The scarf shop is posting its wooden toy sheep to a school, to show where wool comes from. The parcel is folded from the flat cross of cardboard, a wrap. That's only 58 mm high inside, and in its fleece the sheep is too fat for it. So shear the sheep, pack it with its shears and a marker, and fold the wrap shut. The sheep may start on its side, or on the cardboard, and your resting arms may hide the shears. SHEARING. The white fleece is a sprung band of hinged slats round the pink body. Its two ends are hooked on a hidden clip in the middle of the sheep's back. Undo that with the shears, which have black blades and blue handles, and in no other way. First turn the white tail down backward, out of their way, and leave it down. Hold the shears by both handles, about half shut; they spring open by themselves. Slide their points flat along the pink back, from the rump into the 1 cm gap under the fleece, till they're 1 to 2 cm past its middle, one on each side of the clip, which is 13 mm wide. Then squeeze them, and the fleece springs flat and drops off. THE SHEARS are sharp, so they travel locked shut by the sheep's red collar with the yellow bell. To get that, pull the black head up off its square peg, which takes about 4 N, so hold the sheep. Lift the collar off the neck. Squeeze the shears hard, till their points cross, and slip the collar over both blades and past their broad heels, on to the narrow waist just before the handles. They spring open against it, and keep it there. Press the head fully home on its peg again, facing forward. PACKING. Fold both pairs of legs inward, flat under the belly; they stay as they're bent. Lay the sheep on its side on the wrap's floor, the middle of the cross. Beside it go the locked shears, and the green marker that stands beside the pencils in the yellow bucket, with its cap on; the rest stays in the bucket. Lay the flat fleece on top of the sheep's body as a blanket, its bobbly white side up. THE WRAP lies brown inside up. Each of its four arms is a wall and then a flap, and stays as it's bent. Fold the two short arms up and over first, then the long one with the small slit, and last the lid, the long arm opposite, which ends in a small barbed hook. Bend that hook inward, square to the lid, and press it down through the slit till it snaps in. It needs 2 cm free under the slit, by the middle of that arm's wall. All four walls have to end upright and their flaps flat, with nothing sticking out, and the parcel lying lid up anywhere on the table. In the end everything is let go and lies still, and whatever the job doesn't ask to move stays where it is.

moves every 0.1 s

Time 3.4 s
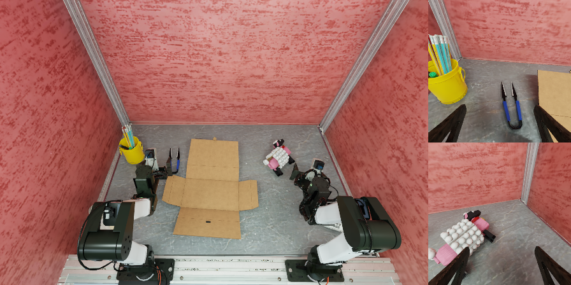C550 R609694382521518596597504478095 L441689388502524597600497498095

R490506504484490496500
R480511507467479491500
R474503513459472488500
R472504513455469487500
R471522504448468486500
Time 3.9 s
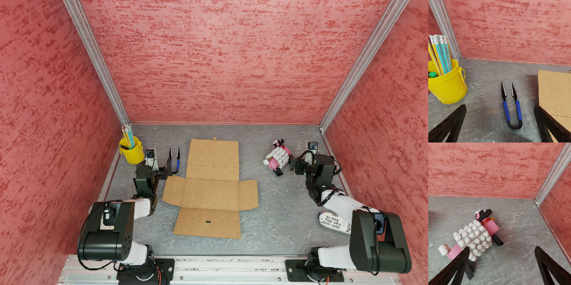C550 R603685392503542591599489501095 L441689388502524597600497498095

R471532496445467486500
R473534491444467487500
R472529488446467487500
R472523486447467488500
R471519484448467488500
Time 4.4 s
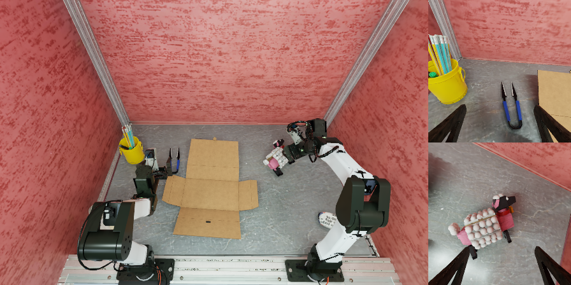C550 R594690403488585551588485544095 L441689388502524597600497498095

R471517493454469489500
R473516500459471489500
R483515489469480492500
R494512474477488495500
R502508460481494497500
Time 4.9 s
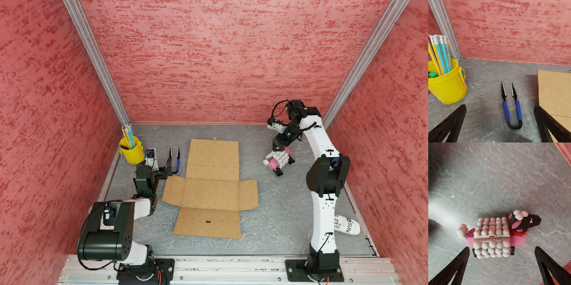C550 R585694409487598518572497570095 L441689388502524597600497498095

R503501472488497498500
R503499484493498499500
R502498489495498499500
R502497491496499499500
R502498492497499499500
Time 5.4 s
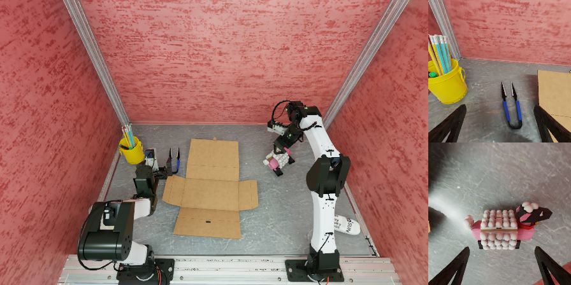C550 R585694406488598513570499571095 L441689388502524597600497498095

R502500492496499499500
R502501492496499499500
R502501492496499499500
R502501492496499500500
R501501492496499500500
R501501492496499500500
R501501492496500500500
R501501492496499500500
R501501492496499500500
R501501492496500500500
R501501492496500500500
R501501492496500500500
R501501492496500500500
R501501492496500500500
R501500493497500500500
R501500496
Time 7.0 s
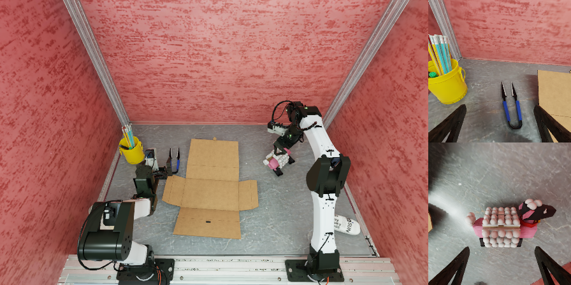C550 R585694404488599511570501571095 L441689388502524597600497498095

R501500498
hold
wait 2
R500510503501500500500
R499520506502501500500
R498526506
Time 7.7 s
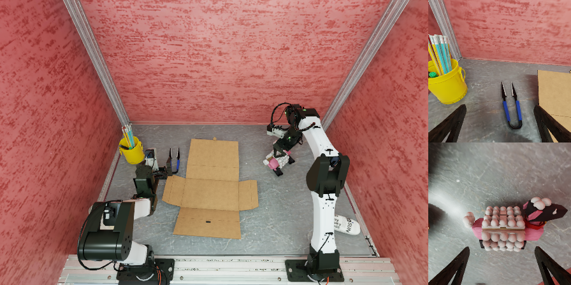C550 R585698403488599508570503571095 L441689388502524597600497498095

R498520508504501500500
R497513508505501500500
R497511506505501500500
R497503505504501500500
R498498502503501500500
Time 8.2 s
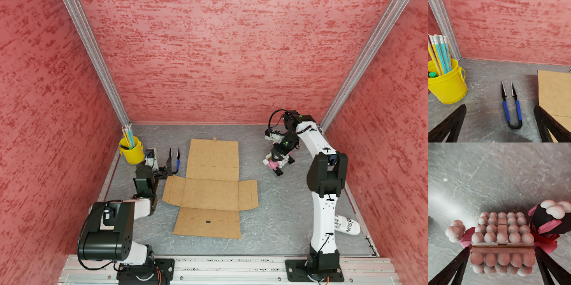C550 R585707404488599508570503571095 L441689388502524597600497498095

R499498502
R499498501
R499498500502501500464
R498498500502501500464
R498498499501501500481
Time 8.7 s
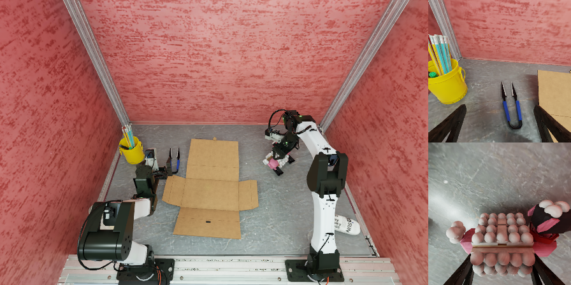C550 R585707405487599509570502571069 L441689388502524597600497498095

R499498499501501499490
R500498499501501499490
R500498499501501499490
R501499493498501499490
R501499488496501499490
R499485494499501499490
R497470500501501500490
R495454508509501504490
R494443519518502507490
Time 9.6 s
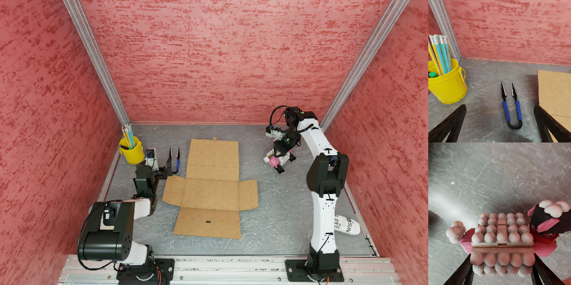C550 R585701406487599510570502571069 L441689388502524597600497498095

R494449505524504513490
R495447491529505518490
R498447483534506522490
R499445492539507523490
R496451503543507524490
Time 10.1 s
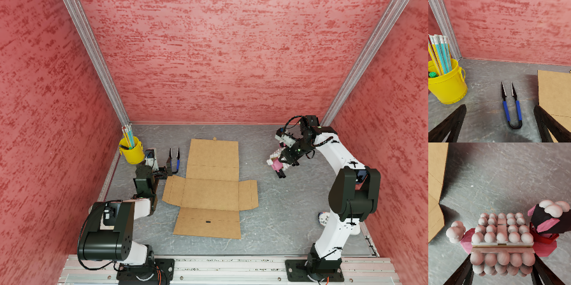C550 R586693392472591532576500565069 L441689388502524597600497498095

R494457504543506524490
R494462501543505523490
R495460500544505523490
R496459500546504522490
R497458500548504522490
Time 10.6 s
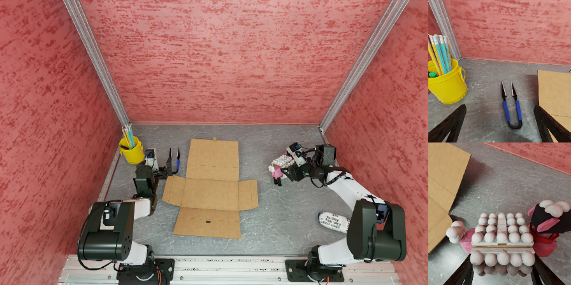C550 R587696381460567562584501554069 L441689388502524597600497498095

R497461498549503521490
R498463495549503520490
R497468498542501515490
R498472499537501511490
R497476502529499507490
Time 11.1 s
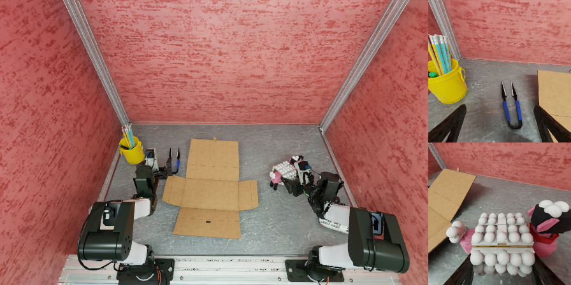C550 R587701376456540580588502547069 L441689388502524597600497498095

R497479506522498505490
R497482507516498503490
R498486505514499502490
R498493502510499501490
R498500500507499501490
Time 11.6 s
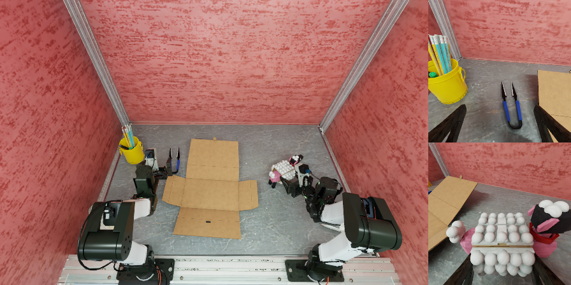C550 R586702377454528584588498548069 L441689388502524597600497498095

R498499499505499501490
R499498497504500501490
R499498496
R499498496
R499498497
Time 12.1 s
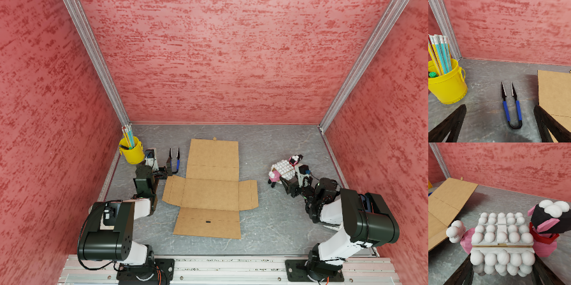C550 R586702377454526585588498548069 L441689388502524597600497498095

R499498497
R499498497
R499498497
R499498497
R499498498
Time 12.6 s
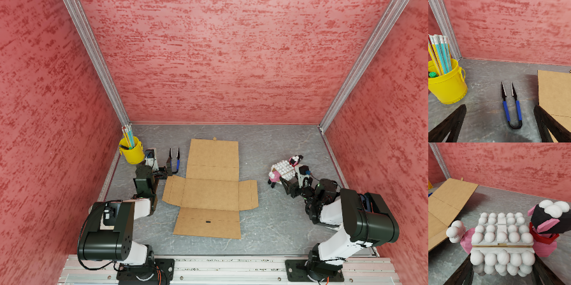C550 R586702377454526585588498548069 L441689388502524597600497498095

R500498499
R500498500
R500498500
R500498500
R500498500
R500498501
R500498501
R500498501
R500498501
R500498500
R500498501
R500498501
R500498500
R500498500
R500498501
R500498500501499500524
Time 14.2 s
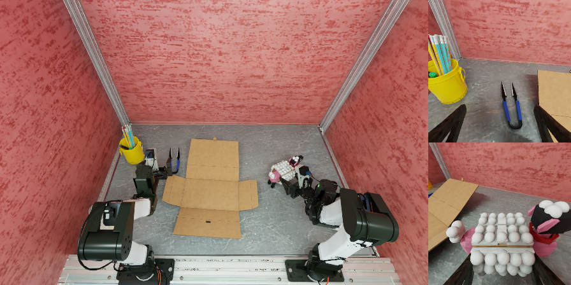C550 R586702377454525585588498548073 L441689388502524597600497498095

R500498501501499500524
R500498500501499500517
R500498500
R500498500
R500498500
R497504497497498500500 L499503499499499500500
R495510494494497501500 L498506499497499501500
R502504485492498502500 L517508496495503502470
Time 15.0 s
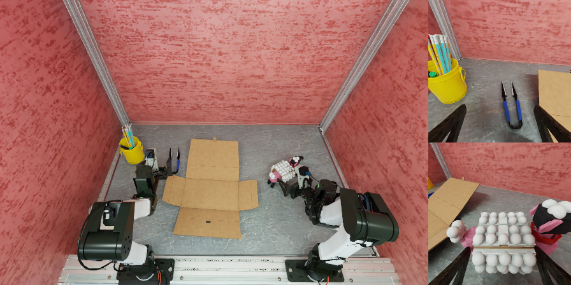C550 R586703376453526584587499549092 L442689387502525597600497499088

R509496476491501504500 L536510493493508503470
R516483474487506507466 L559508490493514504485
R516478477482509511466 L569505489493517505500
R511485487470514517482 L573504489493518506500
R506493497459518523500 L573503490493518506500
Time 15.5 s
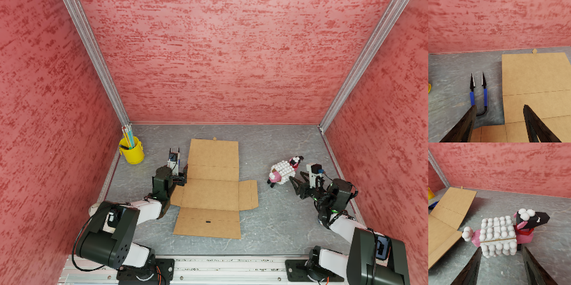C550 R592692370458529586591507541059 L465693383521534592598500478065

R505501503452523525500 L573501491493518506500
R504506501449527525500 L572504491492518506500
R506508497448531522500 L572510490491518507500
R508509496448534519500 L572513489490518508500
R510508495449536514500 L573513488490518508500
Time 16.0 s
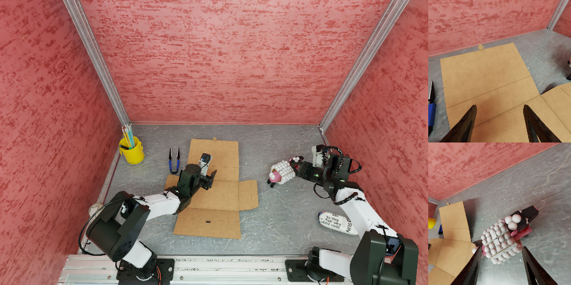C550 R593686376468559574589545503059 L498693379544543579587503451065

R510505494450537509500 L574511488490519508500
R511504492451539504500 L574511487490519508500
R512502490453540500500 L573512485490520508500
R514501488455541493500 L574514483490521508500
R516500486456542488500 L574515481489522508500
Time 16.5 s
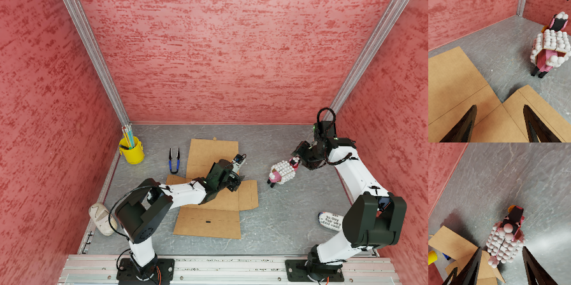C550 R595683384489591541572536440059 L533696375559555559569503428065

R513500494462538484500 L574514482489522508500
R510499500468534481500 L574512482490522508500
R510500491477524484500 L569508485492519506500
R511500480483515488500 L564506487494517504500
R512498471488509492500 L539507489495511503500
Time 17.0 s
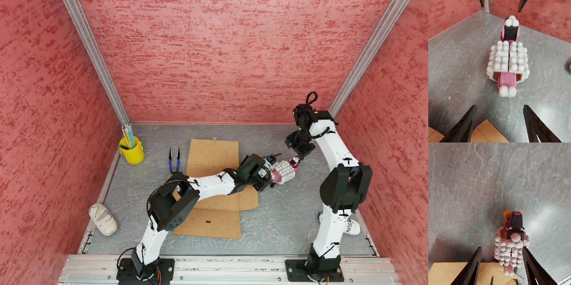C550 R595685390508598517554510416059 L561696372568561541552501414065

R510494478492506493500 L517508492496507503500
R508493485495504494500 L502509493496504504500
R507493488496503495500 L501506496497503503500
R507493490497502495500 L502504498
R506493491497502496500 L503503499
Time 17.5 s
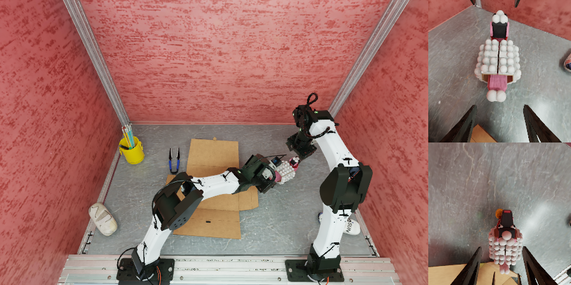C550 R596685387511599512551505414059 L565697370568564536547500412065

R506493491497501496500 L503503499
R506493491497501496500 L503503499
R505494491497501496500 L504502499
R505494491497501496500 L504502499
R505494491497501496500 L504502499
R505494491497501496500 L503502500
R505494491497501496500 L503502500
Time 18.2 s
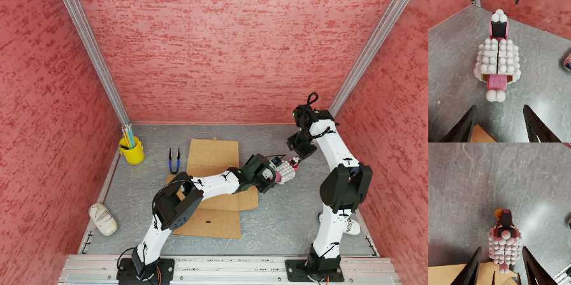C550 R597684386512599512551504414059 L565698370568564535547499412065

R505495492497501496500 L503503500
R504497493498501497500 L502503499
R503499496 L502502499
R502500497 L502502499
R501500497 L502502499
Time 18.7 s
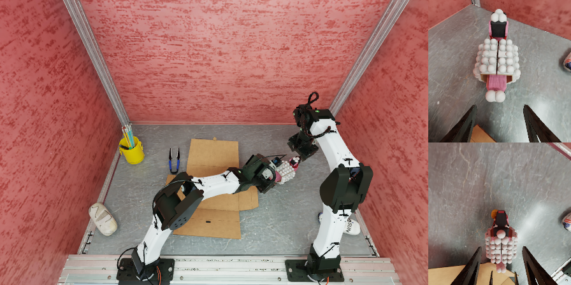C550 R598683385514598510550502413059 L565698370568564535546499411065

R501500498 L502502500
R501500498 L502502500
R501500498 L502502500
R501500498 L502502499
R501500498 L502502499
R501500498 L502502500
R500500498
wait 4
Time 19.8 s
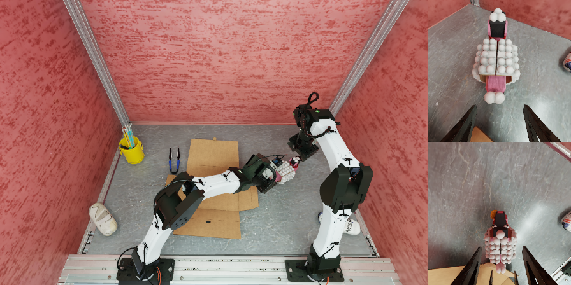C550 R598683385515598510550501413059 L566698370568564534546499411065

hold
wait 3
R500500503501500500500 L505507507
R500499507503500500500 L509515515501499499500
R501510508 L513520516
R501518508 L511519515
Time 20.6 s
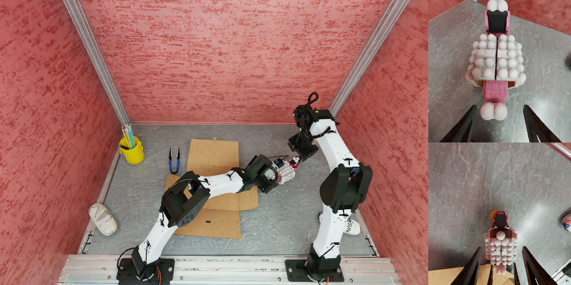C550 R598685385515598509550501413059 L569704372568566533545499411065

R501519507501500500500 L508508512
R501513509503500500500 L509500513502499498500
R501508512505500501500 L510498513502499497500
R501511509504499500500 L510501512502499498500
R501508508503499500500 L505505508
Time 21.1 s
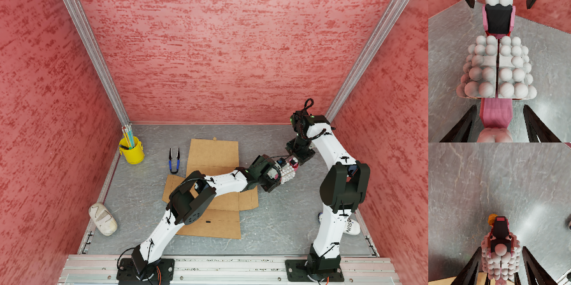C550 R598691385515599508550500413059 L573707375568565534545499411065

R502505507503500501500 L501504506
R502504507503500501500 L500500505
R503507504 L500497504
R503508503501500500500 L499498504
R503507503 L499499504
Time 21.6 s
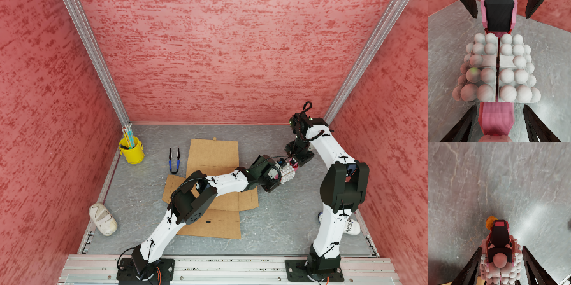C550 R598695385515599507550499413059 L574708375568565534545499411065

R502502505 L499499504
R502501505 L499499504
R502499505 L499499504501499499462
R502499505 L499499504501499499462
R502498504 L499499504501499499480
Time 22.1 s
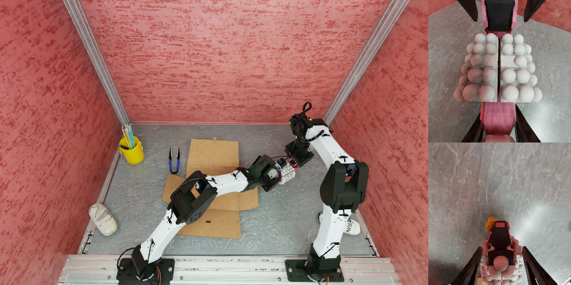C550 R598696385515599508550499413059 L574708376568565534545499411036

R502499504 L499499504501499499492
R502499504 L499499504500499499492
R503499504 L499499503500499499492
R502499504 L499499503
R502499504 L499499503
R503499504 L499499503
R502499504 L499499503
R502499504 L499499503
R502499504 L499499503
R502499504 L499499503
R502499504 L500499502
R502499503
R502499502
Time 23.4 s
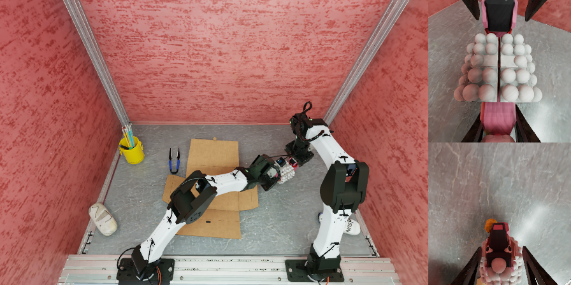C550 R599695386515598509549500413059 L573708376568565534546499411036

hold
hold
hold
R500499501500499500462
R499499502500499500462
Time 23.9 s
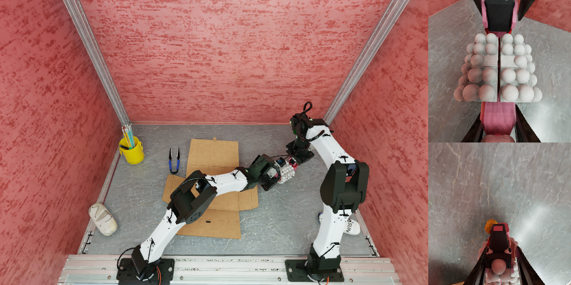C550 R599696386515598509550501413037 L573708376568565534545498411036

R499499503500500500481
R499499501500500500489
R499499500499500500489
R499499498498500500489
R499495498
R499491498
R499487498
R499485497
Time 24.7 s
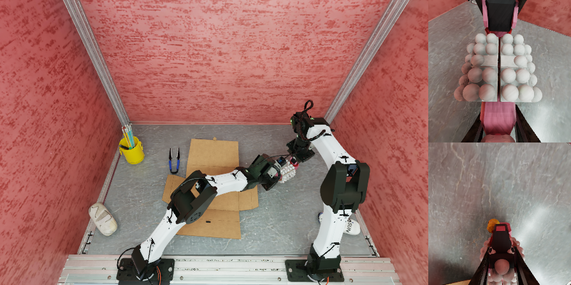C550 R600693387516598511549502413033 L574706377570562535545498411036

R498485493496500501490 L497503498
R497485489494499501490 L496506497499500503490
R496478494496499501490 L495507497498500504490
R496473499498499501490 L496505498499500503490
R496481502
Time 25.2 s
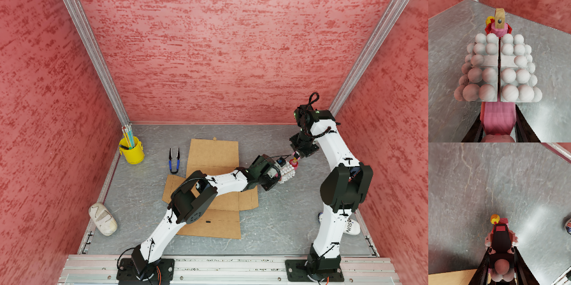C550 R600683388516598513549504413033 L574708377569564535546499411036

R497495499497499501490 L499499498
R497507496494499501490 L499500498
R497510497494500501490 L499499498
R496510499495500501490 L499499498
R496508500497500501490 L499499498
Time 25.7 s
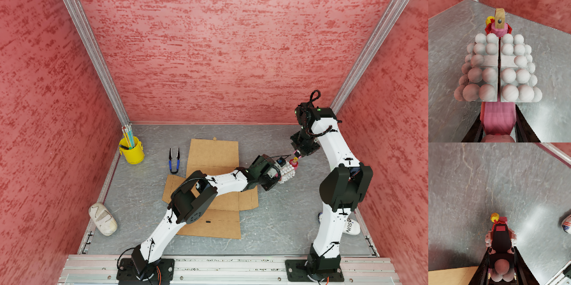C550 R600682387516598512550502413033 L574708377569564535546499411036

R496506501 L499499498
R496506501 L499499498
R496506501 L499499498
R496506501 L499499498
R496506501 L499500498
R496506501 L499499498
R497505501 L499500498
R497505501
R497502500
R497500500
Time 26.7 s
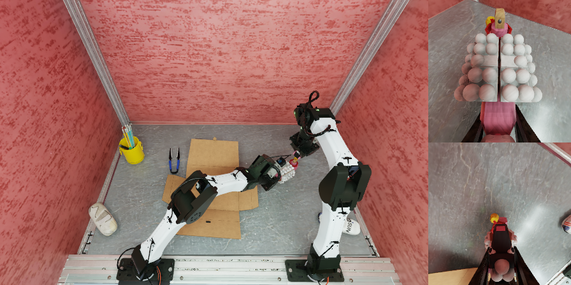C550 R600683387516598510550501413033 L574708377569564535546499411036

R498500500
R498500500
R498499500
R497500500
R497500500
R498499500
R498499500
R498500500
R497500500
R513501488499510501490 L499500499499500500534
R529503477498520500490 L499500499499500500534
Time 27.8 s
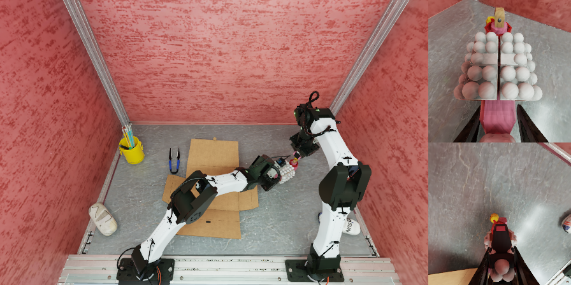C550 R601685385516598508547499412033 L573709376568565534546499411058

R547505467499529499490 L488488494499499500522
R559498465504534498490 L478474490
R554507470507531497490 L462462491500494498500
R546521477508526497490 L454453498501490496500
R527543488506516497490 L440463511500482497500
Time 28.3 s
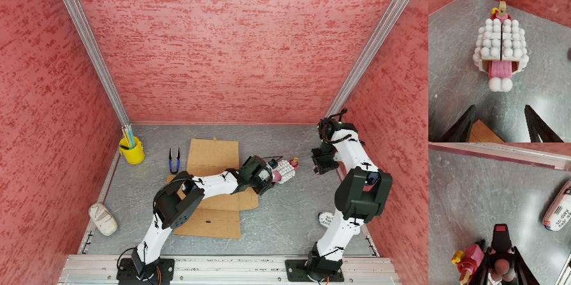C550 R620694369517598497511495401033 L559701371565567535549499413069

R513555499505508498490 L429480520497476498500
R505555504504503498490 L422496524494472500500
R503552505504502498490 L419503525493471501500
R502539507504501498490 L421502524494471501500
R502530507503501498490 L422499523495471500500
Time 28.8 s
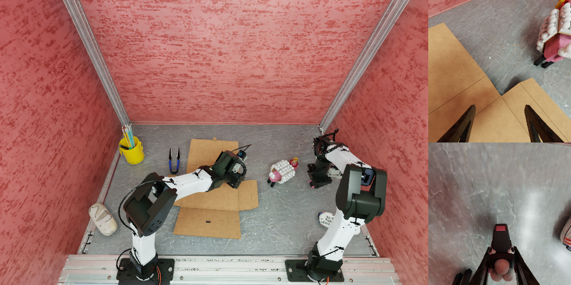C550 R621714366517598494507493401033 L526700378548572549574496433069

R503519509504501498490 L422500523496471500500
R503515507503501498490 L421502523496471500500
R502516502 L421505522495471501500
R501517498499501499490 L421506521495471501500
R501513497 L421507521495471501500
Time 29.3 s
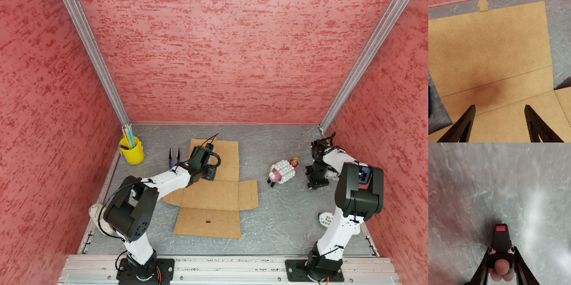C550 R622720367517598497507495400033 L493703385526577558593496464069

R501508498 L420509520496472501500
R501504499 L420510520496472501500
R501503499 L420511519496472501500
R500503492496501499522 L429511518496475501500
R499503487494501500522 L436515516496477501500
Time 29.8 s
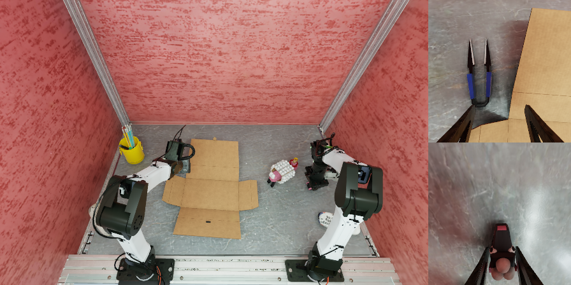C550 R622721368518598497507496400038 L464706391505580559600497495069

R499486485493501500515 L461513512497485501500
R499469485493501500500 L482508510499491500500
R499449487494501500500 L496501510501495499500
R499434489496501499500 L500499510501497499500
R498420494500501498500 L500499510501497499500
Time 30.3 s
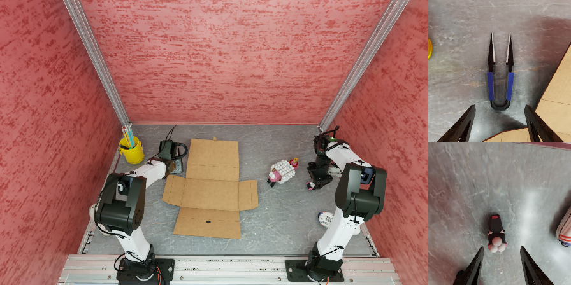C550 R622708366517598492507491401053 L453709392497583556600499506069

R497413497503501498500 L500499510501497499500
R477425501505495497500 L500499510501497499500
R456440502505488496500 L500499510501497499500
R432467499503482496460 L501499510501497499500
R423485500503480496460 L500500508
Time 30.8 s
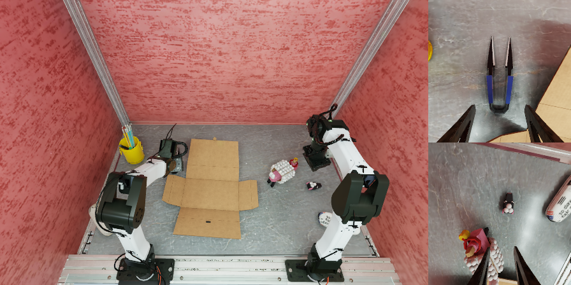C550 R610686372520598503519499402035 L453709393497582557600498507069

R425498500504480496465 L500501504
R428506501504480496485 L500501503
R437510501504483496500 L500501503
R443511503504485497500 L500501503
R467510503503492497500 L500501502
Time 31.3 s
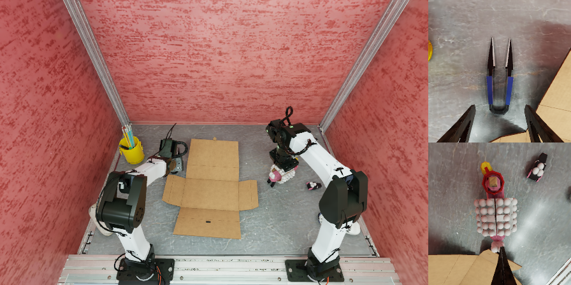C550 R576689373520597512550501413000 L453709394497582557600498508069

R487509503501497497500 L500501502
R501505502 L500500502
R505502502501502498500 L500500502
R505502501
R505502501
R505503500
R505502500
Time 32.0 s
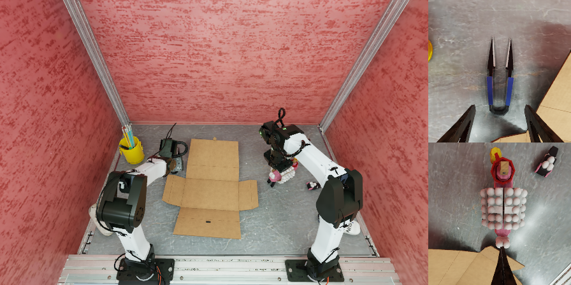C550 R573690373520597514552501415000 L453709394497582557600498508069

R505502500
R505502500
R505502500
R505502500
R505502500
R505502500
R504501500
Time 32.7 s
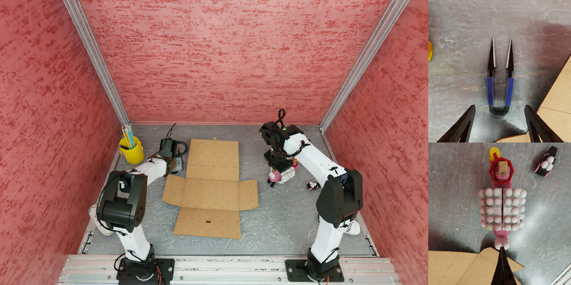C550 R574690373520597513552501414000 L453709394496582557600498509069

R503500501
R503500501
R503500501
R503500501
R503500500
R503500500
R502500500
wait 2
R501509503501500500500 L499504511501501500500
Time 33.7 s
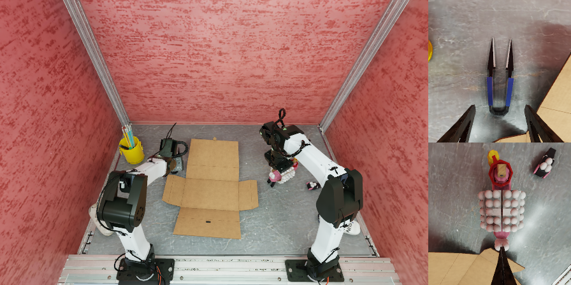C550 R574691373521597514551501414000 L453709394496582557600498509069

R501518506502500500500 L498507521
R501524502501501500500 L497512524
R500524499500501500500 L498513520
R493515498 L497512512
R486507497502501500500 L496511508503501499500
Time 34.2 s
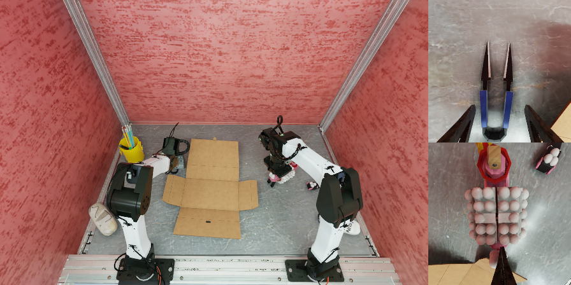C550 R575698372522597512549500413000 L454715401496583556600499509069

R481504496 L496510506503501499500
R479506493502499501500 L497511504
R480510492 L497518498
R482512493 L496522493498502500500
R484513495 L496519492497502500500
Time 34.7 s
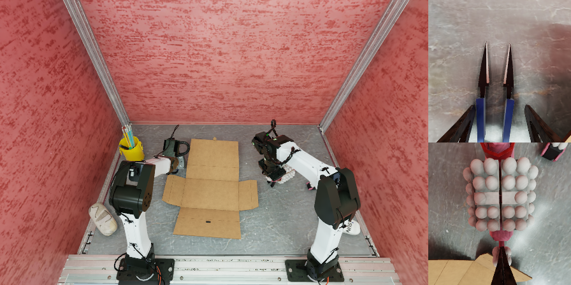C550 R569701370522597514550501413000 L454718402497581559600498509069

R485516496 L496512494
R490520498501499501500 L497507496
R493522499 L496506496
R498523500500499500500 L496506496
R501521501499499500500 L497506495
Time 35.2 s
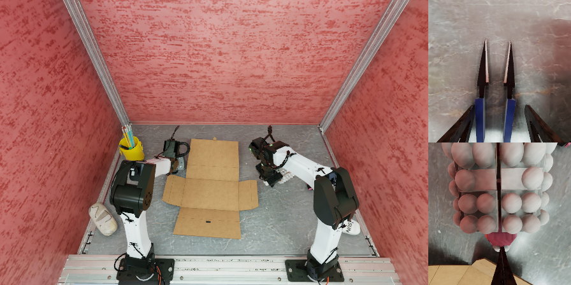C550 R568707369522596515550502413000 L454719402497581558600498508069

R503516497497500499500 L497506495
R503511492495500498500 L497506495
R499494486495499497500 L497506495
R494480480493498497500 L497506495
R494457486496497497500 L497506495
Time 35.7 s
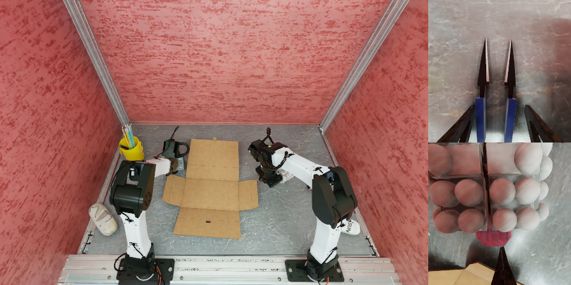C550 R568708367524597511550497413000 L454720402497582558600498508069

R493436497501496498500 L498505496
R513431501506496497500 L499502499
R534435498508496494500 L499501499
R560456485507496490500 L499501499
R577472481506496488500 L500502498
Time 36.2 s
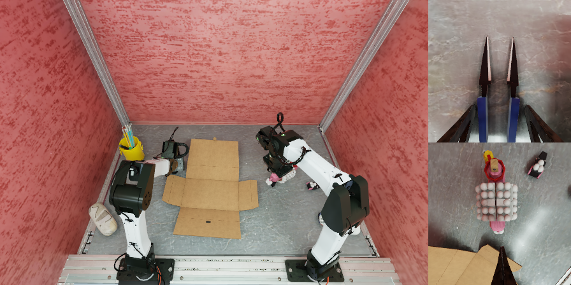C550 R573688369526595520551504414000 L453720402497582558600498507069

R585487476505496486500 L500501498
R581492480506495486500 L500501499
R572493484507497488500 L500502498
R565493485507498489500 L500501499
R540493493506497492500 L500501498
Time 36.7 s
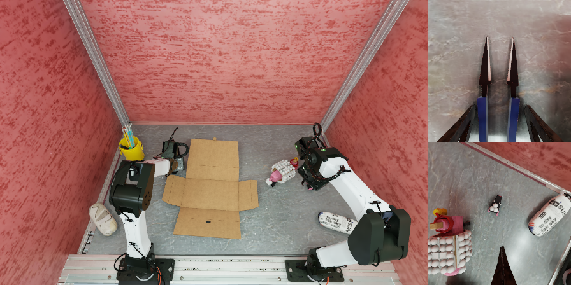C550 R609687355542589520546498411000 L453720402497582558600498507069

R518493501504496495500 L500501498
R503493507504495497500 L500502498
R499495506503495499500 L500502498
R499495504502496499500 L500501498
R498496503502497499500 L500501498
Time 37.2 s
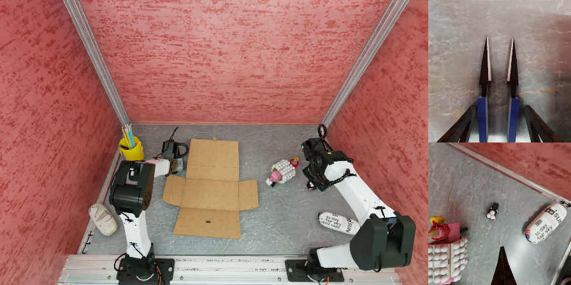C550 R612686355543587522548498412000 L453720402497581558600498507069

R498496502502497499500 L500501498
R498496502502498499500 L500501498
R499496502 L500501498
R499496502 L500501498
R499496502 L500502498
R498496502 L500501499
R498496502 L500501499
R498496502 L500501498
R498496502 L500501498
R498496502 L500502498
R498496502 L500501498
R499497501 L500501498
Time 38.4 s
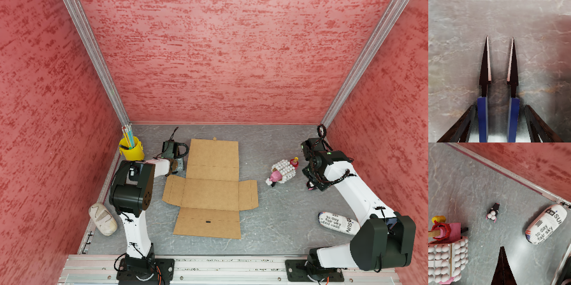C550 R612686356544587523549498413000 L453720402497581558600498507069

R500497501 L500501498
L500501498
L500502498
L500501498
L500501498
L500501498
L500502498
L500501498499500500477
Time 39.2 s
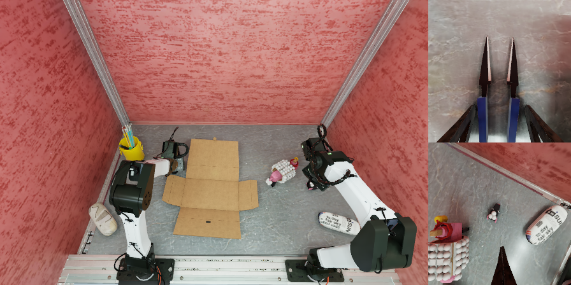C550 R612685356544587524550499413000 L453720402497581558600498507064

L500501498499500500477
L500502498499499500488
L500501499
L500502498
L500501498
L500504494497500500500
L499508490494500500500
L499492489494500500500
L499476489494500501500
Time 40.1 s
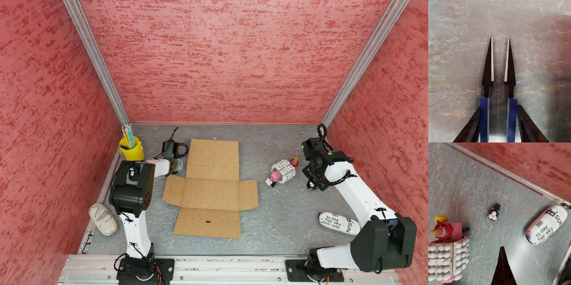C550 R612685356544587524550499413000 L453720401497583556600499507048

L499459490495500501500
L500444495
L506430502502502500500
L511426503503504500500
L527425502502510500500
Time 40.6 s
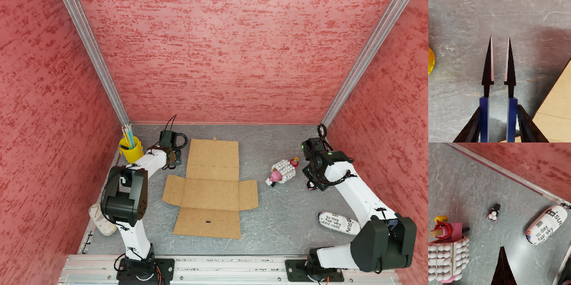C550 R612685356544587524550499413000 L453706398497585552600499507048

L542426499501515500500
L559429495501520499500
L566432490501523499500
L569439485501524499500
L570445482502525500500
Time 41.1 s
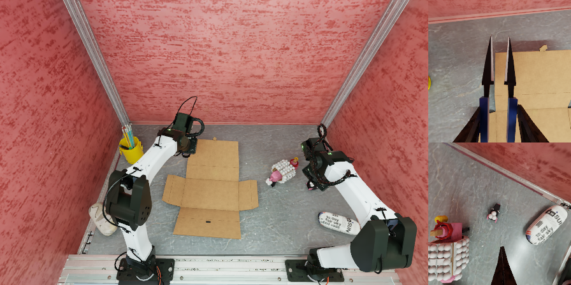C550 R612685356544587524550499413000 L477680398511585552598499480048

L573455479502526500500
L575465476501527500500
L576477473501527499500
L576486470501527499500
L574494466502527499500
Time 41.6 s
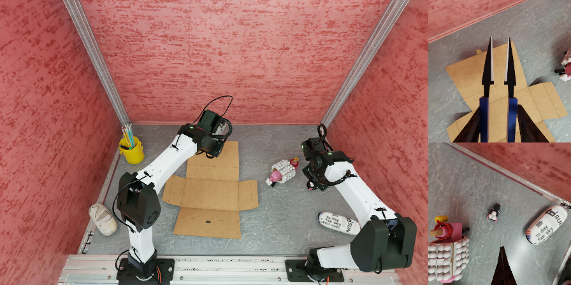C550 R612685356544587524550499413000 L504671390528584546587499450048

L574497465503527498500
L571504463504527497500
L571509463505526495500
L565521462505525495500
L560532461504523496500
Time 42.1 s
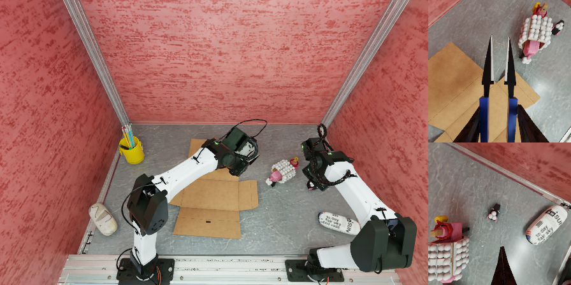C550 R612685356544587524550499413000 L532679370542585532562499422048

L548538464502520497500
L540538467501517498500
L528520482502510497500
L520502495504506495500
L516490504505503494500
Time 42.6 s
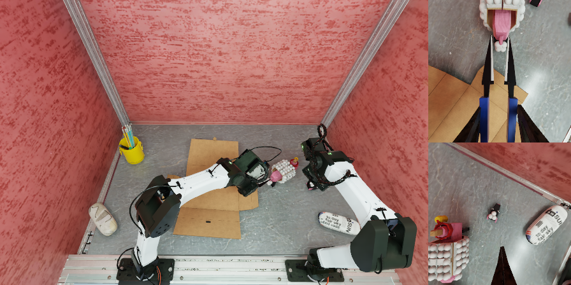C550 R612685356544587524550499413000 L542694358544587522549498413048

L513488505504502494500
L510489503503501495500
L509490502503501496500
L509490502502501496500
L508490502502501496500
L508491503502501496500
L508491502502501496500
L508491502502501496500
L508491502502501496500
L508491502502501496500
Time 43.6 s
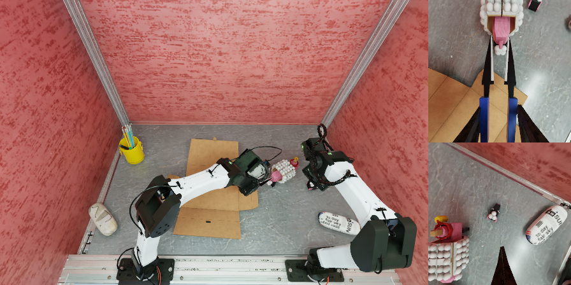C550 R612685356544587524550499413000 L543693359546586523548498412048

L508491502502501496500
L508491501502501497500
L506492501502501497500
L504493501
L503493502
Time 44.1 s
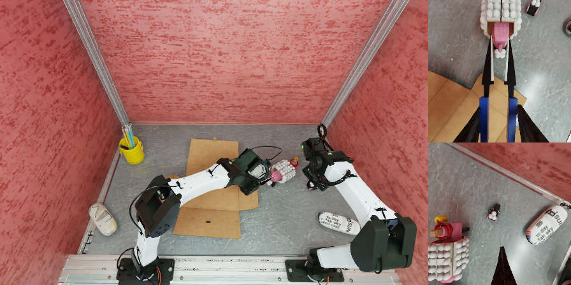C550 R612685356544587524550499413000 L544692359548585524548498412048

L503494501
L502494501
L502494501
L502494501
L502494501
L502495501
L502495501
L502495501
L502495501
L502495501
L501495501
L501495501
L501495501
L502495500
L502495500
L501495501
L501495501
L501495501
L501495501
L501495501
L501495501
L501495501
L501495501
L501495501
L502495500
L501495501
L501495501
L506500504
L511504506502500498500
L514509508
L514516508
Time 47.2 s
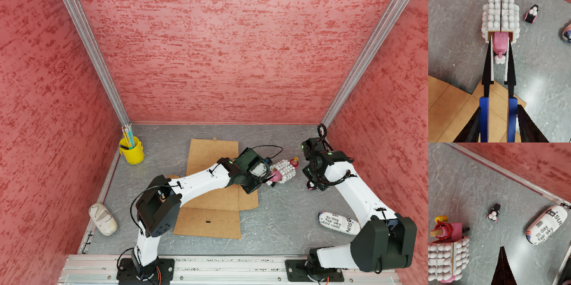C550 R612685356544586524550499413000 L546691361550583526547499412048

L511519506
L509517504
L508513503
L509512503
L508511502
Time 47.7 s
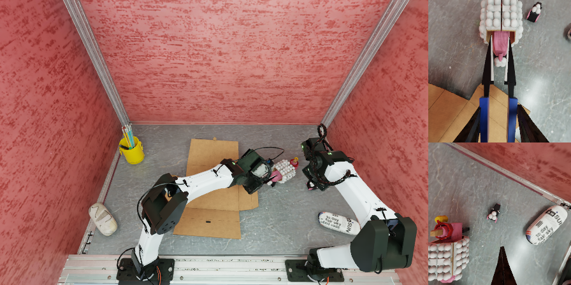C550 R612685356544586524550499413000 L549695363550583526547499412048

L507513502
L506514502
L505513502
L504512501
L503510500
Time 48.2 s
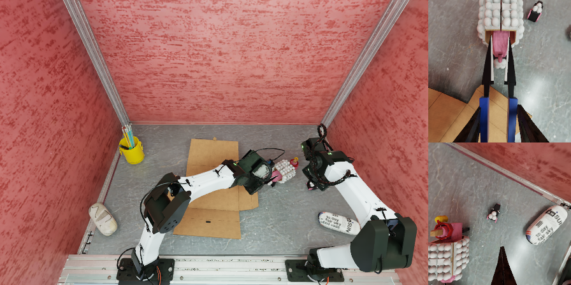C550 R612685356544586524550499413000 L550697363551582526547499412048

L503509500
L502509500
L502510499
L502510499
L502510499
L502510499
L502510499499500503500
L501509500
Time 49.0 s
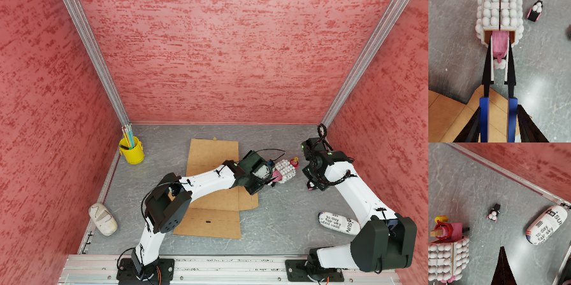C550 R612685356544586524550499413000 L550698363551582525547499412048

L501506500
L499506500
L498507499
L498507499
L498508499
L498508499499499503500
L498508499499499503500
L498508499499499503500
L498508499
L498508499499499503500
L498507499
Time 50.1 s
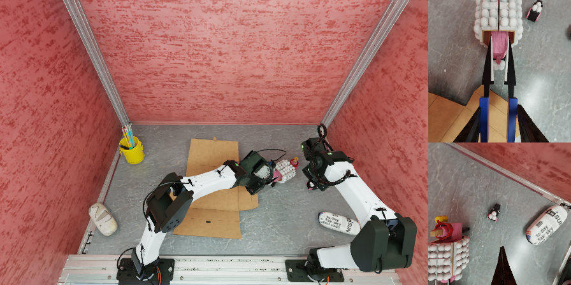C550 R612685356544586524550499413000 L551698363551583525546499411047

L498504499
L498501500
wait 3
L501500502
L503501504
L506501506
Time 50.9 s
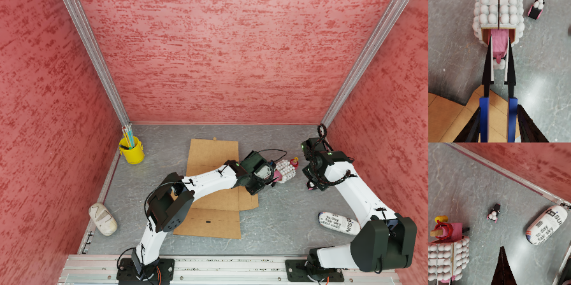C550 R612685356544586524550499413000 L551699363549583525546499411047

L507502507
L508502507
L508502506
L508502506
L507502505
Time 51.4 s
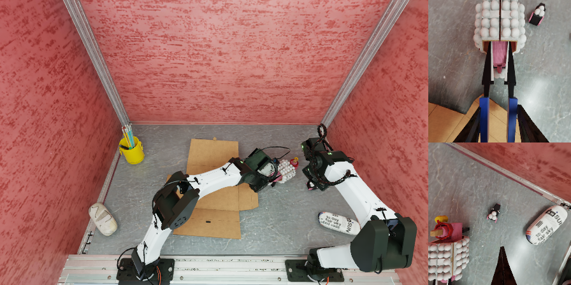C550 R612685356544586524550499413000 L556699366550583525547499411047

L508503504
L508503504
L508503504
L508503504
L507503504
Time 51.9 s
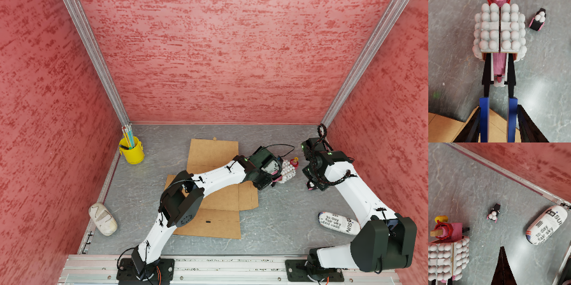C550 R612685356544586524550499413000 L560699369550583525546499411047

L507503504
L505503502
L505502502
L505502502499500500500
L506502503
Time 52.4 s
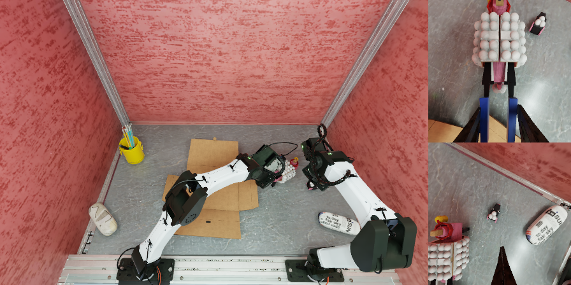C550 R612685356544586524550499413000 L562699370550583525546499411047

L504502502
L503502501
L501502500
L500502500
L500503500
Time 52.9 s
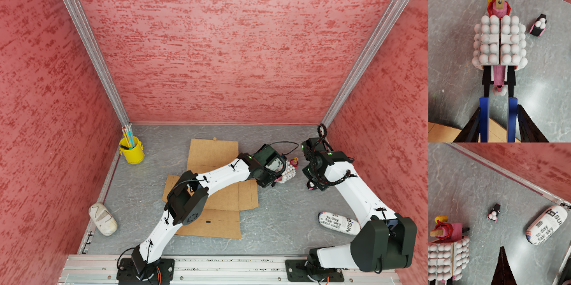C550 R612685356544586524550499413000 L563699371550583525546499411047

L500502500
L500502500
L500502500
L500503500
L500503500
L500502500
L500503500
L500502500
L500502500
L500502500
L500502500
L500502500
L500502500
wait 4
L500500500500500500483
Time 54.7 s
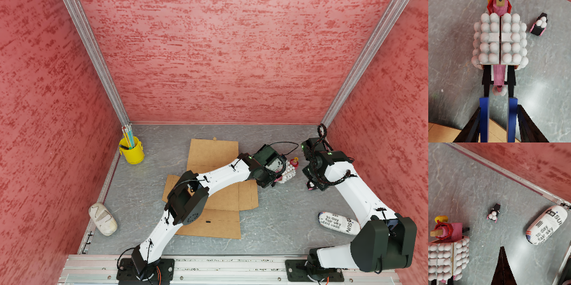C550 R612685356544586524550499413000 L563699371549583525547499412044

L500500500500500500483
L500500500500500499490
L500500500500500500491
L500500500501500500491
L500500500501500500492
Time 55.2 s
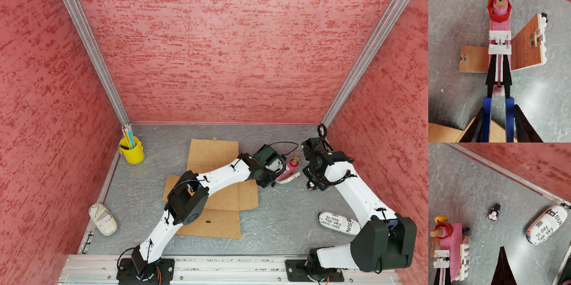C550 R612685356544586524550499413000 L563699371549583525547499412039

hold
hold
hold
hold
hold
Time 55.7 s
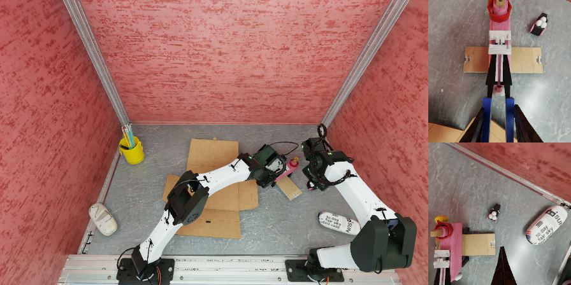C550 R612685356544586524550499413000 L563699371549583525547499412039

hold
L501499500500500499514
L502498501501500498507
L496490498502500497500
L489483494502500497495
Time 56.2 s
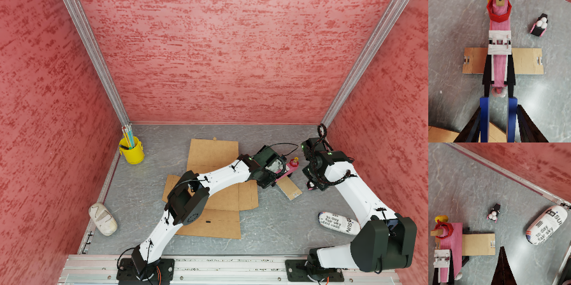C550 R612685356544586524550499413000 L563700371550582526547499412047

L483480490502500497500
L480477489
L481479491502500497500
L483480493502500497500
L481481492501500498500
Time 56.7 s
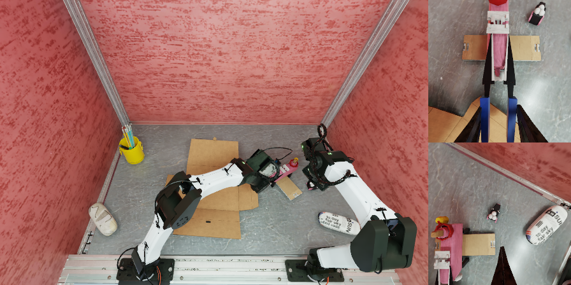C550 R612685356544586524550499413000 L556700365549583525547499412046

L479481490501501499500
R500498505502498499500 L479472486501505496500
R501496510503496498500 L480463482501509493500
R490492529507487494540 L465458487501513487479
R479489546511478491540 L449457495500516483479
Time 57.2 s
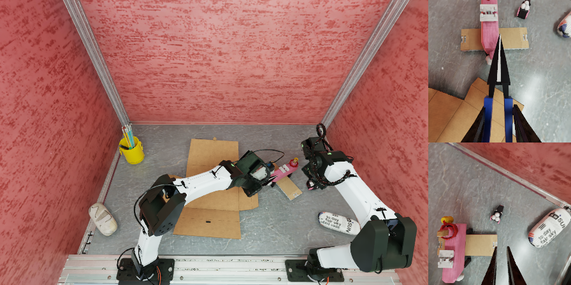C550 R611684360544585530555501417026 L546694359554582520540496408035

R466486563514470488540 L430465504499518479488
R460486574516466486520 L425471509499521476493
R465495570515470486512 L427477506499523474493
R472503563514475488500 L430478501499526473493
R486518546509484491500 L439476503501523474490
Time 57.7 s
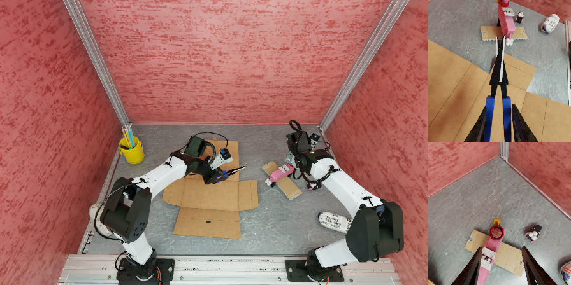C550 R598682383537573557581504442058 L512689369574567509526484405033

R496534530504490493500 L444475504501520475490
R502539519501495495500 L469480495500516481490
R504536514501497497500 L491484490499513486490
R505526514502498498500 L504486484499510490490
R506521514 L507486486498508492490
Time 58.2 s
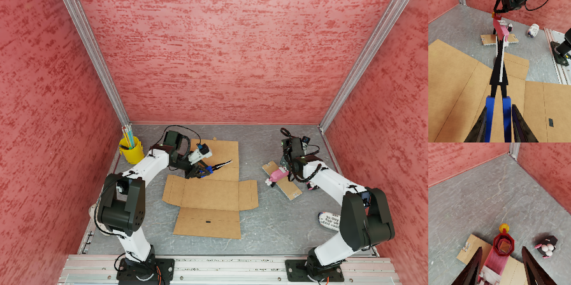C550 R598693388537571560585499447058 L500686372583556502514483402033

R506521512 L505488490498505494490
R506524508499499500500 L504489492498504494490
R504521505 L504489493498504495490
R501516503 L504489493498503495490
R499512502 L504490493497503495490
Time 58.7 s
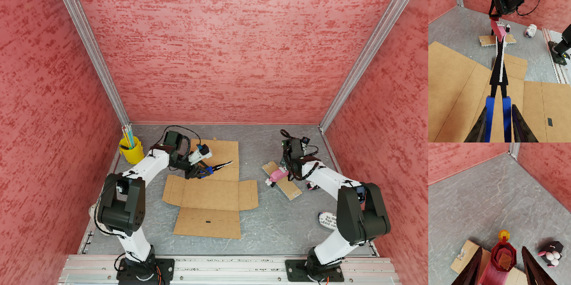C550 R600697391538570560585499447058 L500686371583555500511484402033

R499511501 L504490493497503495490
R499511501 L503490494497503495490
R500512500 L503490494497503495490
R500512500 L503489494497503495490
R500512500 L503489494497503495490
R500512500 L503490494497503495490
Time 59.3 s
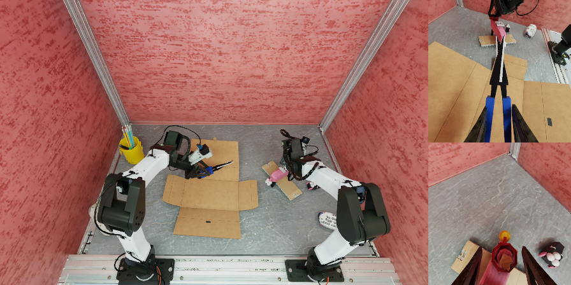C550 R600697391538570561585499447058 L500685371583555500511484402033

R500512500 L503490494497503495490
R500511499 L503490494497503495490
R500509500 L503490494497503495490
R500508500 L503490494497502495490
R500508500 L503490494497502495490
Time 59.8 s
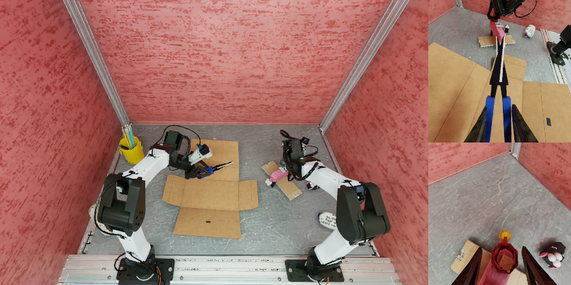C550 R600698391538570560585499448058 L500685371584555500510483402033

R500508499 L503492495498502496490
R500508500 L502493495498502496490
R500508500 L502493496498502496490
R500508499 L502493496498502496490
R500508499 L502493496498502497490
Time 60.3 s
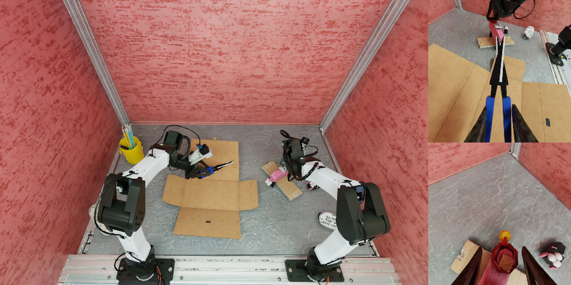C550 R600698391538570560585499448058 L501685370584554499510483402033

R500508500 L502493496498501497490
R500508499 L501494496498501497490
R500508499 L502494496498501497490
R500508500 L502494496498501497490
R500508500 L502494496498501497490
R500508499 L501494496498501497490
R500508500 L501494496498501497490
R500508499 L501495496498501497490
R500508499 L501495497498501497490
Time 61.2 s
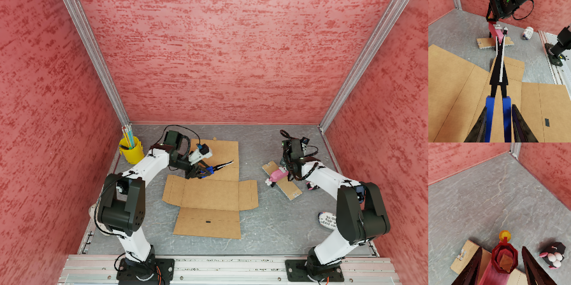C550 R600698391538570560585499448058 L501684370585553499509483402033

R500508499 L501495497498501498490
R500508500 L501495497498501498490
R500508499 L501496497
R500507500 L501495497
R500506500 L501496498
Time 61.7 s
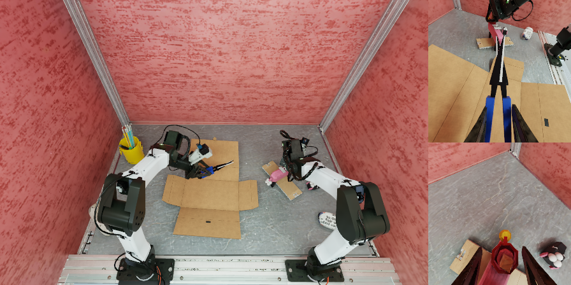C550 R600698391537570560585499448058 L501684370585553498509482402033

R500506500 L501496498
R500506500 L501495498
R500506500 L501495498
R500506500 L501496498
R500506500 L501496498
R500505499 L501496498
R501503499 L501496497
L501496498
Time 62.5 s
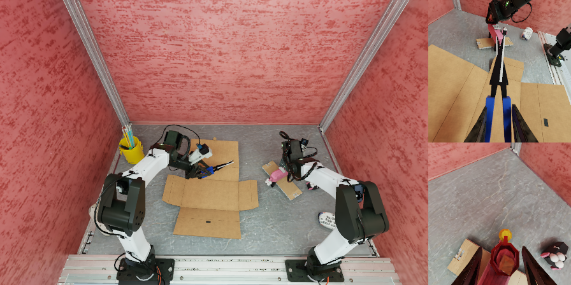C550 R600700391537571560586499448058 L501684370585553498509482402033

L501496498
L500496498
L500497498
L500497499
L500497499
R500499498501500500469 L500497499
R501500496501500500469 L500497499
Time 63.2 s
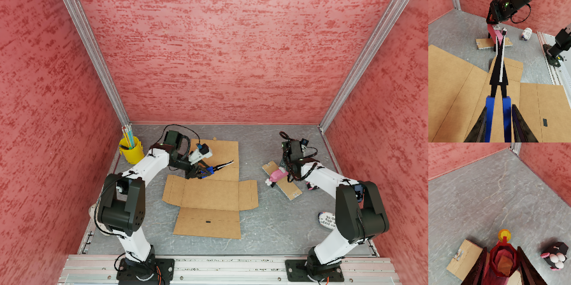C550 R600700391537571560585499448041 L501684370585552498509481402033

R501499496501500500483 L500497499
R500499496500500500490 L500498499
R501501493497500500490
R501503491496500499490
R501493490496500499490
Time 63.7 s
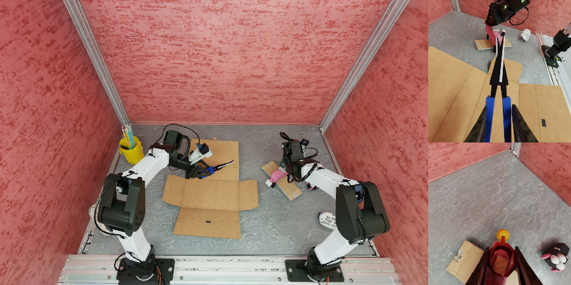C550 R600700391537570561585500448038 L501683369586552497508481402033

R501484490495500499490
R501475488494500500490
R500467489495500500490
R492452493499500506490
R485441495501500512490
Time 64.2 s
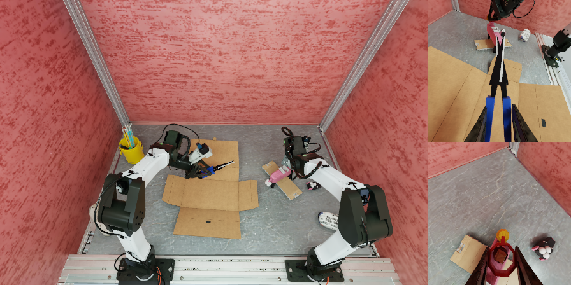C550 R600693389536574557586497449038 L501683369586551497508481402033

R460443494502498524490
R437451489502495533490
R419466481499493541490
R408474477497490545490
R406474477497490548490
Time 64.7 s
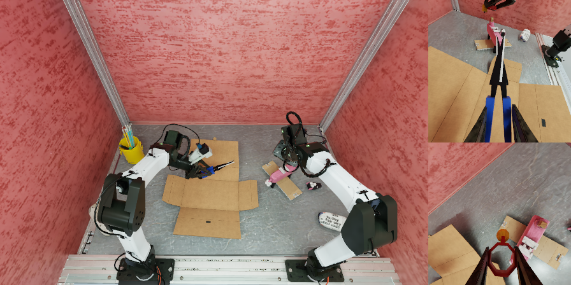C550 R575680387500580560583533456038 L501683369586551497508481402033

R406469479499491550490
R406464479500491550490
R406462481501491550490
R417473478498490543490
R427483476497490537490
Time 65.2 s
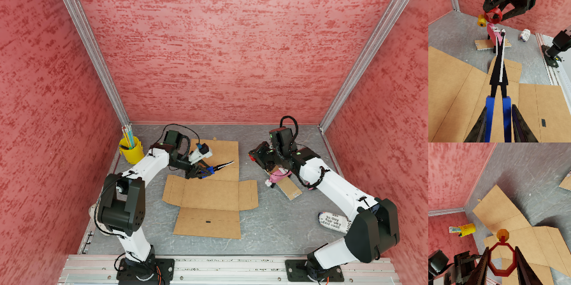C550 R542675380452569554559571462038 L501683369586551497508481402033

R451484483498493525490
R471481490500497517490
R485476498503499511490
R491479499504500507490
R494482498503499505490
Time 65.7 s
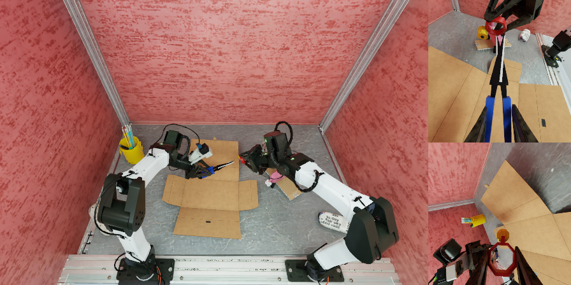C550 R533675377441563551550578461038 L501683369586551497508481402033

R495484497503499504490
R495484497503499504490
R495485497503499504490
R495484497503499504490
R496485497503499504490
R496485497503499503490
R496486497503499503490
R496486497503499503490
R496486497503499503490
R496486497503499503490
R496486497503499503490
R496487497502499503490
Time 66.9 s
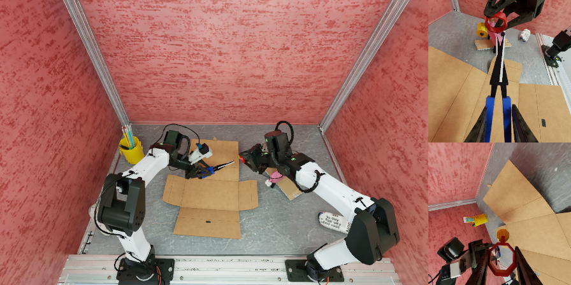C550 R532673377440561552548579463038 L501683369586551497508481402033

R497490497
R497494498
R498496499
R498496499
R498497499
R498497500
R498497500
R499497500
R496496500503501500490
R494495500505501499490
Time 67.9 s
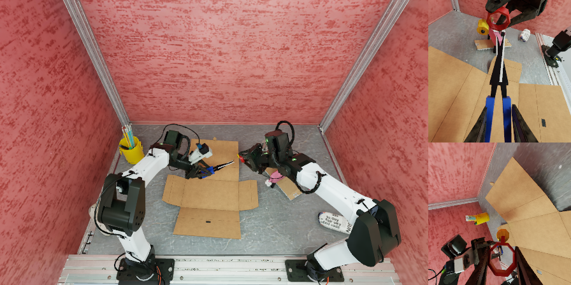C550 R531671377438559552547580464038 L501683369586551497508481402033

R492495499506502499490
R494498500506503498490
R496500500504503498490
R497502500503502498490
R498502500503502498490
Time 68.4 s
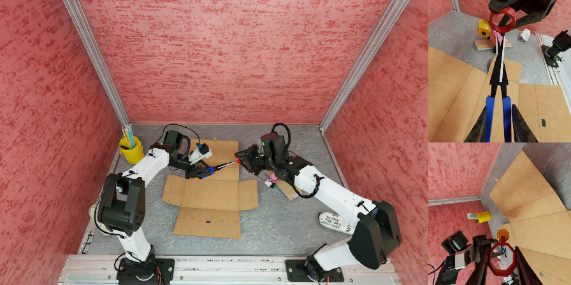C550 R527670375438557554548582468038 L501683369586551497508481402033

R500502500502502499490
R501501501502502499490
R502500503502502499490
R502500503
R502501502
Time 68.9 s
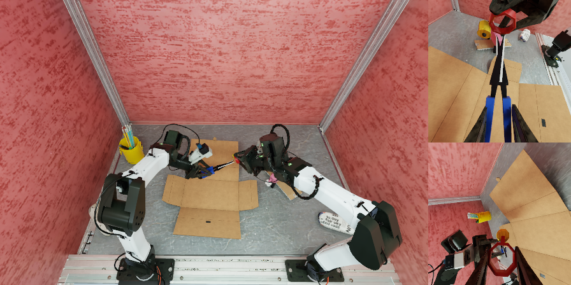C550 R527670375438556555548582469038 L501683369586551497508481402033

R502502502
R502502502
R502502501
R503502501
R503502501
R503502502
R502502502
R502502502
R503502502
R502502502
R502502502
R502502502
R502502502
R502502502
R502502501
R502502501
R501501500
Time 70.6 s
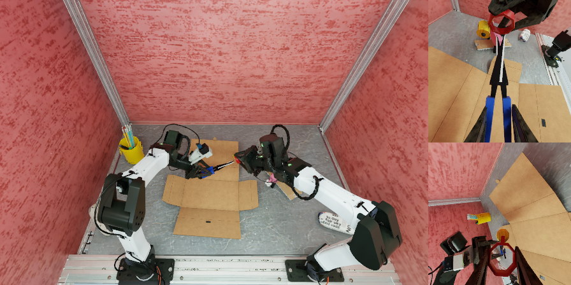C550 R527670375440556556548582469038 L501683369586551497508481402033

hold
hold
R499501500500501500490
R498503500501502500490
R497504500
R497505500
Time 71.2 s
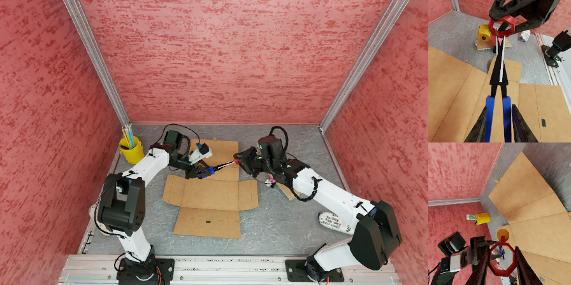C550 R527671375440557557549582470038 L501683369586551497508481402033

R495503500
R494503500
R493504501
R493506501
R491508502
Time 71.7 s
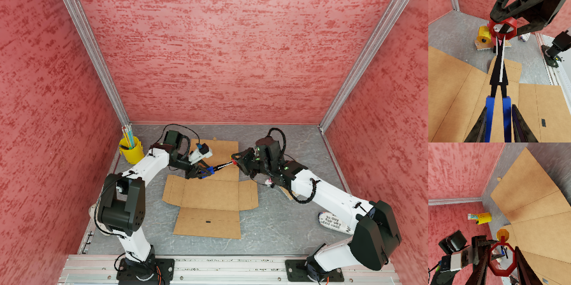C550 R524671374440555558548583471038 L501683369586551497508481402033

R489511501
R486515501
R483517500
R481517500
R481518500
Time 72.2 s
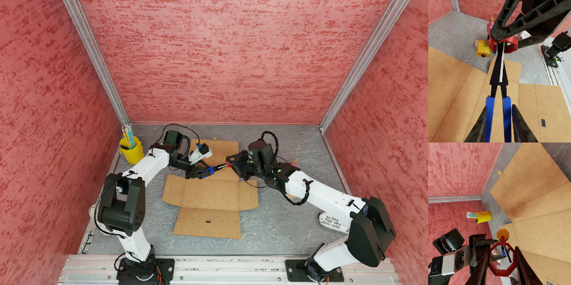C550 R519673373440555558548583471038 L501683369586551497508481402033

R482517500
R483517501498503499490
R483517501498503499490
R483517502499503499490
R484515502
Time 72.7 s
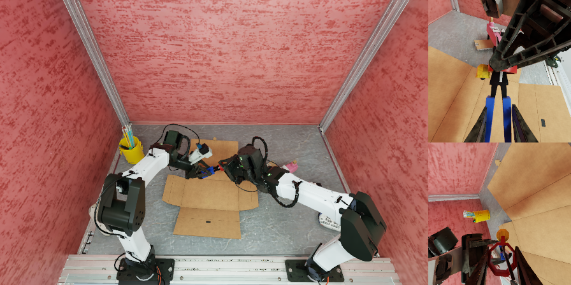C550 R511678371441556558548582471038 L501683369586551496508481402033

R484513502
R486511501
R487510501
R488509500498500500490
R487509500
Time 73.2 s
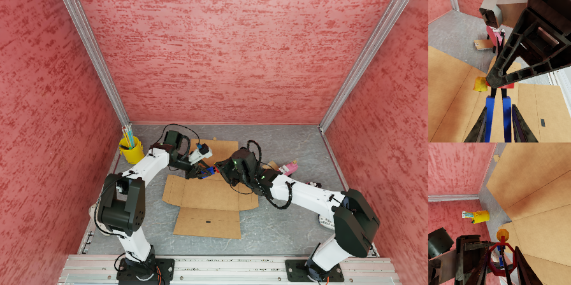C550 R508681371442556559548582470038 L501683369586551496508480402033

R487509499
R487508499498498500490
R489505501
R491504501
R492503501
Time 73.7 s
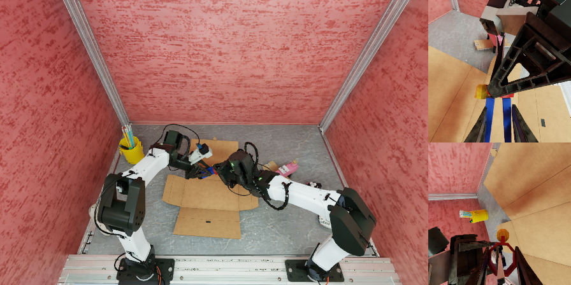C550 R506682370442556559549582470038 L501683369586551496508480402033

R493502502
R493501502
R493502502
R493501502
R493501502
R493501502
R493501502
R493502502
R494502501
R496502500
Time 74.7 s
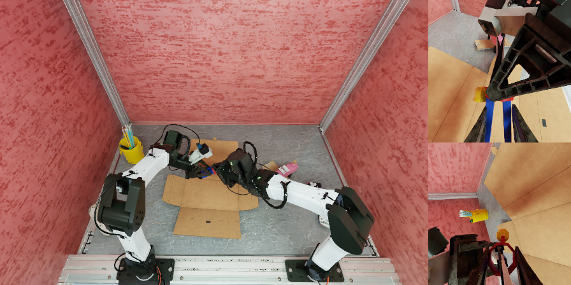C550 R505683371441556558549582470038 L501683369586552497508481402033

R497501500
R497501500
R497501500
R498501500
R498501500
R498501500
R498501500
R498501500
R498501500
hold
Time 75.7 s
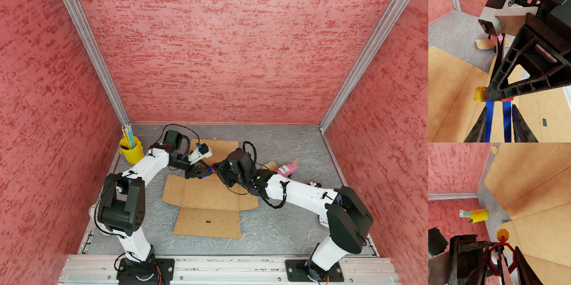C550 R505683371441556558549582470038 L501683370585552497508481402033

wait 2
L501499499
L501499499500500499509
L501499499
hold
L501498499
L501498499
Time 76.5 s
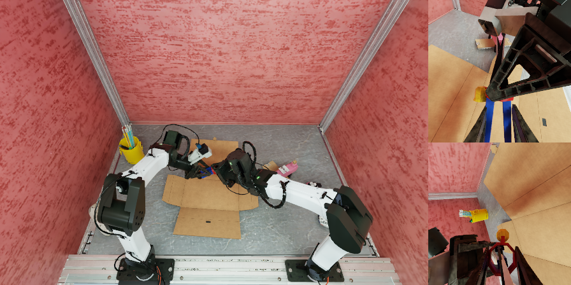C550 R505683371441557558549582469038 L501684370585552497509481402033

L501498500500501499514
L501498500
L501498501501500500496
R501497501 L500499502501500501491
R502496502 L500500502
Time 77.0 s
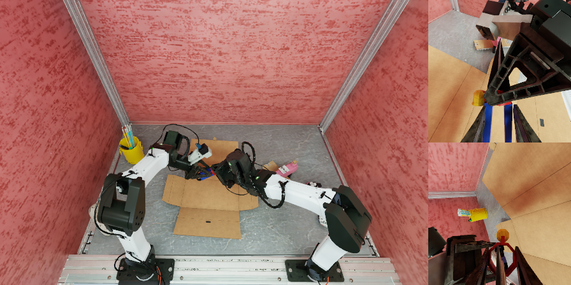C550 R504684370441557557549581469038 L501683369586551496508479402037

R502496501 L500500503
R502496501 L500500503
R502496501 L500500503
R502496501 L500500503
R502496501 L500500503
R502496501 L500500503
R502497501 L500500503
R502496501 L500500503
R502497501 L500500503
R502497501 L500500502
R501497501 L500500502
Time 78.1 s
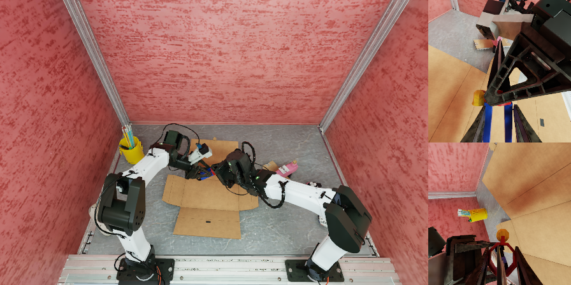C550 R504684370441557557549581469038 L501683369586551496508479402038

R501497501 L499500502
R501497501 L499500502
R501496501 L499499502
R501497501 L499500502
R501497501 L499500502
R501497500
R501497500
R501497501
R501497501
R501497501
R501497500
R501497500
R501497500
R501497500
R501497500
R501497500
R501497500
R502499499500501500522
R503501499499502499522
R507496487499502498515
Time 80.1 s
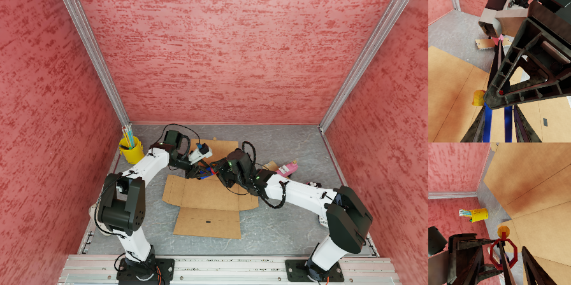C550 R504683370441557557548582469058 L501683370585553498508482402038

R510492475498502498500 L501498497
R516493462495502495500 L501498497
R522500455492502492500 L501498497
R545510469487508487500 L501498497
R566516483482513484500 L501499496
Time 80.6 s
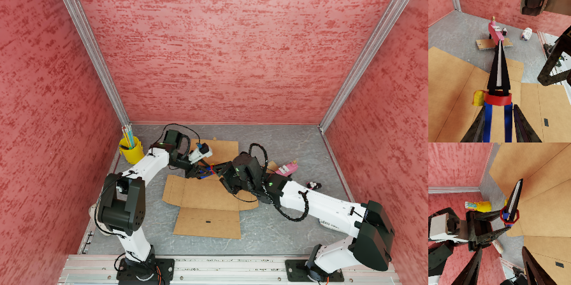C550 R509672357440558555548581467058 L501683370585553498508483402038

R584522497479518482500 L499503495500502501500
R593522505478521481500 L497506493501503503500
R592523505477520482500 L488521488504507509500
R589524501477518483500 L479534482506509515500
R588528499476517484500 L473547476506512520500
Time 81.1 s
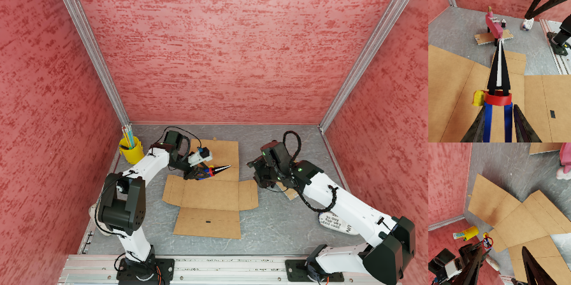C550 R541673362464576555546565440058 L499686370581558498504491401038

R586530498476516484500 L468555471506513523500
R584531498477516485500 L468556466503512522500
R582534499477515485500 L470553464501511520500
R581541499475515485500 L479535472499508514500
R581544499475515485500 L487517482499505508500
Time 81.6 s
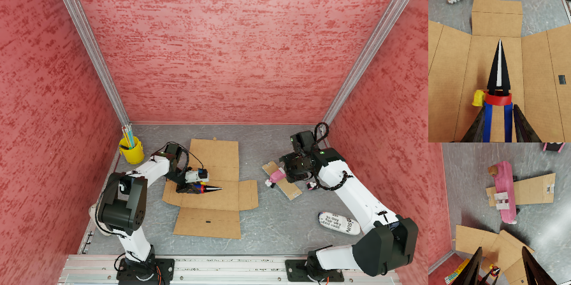C550 R579682366491591541531541414058 L489705361563577493491498400038

R580545499475515486500 L493505489499502503500
R580544499476515486500 L496503489497501501500
R579547499477515486500 L497502489497500501500
R578549498477515486500 L497502489496500500500
R569549496478513488500 L497501488496500500500
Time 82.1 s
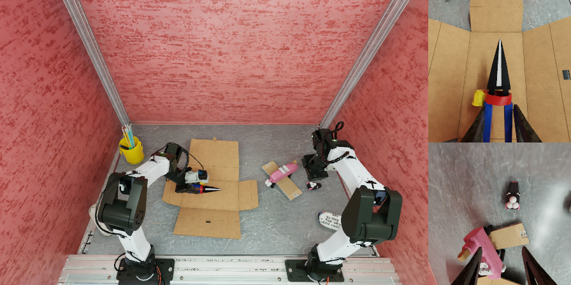C550 R607695369508598520513519403058 L489705361561579493489500401038

R561547495479511490500 L498501488496500500500
R539533493484506493500 L498501488496499500500
R521520491489502495500 L498501488495499500500
R509510490492500496500 L498501488495499500500
R506508490493499497500 L498501488495499500500
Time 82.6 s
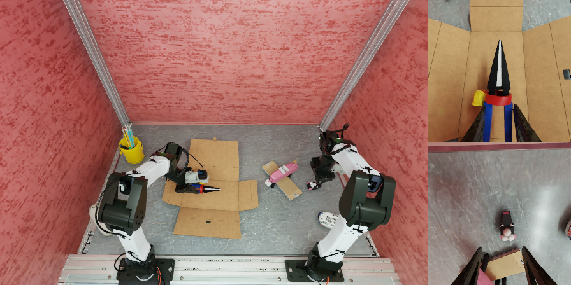C550 R622705370515599508503507400058 L489705361561579494489501401038

R505508491493499497500 L498501488495499500500
R504508490493499497500 L498501488495499500500
R504508491493499497500 L498501488495499500500
R504509490493499498500 L498501488495499500500
R504508490493500498500 L499500490496500499500
R504509490493500498500 L500498494
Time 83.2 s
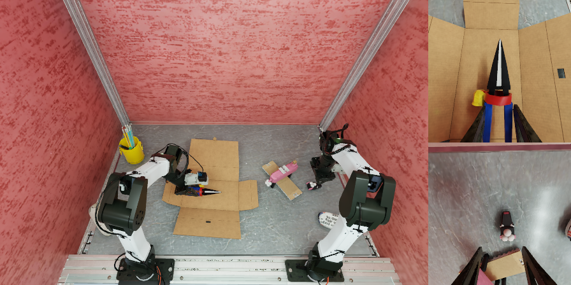C550 R622705370515599508504507400058 L488707359560579491489497401038

R503509490493499498500 L500496498
R504509490493499498500 L501496499
R503509490493499498500 L501496499
R503509490493499498500 L501496500
R503509490493500498500 L501496500
R503509490493500498500 L501496500
R503509490493500498500 L501496500
R503509490493500498500 L501496500
R503509490493500498500 L501496500
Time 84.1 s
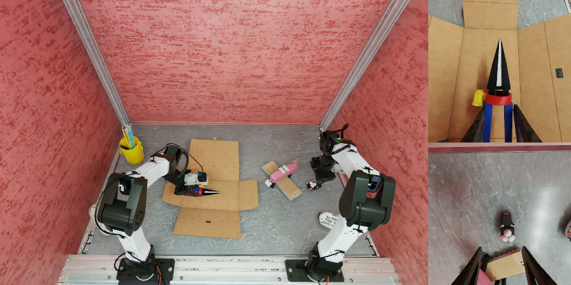C550 R622705370516598508504507400058 L488706358560579490489496401038

R503508490493500498500 L501497500
R502508491493500499500 L501498500
R501506493495500499500 L502499500
R501503495497500500500 L502499500
R501502496
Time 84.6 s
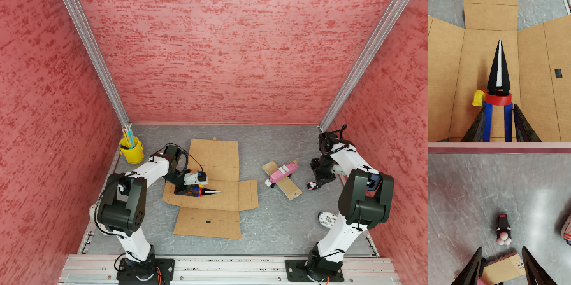C550 R623706369517598504504503400058 L488706358561579490489496401038

R500502496
R500502496
R500502496
R500502496
R500502496
R500502496
R500502496
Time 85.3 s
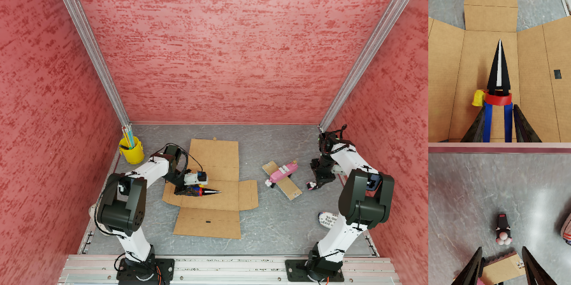C550 R623706368517598504504503400058 L488706358561578490489496401038

R500502497
R500502497
R500502498
R500502498
R500512501500497499500 L500506497501499505500
R500522504501495499500 L499512495502498509500
R500530502500495499500 L499516491502497512500
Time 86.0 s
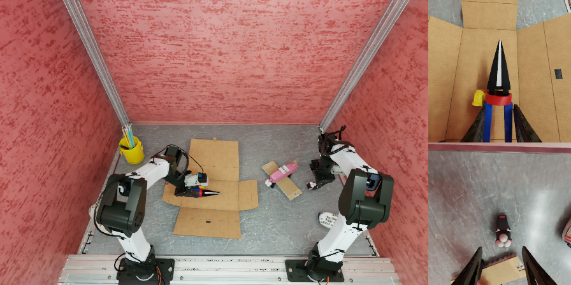C550 R623709368517598504506503400058 L488707357559580490489496401038

R499534500499495500500 L501517490503498513500
R500528501500496500500 L500516494503498511500
R500522502 L499516497503498510500
R500518504 L497516500502498508500
R499518503 L496516500501498506500
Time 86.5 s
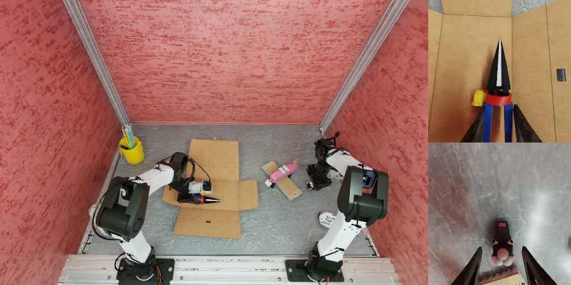C550 R623716368517598503509502400058 L489712352552585490489495401038

R499520500 L496513502501498505500
R498521497499500500500 L496510502501498504500
R499516497 L497508503501498504500
R499511498 L497507502500499504500
R500507498 L497507501500499504510
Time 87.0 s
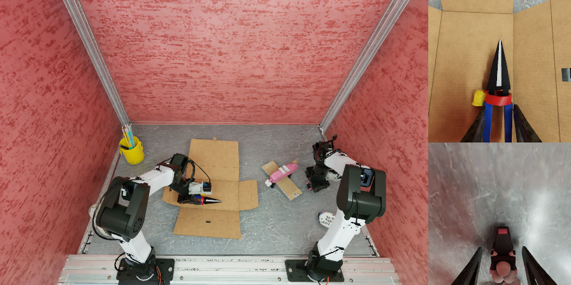C550 R623721368517598503510502400058 L489714353552585492490497401040

R499506498 L497507501500499504510
R499506497 L497507501500499504505
R499506497 L496507501500499504500
R499506497 L496507500499499504500
R499506497 L496507500499499504500
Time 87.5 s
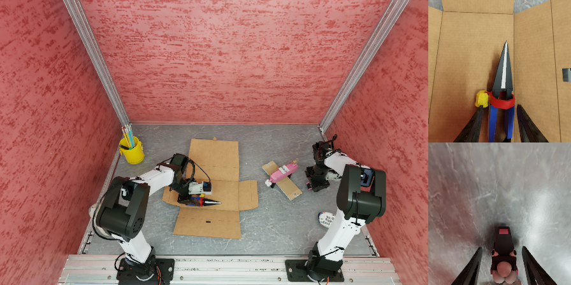C550 R623721368517598504510502400058 L489714353552585492490497401047

R499506497499500500463 L495507495497500505500
R499506497499500500463 L494508491496501505500
R498506490496500501481 L487495490495500506500
R497506484493500501489 L480483490494500506500
R496486482492500501489 L479462495495500505500
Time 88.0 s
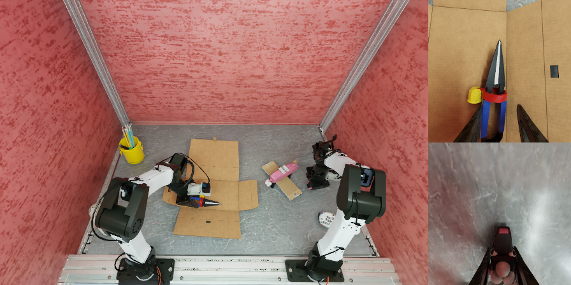C550 R623721368517598503510501400033 L487711350551585487490492401047

R496466480491500502489 L481444503497500504500
R496441483493500502490 L487431509498500504500
R498421490 L491425508498501504500
R496411498501497500490 L493429511499500504500
R493411501502495500490 L493436514500500503500
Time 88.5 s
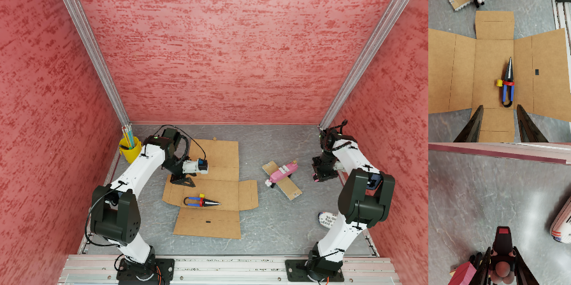C550 R623698369517599501510499401033 L486680360552585495490501401047

R481431509500488500490 L493466506497499504500
R469450514499482500490 L492493498494499505500
R458476519495477501490 L493510492492500505500
R456494522493475501490 L494511495493500505500
R457501528495476500490 L494511499495500504500
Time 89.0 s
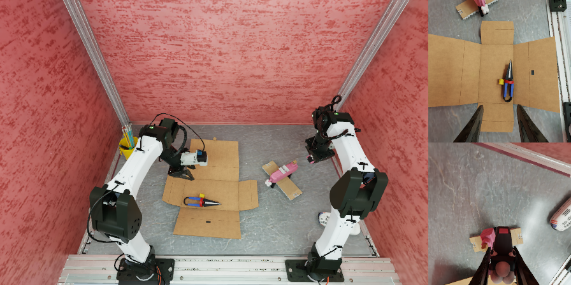C550 R612681379517598508531503405033 L485673360552585495490500400047

R457499534499477500490 L495509500496500504500
R467501529502483501490 L495508501498500504500
R477507520502488501490 L495507502498500504500
R489514505499493501490 L495507502498499504500
R495518500498497501490 L495507502498499504500
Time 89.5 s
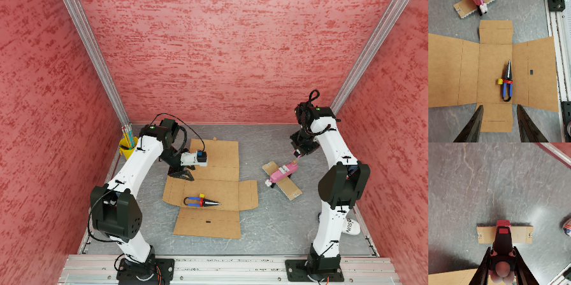C550 R600683389516598511551501414033 L485673360552585493490498401047

R497517499498498501490 L495507502498499504500
R497509501 L495507502498499504500
R497501503 L495507502498499504500
R497500503 L495507502498499503500
R498500502 L496506502499500503500
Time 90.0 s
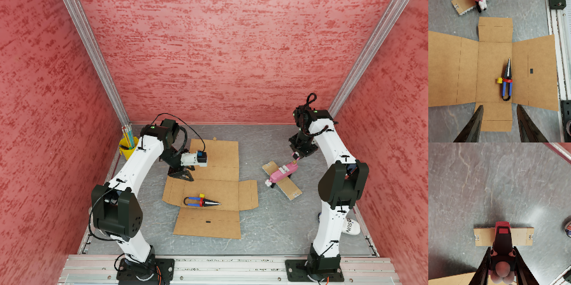C550 R600687388516598509551500414033 L485674360550586492490497401047

R498500501 L497503502
R498500501 L498501501
R497500501
R497500501
R497500501
R498500501
R498500501
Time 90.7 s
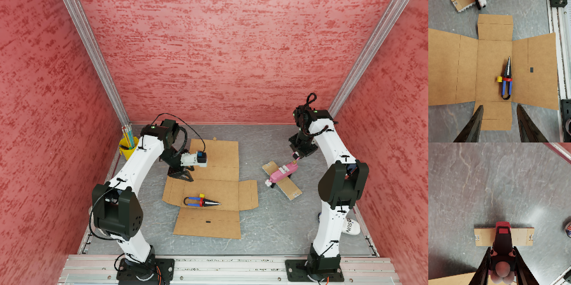C550 R600687389516598509552500414033 L484675360549587492490496401047

R498500500
R498500500
R498500500
R498500500
R498500500
R498500500
R498500500
R497499500
R498499500
R498499500
R498499500
R498500500
R498499500
R498499500
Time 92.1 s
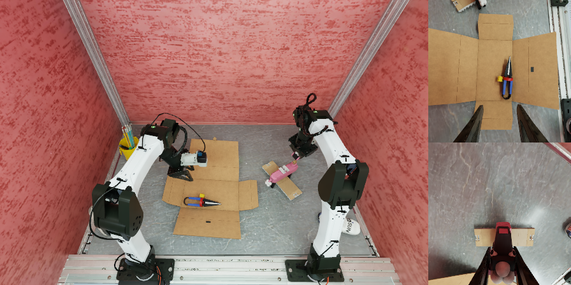C550 R600687389516598510552500414033 L484675360549587492490497401047

R498499500
R498499500
R498499499
R498499500
R498499500
R498498500
R498498500
R498498500
R498498500
R498498500
R498499500
R499498500
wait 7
R500500500502499499490
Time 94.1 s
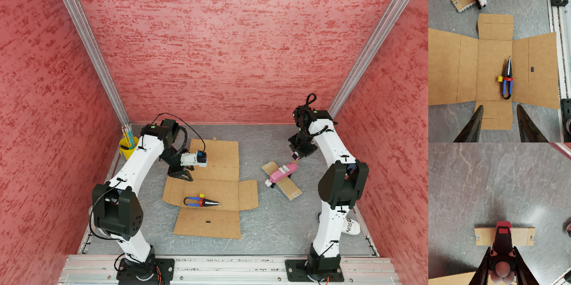C550 R600688389515598510552500415033 L484675360549587492490497401047

R500501499503498498490
R500502497503497498490
R500500496503497498490
R500499497502497498490
R500498498502498498490
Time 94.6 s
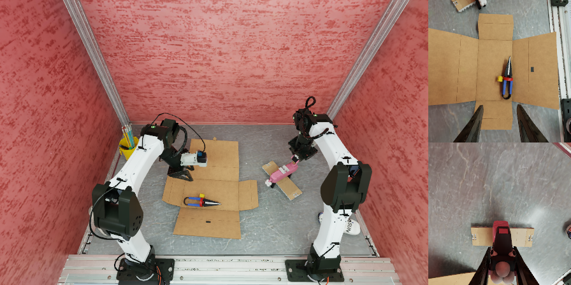C550 R600690386515598510554500416033 L484675360549587492490497401047

R500498500502499498490
R500497500
R500497501
R500496501
R501496500
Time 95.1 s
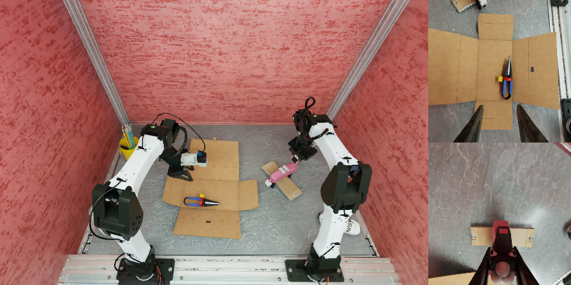C550 R600690386515598511554501416033 L484675360549587492490497401047

R501496500
R501496500
R501496500
R501496500
R501496500
R501497500
R501498500
hold
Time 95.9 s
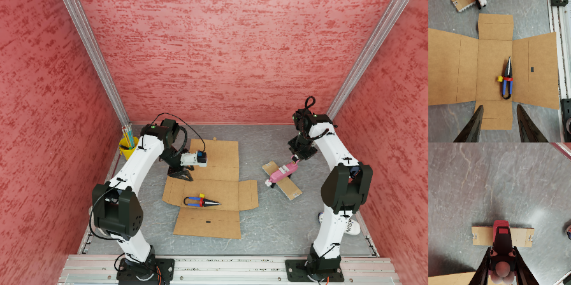C550 R600689386516598512555501416033 L484675360549587492490497401047

hold
hold
hold
hold
hold
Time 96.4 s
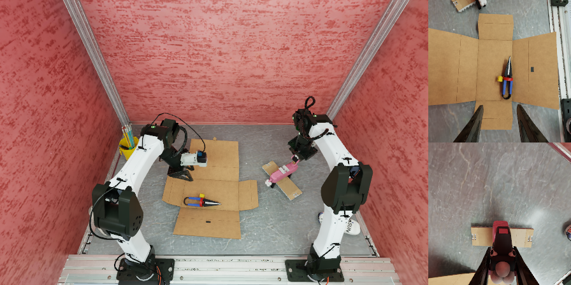C550 R600689386517598512555501416033 L484675360549587492490497401047

hold
R500503502500499499490
R500505503501498499490
R500506503
R500506503
R500504504
R500504503
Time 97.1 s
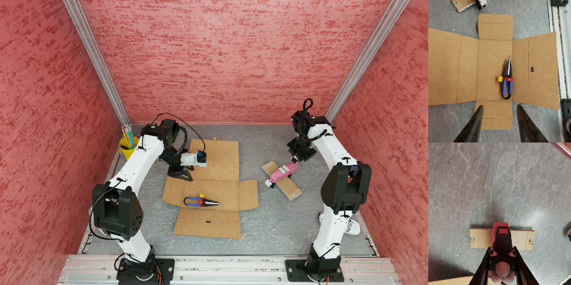C550 R600691387517598512556500417033 L484675360549587492490497401047

R500504502
R500504502
R500504501
R500504500
R500503500
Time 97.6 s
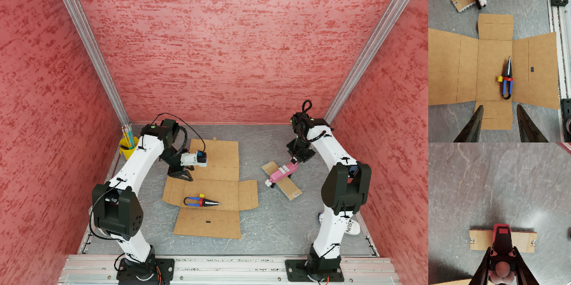C550 R600693387517598513556501417033 L484675360549587492490497401047

hold
hold
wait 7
R501505501
R501509503
R501512503500499500490
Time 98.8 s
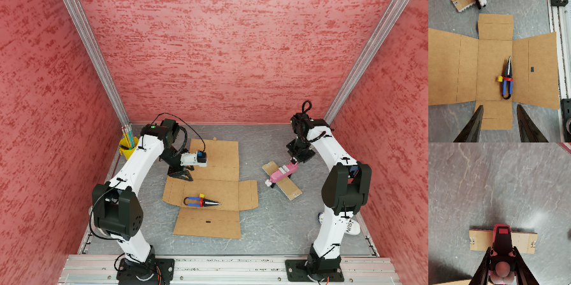C550 R600694387517598513557501418033 L484675360549587492490497401047

R501514502
R500512503
R500511502
R501514500
R501516499498500500490
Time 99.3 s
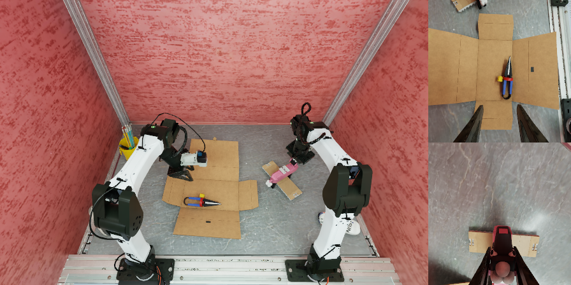C550 R600695387517597515557503418033 L484675360549587492490497401047

R500517499497500500490
R500517499496500500490
R500517499496501500490
R500517499496501500490
R500517499496501500490
R500517499496501500490
R501517499496501500490
R501517499496501500490
R500517499496501500490
R500517499496501500490
R501517499496501500490
R501517494494501500533
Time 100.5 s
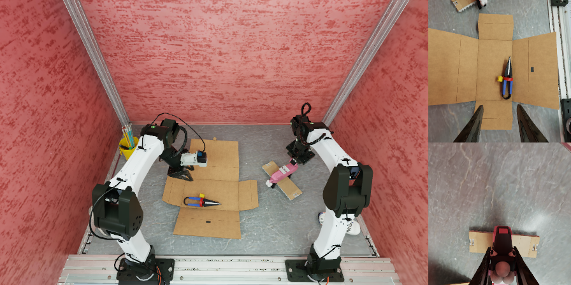C550 R600696387518597516558503418038 L484675360549587492490497401047

R501518489491500500533
R501497491493498500521
R500474497496495500500
R498457504500485499500
R495448510503476499500
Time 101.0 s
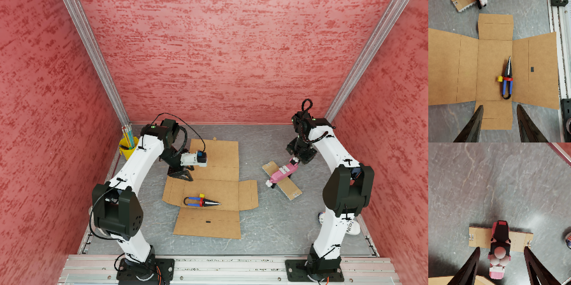C550 R600689387518597516564501423064 L484675360549587492490497401047

R492464502499458497500
R489477495495443496500
R487488490492432495500
R485491490491426495500
R484493490491423495500
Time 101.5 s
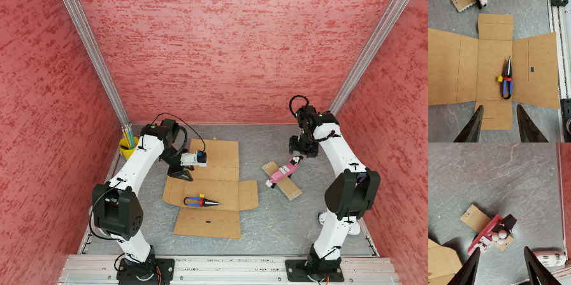C550 R598682386512597519598491483064 L484675360549587492490497401047

R484495491492422496500
R484496491492421496500
R484495490493421497500
R484496490493421497500
R484496491493421497500
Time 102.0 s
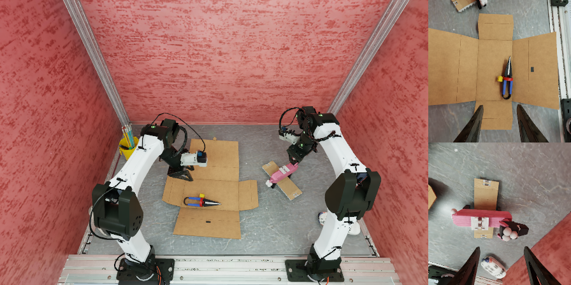C550 R594682383504599514570487570064 L484675360549587492490497401047

R484497493493421497500
R484500495492421498500
R482507497491421497500
R482512498491422496500
R482518498492434498500
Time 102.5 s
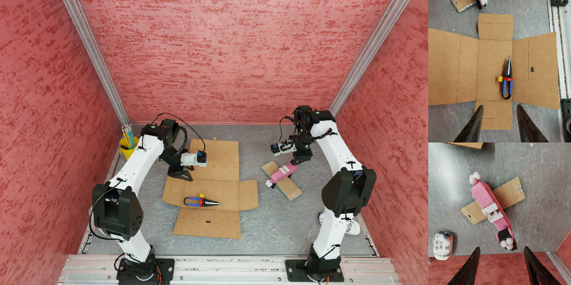C550 R590682383503600509493492599064 L484675360549587492490497401047

R484522500494446499500
R488528500495464501500
R491535500495478501500
R493537502497489502500
R494535504499495503500
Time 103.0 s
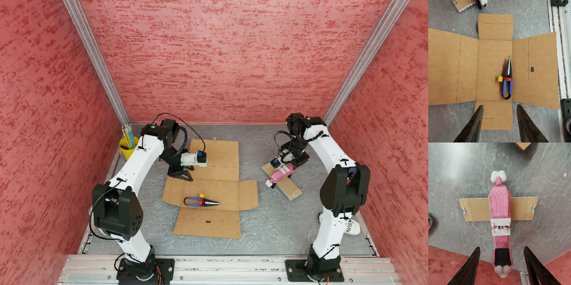C550 R587691381504600503449499586064 L484675360549587492490497401047

R494534506500497503500
R494532507501499503500
R494531504500499503500
R495533499498500503500
R495523499497500503500
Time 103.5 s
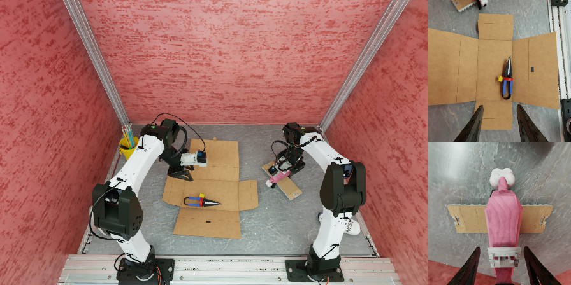C550 R587704380504600502447500585064 L484675360549587492490497401047

R495514501498500503500
R495507503499500503500
R495507501498500503500
R495507500497500503500
R495507498497500503500
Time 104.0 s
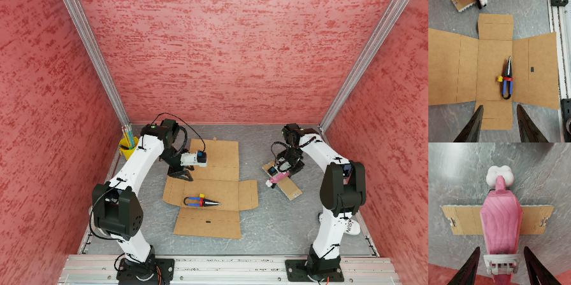C550 R587706381504600504447499585064 L484675360549587492490497401047

R495507498496500503500
R495507498496500503500
R495507498496500503500
R495507498496500503500
R495507498496501503500
R495505498497501503500
R496502498498501503500
R496499499
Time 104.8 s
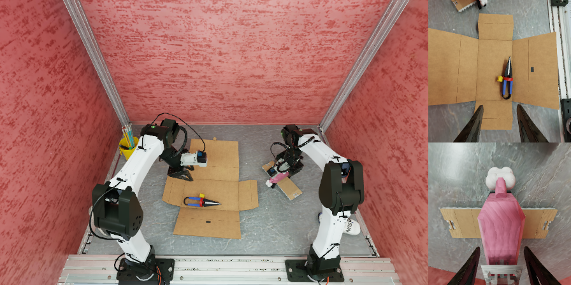C550 R586708381503600502447500585064 L484675360549587492490497401047

R497499499
R497499499
R497499499
R497499499
R497499499
R498499499
hold
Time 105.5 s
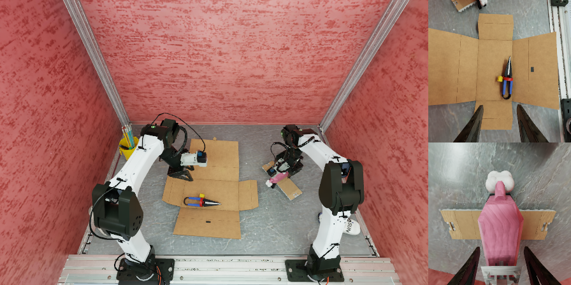C550 R586708380501600501447500585064 L484675360549587492490497401047

hold
hold
R500499500499501500462
R500499500499500500462
R500500500500500500480
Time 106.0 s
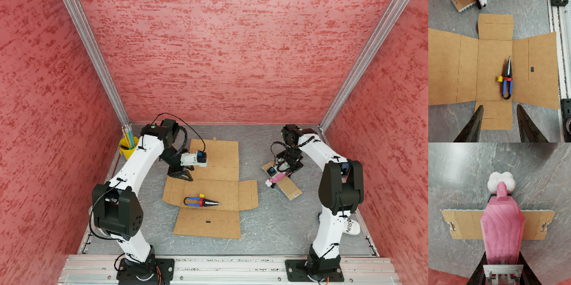C550 R586707380501600501447500585036 L484675360549587492490497401047

R500500500500500500491
R500500500500501500491
R500500500500501500491
R501500494497500500490
R501500488495500499490
R502483488495500499490
R502466488495500499490
R500445498501501501490
R498433508508502502490
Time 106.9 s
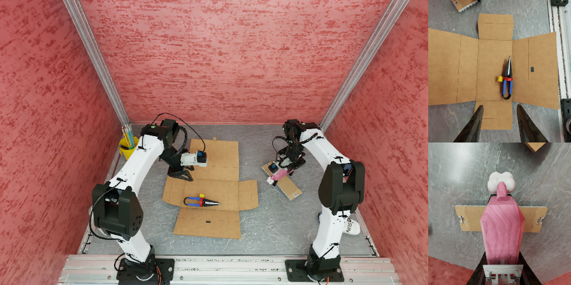C550 R586700380501600498447502585036 L484675360549587492490497401047

R486429511518501505490
R475427511526500508490
R452440496532497512490
R433450487539495516490
R421465480542493519490
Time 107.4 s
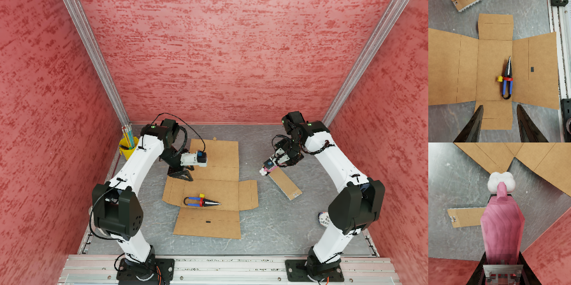C550 R571680376491596526443474578036 L484675360549587492490497401047

R418470486544493521490
R417467498548495524490 L501500500498496499500
R417461503551496526490 L501500500495492499500
R417455503552497529490 L509498506490484498460
R416448501553497531490 L517497512485477498460
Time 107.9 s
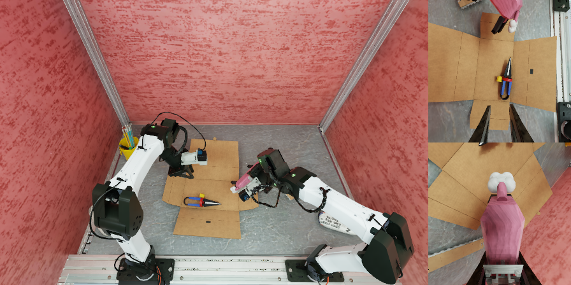C550 R538683361467576556438437547036 L484675361549587492499492400016

R420451499548498531490 L523496517482472497474
R424454495544498531490 L527496518479470496500
R447464502533503526490 L528495517479469496500
R466477510522506521490 L529495518478468496500
R485483516514509515490 L528495517481471496500
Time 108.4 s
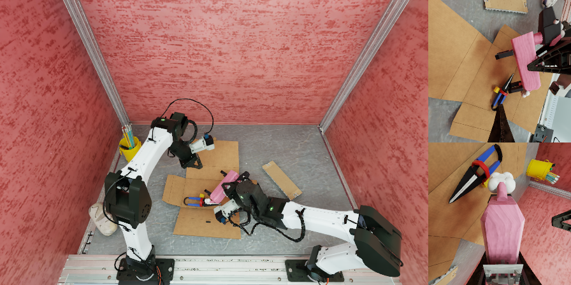C550 R514688354451552570443420519036 L492675369554584491533469411000

R494487518510510512490 L528495517483475496500
R496481515509508512490 L520496511488483497500
R496476512508506512490 L513497507493490497500
R496471511509505513490 L507499502496494498500
R495469511509505513490 L505499501498497498500
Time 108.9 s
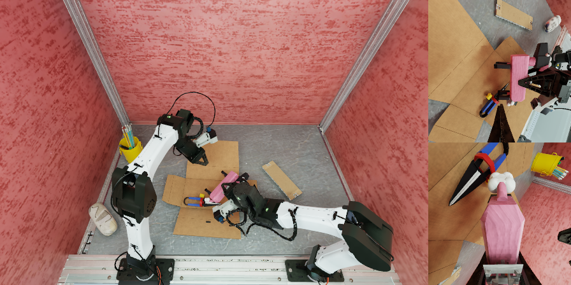C550 R515691356454552572443421521036 L496674371557582491547458423000

R495469511509505513490 L505499501
R496470510509505513490 L505499501
R496470510509505513490 L505499501
R496471510509504512490 L505499501
R496471510508504512490 L504500501
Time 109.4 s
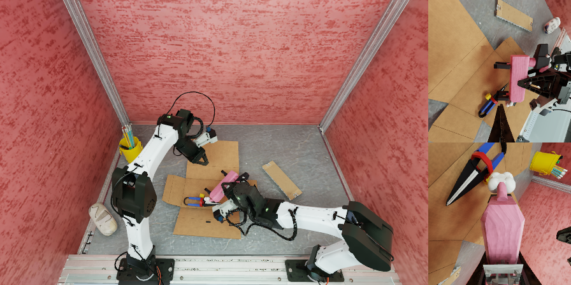C550 R515691356454552572444420521036 L497674371558581491548457424000

R496471509508504512490 L504500501
R496472509508504512490 L504500501
R496472509508504512490 L504500501
R496472509508504512490 L504500500
R496472509508504512490 L504500500
R496472509508504512490 L503500500
R496472509508504511490 L503500500
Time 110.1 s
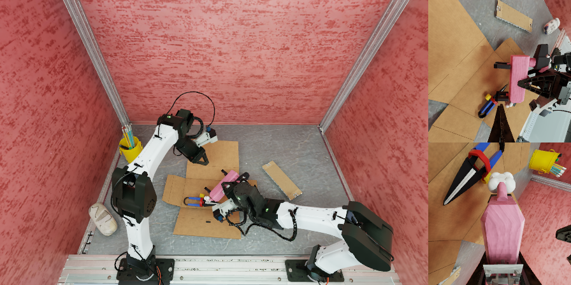C550 R515690357454550573445419521036 L497674371558581491548457424000

R495474508507503510490 L503500500
R495476506506502509490 L503500500
R495478505506501508490 L504500500
R495479504506501508490 L503500500
R495479504505501508490 L503500500
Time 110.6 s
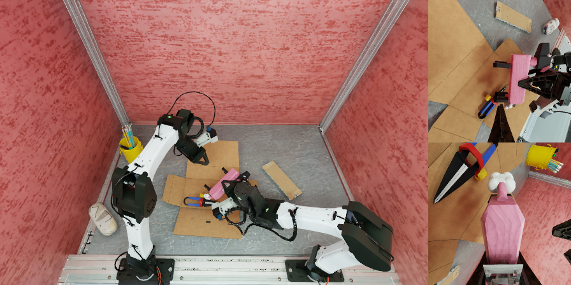C550 R515689358454547575448417520036 L497674372558581491548457423000

R495481504505500507490
R495481503505500507490
R495481503505500507490
R495481503505500507490
R495481503505500507490
R496482503505500507490
R496483503504500506490
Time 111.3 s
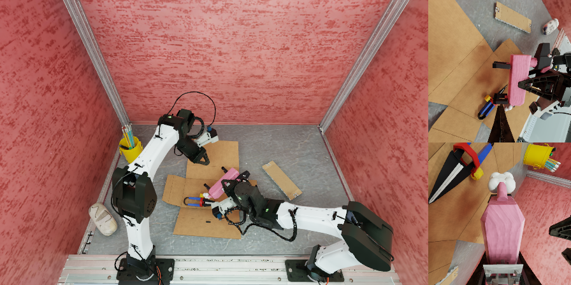C550 R514688358454546576449416520036 L498674372558581491547457423000

R497484502504500505490
R497484502504500505490
R497484502504500505490
R497485502504500505490
R497484502504500505490
R497485502503500505490
R497485502503500505490
R497485502503500505490
R497485502503500505490
R497485502504500505490
R497486502503500505490
R497489502503500504490
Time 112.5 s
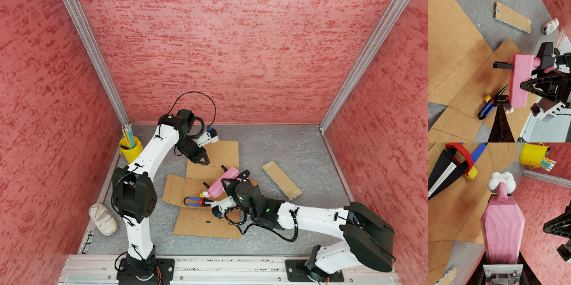C550 R514686358453543577451415518036 L498674372558581491548457423000

R498492502
R498494501
R499494501
R499494501
R499495501 L509505508513517499500
R499495501 L519509517525533497500
R499495501 L527513523533544496500
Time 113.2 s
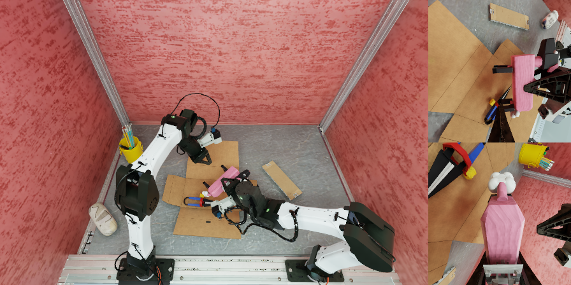C550 R514685358452543577452414518036 L502676374558581490534465413000

R499495501 L530513526535548495500
R499495501 L531511528535546495500
R499495501 L532509531535543495500
R499497500 L530513524528533495500
R500498500 L528517517521524496500
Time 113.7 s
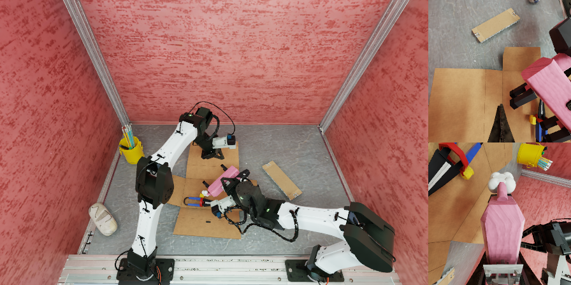C550 R514684359452542577453414517036 L515681384558581490487497401000

R500498500 L523522506513515498500
L520524501508509499500
L507523494503504500500
L496519491501501501500
L487511489496493501500
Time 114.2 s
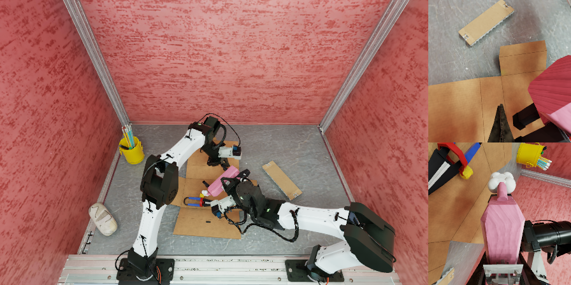C550 R514684359452541577453413517036 L522692382557581487474503403000

L484498489494487500500
L483487489488475501500
R500498502 L481486487480466502500
R501498503 L482489485473458503500
R502499503 L483492482468455504500
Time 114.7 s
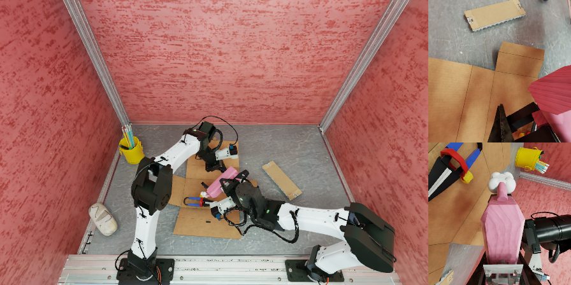C550 R512684357450541576453413516036 L516695377559580489507482402000

R503499503 L485492479468456504500
R503500504 L488490476470459504500
R502500503 L493486475478470503500
R502501503 L499483475485479502500
R503501503 L505480475493489501500
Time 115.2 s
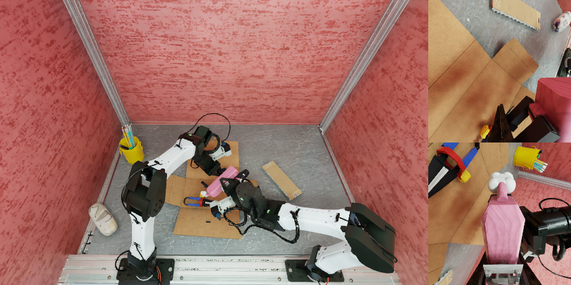C550 R512683358450540577454413515036 L512695371559580490546456423000

R502503503 L509479473497495500500
R502503502 L507482479
R500504501 L504486486
R500506501 L504488484500503498500
R500507501 L503489482500505499500
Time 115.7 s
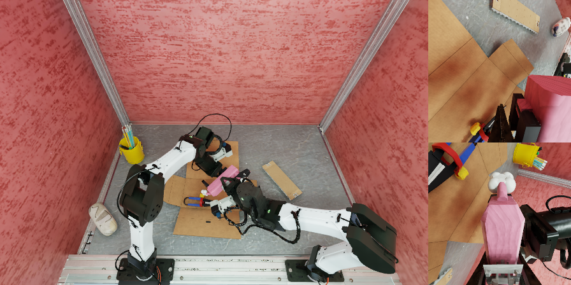C550 R513682358451539578455412515036 L513693368559580491550455426000

R500507501 L493491493497501499500
R500507501 L484493504495497499500
R500507501498500498490 L470494501487485500500
R500507501 L460497498479474501500
R499506501 L452501488472464503500
R499506501 L450500476467458504500
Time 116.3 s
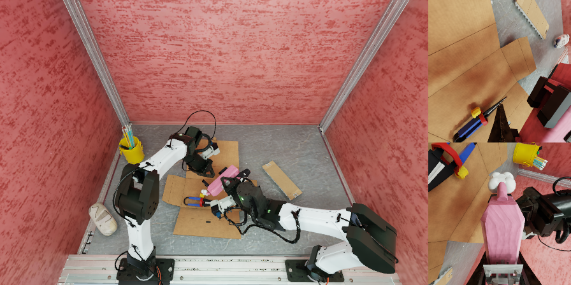C550 R513682358451539578455412515036 L503694369560579489563445446000

R499507501 L452494475469456503500
R499506500 L455491480473456502500
R500505502 L470502482478465502500
R500505502 L486514483482474502500
R500505502 L503520486488485502500
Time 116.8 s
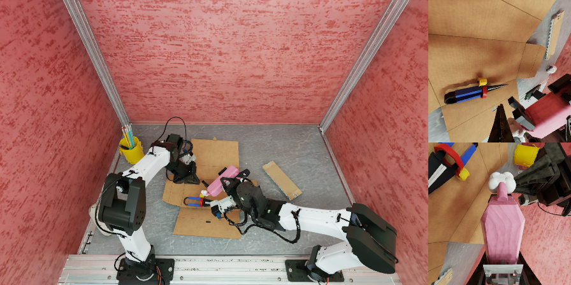C550 R513682358450539577454412515036 L487696360561579492579439502000

R500505502 L513521489493492501500
R500505502 L518509500499499501500
R500505501 L517502508503502500500
R500504501 L515496515511511500500
L515493517517519499500
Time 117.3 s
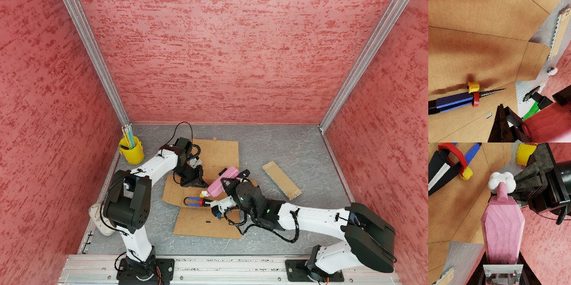C550 R514684358452541578453413517036 L494701359561579490579439503000

L516491516526531498500
R496500498 L517489514532540497500
R494500496499497500490 L519487509535545496500
R494500496499497500490 L520486504536546496500
R495500497499497500490 L520485499530540496500
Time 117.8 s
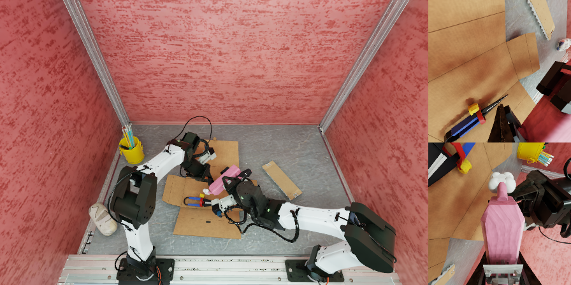C550 R515684359454540579453413517036 L501698365560580490568443454000

R495500497 L519485495525533497500
R496499498 L518484489517523498500
R496499498 L516485484511515499500
R496498499 L510487485507510499500
R496496500 L505486486505508499500
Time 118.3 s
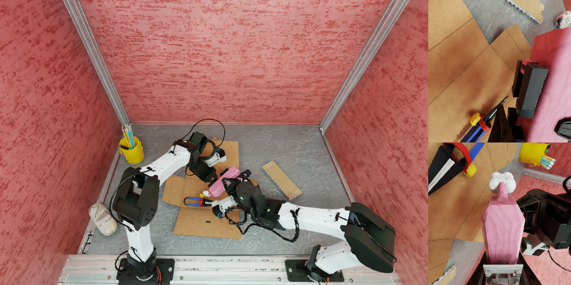C550 R515685359453543577451414518036 L507696364558581489551454427000

R495495500 L494487493501506498500
R495495500 L484488501499505499500
R496494501 L475476507499503498500
R496494501 L468468511
R496493501 L467463514503500497540
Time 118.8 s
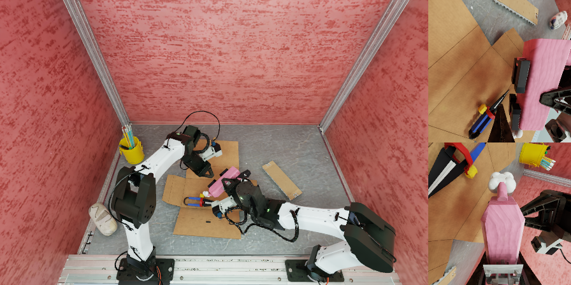C550 R514685358453543577451415518036 L501689367560580489548454425007

R496493501 L470461513506499495540
R496493501 L479470493506498493540
R496493501 L485477476507497491534
R497494501 L491480462508496489526
R497495500 L494479463510495488510
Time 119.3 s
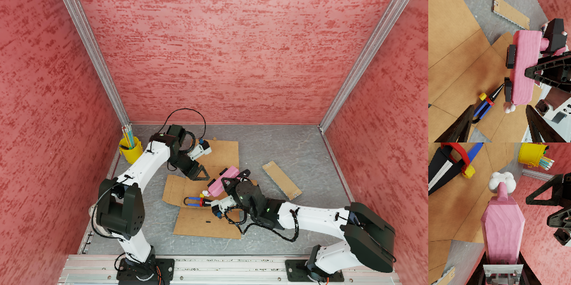C550 R514685359452542577452414518036 L493681361566575495547454425072

R498496500 L496483471511493488500
R498497500 L496488475511492489500
R498497500 L503499483507494492500
R498497500 L510506490505497495500
R498497500 L511505500503499497500
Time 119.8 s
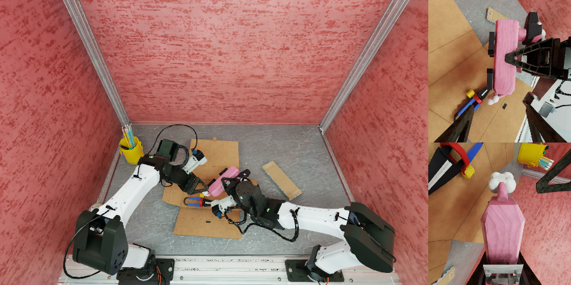C550 R514685359452542577452414518036 L494681351573568504547454425073

R498497500 L507502501503499498500
R499497500 L502498504503498498500
R499498500 L500499502503499499500
hold
hold
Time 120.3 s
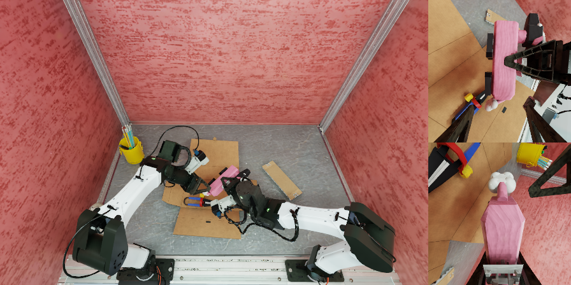C550 R514684359452541577453414517036 L495681352574567506547454425073

hold
hold
L499499499
L499497500
L499497501
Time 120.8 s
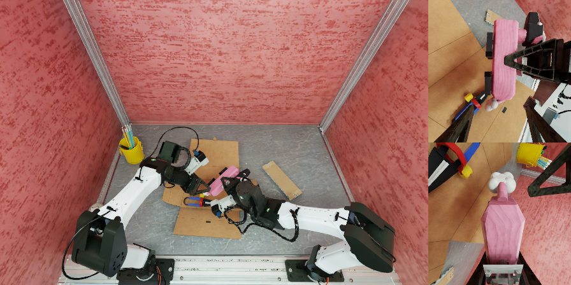C550 R514684359452541577453414517036 L495681352574567506547455424073

L499498501
hold
hold
L508505505502499500500
L515510510504498501500
L515510509503498501500
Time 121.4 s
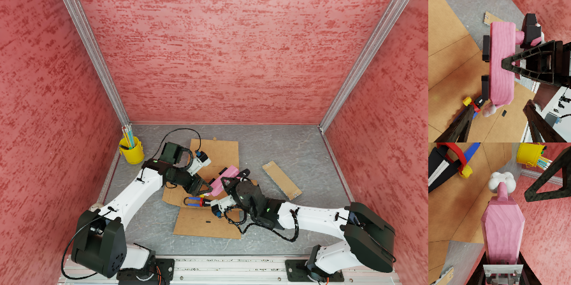C550 R514684359452541577453414517036 L498682352575566507546456423073

L514513511502498501500
L511515512501497502500
L512518510500497502500
L510517507500498503500
L507515506500498502500
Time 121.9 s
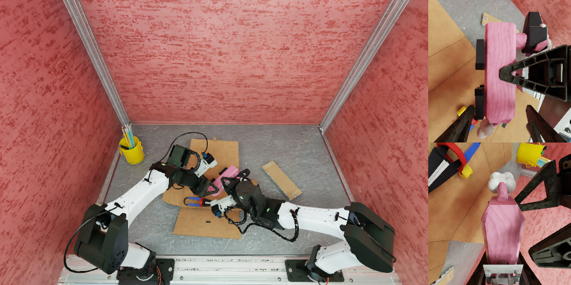C550 R514684359452541577453414517036 L503685353575565508545457422073

L505514506499498503500
L504514504499498503500
L504514504499498503500
L504515503499499503500
L503513504499498503500
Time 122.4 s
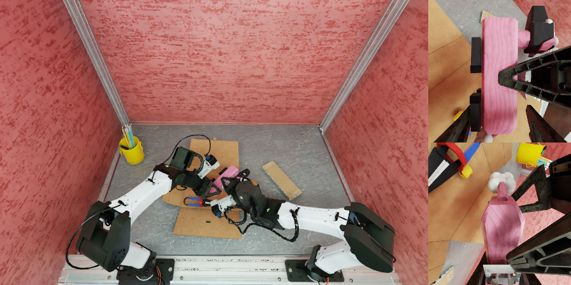C550 R514684359452541577453414517036 L506688352575566507545457422073

L501511504499498503500
L499509504499498503500
L499508504499498503500
L499508504499498503500
L499508504499498502500
L499508504499498502500
L499508504499499503500
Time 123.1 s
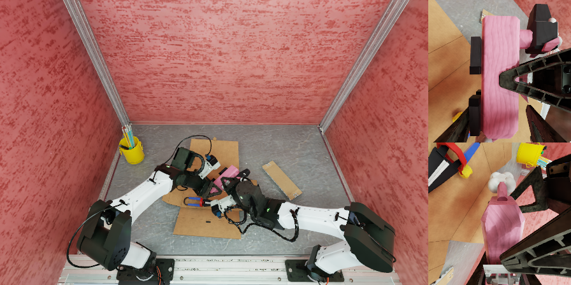C550 R514684359452541577453414517036 L506688353575566507545456422073

L498508503499499503500
L498508503499499503500
L498507503
L498507503499499503500
L498507503499499503500
L499506503
L499505503
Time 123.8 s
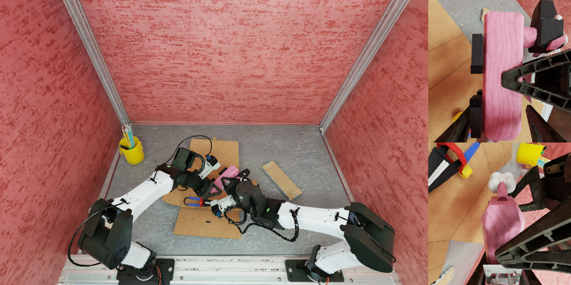C550 R514684359452541577453414517036 L506689353575566507546456423073

L499504503
L499504503
L499504503
L499504503
L499503503
L499503503
L499502502
L499501502
L499501502
hold
L499501502
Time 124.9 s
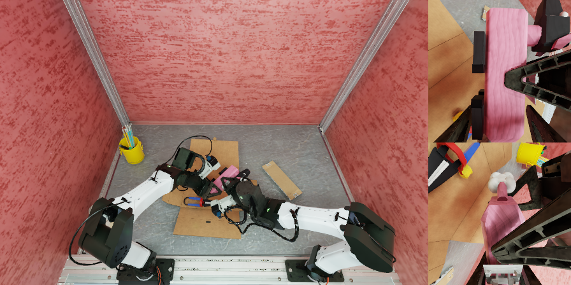C550 R514684359452541577453414517036 L506690353574567507547456423073

L499501502500499501471
L500500502500499501471
L500500501500499500484
L499500503501499501490
L499500503501499501490
L499500503501499501490
L499500503
L499500503
L499500503
L499500503
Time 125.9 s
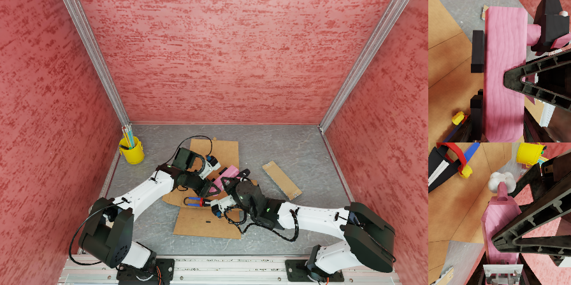C550 R514684359452541577453414517036 L506690353574567506546456423055

R503504499499501499540 L499500502
R506507499498502497540 L499500502
R516504485496503496540 L501498501
R526502470494503495519 L504493500501501496490
R536500458489503499510 L505491500502502495490
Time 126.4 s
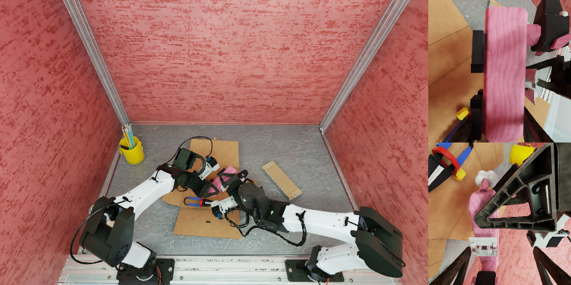C550 R514677354449537578457411515091 L504693353570571508551458425055

R545508455484504501500 L506491500502502495490
R560532477473513504500 L504494496502505497490
R570552498464520506500 L502496492503508498490
R576565512458525509500 L498498499507517503490
R575568513455526513500 L495499508511524507490
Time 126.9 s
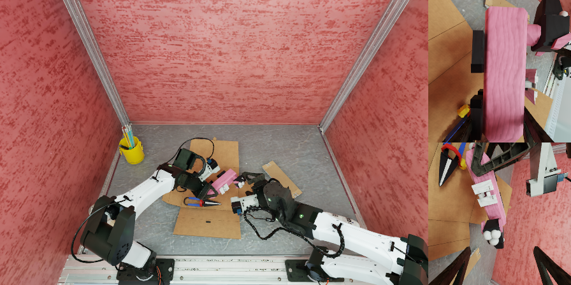C550 R537676353456546578482411542092 L503694352567574503547461420055

R568563507456525518500 L493498517514529509490
R562558503457525522500 L490496520517530510490
R559555501459525526500 L489497517517532510490
R556554500461525528500 L489498515516533511490
R553552499463525531500 L490500516515532511490
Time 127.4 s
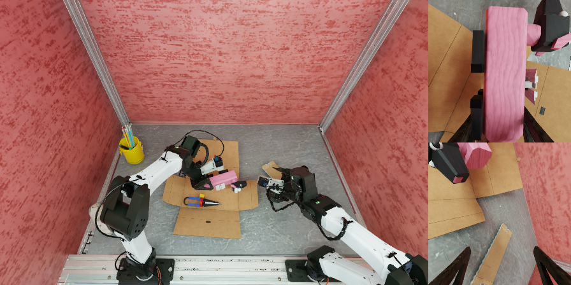C550 R565688364468560573532434568092 L500696363552585497520484403055

R549552499463525533500 L490500519515530511490
R547551498465526536500 L493504518513526508490
R545548498468526537500 L495507518511522506490
R543543497472526535500 L497515507505515503490
R542540498476525533500 L498520499501509500490
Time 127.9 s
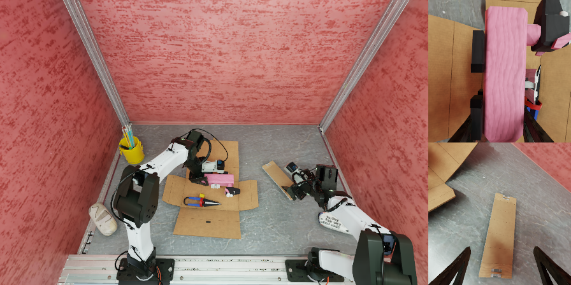C550 R588701369470568566574473562092 L498700370540592497496498400055

R523528495482516524500 L500512495499505498490
R506516493489507516500 L501507495499503496490
R493506492493501510500 L503501497499502496490
R492506491494500508500 L503499497499501495490
R493508490493500507500 L503499496498501495490
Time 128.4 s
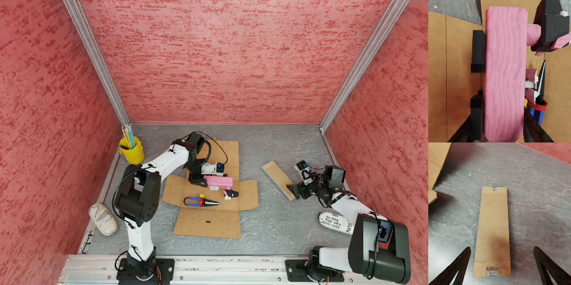C550 R596706370468569565585491551092 L497703370538593497491500400054

R494509489493500506500 L503499495497500495490
R495510488492499505500 L503499494497500496490
R495511488492499505500 L503499494497500496490
R495511488492499505500 L503499494497500496490
R494511488492499505500 L504499494497500495490
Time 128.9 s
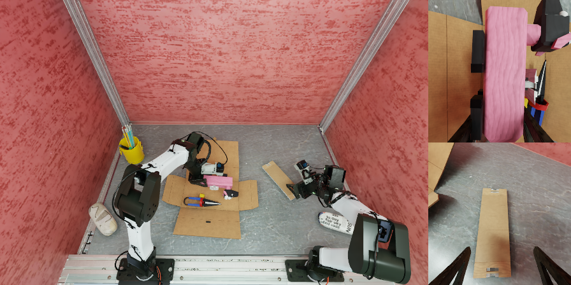C550 R596706370467568566585491551092 L497703370537593497491500400054

R495512487492499505500 L504499494497500495490
R495512488492500505500 L504498494497500495490
R495512488492500505500 L504497495497500495490
R495512487492499504500 L504497496497500495490
R495512487492500504500 L504497495497500495490
R495512487492500504500 L505497495497500495490
R495512487492500504500 L505497495497501495490
R496512487492500504500 L505497495497501495490
R496512487492500504500 L505497495497501495490
R496512487492500504500 L505497495497500495490
R496512487492500504500 L505497495497500495490
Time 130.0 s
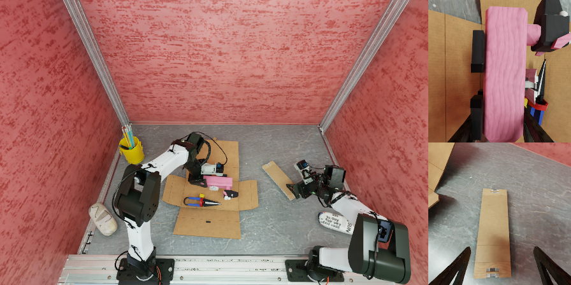C550 R595706370467568566585492551092 L497704370538593496491500400054

R496512487492500504500 L504497495498500495490
R496511489493499504500 L504498496498500496490
R496509491494499503500 L504498496498500496490
R497507494496500502500 L504497496498500496490
R499506496497500501500 L504497496498500496490
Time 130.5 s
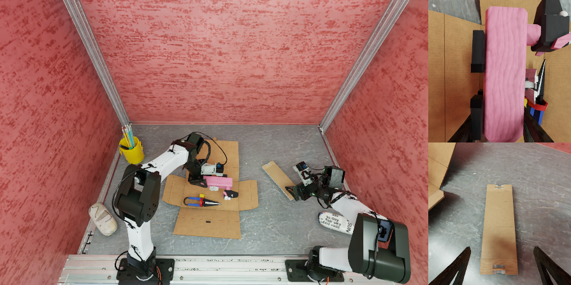C550 R594707368465570562585497552092 L497704370538593496491499400054

R499505497 L504497496498500496490
R500505497 L504497496498500496490
R499505497 L504497496498500496490
R499504497 L504497496498500496490
R499504497 L503498497499500497490
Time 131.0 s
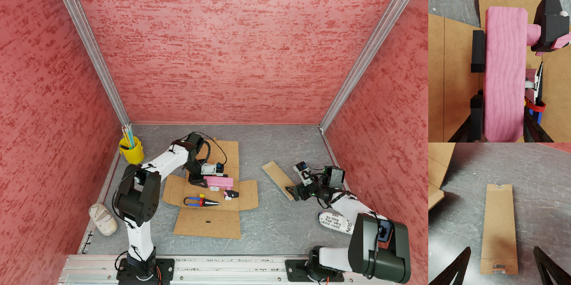C550 R594707368465570562585497552092 L498704369540592495491498400054

R500504497 L501498498
R500504497 L501498499
R500504498 L501497500
R500504498 L501497500
R500504498 L501497500
R500504498 L501497500
R500504498 L501497500
R500503498 L501497500
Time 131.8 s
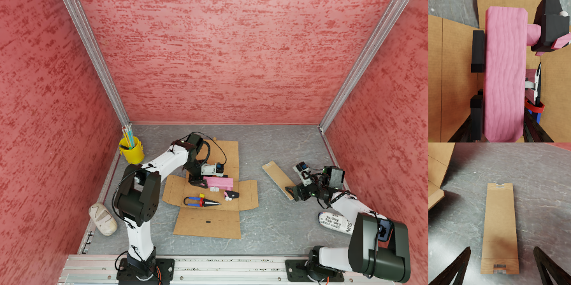C550 R594708368464571561585498552092 L498704369541591494491498400054

R500502498 L500497500
R500502499 L500497501
L500497501
L500497501
L500497501
L500497501
L500497501
L500497501
L500497501
L500497501
L500498500
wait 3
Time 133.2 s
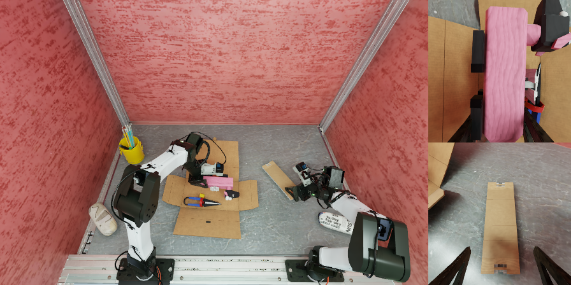C550 R594708367464571561585499552092 L498703369541591495491498400054

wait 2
R501509500501500500500 L501509502
R501517501503501499500 L501518505500501501490
R501521501503501499500 L501525505
R501516505504500499500 L501531505498501502490
R502510509505500498500 L500534503497501503490
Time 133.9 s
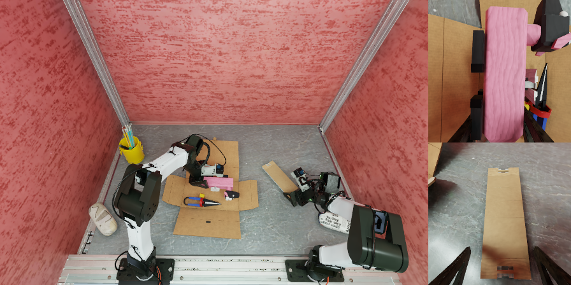C550 R593717365464572559585500552092 L498707370542591496491500400054

R503509510506500498500 L500532502497501503490
R502513505504500499500 L499528501498501502490
R501516502501500500500 L499526501
R501509503 L499527500498501502490
R501505502 L498528499497501503490
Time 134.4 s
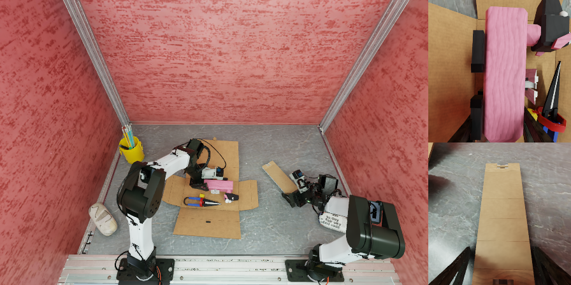C550 R593721367463570561585499553092 L498713370541591495491499400054

R501505499 L498524498497501503490
R502505498 L498519499497501502490
R502505498499502498467 L498515499497501502490
R502505498499502498467 L498514499497501502490
R502505498498502498483 L498514498497501502490
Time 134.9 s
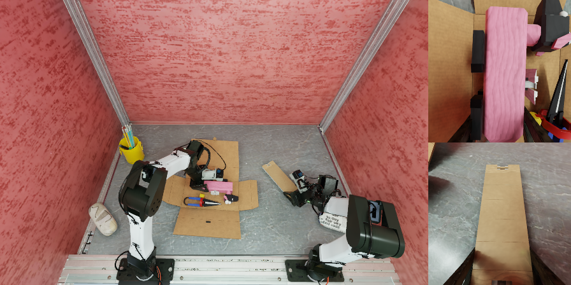C550 R593721367462569562585499553070 L498715370541591495491499400054

R502505498498501498490 L498514498497501502490
R503505498498501498490 L498514499497501502490
R503505498498501498490 L499514498497501502490
R501510491494501499490 L496514494495500503514
R499514485490501500490 L495514489493500504510
R499497485490501500490 L494498488492500504506
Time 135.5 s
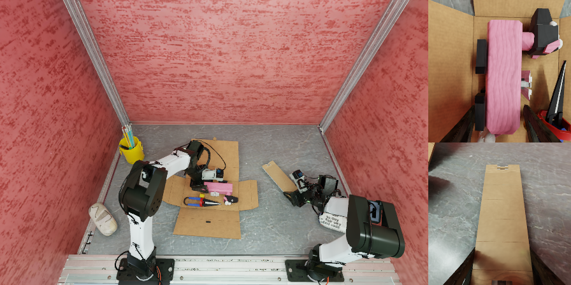C550 R593721367462569561585500553070 L499715370542590494490498400064

R499480485490501500490 L493482489493500505500
R500461488492503500490 L493465495495498505500
R502446495495505501490 L495451501498497505500
R498439502495509505490 L484450509500488505500
R492439504492513510490 L471457513500478506500
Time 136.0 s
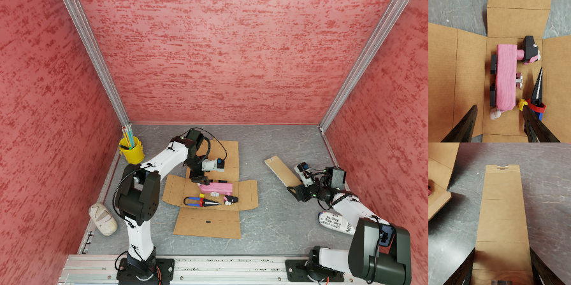C550 R593704366462571560587505549070 L498698372544590498495500400064

R476448502486517518490 L449476515498466508500
R461456500481520524490 L434489519496457510500
R452464498478523529490 L427498521496452511500
R453468499477526530490 L425504521495449511500
R454467502477528531490 L426505522496449511500
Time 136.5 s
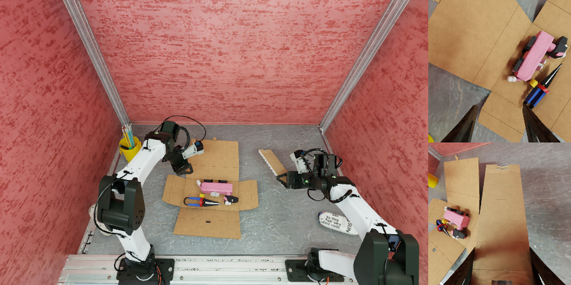C550 R578692366453571552588537530070 L477689379538591516541499409064

R455465505478529531490 L426503524497448511500
R454462508480529532490 L425501525498448511500
R454463509480529532490 L424500524498447511500
R454462511480529532490 L423496525499447511500
R453459514481529532490 L423494527500446511500
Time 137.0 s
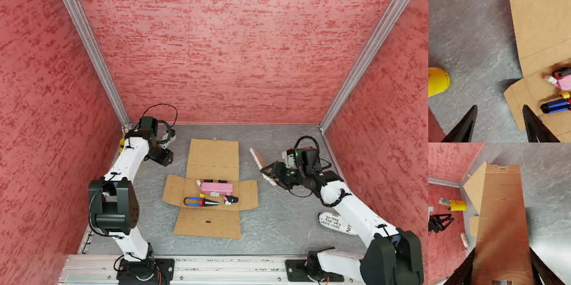C550 R555683364440566546567572484070 L447685388514593534590502456064

R452458516482529533490 L423497526499446511500
R452457517483529534490 L423504522496446511500
R452457517483530534490 L423507518494446510500
R452454518483530535490 L423505516494447510500
R450454515485527532490 L428503519496453510500
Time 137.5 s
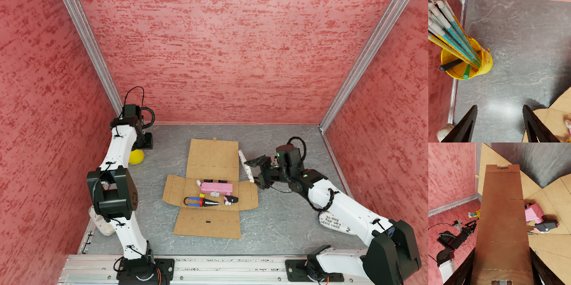C550 R535675364432556547528579446070 L422680398488592536598506516064

R450455512487523530490 L433502520497458510500
R466462512494517522490 L454507511496471509474
R483468514499513515490 L471512501494482508474
R496472515503510509490 L484516492492490506487
R499475514505508506490 L488514495493493506500
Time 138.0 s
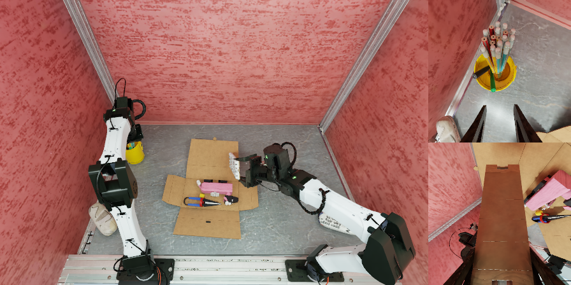C550 R524671364429550549506574433070 L411678402477592533591507541038

R498476513507505504490 L488513497494495507500
R498476512507504504490 L488513498494495507500
R498476511508504503490 L488513499494496507500
R498476511508504503490 L488513499494496507500
R498476511508503503490 L488513499494496507500
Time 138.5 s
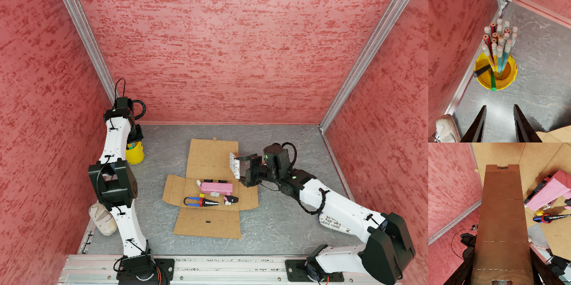C550 R524671364430550550504574432070 L411678402477592532590507542038

R498476511508503503490 L488512500494496507500
R497476510508503503490 L488512500495496507500
R497477510508503503490 L488513500495496507500
R497477510508503503490 L488513500494496507500
R498477511508503503490 L488514500494497507500
R498477511508503503490 L488514500494497507500
R497477510508503503490 L488514500494497507500
R497477510508503503490 L488514500494497507500
R497477510508503503490 L488514500494497507500
R498477510507503503490 L488514500494497507500
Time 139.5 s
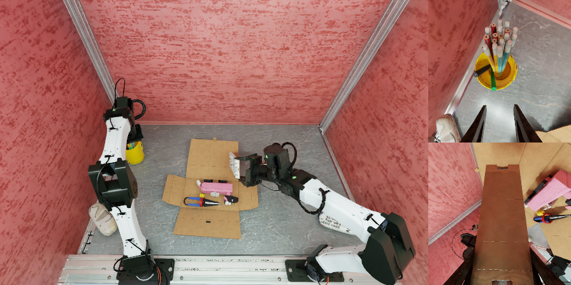C550 R524670364430550551504574433070 L411678402477592532590508543038

R498477510507503503490 L488514500494497507500
R498480509507503503490 L489512499495497507500
R498484507506502502490 L492506498497497506500
R499486507505502502490 L494500498499498504500
R499487506505502502490 L496499499499498503500
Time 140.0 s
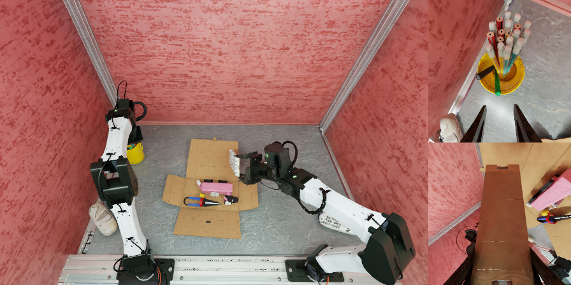C550 R524668366429548552502575434070 L408682402473592528589513544038

R499487506505502502490 L497499499
R499487505505502502490 L498499499
R499487505504502501490 L497499499
R499488505504502501490 L497500499
R499488505504502501490 L497500499
R500488505504502501490 L497500500
R500488505504502502490 L498500499
R500488505504502501490 L498500500
R499488505504502501490 L498500500
R499488505504502501490 L497500499
R499488505504502501490 L497500499
R499488505504502502490 L497500499
R499488505504502502490 L498500499
R500488505504502502490 L498500499
R499488505504501501490 L498500500
R499488505504501501490 L497500499
R499488504504501501490 L497500499
R499488504504501501490 L497500499
R498488504504501501490 L498500500
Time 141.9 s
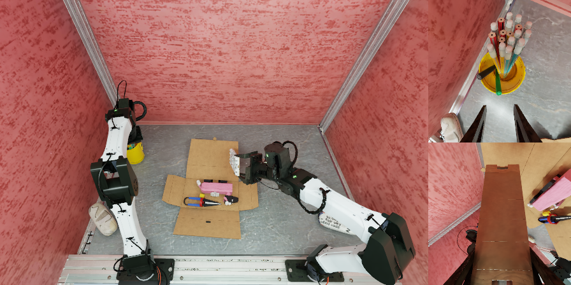C550 R524668366430547553502576435070 L408681401472592527589514544038

R498488504504501501490
R499488504504501501490
R499488504504501501490 L498500500
R499488504504501501490
R499488504504501501490
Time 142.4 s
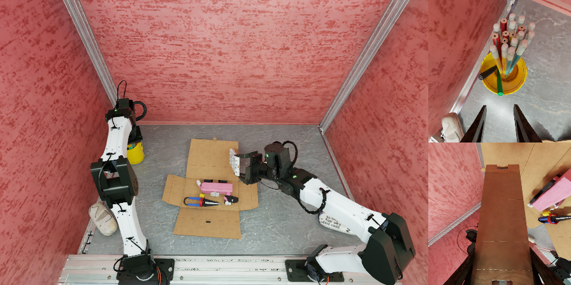C550 R524668366430547553502576435070 L408681401471592527588515545038

R499488504504501501490
R499488504504501501490
R499489504504501501490
R500491503503501501490
R500494502
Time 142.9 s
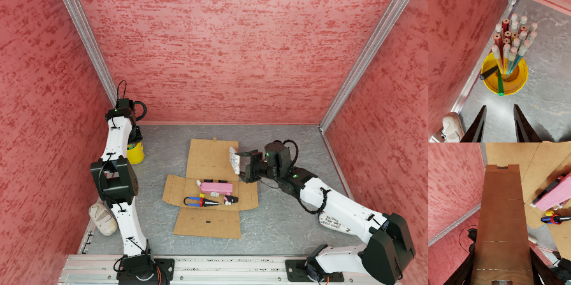C550 R524666367430546554501577436070 L407681401470592527588515545038

R500495502
R500495502
R500495501
R499496501
R499496501
R500496501 L500503500502493498500
R500496501 L499506500504486496500
R500496501 L498508501504482495500
R500496501 L498510502504481494500
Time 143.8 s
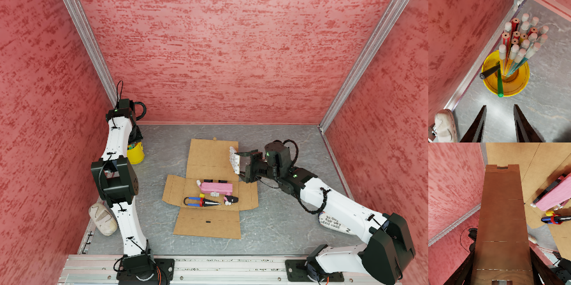C550 R524666367430546555501577436070 L407683401470592526582511555038

R500496501 L497511504504483495500
R500496501 L497510503504486496500
R500497501 L497509503503490497500
R500497501 L497509504502494498500
R500498500 L496510504501497499500
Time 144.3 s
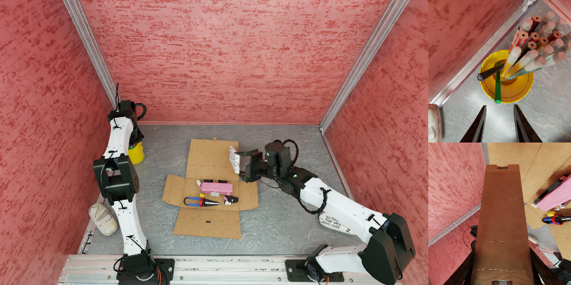C550 R524665367430545555500577437070 L407686402470592524575507566038

R500498500 L496511504
R500498500 L496508503
R500498500 L495509501
L495512499
L495513498
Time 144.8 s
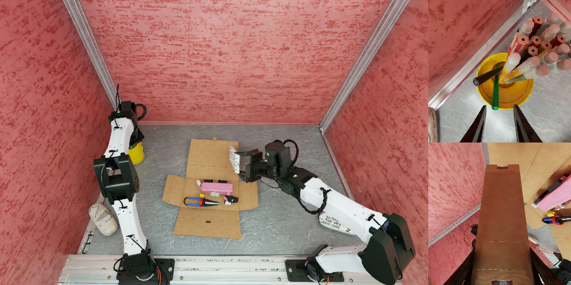C550 R524665367430545555500578437070 L407688404470592525574506567038

L496511497
L497507498
L497506498
L498505498
L498505498
L498505497
L498505497
L498505497
L498505497
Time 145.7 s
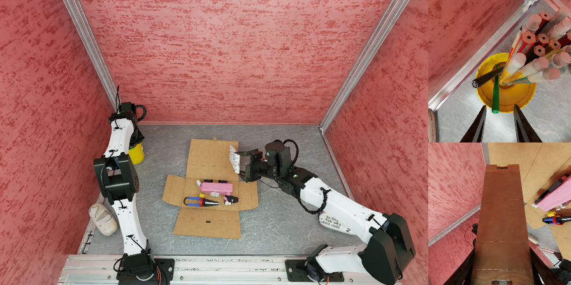C550 R524665367430545555500578437070 L406690404470592525574506567038

L498505497
L498503497
L498501499
hold
hold
hold
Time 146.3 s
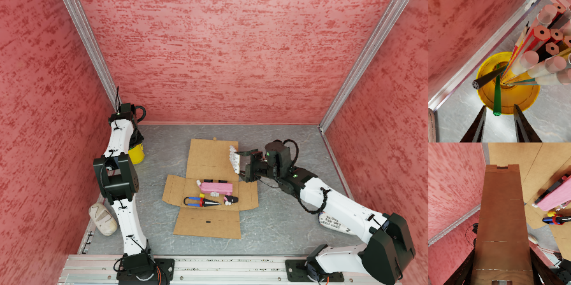C550 R524665367430545555500578437070 L406691403470592524574506567038

L499501498500500500462
L498501496500500500462
L499500497500500500485
L499500496499500499490
L499500497499500499490
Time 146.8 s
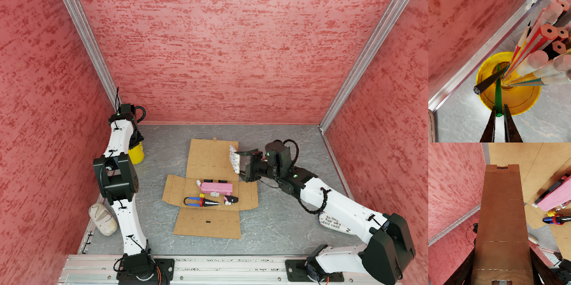C550 R524665367430545555500578437070 L406691403470592525574506567011

L499500497499500499490
L499500497
L499500497
L499500497
L500500497
L500500497
L500500497
L500500497
L500500497
L500500497
L500500497
L500500497
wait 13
L503496496
L505492494498500500490
L508486492
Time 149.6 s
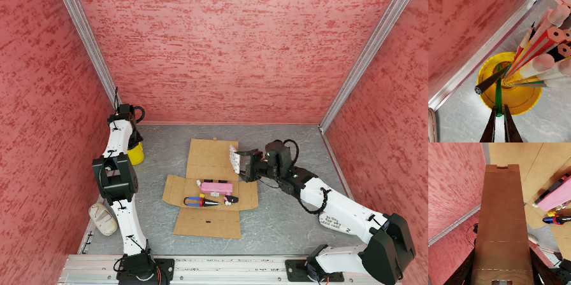C550 R524665367430545555500578437070 L405691402471593523573506568011

L510480492
L512474493
L512468495
L512463499505499502490
L513460501506499502490
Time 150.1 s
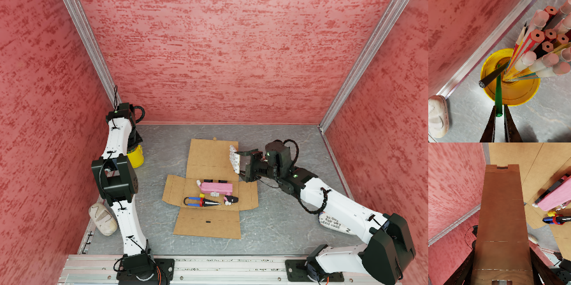C550 R524665367430545555500578437070 L407687396472595516573510567011

L514455501508499503490
L514452499509499503490
L516442496511499504490
L517434495513499505490
L518423508521502505490
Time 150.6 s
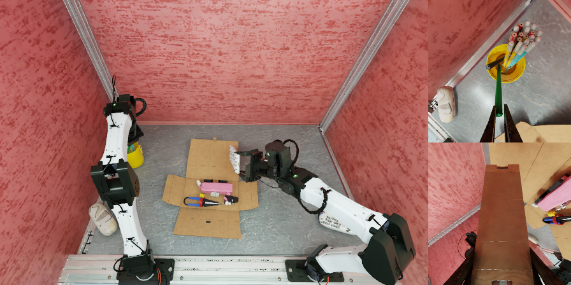C550 R524665367430545555500578437070 L412674393472594520574508567011

L520418520527505505490
L529441518528516503490
L540466509525527501490
L549490503523537499490
L552494514527543498490
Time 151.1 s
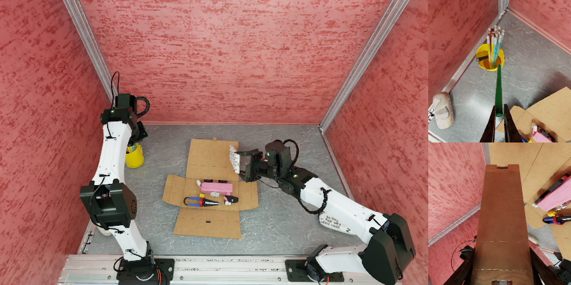C550 R524665367430545555500578437070 L423661388479589541585496552011

L552495523530546498490
L554495526532548498490
L555492524532549497490
L556490521533549497490
L556488518533549497490
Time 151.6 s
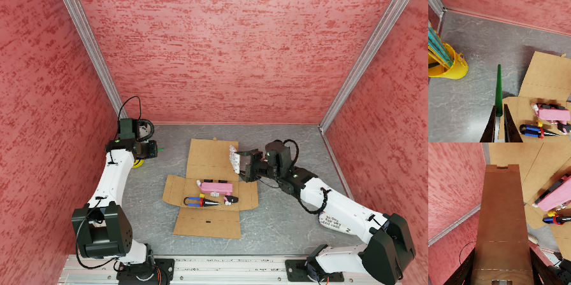C550 R524665367430545555500578437070 L441673385518579559598482494011

L556489514533548497490
L555490511533548497490
L554490509533548496490
L553491506533548496490
L552494504532548495490
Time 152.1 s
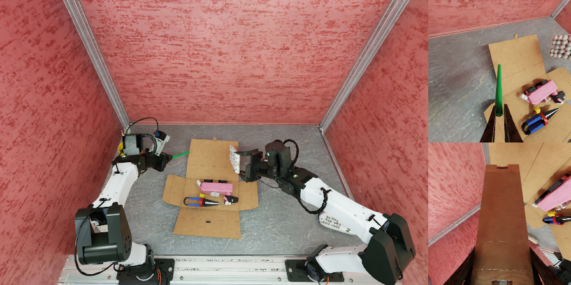C550 R524665367430545555500578437070 L459680384555563555579482441011

L552502501530548495490
L552508497528548494490
L552509495526547494490
L553509493526547493490
L552508493525546492490
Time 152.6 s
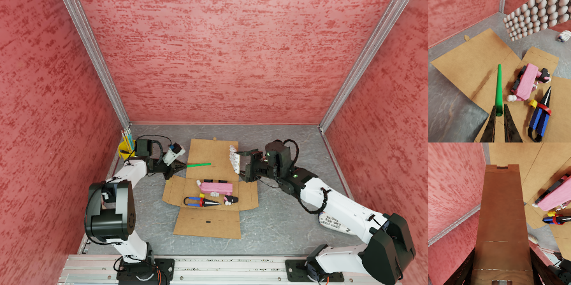C550 R524665367430545555500578437070 L475691381582551528537492407011

L550504494525546491490
L549502497524543490490
L548504498522541490490
L535500497517529491490
L522495495511517492490
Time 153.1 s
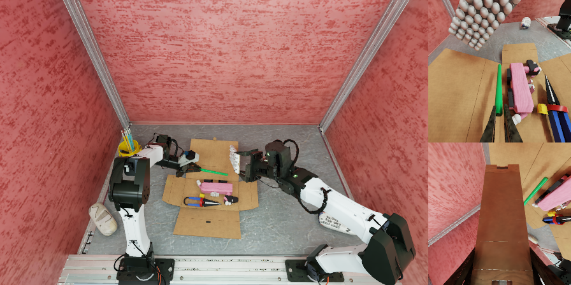C550 R524665367430545555500578437070 L491697381590544497492510401011

L511490494507508493490
L508489500505505493490
L508490502504503493490
L508490503503503494490
L508490504503502494490
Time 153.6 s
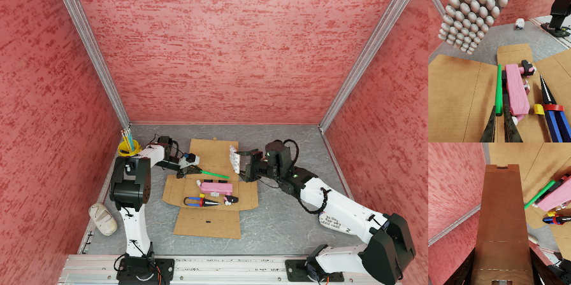C550 R524665367430545555500578437070 L492697378590543493486513402011

L508490505503502494490
L508490505503502494490
L508490505503502494490
L508491505503502494490
L508491505503502494490
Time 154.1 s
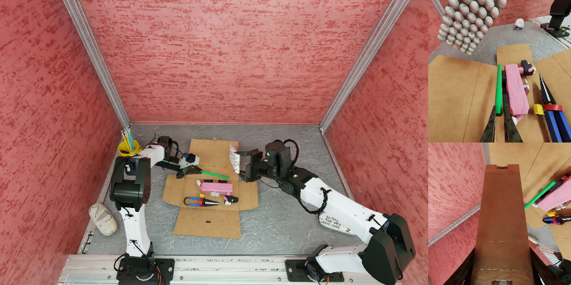C550 R524665367430545555500578437070 L492697378590543493486513402011

L508491506503502494490
L508491506503501495490
L508491506502501495490
L508491506503501495490
L508491505503501495490
L508491505502501495490
L507491505502501495490
L507491505502502495490
L508491505502502495490
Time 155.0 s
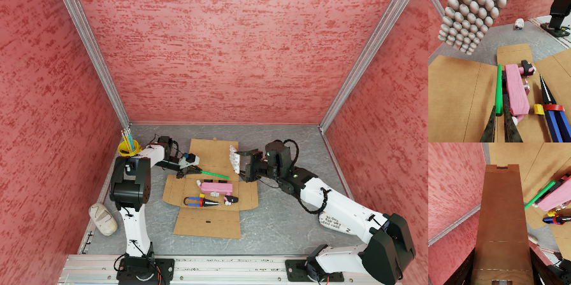C550 R524665367430545555500578437070 L492697378590542493486514402011

L508491505502501495490
L508491506503501495490
L508491506503501495490
L508491506503501495490
L508491505502501495490
L508491505502501495490
L507491505502501495490
L508491505502501495490
L508491505502501495490
L508491505502501495490
L507491505502501495490
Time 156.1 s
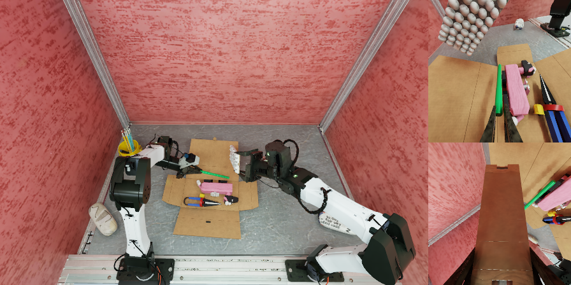C550 R524665367430545555500578437070 L492696378590542493486514402011

L507491505502501495490
L506492505502501495490
L506493505502501495490
L506493505503501496490
L506493505503501496490
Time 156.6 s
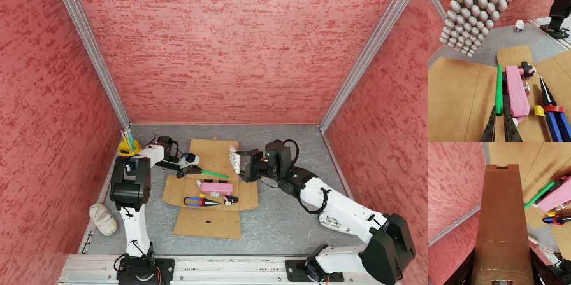C550 R524665367430545555500578437070 L492696378591541493486514402011

L506494505502501496490
L505494505502501496490
L505494505502501496490
L505494505502501496490
L505494505502501496490
L506494505502501496490
L506494504502501496490
L505495504502501497490
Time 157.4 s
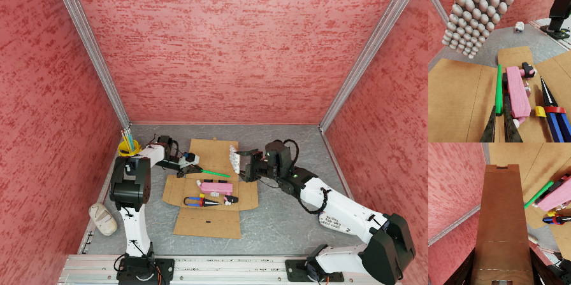C550 R524665367430545555500578437070 L492695379591540493486515402011

L504496504
L503496504
L503496504
L503496504
L504497503
L504497503
L503498503
L503499502
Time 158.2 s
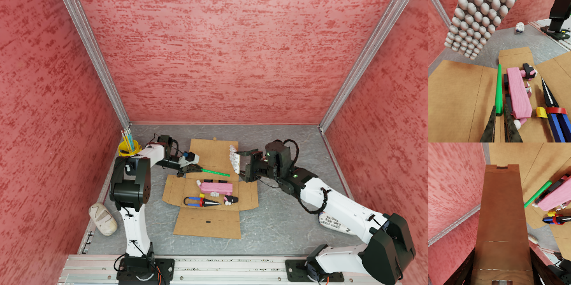C550 R524665367430545555500578437070 L493694379592539493486516402011

L503499502
L503499502
L503500502
L503500502
L503500502
L503499502
L503500502
L503500502
L502500502
L502500502
L503509503501500499490
L503518504502500499490
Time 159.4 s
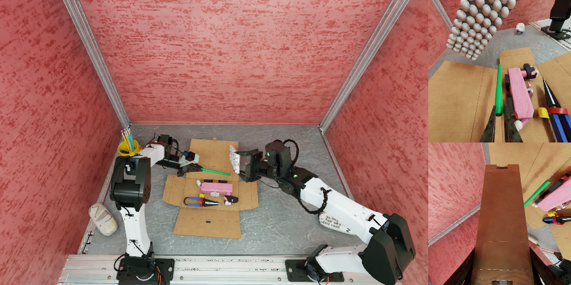C550 R524665367430545555500578437069 L493694380592539494486517402011

L503526502
L503530498
L503527497
L503521498
L503518499
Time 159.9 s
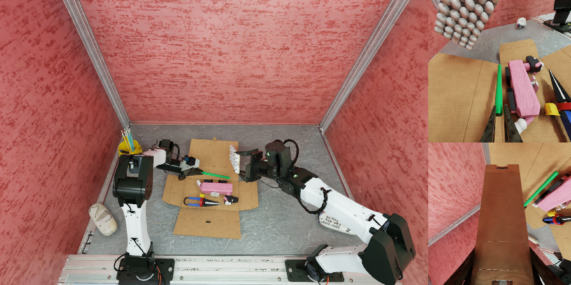C550 R524665367430545555500578437069 L493703380592539495486519403011

L503518498
L503519497
L503520496
L503520496497500499490
L503520495497500499490
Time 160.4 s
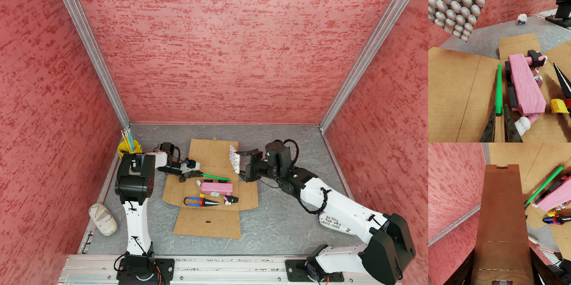C550 R524665367430545555500578437069 L493709381592539495487519403011

L502515495497500500490
L502510495
L502506496
L502506496
L502507493495501500516
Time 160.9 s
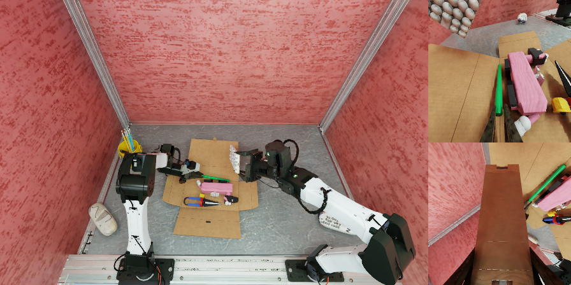C550 R524665367430545555500578437069 L493710381592538495487519403012

L502507490493501500516
L502489493492499500513
L503471497492498500500
L505454501491495498540
L507438506491492496540
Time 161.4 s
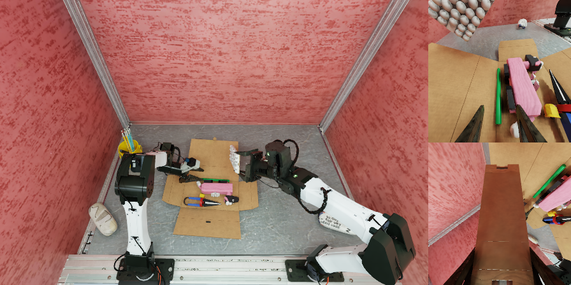C550 R524665367430545555500578437069 L493707380593537494489510401045

L511442505484487493540
L514455503475483491529
L515471500467480489519
L515479501463478488505
L515478506463476488500
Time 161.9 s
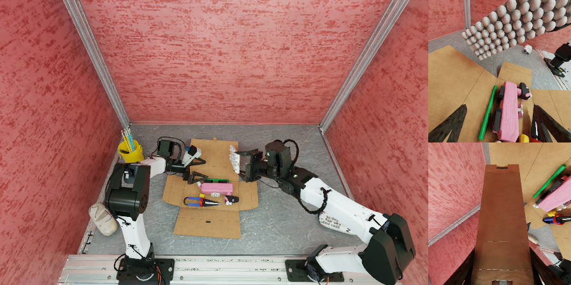C550 R524665367430545555500578437069 L497694378596528503511474404093

L515473510464474487500
L514471513465472488500
L513471514465470488500
L511473515465469488500
L510474515465468488500
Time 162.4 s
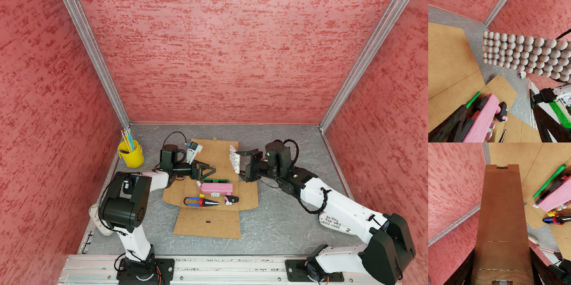C550 R524665367430545555500578437069 L503690376596523519529429436093

L508476515465468488500
L507478514465468488500
L506479512466468488500
L506481511466468489500
L505483509465468489500
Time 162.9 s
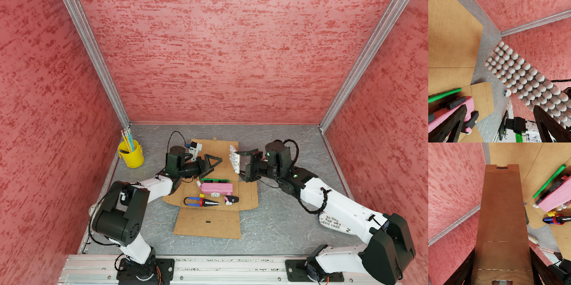C550 R524665367430545555500578437069 L508685376590525535533408481093

L504485508464468489500
L503485509464468489500
L504482510465467489500
L504478511466467489500
L504477509466468490500
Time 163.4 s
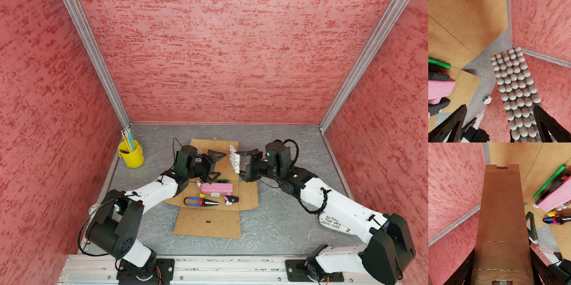C550 R524665367430545555500578437069 L514681373580538547520410540093

L505473509471471490500
L508469509476474490500
L503475508485481493500
L498483508493486496500
L493491508498489498500
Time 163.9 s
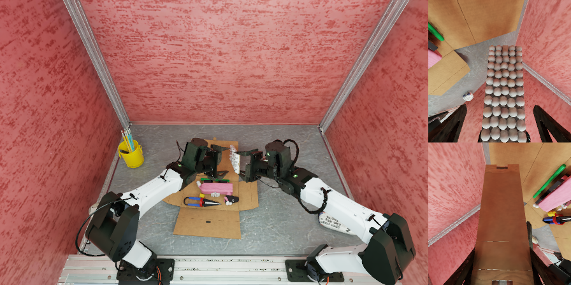C550 R524665367430545555500578437069 L519675372574546550503424565093

L493492507501492499500
L495489508504493499500
L495487508505494499500
L496487508505494499500
L496487508505495499500
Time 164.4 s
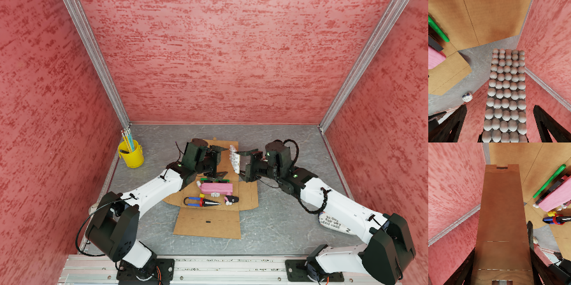C550 R524665367430545555500578437069 L519676372573547550502426567093

L496486508506495499500
L496486508506495499500
L496486508506495499500
L496486508506495499500
L496486508506495499500
L496486508506495499500
L497486507506496499500
L499487505505497498500
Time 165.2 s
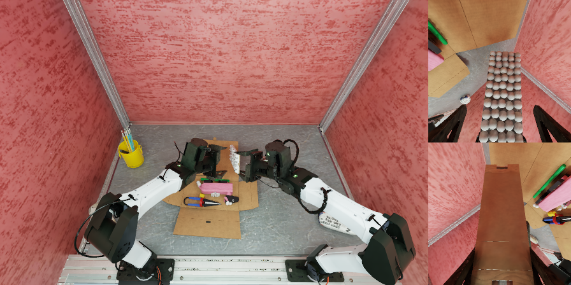C550 R524665367430545555500578437069 L518675373571547553501425566093

L500490504504498498500
L501493503
L501495502
L501495501
L501496501
L502496501
L502496501
L501496501
L502496500
L502496500
L502496500
L502496500
L502496500
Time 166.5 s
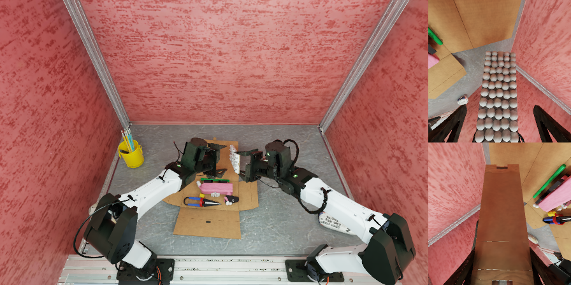C550 R524665367430545555500578437069 L517673374570545555499424564093

L501497500
L500498500
hold
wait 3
L506504503
L513506506500499501500
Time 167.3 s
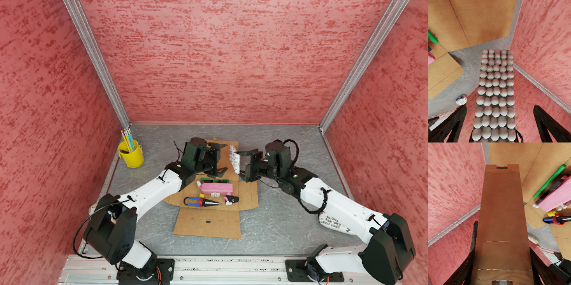C550 R524665367430545555500578437069 L518672374571543556498422563093

L519508507
L521510509
L517508510
L510504509
L509503508
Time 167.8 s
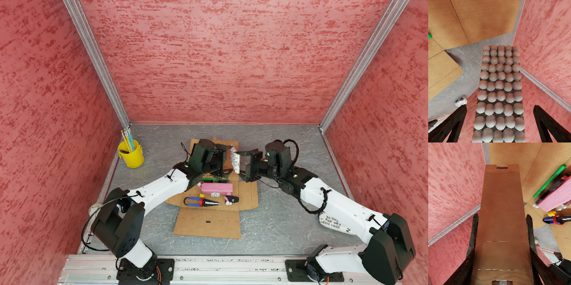C550 R524665367430545555500578437069 L524674375570544556499422563093

L510503508
L512505507
L513506507500500501500
L512507506
L511506506
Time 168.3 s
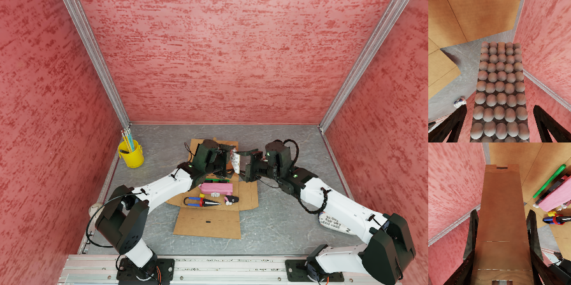C550 R524665367430545555500578437069 L527675376570544556499422563093

L507505506
L505503506
L504502506
L504502506
L504503505
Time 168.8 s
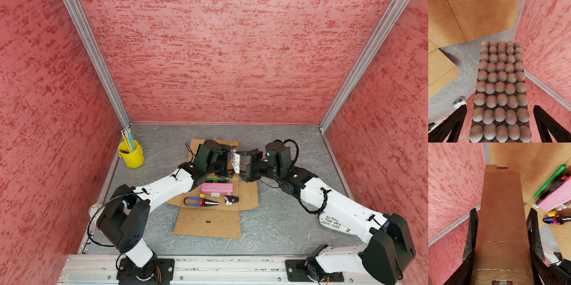C550 R524665367430545555500578437069 L528675376570544556499422562093

L504504505
L504504505
L504504505
L504504505
L504504505
L503504504
L502502502
hold
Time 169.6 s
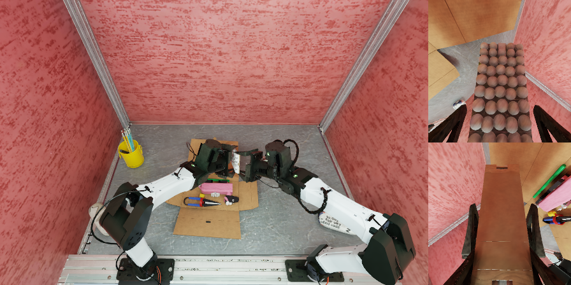C550 R524665367430545555500578437069 L529676377570544556499422563093

hold
hold
hold
hold
L500501500499500501466
L500501500499500501466
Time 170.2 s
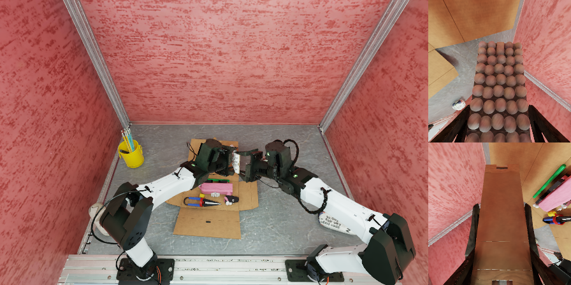C550 R524665367430545555500578437069 L529676377570544557499422562074

L499502500499500501482
L499502499499500501491
L499502499499500501491
L499502499499500501491
L499502499
L499502499
L499502499
L499502499
R500503498499499499524 L499502499
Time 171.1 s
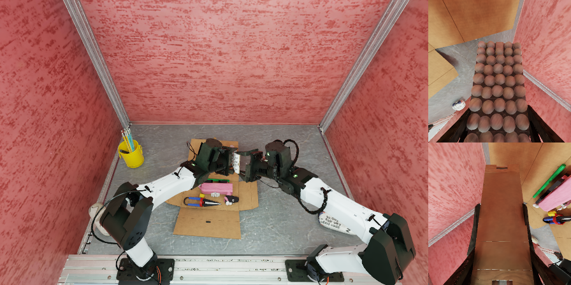C550 R524665367430545555500578437073 L529676377570544557499422563069

R500506495498498498524 L499502499
R511500487500495498517
R522495479501493497500
R536499475504489495500 L504495499505504500490
R545508475505486491500 L507492498508508501490
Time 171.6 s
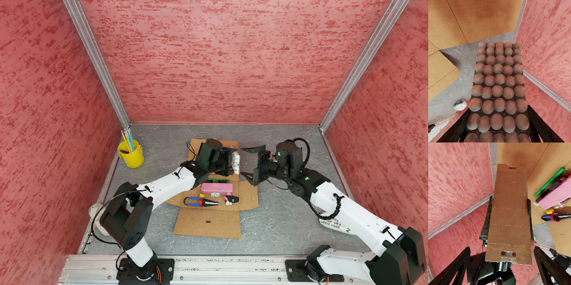C550 R531659364428541555503582443092 L528677377569546556501422563069

R546541479506477484500 L502495495517517505490
R542566480506469478500 L497499492524524508490
R538582480507463475500 L492504489529529510490
R534584478508459475500 L486508488530531512490
R533580477509456476500 L486503487533533512490
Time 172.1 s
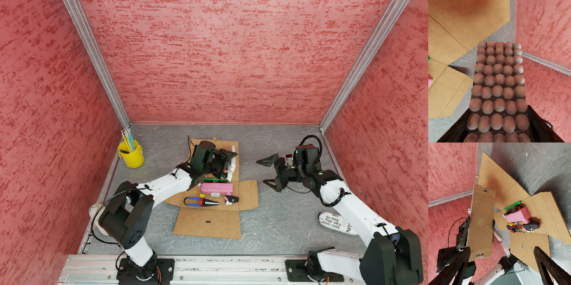C550 R551680363427556539541581459092 L525681375577544546525412541069

R534577476511455477500 L489498486535534511490
R530567478508460482500 L489499484535535511490
R526554482506466486500 L488501483534535511490
R514530486504476493500 L487503483533535511490
R506513488502484497500 L486508481532534512490
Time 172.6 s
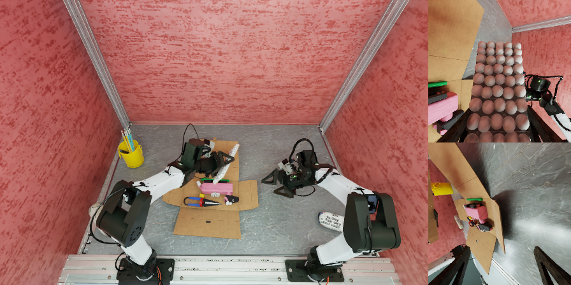C550 R563703359431570516569571488092 L520683374586541531545411493069

R501504488500491500500 L486509481531535512490
R500502490497495501500 L486509482531535512490
R500503491495498501500 L486508485531535511490
R500503491494499501500 L486508485531535511490
R500503492494500502500 L486509483530535511490
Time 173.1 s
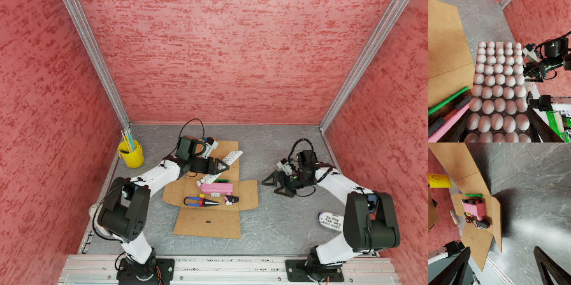C550 R563703358431571515571570495092 L514685373587548514547430446069

R500503492493500502500 L486509482530535512490
R500503492493500502500 L485510482530536512490
R500503492493500502500 L484510482529536512490
R500503492493500502500 L482511482529536511490
R500503492493501502500 L481512482528535512490
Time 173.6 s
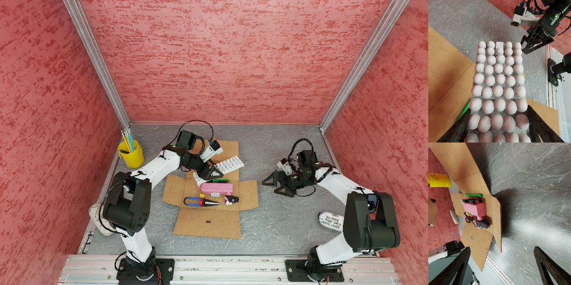C550 R563703358431571515571570496092 L510687371581559500526465410069

R499503492493501502500 L482511486529533511490
R499503492493501502500 L484510490529532511490
R500503492493501502500 L486516493525526509490
R500503492493501502500 L488523495520522508490
R499503492493501502500 L490533492510514505490
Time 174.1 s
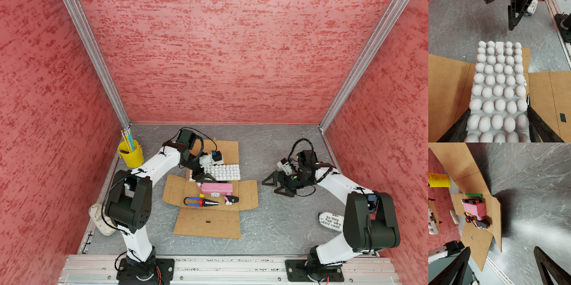C550 R563703358431571515571570496092 L507690370572569497496499400069

R500503492493501502500 L491542488501509504490
R500503492493501502500 L493534488497505502490
R500503492493501502500 L495521492498503501490
R499503492493501502500 L497507496
R499503492493501502500 L497504495
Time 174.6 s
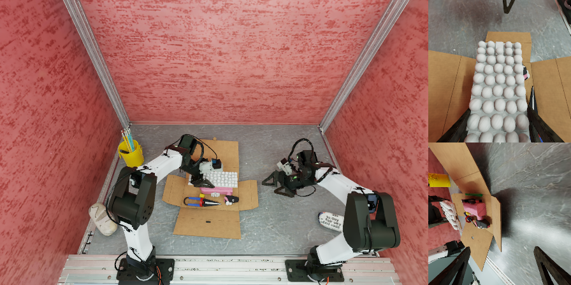C550 R563703358431571515571570495092 L505698369569572494491501400069

R499503492494501502500 L497504494
R499503493494501502500 L497504493497500498490
R499503493494501502500 L497504493497500498490
R499503493494501502500 L497504492497500499490
R499503493494501502500 L497504492496500499490
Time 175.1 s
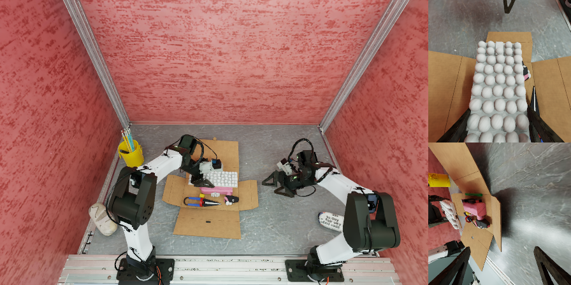C550 R563703358431571514571570495092 L505698369569572495491502400069

R499503493494501502500 L497504492496500499490
R499503493494501502500 L497504492496500499490
R499502495495500501500 L497504492496500499490
R500502496497500501500 L497504492496500499490
R500500498 L497504492496500499490
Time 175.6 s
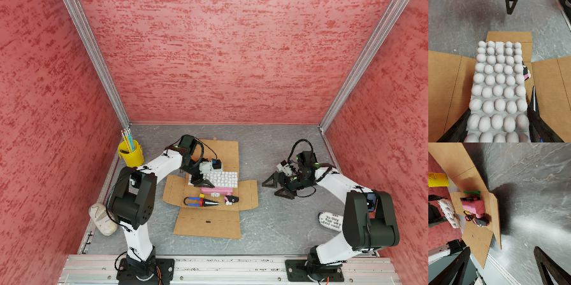C550 R563704356430571511570571491092 L505699369569572494491501400069

L497503492497500499490
L498501494497500498490
L499498496
L500496498
L501496497
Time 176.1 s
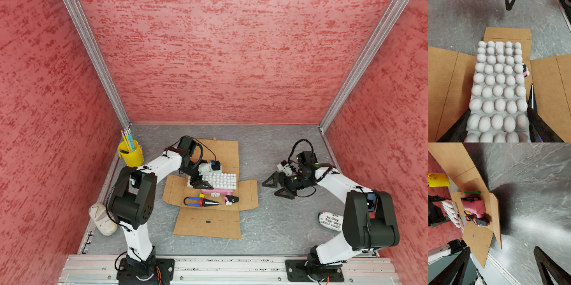C550 R563704356430571511570571491092 L504700368568573493491499400069

L501496497
L501496497
L501496497
L501496497
L501496497
L501497497
L501497497
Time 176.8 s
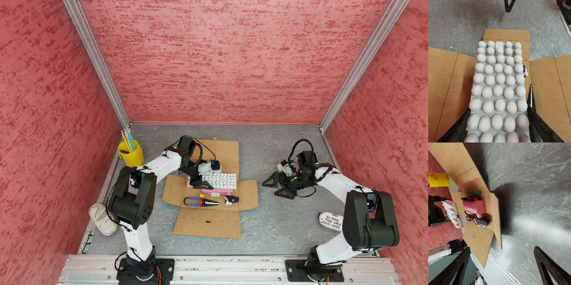C550 R563703356430570511570571491092 L504700367569572493491498400069

L501498498
L501498498
L501498499
hold
L501507501502501500490
L501514502
L501521502
L502525502502501501490
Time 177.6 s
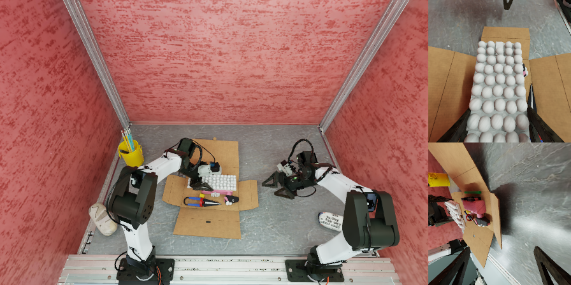C550 R563703356430570511570571491092 L504702367570571492491499400069

R500500504502500500500 L502524503
R499499508504500500500 L502520504
R500512503502500500460 L502517504
R500525499499500500460 L502517504
R500524496498500500460 L501518502501500501490
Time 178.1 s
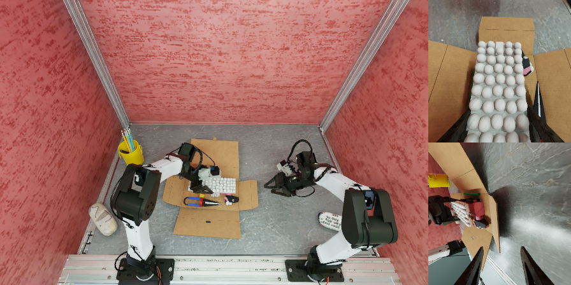C550 R563705358430570512570571492054 L504708367570571492490499400069

R500519494498500500460 L501519501500500502490
R500508497501500500460 L501514501
R500504499502500500475 L501511501
R500504497501500500493 L500511500
R500504496 L500510500
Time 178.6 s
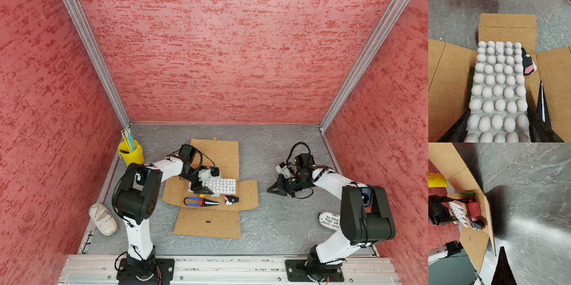C550 R563709357430570511570571491000 L504711367570571493490499400069

R500504495 L499512495497500503519
R500504495 L497513491494500504519
R500504495 L497498489494501504513
R500505495 L497482488495503504500
R500505495 L498476491498503503500
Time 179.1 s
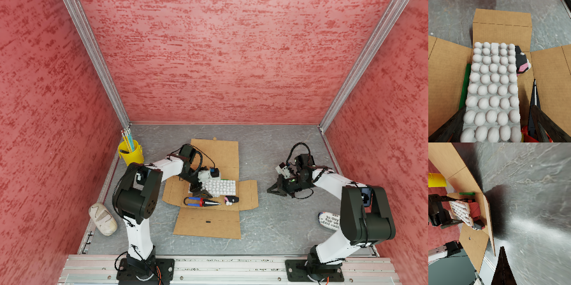C550 R563709357430570511570571491000 L504711365569572489490494401087

R500503496 L491465497501503502500
R500501498 L484461498503503501500
R500501498 L479460501503502500500
R500501498 L483469500
R500501498 L484477500
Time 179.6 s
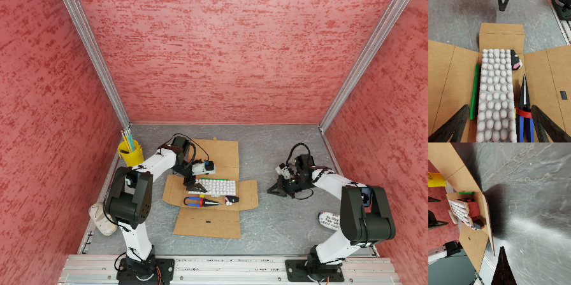C550 R563710357430570511570571491000 L498699366568572489489496401087

R500501498 L486482501501501500500
R500501498 L486483504
L487484504503500500500
L491485503
L493486503503500500500
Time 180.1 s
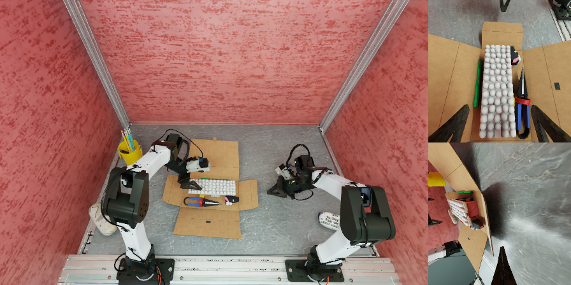C550 R563710356430570511570571491000 L492696367568572489489496401087

L494485504503500499500
L494485505503500499500
L493484505503500499500
L495485504503500500500
L497488502
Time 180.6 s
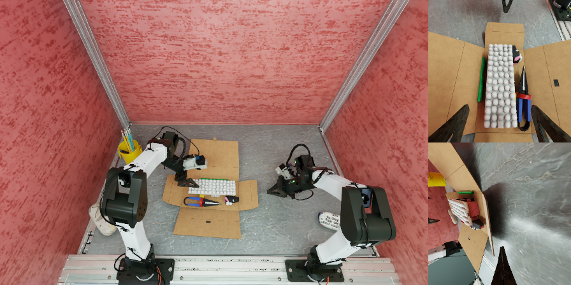C550 R563710356430570511570571491000 L490694368569572491490497401087

L499490501
L500491501
L500491502
L500491502503500500500
L500491502503500500500
L500491502503500500500
L500491502
L500491502
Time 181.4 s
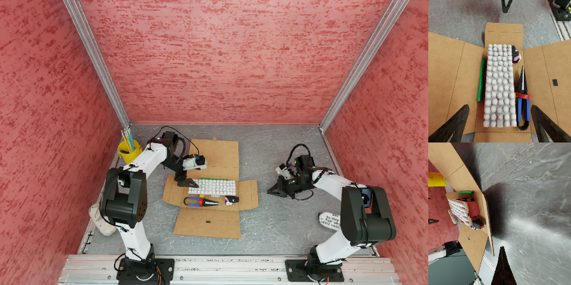C550 R563710356430570511570571491000 L490693368569572491490497401087

L500492502
L500494502
L500497501
hold
hold
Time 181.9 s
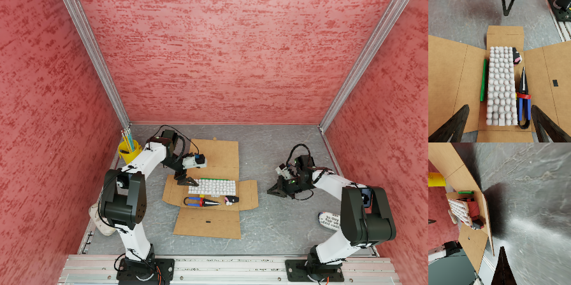C550 R563710356430570511570571491000 L490691369569572493490499400087

hold
L482499511504487497460
L464497523508473494460
L444499525509462492476
L438500526509458491500
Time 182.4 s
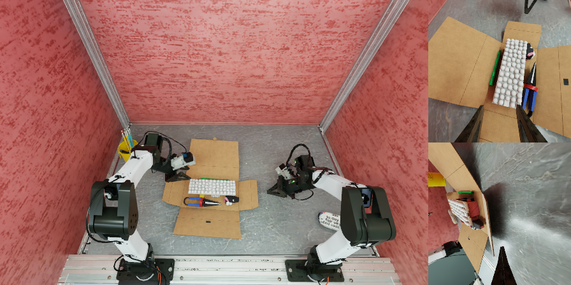C550 R563710356430570511570571491000 L479690371570570511511504401045

L437503526510458491500
L437505526510458491500
L435506526511458491500
L433505526512457491500
L430505526512456492500
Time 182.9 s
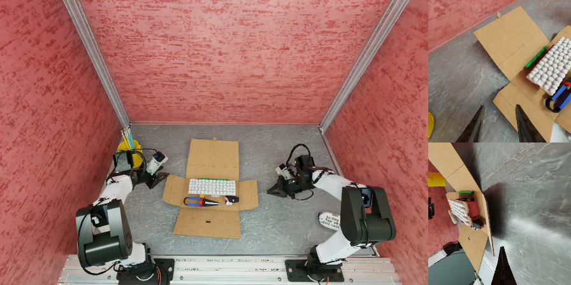C550 R563710356430570511570571491000 L451693376559560554563508423044

L427505526513455493500
L424505526514454494500
L422505525514453494500
L421506523515452494500
L420509521515452494500
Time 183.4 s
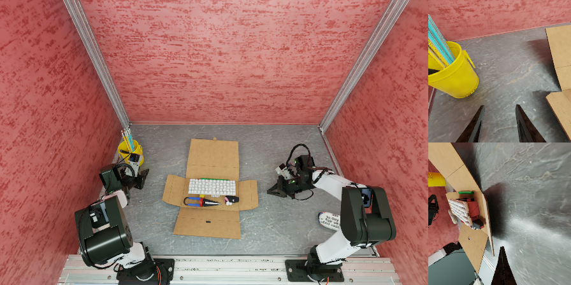C550 R563710356430570511570571491000 L421700381521549585596504474044

L431515519513459495500
L440517518512465496500
L460523517508476498500
L474527515505484499500
L484515511505490501500
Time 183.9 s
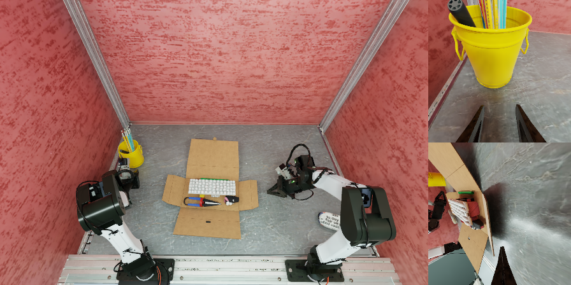C550 R563710356430570511570571491000 L406714385497547588600497505044

L488501509506493502500
L490490508507495504500
L492490507506496504500
L493494505504496503500
L494496504503496502500
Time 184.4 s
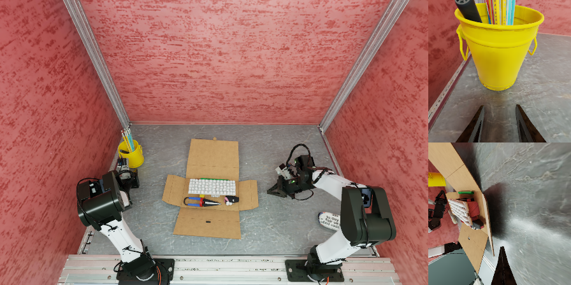C550 R563710356430570511570571491000 L405714387494545589600498507044

L495496504503496502500
L495497503503497502500
L495497503503497502500
L496497503503497502500
L496497503503497502500
L496497503503497502500
L496497503503497502500
L496497503503497502500
L496498503503497502500
L498500502
hold
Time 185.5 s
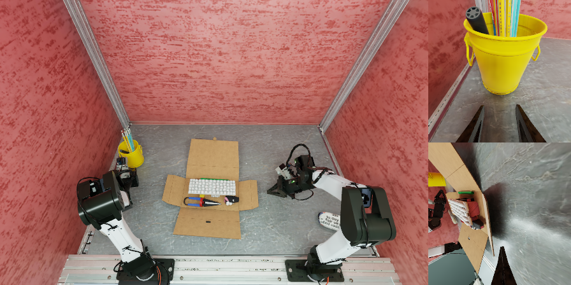C550 R563710356430570511570571491000 L404712388491542590599499510044

hold
L500503499
L501503499
L501504498
L501503498
L501503498
L501504498
L501504498
L500506505
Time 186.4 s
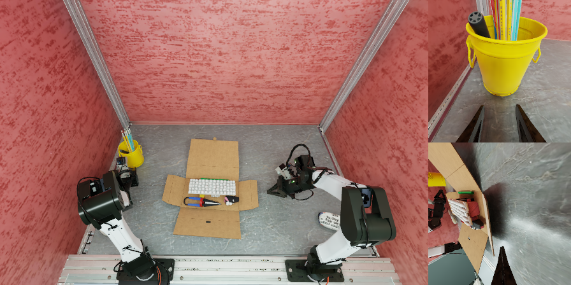C550 R563710356430570511570571491000 L403712388490541591599500511044

L499508513
L499509519
L498506521
L498504517
L497503514
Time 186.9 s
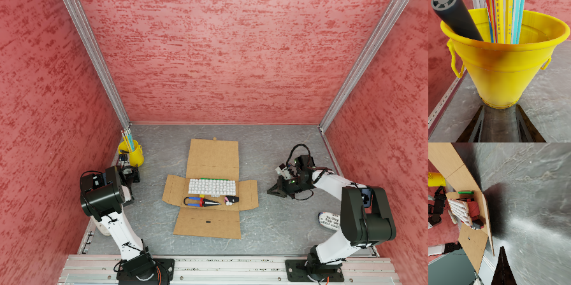C550 R563710356430570511570571491000 L403715394491542590599500510044

L497502512
L497502511
L498503511
L498504511
L498504511
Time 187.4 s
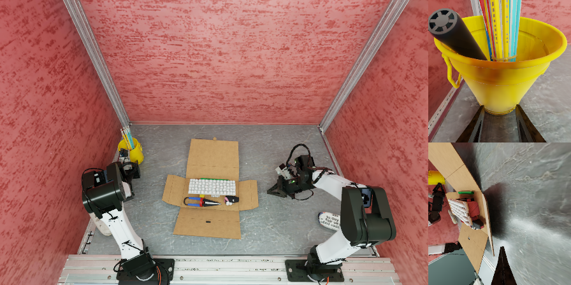C550 R563710356430570511570571491000 L402714399491540591599500510044

L498505511
L499505507
L500506504
L501506500
L501506500498501499500
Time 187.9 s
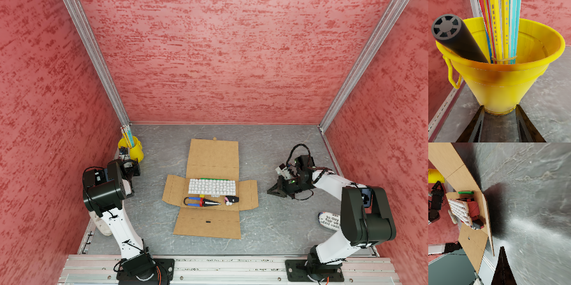C550 R563710356430570511570571491000 L402713402490540591599500510044

L506509485494502497500
L510513469491502495500
L517509456486504492460
L521498453485506490460
L526486459481511485479
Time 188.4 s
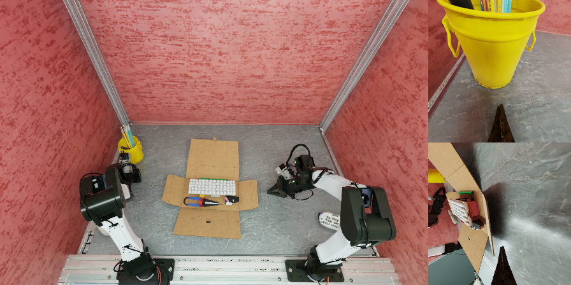C550 R563710356430570511570571491000 L406714392496550586599494508000

L534487461475515480500
L542496460468518475500
L546500458464519473500
L550505452462520471500
L552506446461519470500
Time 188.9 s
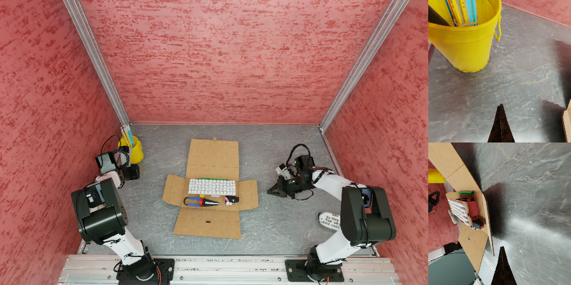C550 R563710356430570511570571491000 L415707386521570569597475496000

L552504445461519469500
L552504445461519469500
L552505447462519468500
L551502448463519469500
L548502456466517471500
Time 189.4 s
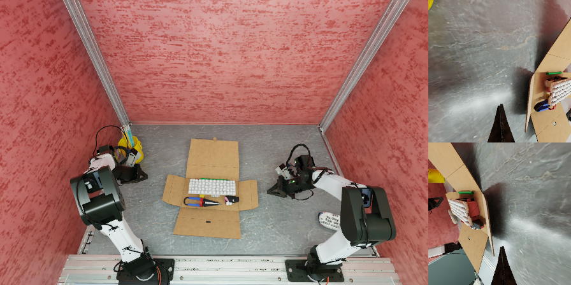C550 R563710356430570511570571491000 L429709374555579526583444495000

L544503464470516473500
L534499471478511479500
L523494476485506485500
L516488481491502489500
L512487487495501491500
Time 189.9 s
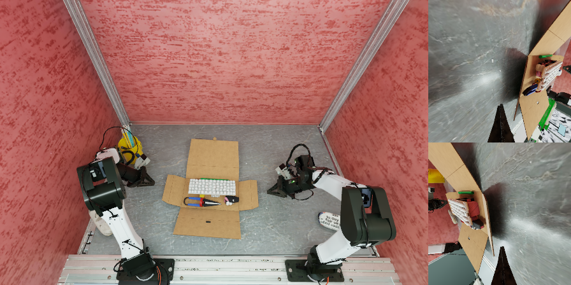C550 R563710356430570511570571491000 L436712368567574504574433498000

L510489489496501492500
L510489490496500493500
L509490490496500493500
L509490491496500493500
L509490491496500493500
L509490491496500493500
L509490491496500493500
L509490491496500493500
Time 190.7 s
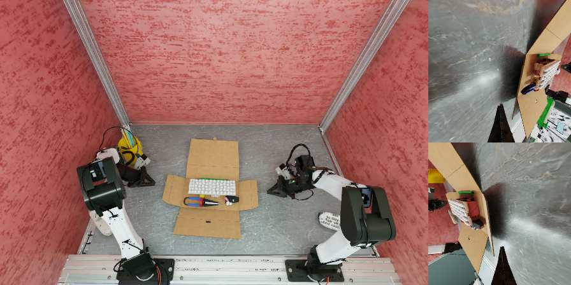C550 R563710356430570511570571491000 L437712367569572503572431498000

L508491491496500494500
L506493493497500496500
L504496495497500497500
L502497496
L501497496
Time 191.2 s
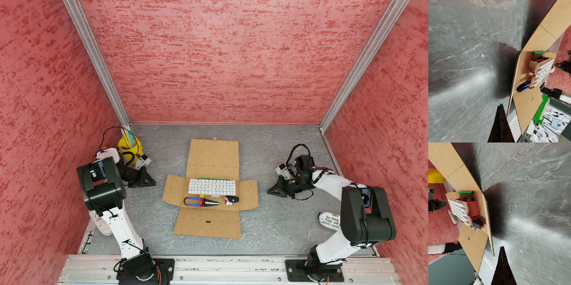C550 R563710356430570511570571491000 L438710366572570502570428499000

L501498496
L502499496
L502499497
L501499497
L501499497
L501499497
L501499497
L501499497
L501499497
L501499497
L501499497
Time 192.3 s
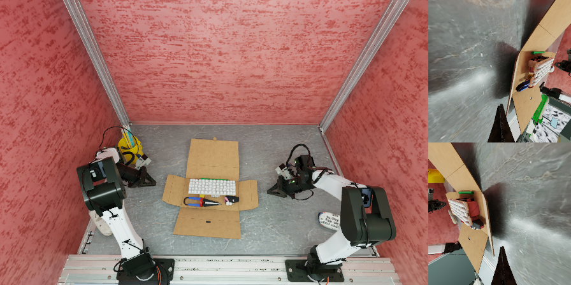C550 R563710356430570511570571491000 L438710366572569501569428500000

L501500497
L501500497
L501500498
L501500498
L501500498
L501500498
L501500498
L501500498
hold
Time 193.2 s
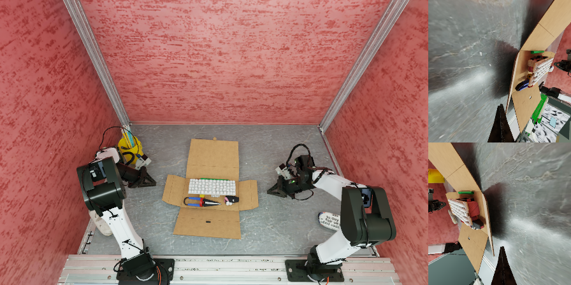C550 R563710356430570511570571491000 L439709366572569501569428500000

hold
hold
R495510505501502500500 L504513502501499501500
R489519510503503500500 L508525505503498501500
R484527508501504500500 L514533503501497501500
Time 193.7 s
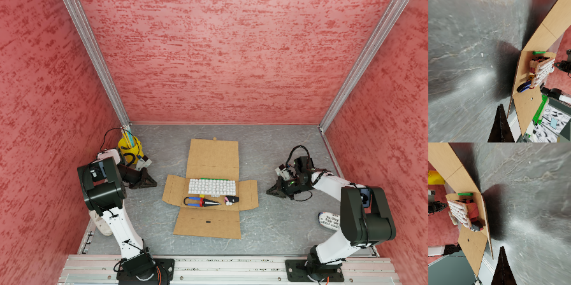C550 R561712356430570513569572491000 L440713365572569502569428500000

R480531506499503500500 L519534501
R477524504498503499500 L524524500499498500500
R474516503498502498500 L527514499499498500500
R475501504 L527499499499498500500
R477492505500501499500 L525487498500499500500
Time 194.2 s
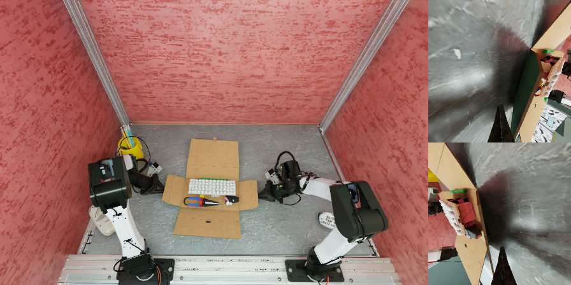C550 R552718355429570510569571489000 L449720363573568498568427503000

R484482508500502500514 L518474502503498500514
R486472512503502502509 L513467504504497499509
R484464516506502504514 L514467504503497497514
R482464516506502505507 L516468504502497495507
R480473513505502505512 L518474504503498495512
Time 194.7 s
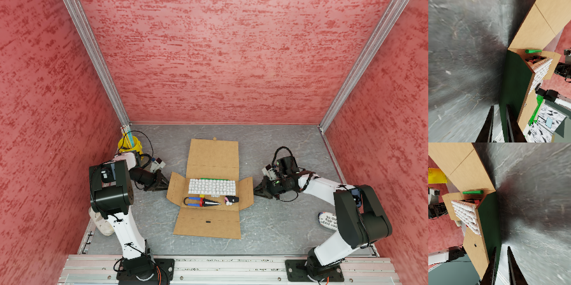C550 R546710356428569512568573489018 L456712363574567500567426502019

R480480511504501505508 L518478505503498495508
R481485510504501505505 L517482504503498496500
R485486511505501505500 L513486504503498497500
R486488511505500504505 L511489503503499497505
R486490510505499504500 L511491501504499497505
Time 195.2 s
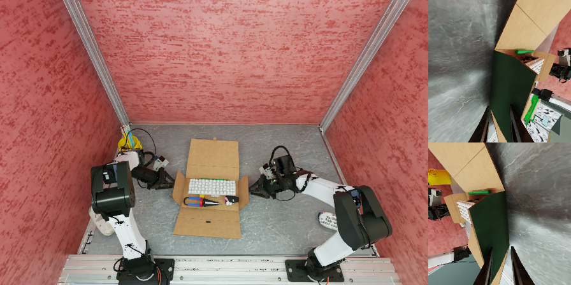C550 R543708357427567512566574487027 L460709364576565500565424503028

R485491509505499504500 L512493500503500498500
R484493508505499504500 L513494499503500498500
R484494507504499504500 L513495498503500498500
R487495507504499503500 L510495499503500498500
R491496507503499503500 L507495499503499499500
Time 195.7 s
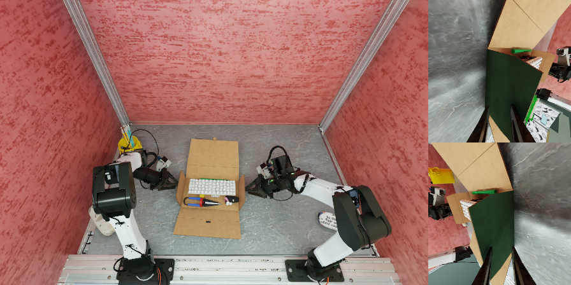C550 R539707357426566512565575489028 L463709363578563499563422502029

R493497507503499502500 L505494501503499499500
R493497507503499502500 L504494501503499499500
R493497507503499502500 L504494501503500499500
R493497507503499502500 L504494501503500499500
R493497507503499502500 L504494501503500499500
R493497507503499502500 L504494501503500499500
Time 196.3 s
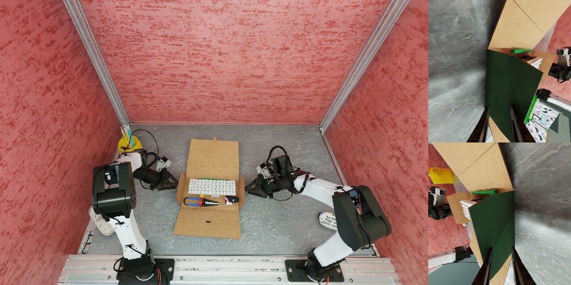C550 R539707357425565513565576489028 L463709363578563500563422503029

R494497506503499502500 L504494501503500499500
R495497506 L504494501503500499500
R497497504 L503495500
R497497503 L501498500
R498497503
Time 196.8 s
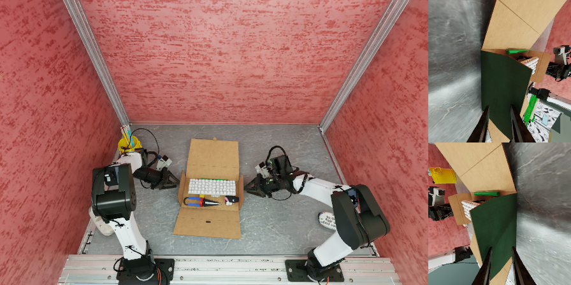C550 R538707358425565513564576491028 L464707364578562501562422500029

R498497503 L500502499
R498497503
R498497503
R498497503 L499502500
R498497503 L499502500
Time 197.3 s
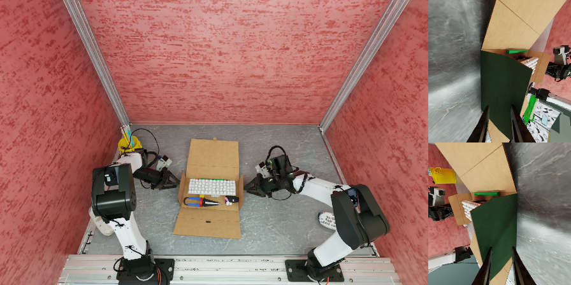C550 R538707358425565513564576491028 L464707364579562501562421500029

R498498502 L499502500
L499502500
L499502500
L499502500
L499502500
L499502499
hold
R494501501499501499500 L505502501500499502500
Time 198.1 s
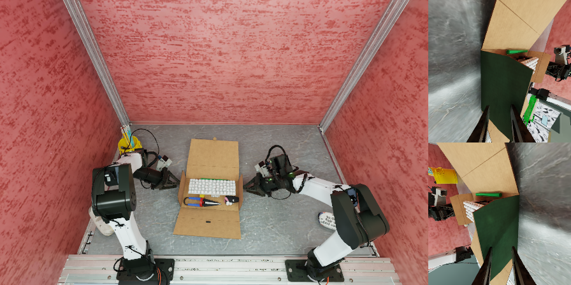C550 R538707359424564514563577491028 L464707364579562502562421501029

R488501502 L510503502500498503500
R485505500498501496500 L514504501499498505500
R487508499498502493500 L514505500499498507500
R490511497497502488500 L512507499498499511500
R493512495496502485500 L511508498498500514500
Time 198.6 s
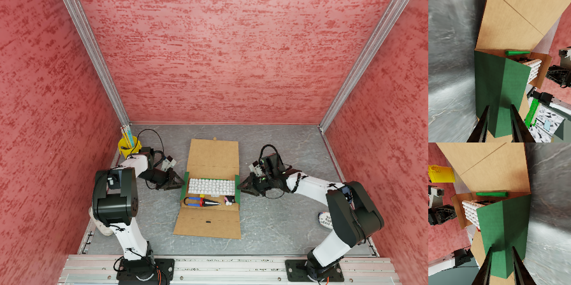C550 R532707359426566512566575491028 L469708363575566502566425502029

R499512495496502486500 L507507498498500512500
R505513495494502482500 L500509498497499516500
R506513495494502478500 L498509498497498519500
R505511496495501479500 L499508498497500519500
R503510496497500483500 L500507499498500516500
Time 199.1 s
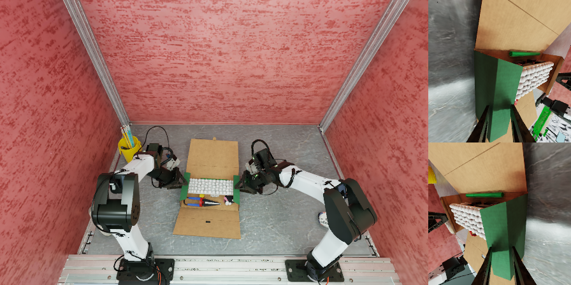C550 R530707359439579510578562488029 L471708363563578503578437501029

R502508497499500487500 L501505499498501513500
R500506499499499489500 L502504499498501511500
R499505499499499491500 L503503500499501509500
R499505499500499493500 L502503500499501506500
R499505499501499496500 L502502500499501504500
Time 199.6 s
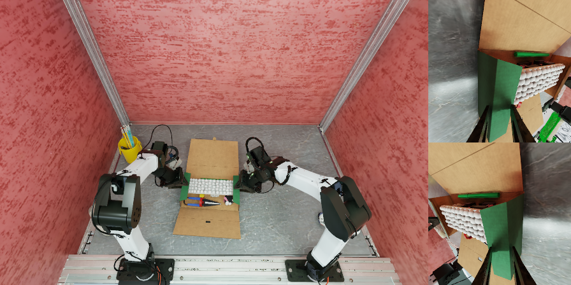C550 R530707359449585508584552487029 L471708363554584503584446501029

R499504499 L502502500499501503500
R499504499 L502502500
R499504499 L502502500
R499504499 L502502500
R499504499 L502502500
R499504499 L502502500
R503496496499499498500 L499493497498501501500
R508488493498499498500 L495485494497501501500
R513480497500499497500 L493476495
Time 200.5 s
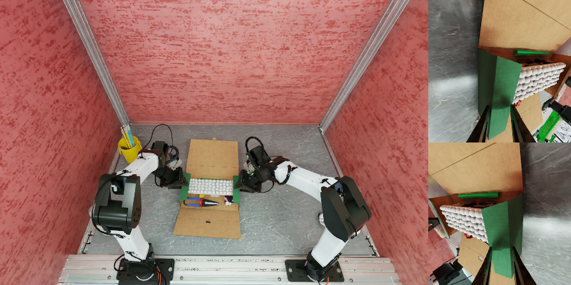C550 R530707359449586508585552487029 L471707362553585501585447502029

R517474500503500496500 L491469499500501499500
R513469494511495491471 L502468505503505498500
R509468486518491486471 L512473508503508497500
R499472472527483480489 L526482510502511497471
R490476460532478476500 L535491511501513498471
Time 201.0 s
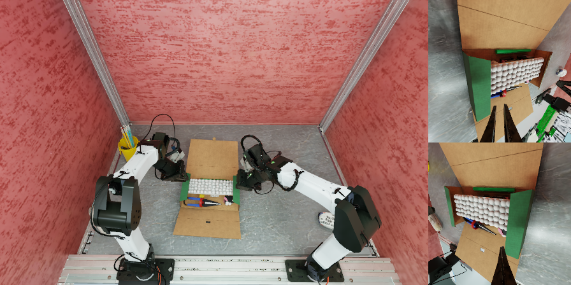C550 R528696356453587515588547503000 L474696364556583500583444496011

R487483456535475473500 L539504510499512498490
R492491458536477471500 L538511510498510499500
R496498463538478470500 L536514511499509499500
R498500466539479470500 L537513515501508498500
R496499468541479472500 L533515516502506498500
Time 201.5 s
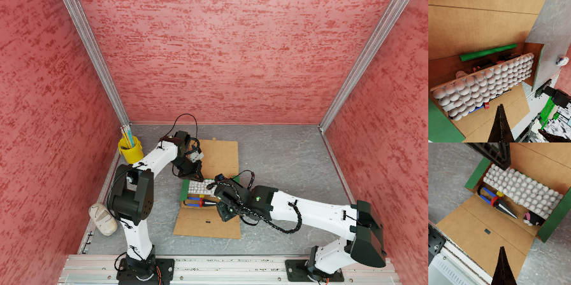C550 R510689331464586537581509558000 L493699365557581487579441483000

R493498470542478473500 L528517516502505499500
R491502472543478473500 L517518515
R487506473544478473500 L509519514
R483506473544478475500 L502519512
R477503472544477478500 L500521509
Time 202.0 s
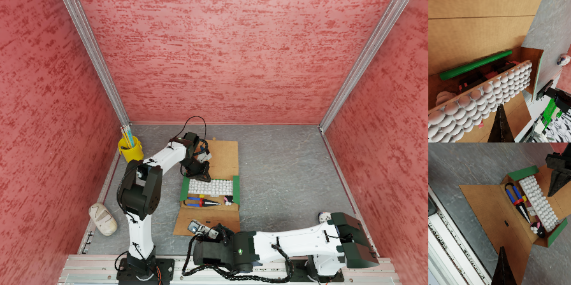C550 R499693310467574559548459578000 L499704367558580486577440479000

R476506473540479483500 L497523505
R476511474536481486500 L496524503
R486516488527489491500 L495522502
R494519501520495495500 L494521502499499501500
R503521512514500497500 L494517503
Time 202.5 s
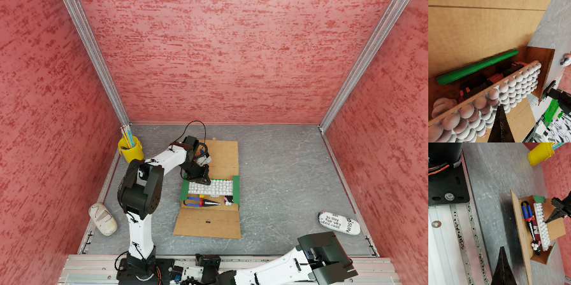C550 R489702296460561568521433572000 L499709366559579486577439479000

R511527517512502496500 L495514504
R513522516510503495500 L494514504499500503500
R512512515509503496500 L494514504499500503500
R510501514509504498500 L494514504499500503500
R510497514509504498500 L494514504499500503500
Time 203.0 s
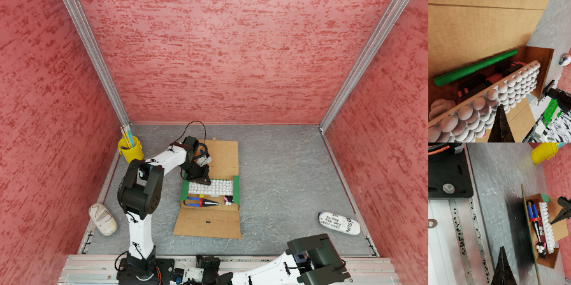C550 R489709297460560570519431570000 L499709366560579486576439479000

R512498515509504497500 L494514504499500503500
R512499515508504497500 L494514504499500503500
R512499515508503497500 L494514503499500504500
R512499514508503497500 L495513503500500504500
R512499514508503496500 L495513504501500505500
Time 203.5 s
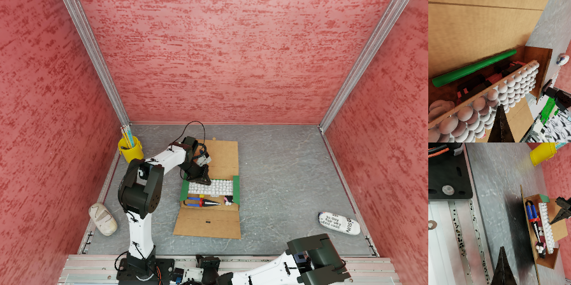C550 R489709297460559570520431570000 L499709366561577485575437480000

R513499514508504496500 L494513504501500505500
R513499514508504496500 L494513504501500505500
R513499514508504496500 L494513504501500505500
R513499514508504496500 L494513504501500505500
R513499514508504496500 L495513504501500505500
R512500513507503496500 L495513504501500505500
R510501511505503497500 L494513504501500505500
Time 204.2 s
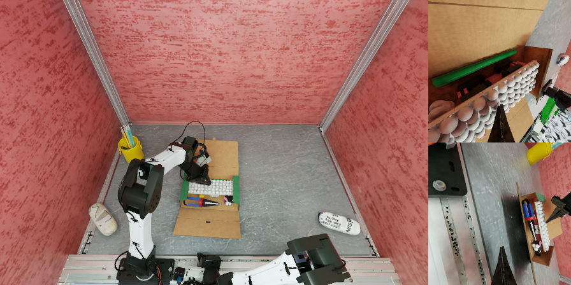C550 R491708299462557573520428566000 L499709366561577485575437480000

R507501508504502498500 L494513504501500505500
R505500506503501499500 L494513504501500505500
R504501505 L494513504501500505500
R503501504 L494513504501500505500
R502499504 L494513504501500505500
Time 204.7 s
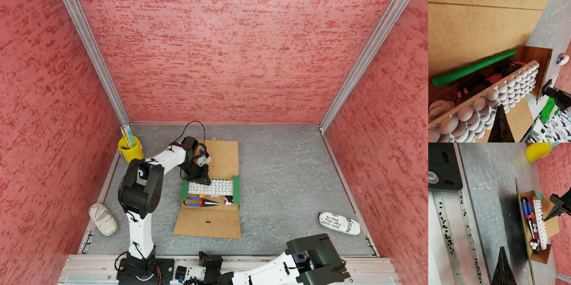C550 R492708300463556574519426565000 L499709366561577485575437480000

R501499503 L495513504501500505500
R501499503 L495513504501500505500
R501499503 L494513504501500505500
R501499503 L494513504501500505500
R501499503 L494513504501500505500
R501500503 L494513504500500505500
R501500503 L494513504501500505500
R501500502 L494513504501500505500
L495513504501500505500
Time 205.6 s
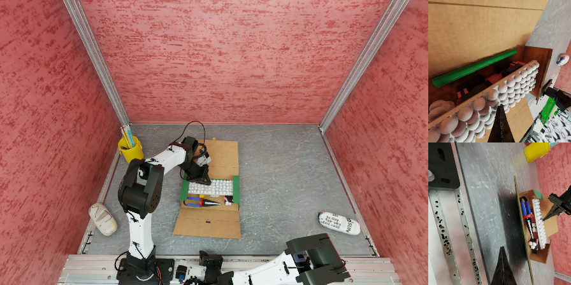C550 R493708300464555575519426564000 L499709366561577484575437480000

L495513504501500505500
L494513504501500505500
R497502509 L494513504501500505500
R494505517499499502500 L494513504501500505500
R496508524 L495513504501500505500
R496510525 L494513504501500505500
R499511522498498500500 L494513504501500505500
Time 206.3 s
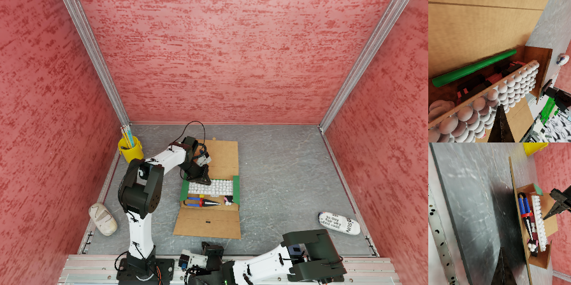C550 R494712309466554577520424562000 L499709366561577484575437480000

R500511520497497498500 L494513504501500505500
R498496515496496498500 L494513504501500505500
R496482510495495498500 L494513504501500505500
R493468506494494500500 L494513504501500505500
R492459504493494501500 L495513504501500505500
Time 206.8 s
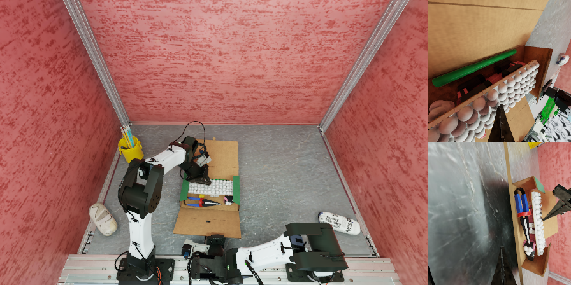C550 R497711317469557576515424564000 L499709366561577484575437480000

R491457508493494501500 L495513504501500505500
R491457512493494501500 L494513504501500505500
R493461516493493500500 L494513504501500505500
R493463518492492499500 L494513504501500505500
R493466521492491499500 L494513504501500505500
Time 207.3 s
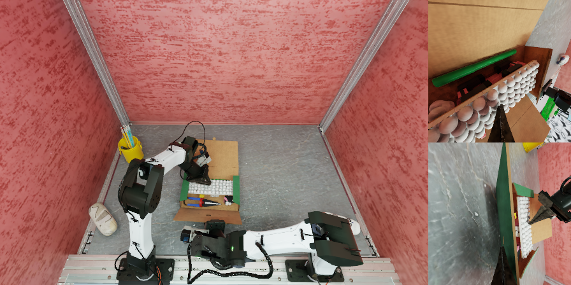C550 R497700325468563571511428569000 L499709366561577484575437480000

R493468522492491500500 L494513504501500505500
R493470523492491500500 L494513504501500505500
R493472524492490501500 L494513504501500505500
R493473527493491501500 L494513504501500505500
R494474530494492502500 L495513504501500505500
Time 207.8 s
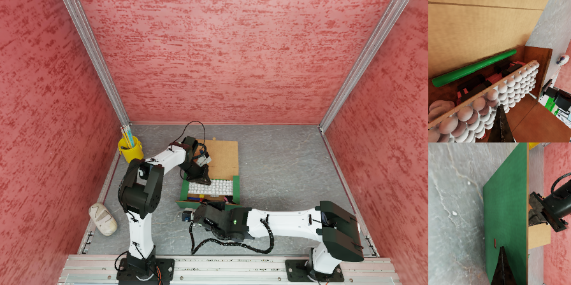C550 R497694338468570563504434575000 L499709366561577484575437480000

R493477519496494503500 L495513504501500505500
R492480514497493503500 L494513504501500505500
R491483511498493503500 L494513504501499505500
R491485515498493503500 L494513504501500505500
R491485518499494503500 L494513504501500505500
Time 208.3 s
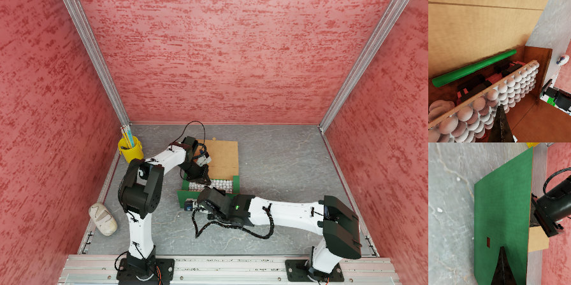C550 R498693344466573560500437577000 L499709366561577484575437480000

R491488518499494502500 L494513504501500505500
R490490516499494502500 L494513504501500505500
R490493513499494502500 L495513504501500505500
R491494511499495502500 L495513504501500505500
R491493510500496502500 L494513504501500505500
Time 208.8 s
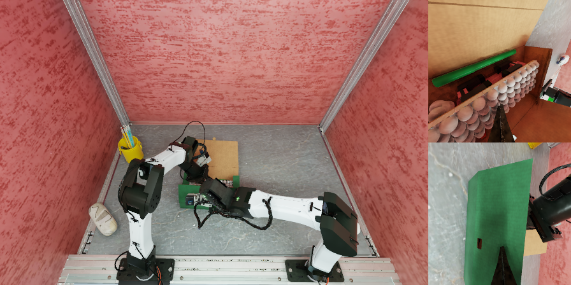C550 R499693350465574557495438578000 L499709366561577484575437480000

R492494511500497503500 L494513504501499505500
R492494512500498503500 L494513504501500505500
R492493511500499503500 L494513504501500505500
R491493509500499504500 L494513504501500505500
R491492506500499504500 L494513504501500505500
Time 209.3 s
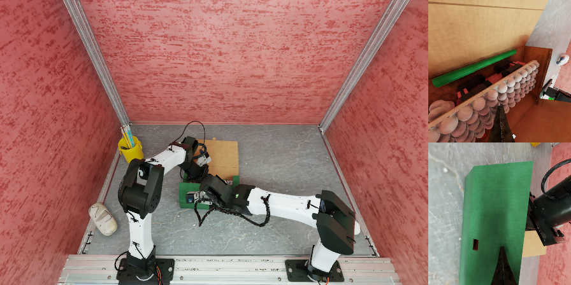C550 R499694352466575557493438578000 L499709366561577484575437480000

R491491505500499504500 L495513503500500505500
R491491505500499504500 L494513504501500505500
R491491505500499504500 L494513504501500505500
R491491505500499504500 L494513504501500505500
R491491504500499504500 L494513504501500505500
R492493502499499504500 L495513504501500505500
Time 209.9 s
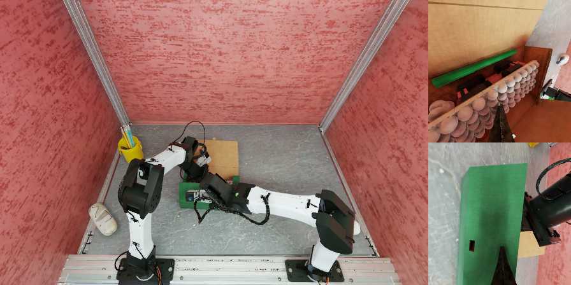C550 R498693353466574557494437578000 L499709366561577484575437480000

R493494500499498504500 L495513504501500505500
R493494500499498503500 L495513504501500505500
R493495500499498503500 L494513504501499505500
R493495500499498503500 L494513504500499505500
R493495500499498504500 L494513504501499505500
R493495500499498504500 L494513504501500505500
R493494500499498504500 L494513504501500505500
R493495500499499503500 L494513504501500505500
R493495500499499503500 L494513504501500505500
R493494500499499503500 L494513503500500505500
R493494500499499503500 L495513504501500505500
R493495499499499503500 L495513504501500505500
R493495499499498503500 L494513504501500505500
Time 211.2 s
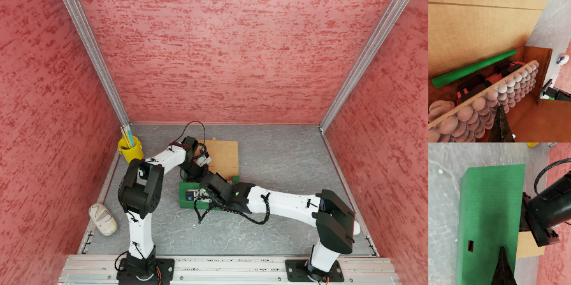C550 R498692354465574557494437578000 L499709366561577484575437480000

R493496499499498503500 L494513504501499505500
R493496498499498503500 L494513504501500505500
R493496498499498503500 L494513504500500505500
R493496498499498503500 L494513504500500505500
R493496498499498503500 L495498497498501505500
R493496499499498503500 L497484490496502505500
R493496499499498503500 L494468511501501500500
R494496499 L492454531506500494500
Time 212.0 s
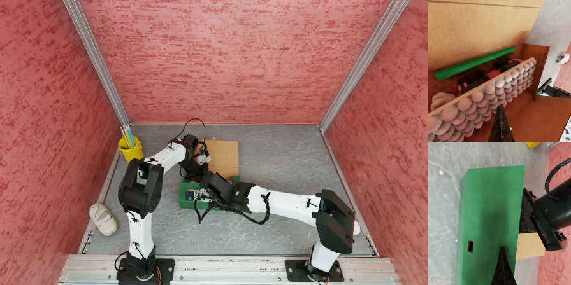C550 R498692354465574557494438578000 L499706366559578482576438481000

R495496499 L484453545511496487540
R495496499 L474462546512492482540
R494496498 L467475539511490480540
R493496498500497502500 L469478539514490478516
R494501504500497501500 L472479540517490477508
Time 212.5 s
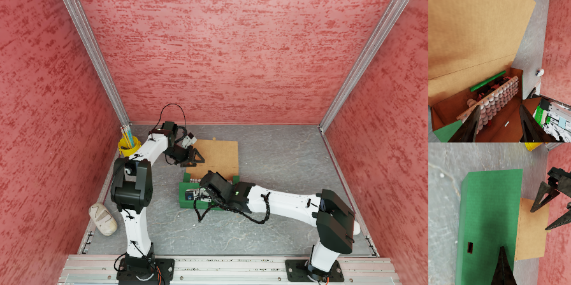C550 R497692354464574556494438578000 L488694384574567501566428481055

R495506509500496501500 L473478542519490476500
R497511513499497500500 L472478543521490476500
R497513515 L470479544520489476500
R498516514 L469483543520489477500
R498518513 L469486543519489477500
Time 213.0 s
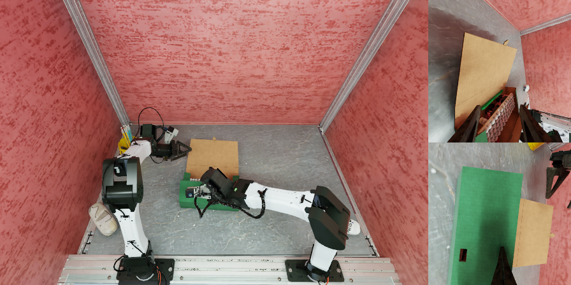C550 R497695358462575555492439578000 L475692398586544525549416477055

R499520511 L469491542519490478500
R501523508 L469493541519490479500
R503526504 L480498533516493484500
R505528500498500498500 L492501525514496489500
R507528497497500498500 L503501516511499494500
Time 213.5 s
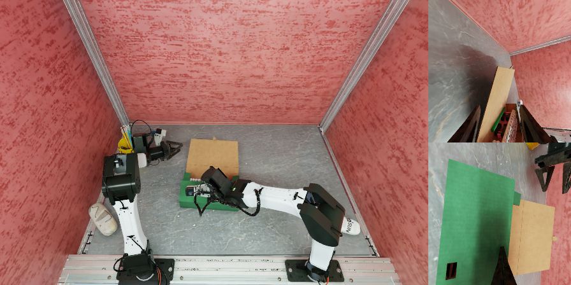C550 R495699362460572556494437577000 L465700411588519543532409474055

R508528495497500497500 L508503511508501497500
R511531492497500496500 L508499507507501498500
R514533491496500495500 L507496504505501499500
R513532490495500494500 L503493503505501499500
R513529490495500493500 L501492502505501500500
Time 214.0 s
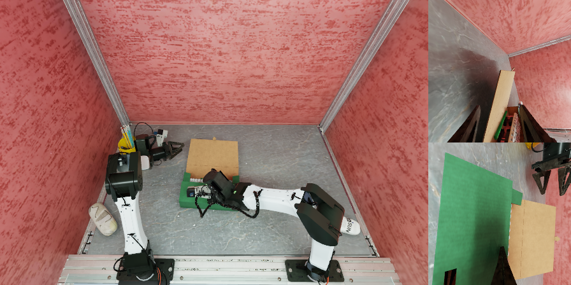C550 R495702362458570558496435576000 L467702413589516543530409471055

R513527490494500493500 L501493502504501500500
R513526490494500493500 L501494502504501500500
R513526490494499493500 L501494502504501500500
R513526490495500493500 L501494502504501500500
R513526490495500493500 L501494502504500500500
R513526490494500493500 L501494502504500500500
R513526490494499492500 L501495502503500500500
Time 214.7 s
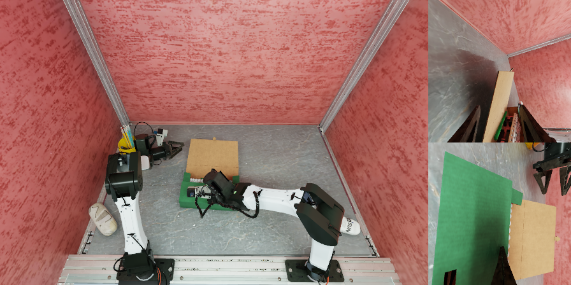C550 R495702362458570558496435576000 L467701413589515543530410469055

R513526490494499492500 L501496501
R513526490494500492500 L501497501
R513526490494500492500 L501497501
R513526490494500492500 L501497501
R513526490494500493500 L501497501
R513526490494500492500 L501497500
R513524490495500493500 L501497500
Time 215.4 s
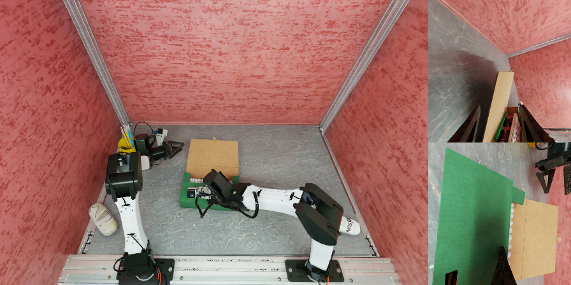C550 R496703362459571557496435576000 L467701413589515543530410469055

R512521491495500493500 L501497500
R512521491495500494500 L501498500
R512521491495500494500 L501498500
R512521491495500493500 L501498500
R512520491495500493500 L501498500
R512520491495500493500 L501498500
R512520491495500493500 L501498500
R512520491495500493500 L501498500
R512520491495500493500
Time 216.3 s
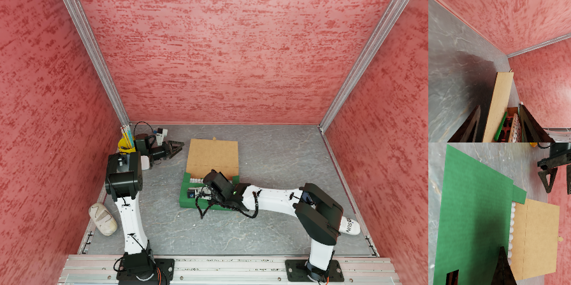C550 R496704362459571557495436577000 L467701414589514544530410468055

R511519491495500494500
R509515493496500495500
R508514493497500496500
R508514493497500496500 L506500505
R508513493497500496500 L512501510501499500500
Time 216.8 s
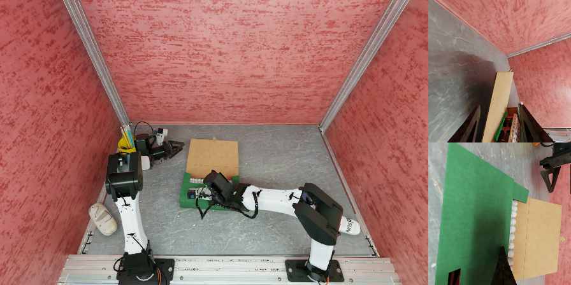C550 R496705362460572557495436577000 L467701413589514543530410468055

R508514493496500496500 L517502514
R508513494496500496500 L518504518
R508513493496500496500 L518501521501496501500
R508513493496500496500 L518499523502496501500
R508513493496500496500 L520498521503497502500
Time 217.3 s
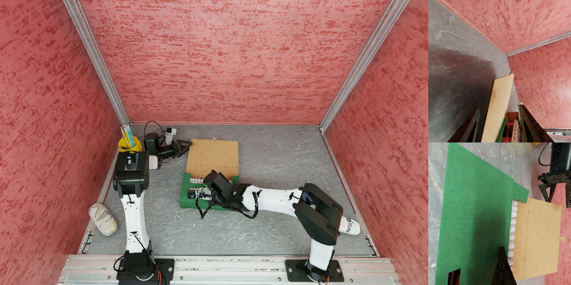C550 R496705362459572557495436577000 L477703416590514541529409468055

R508514494496500496500 L522499519504499502500
R508513493496500496500 L519496510507502504500
R508514493496500496500 L514491503510505505500
R508514493496500496500 L505484494515507508500
R508514493496500496500 L500477487518509509500
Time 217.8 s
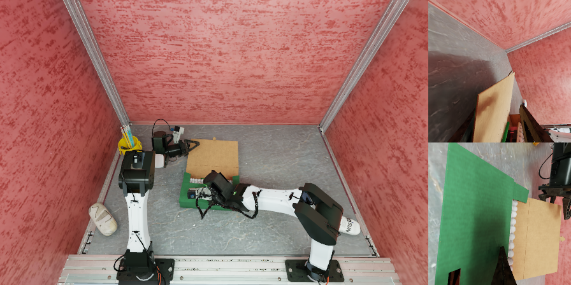C550 R496705362459572557495436577000 L485703417592515536530413460055

R508514493496500496500 L498469480522512511500
R508514493496500496500 L497461475526514512500
R508514493496500496500 L497462471529515513500
R508514493496500496500 L496464468530516514500
R508513493496500496500 L495467466531516515500
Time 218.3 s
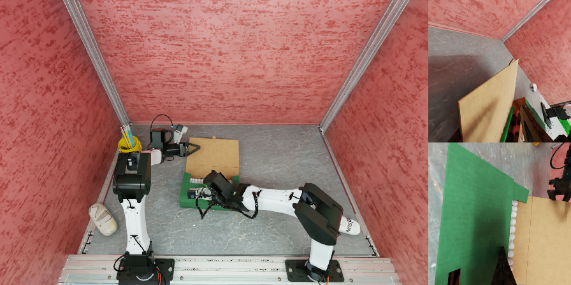C550 R496705362459572557495436577000 L486695408594522526534433434055

R508513493496500496500 L493469465532516515500
R508513493496500496500 L492471465532515515500
R508513493496500496500 L493472465533514515500
R508514493496500496500 L493474465533513515500
R508514493496500496500 L494477464533512515500
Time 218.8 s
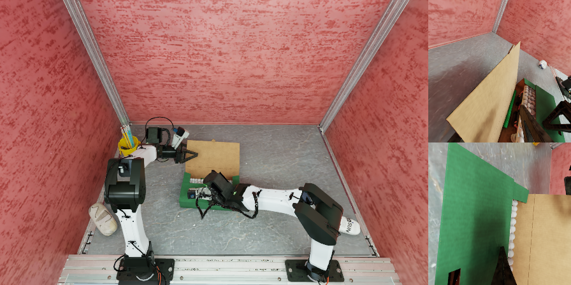C550 R496705362459572557495436577000 L484688397593531519530467410055

R508513493496500496500 L494483463532511515500
R508514493496500496500 L494487464532510516500
R508513493496500496500 L494489464531508515500
R508513493496500496500 L494490465531507515500
R511516492495500494500 L496490468530507512500
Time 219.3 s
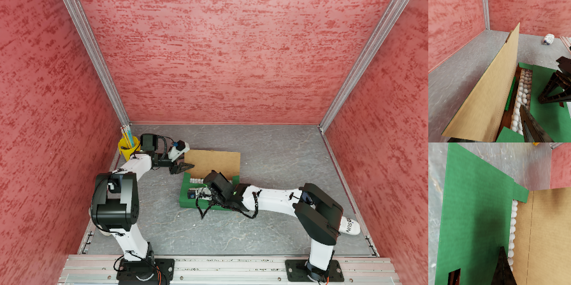C550 R496705362459572557495436577000 L481685383588540523523505403055

R514519490494500492500 L497491474530507510500
R508500499499501494500 L497494478530507507500
R503480509504502496500 L497496481529506505500
R500465497513500496500 L496500480525505504500
R497451485523498498500 L496504479521505502500
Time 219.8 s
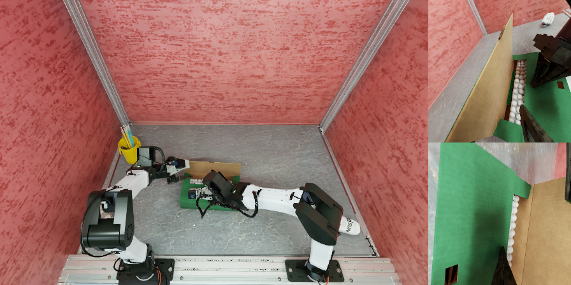C550 R499705361465574558490436576000 L481686374587539530515537408055

R493436478533495501500 L498502485514504501500
R488421475539493506500 L499498491508503500500
R487411489543493511500 L499496496504502500500
R489408500545495513500 L499495496
R492408504545496513500 L499495496
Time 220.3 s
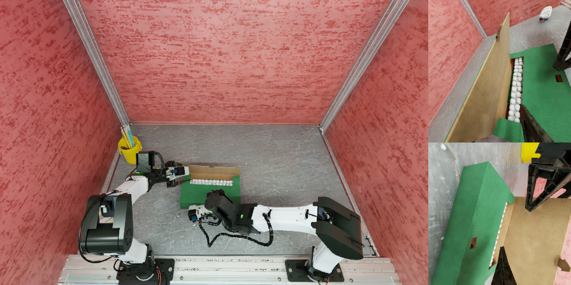C550 R499692350461552576474414545000 L481687371587537531513545412055

R493406504545495514500 L499495496
R494407503544494515500 L499496496
R495407504543493515500 L499496496
R497415511537495516500 L499496496
R498422518531496516500 L499496496
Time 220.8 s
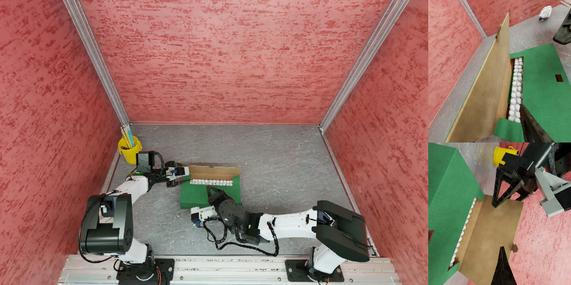C550 R498678352451519585470405504000 L481687371587537531512546412055

R500434525524498515500 L499496496
R503449529519500513500 L499496497
R501459518513500511500 L499498498
R498461506510499511500
R495459499509498512500
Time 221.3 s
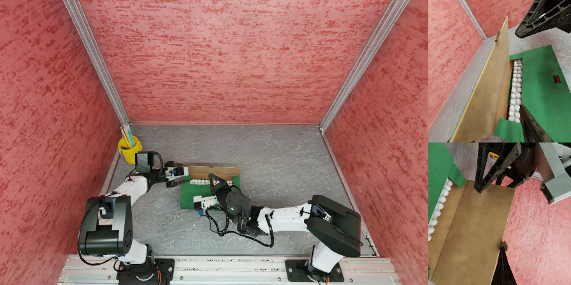C550 R500673360452508587470405493000 L480686370588536531512546412055

R495459498508498513500
R496460498508498513500
R496461498507499513500
R497462498507499513500
R497463499507499512500
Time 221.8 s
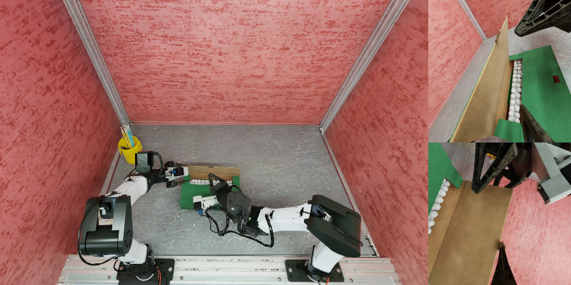C550 R499672360451507587471405491000 L480686370588536530512545412055

R497463499507499512500
R497463499507499512500
R497463499507499512500
R497463499507499513500
R498463499506499513500
R498464499506499512500
R498464499506500512500
R498464499506500512500
R498464499506500512500
R498464499506499512500
R498464499506499512500
R498465499506500512500
R498466499506500511500
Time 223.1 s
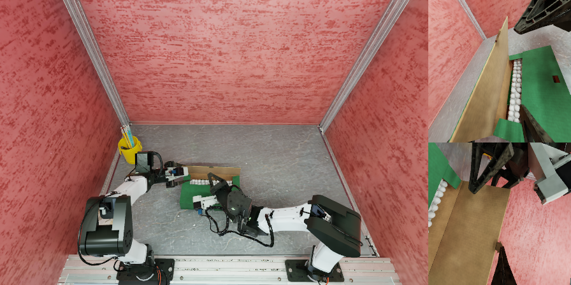C550 R499671360450506587472405490000 L480686370588536530512545412055

R498466499506500511500
R498467499506500511500
R498467499506500511500
R498468500505499511500
R499469500505500510500
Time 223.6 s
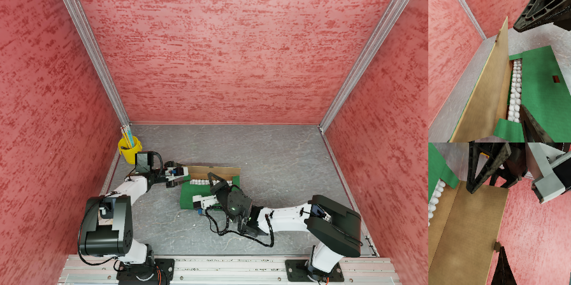C550 R499671360450505587473404490000 L480686370588536530512545412055

R498469500505500510500
R498469499505500510500
R498469499505500510500
R498469499505499510500
R498469499505499510500
R498469499505500510500
R498469499505500510500
R499469499505500510500
R499469500505500510500
R498469499505500510500
R498469499505499510500
R498469499505499510500
R498469500505500510500
R498469499505500510500
R498469499505500510500
R498469499505500510500
R498469500505500510500
R498469500505500510500
R498469500505499510500
R498469499505499510500
R498469499505499510500
R496464500503498509500
R494459500500497509500
R495453506500497510500
R498447512501498512500
R501452519503499513500
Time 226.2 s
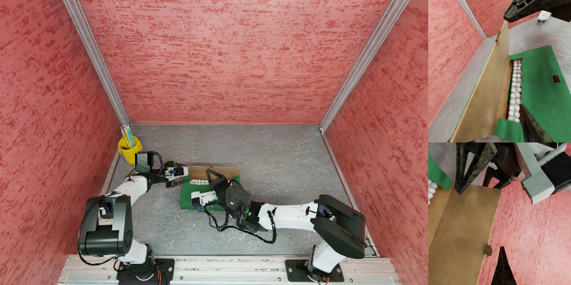C550 R497666363449507586473404492000 L480686370588536531512545412055

R502459521504500512500
R501469516504499511500
R499477512504499510500
R497485508504499509500
R496488507504499509500
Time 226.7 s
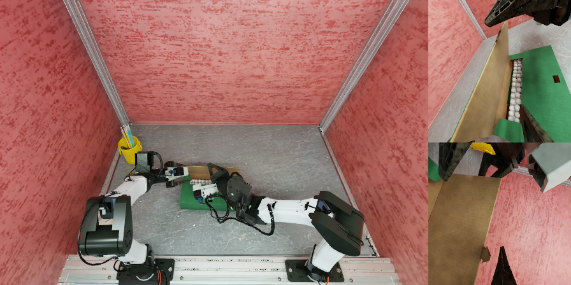C550 R499667368449507586474404493000 L480686370588536531512545412055

R498487506505499510500
R499487506505499511500
R500488505505500510500
R501492504504500509500
R502493503504500508500
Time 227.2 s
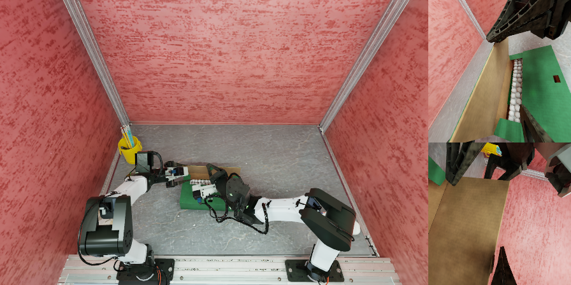C550 R498670370449506586476403492000 L480686370588536531512545412055

R502491502504500508500
R502489502504500508500
R502492502503501507500
R502495501502501506500
R503498502502501505500
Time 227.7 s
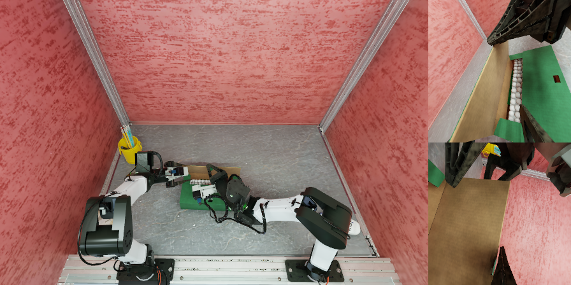C550 R498671370448502586479403490000 L480686370588536531512545412055

R503498501501500504500
R502498501501500504500
R503498501501500503500
R503498501
R503498501
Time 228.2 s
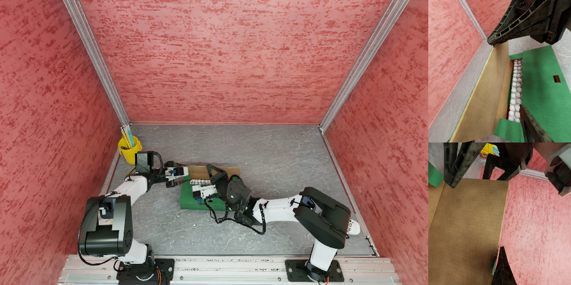C550 R498671370448501585480403489000 L480686370588536531512545412055

R503498502
R503498502
R502498502
R502498501
R502498501
R502498501
R502498501
R502498501
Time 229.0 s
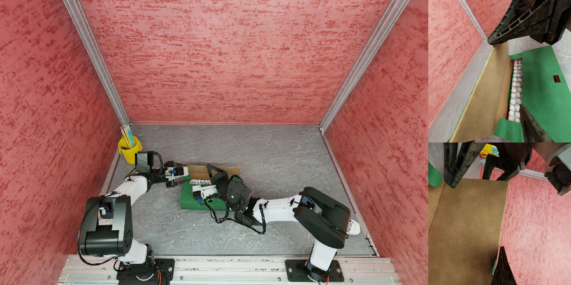C550 R498671370448501585481403489000 L480686370588536531512545412055

R502498501
R501498501
R501498501
R501498501
R501498501
R501498501
R501498501
R501498501
R501498501
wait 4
R502491499499501499500
R503483498498500498500
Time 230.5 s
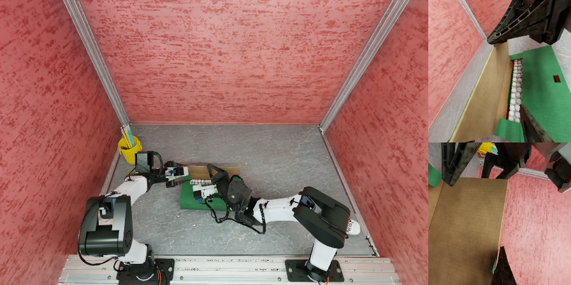C550 R498671370448500585482402489000 L480686370588536531512545412055

R512483493494500498500
R519482489490501499500
R519482490479502504500
R515485492467503507500
R508491496457504509500 L500498502503500500500
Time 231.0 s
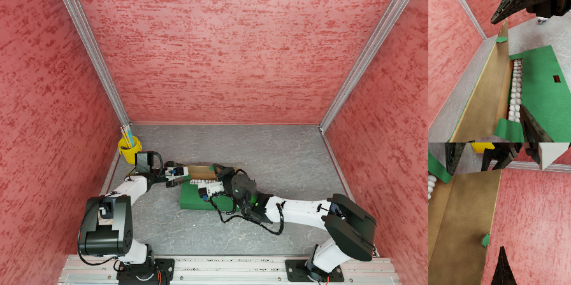C550 R504666369450518585483402511000 L480686370588536531512546412055

R503492497452504510500 L500496504506501501500
R502499493448503511500 L498497500513501501500
R502507488445502511500 L496498496519501502500
R500518487445501511500 L495501491524501502492
R496530486446501510500 L495499489527501502492
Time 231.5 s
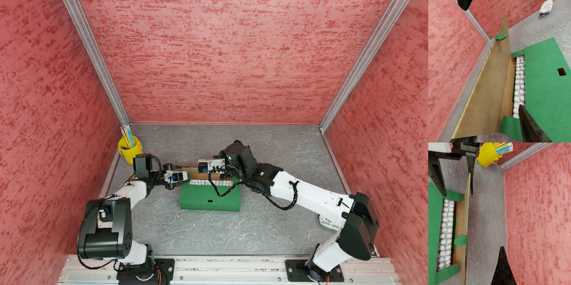C550 R504661373449549571501418558000 L479686370587534535511557418052

R495540486449500508500 L498511480521503501492
R493539486453500508500 L501524471513504500500
R492530489462500509500 L489516474503503499500
R491521491469501510500 L476504481496500499500
R491513486480500508500 L465493488489497499500
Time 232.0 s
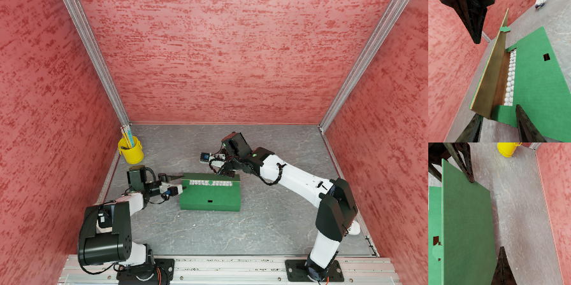C550 R505681374448576539512462592000 L472691364586530541511567427044

R490506481488499507500 L464490486483496499500
R491503477493498505500 L476497473477496498500
R494507474495497503500 L487506460472495497500
R494504472497497502500 L497514450469495497500
R492499471498498502500 L499515450469494498500
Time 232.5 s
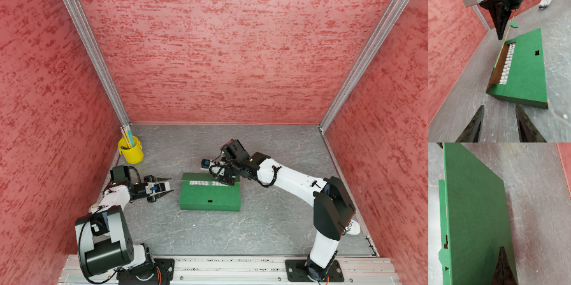C550 R505691367449581530514473595000 L461690358582540540519548414044

R491495472498499501500 L498516452469492499500
R493498472497500499500 L498518452469492500500
R493504468494499496500 L498521453470491501500
R494510465492498494500 L498523454471491502500
R495513466490497493500 L504525459477494505500
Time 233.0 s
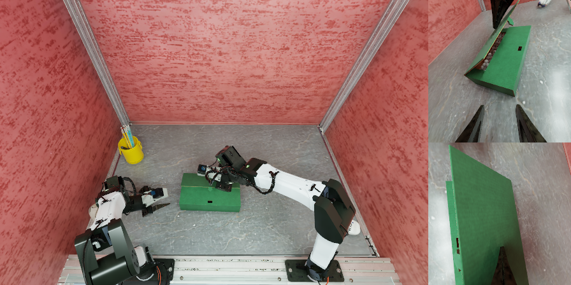C550 R503692362452582531516474595000 L458695345576554536528524407044

R497517468489498492500 L509526464482497507500
R498519471490497492500 L517527470489502509500
R497520473490497492500 L522527475494506510500
R497514476492497494500 L526526477498510510500
R497509479493496495500 L527524477501511510500
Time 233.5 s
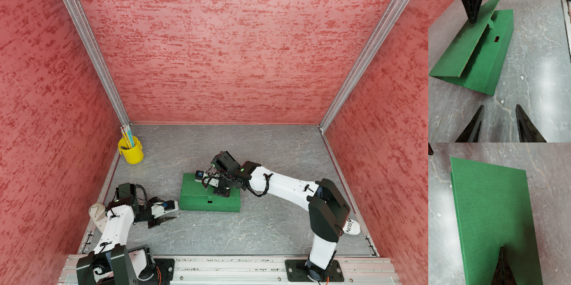C550 R503698358457587526516479596000 L465702335572564528519520404044

R498504482494496497500 L518517484501507507500
R498503483495496497500 L507512492499501504500
R498503483495496498500 L499508498497497502500
R498503484495496498500 L499507498497497501500
R498503483495496498500 L500507496497498500500
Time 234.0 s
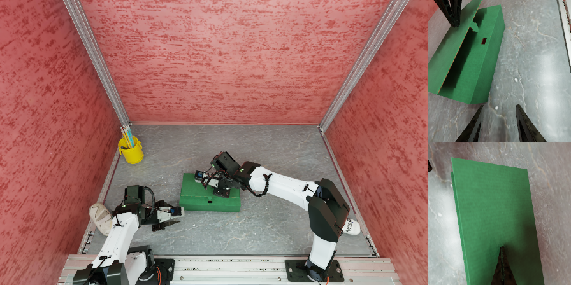C550 R503698358458587526516479596000 L470704333570567525511525404044

R498503483495496498500 L500507495496499500500
R498503483495496497500 L500508494496499500500
R498503483495496497500 L501507494496499500500
R498503483495496498500 L501506494497499500500
R498503484495496498500 L501507494497499500500
R498503483495496497500 L500507494496499500500
R498503483495496497500 L500507493496499500500
R498503484495496498500 L501507493496499500500
R498503483495496497500 L501507493496499500500
R498503483495496497500 L501507493496499500500
R498503483495496498500 L500507493496499500500
R498503483495496497500 L500507493497499500500
R498503483495496497500 L501507493497500500500
R498503483495496497500 L501507493497500500500
R498503483495496497500 L501507493497500500500
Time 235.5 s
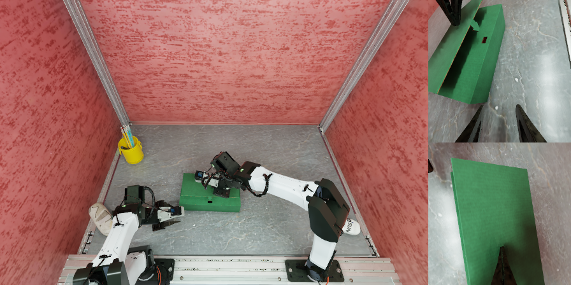C550 R503698358458587526517479596000 L470705333570567525511524404044

R498503483495496497500 L501507493497500500500
R498502486496496498500 L501507493497500500500
R499501491497497500500 L501505495
R499499496 L500503497
R499498499
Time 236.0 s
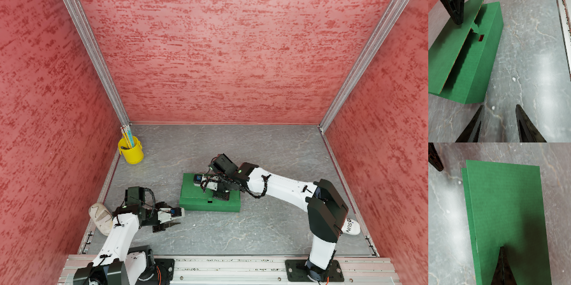C550 R503699354460589522513482598000 L470706331570567524511522403044

R499499499
R498503498
R497507498499499501500
R497511497498499500500
R497515497
R497518496
R497518496
R499518496
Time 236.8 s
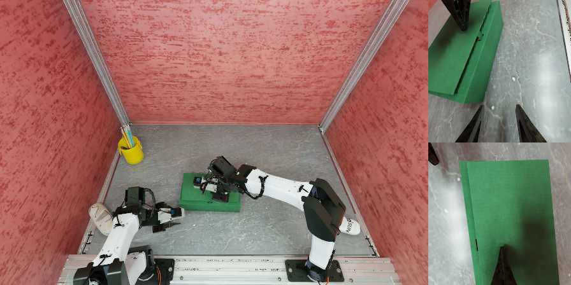C550 R502703353461590520513484598000 L470706331570568524511522403044

R501518495
R503518495
R504518494
R506522493
R507525493
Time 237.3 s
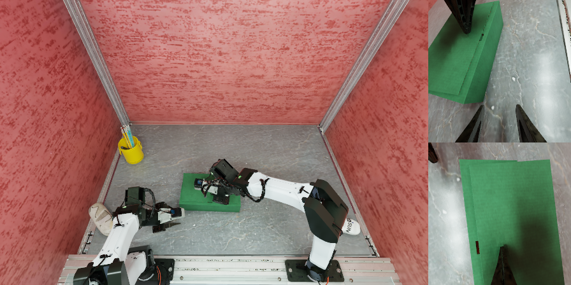C550 R502705353458588522514482597000 L470706331570568524511522403044

R508527492497500497500
R509529491496500496500
R512531489496500495500
R514534488495500494500
R516536487494499493500
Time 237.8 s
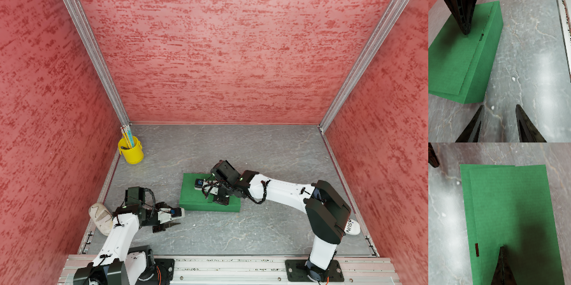C550 R502705353454586524514480597000 L470706331570568524511522403044

R515536487494499492500
R516536487494499491500
R516535488494500491500
R516535488494500491500
R516535487494499491500
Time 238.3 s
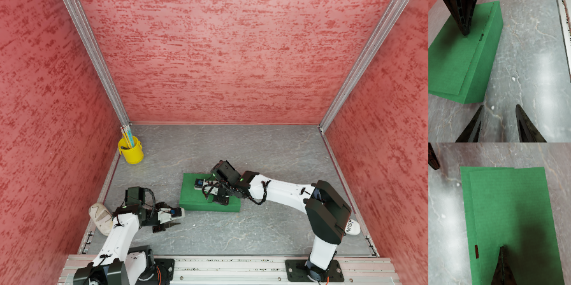C550 R501705353453585525515480597000 L470706331570568524511522403044

R517535487493500491500
R517535487493500490500
R517535487493500490500
R517535487493500490500
R517535487493500490500
R516527488492500489500 L497494496499501500515
R516518488491500488500 L494489493498502500515
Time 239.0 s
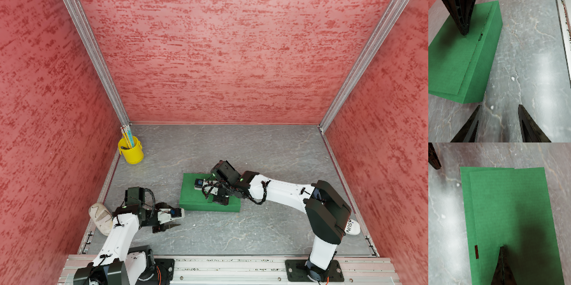C550 R501705353454585524514480597000 L469706331570568523511521403055

R513508490491500487500 L490483494498502500508
R511499492492500488500 L489477498
R510484493494499491500 L488475501501501499500
R507469495496498494500 L488476503501500499500
R514454500500497499540 L493482501
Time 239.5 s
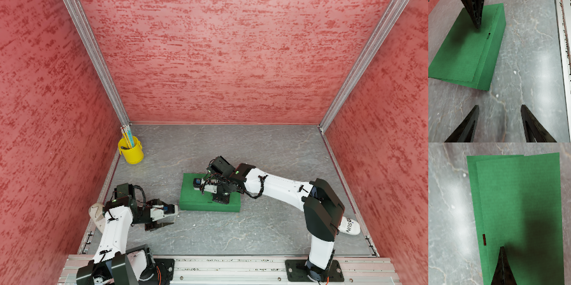C550 R503701350464592516512488599007 L463700332568569524513521403059

R523445504502496502540 L498487500
R548451503502496502540 L502492498
R566449506503497503520 L502492500
R574451508504498504512 L501492501
R577459504503497503500 L501492501
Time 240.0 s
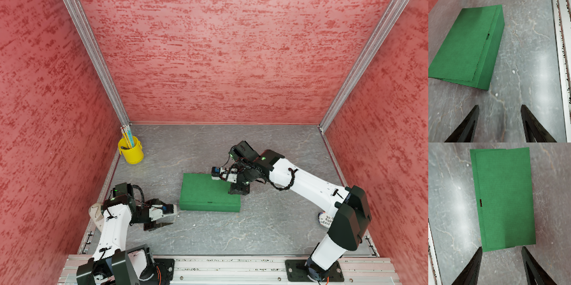C550 R523685352463592515512488599058 L463700331568569522511520403059

R568467504503498502500 L501492502
R561471506504499502500 L501492502
R538480503504498502500 L501492502
R519487499504496502500 L501492502
R505492497503496502500 L501492502
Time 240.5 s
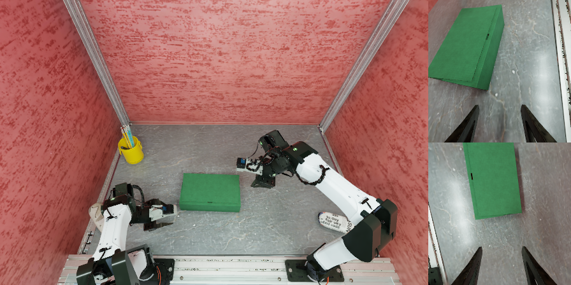C550 R542678355464592517515488598058 L463700331568569522511520403059

R502493498503496502500 L501492502
R502493499504498503500 L501492502
R501492501504498503500 L501494502
R501492501504498503500 L501496501
R501491502505498503500 L501497501
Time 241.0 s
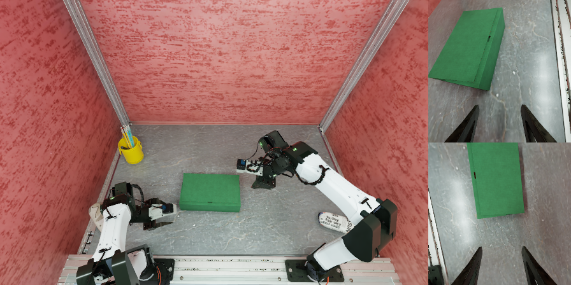C550 R542678354464592515513489599058 L463698331569569523511521403059

R501491502505499503500 L501498501
R501491502505499503500 L500498501
R501491502505499503500 L500498501
R501491502505499503500 L500498501
R501491502505499503500 L501498501
R501491502505499503500 L501498501
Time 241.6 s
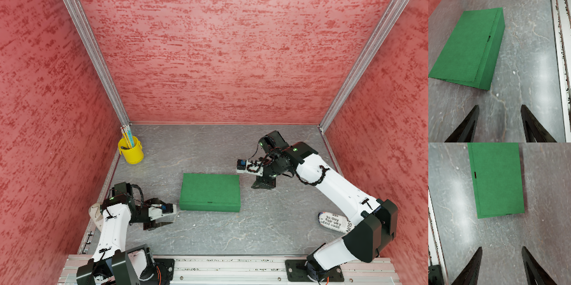C550 R542678353463592515513489599058 L463698331569569523511521403059

R501491503505499503500 L501497501
R499493503504499502500 L501498501
R499497503 L501498501
R499499503 L501498501
R500499503 L501498501
R500499503 L501498501
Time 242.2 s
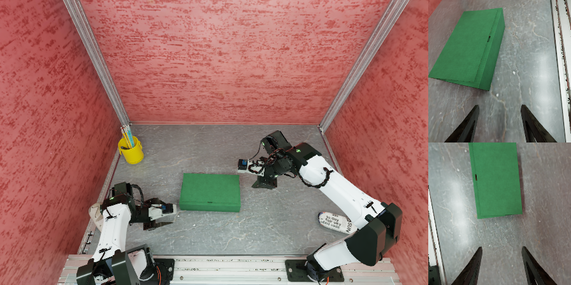C550 R542676353462591517512486598058 L463698331569569523511521403059

R500499503 L501498501
R499499503 L500498501
R499499503
R500499503
R500499503
R500500502
R500500502
R500500502
R500500502
R500500502
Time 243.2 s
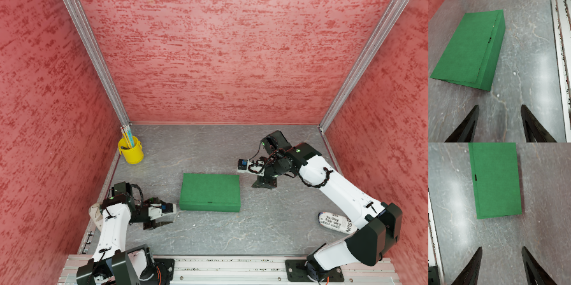C550 R542676354461591518512486598058 L463697331569568523512521403059

hold
hold
hold
hold
hold
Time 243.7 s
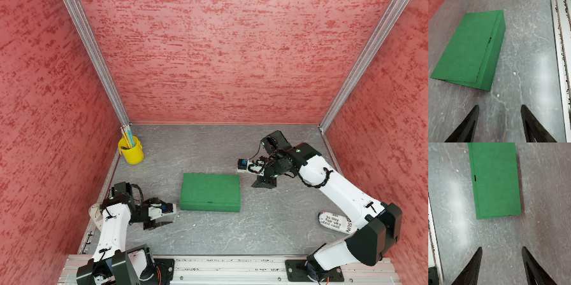C550 R541676354461590518512485598058 L463697331569568523512521403059

hold
hold
hold
hold
hold
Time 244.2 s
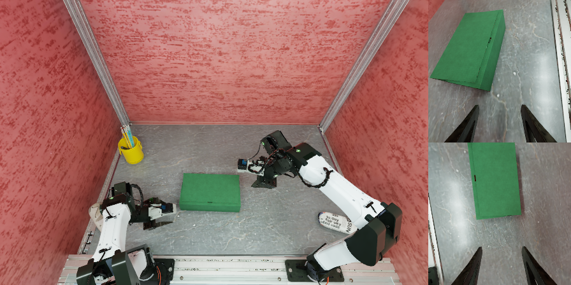C550 R541676354461590518512485598058 L463697331569568523512521403059

done
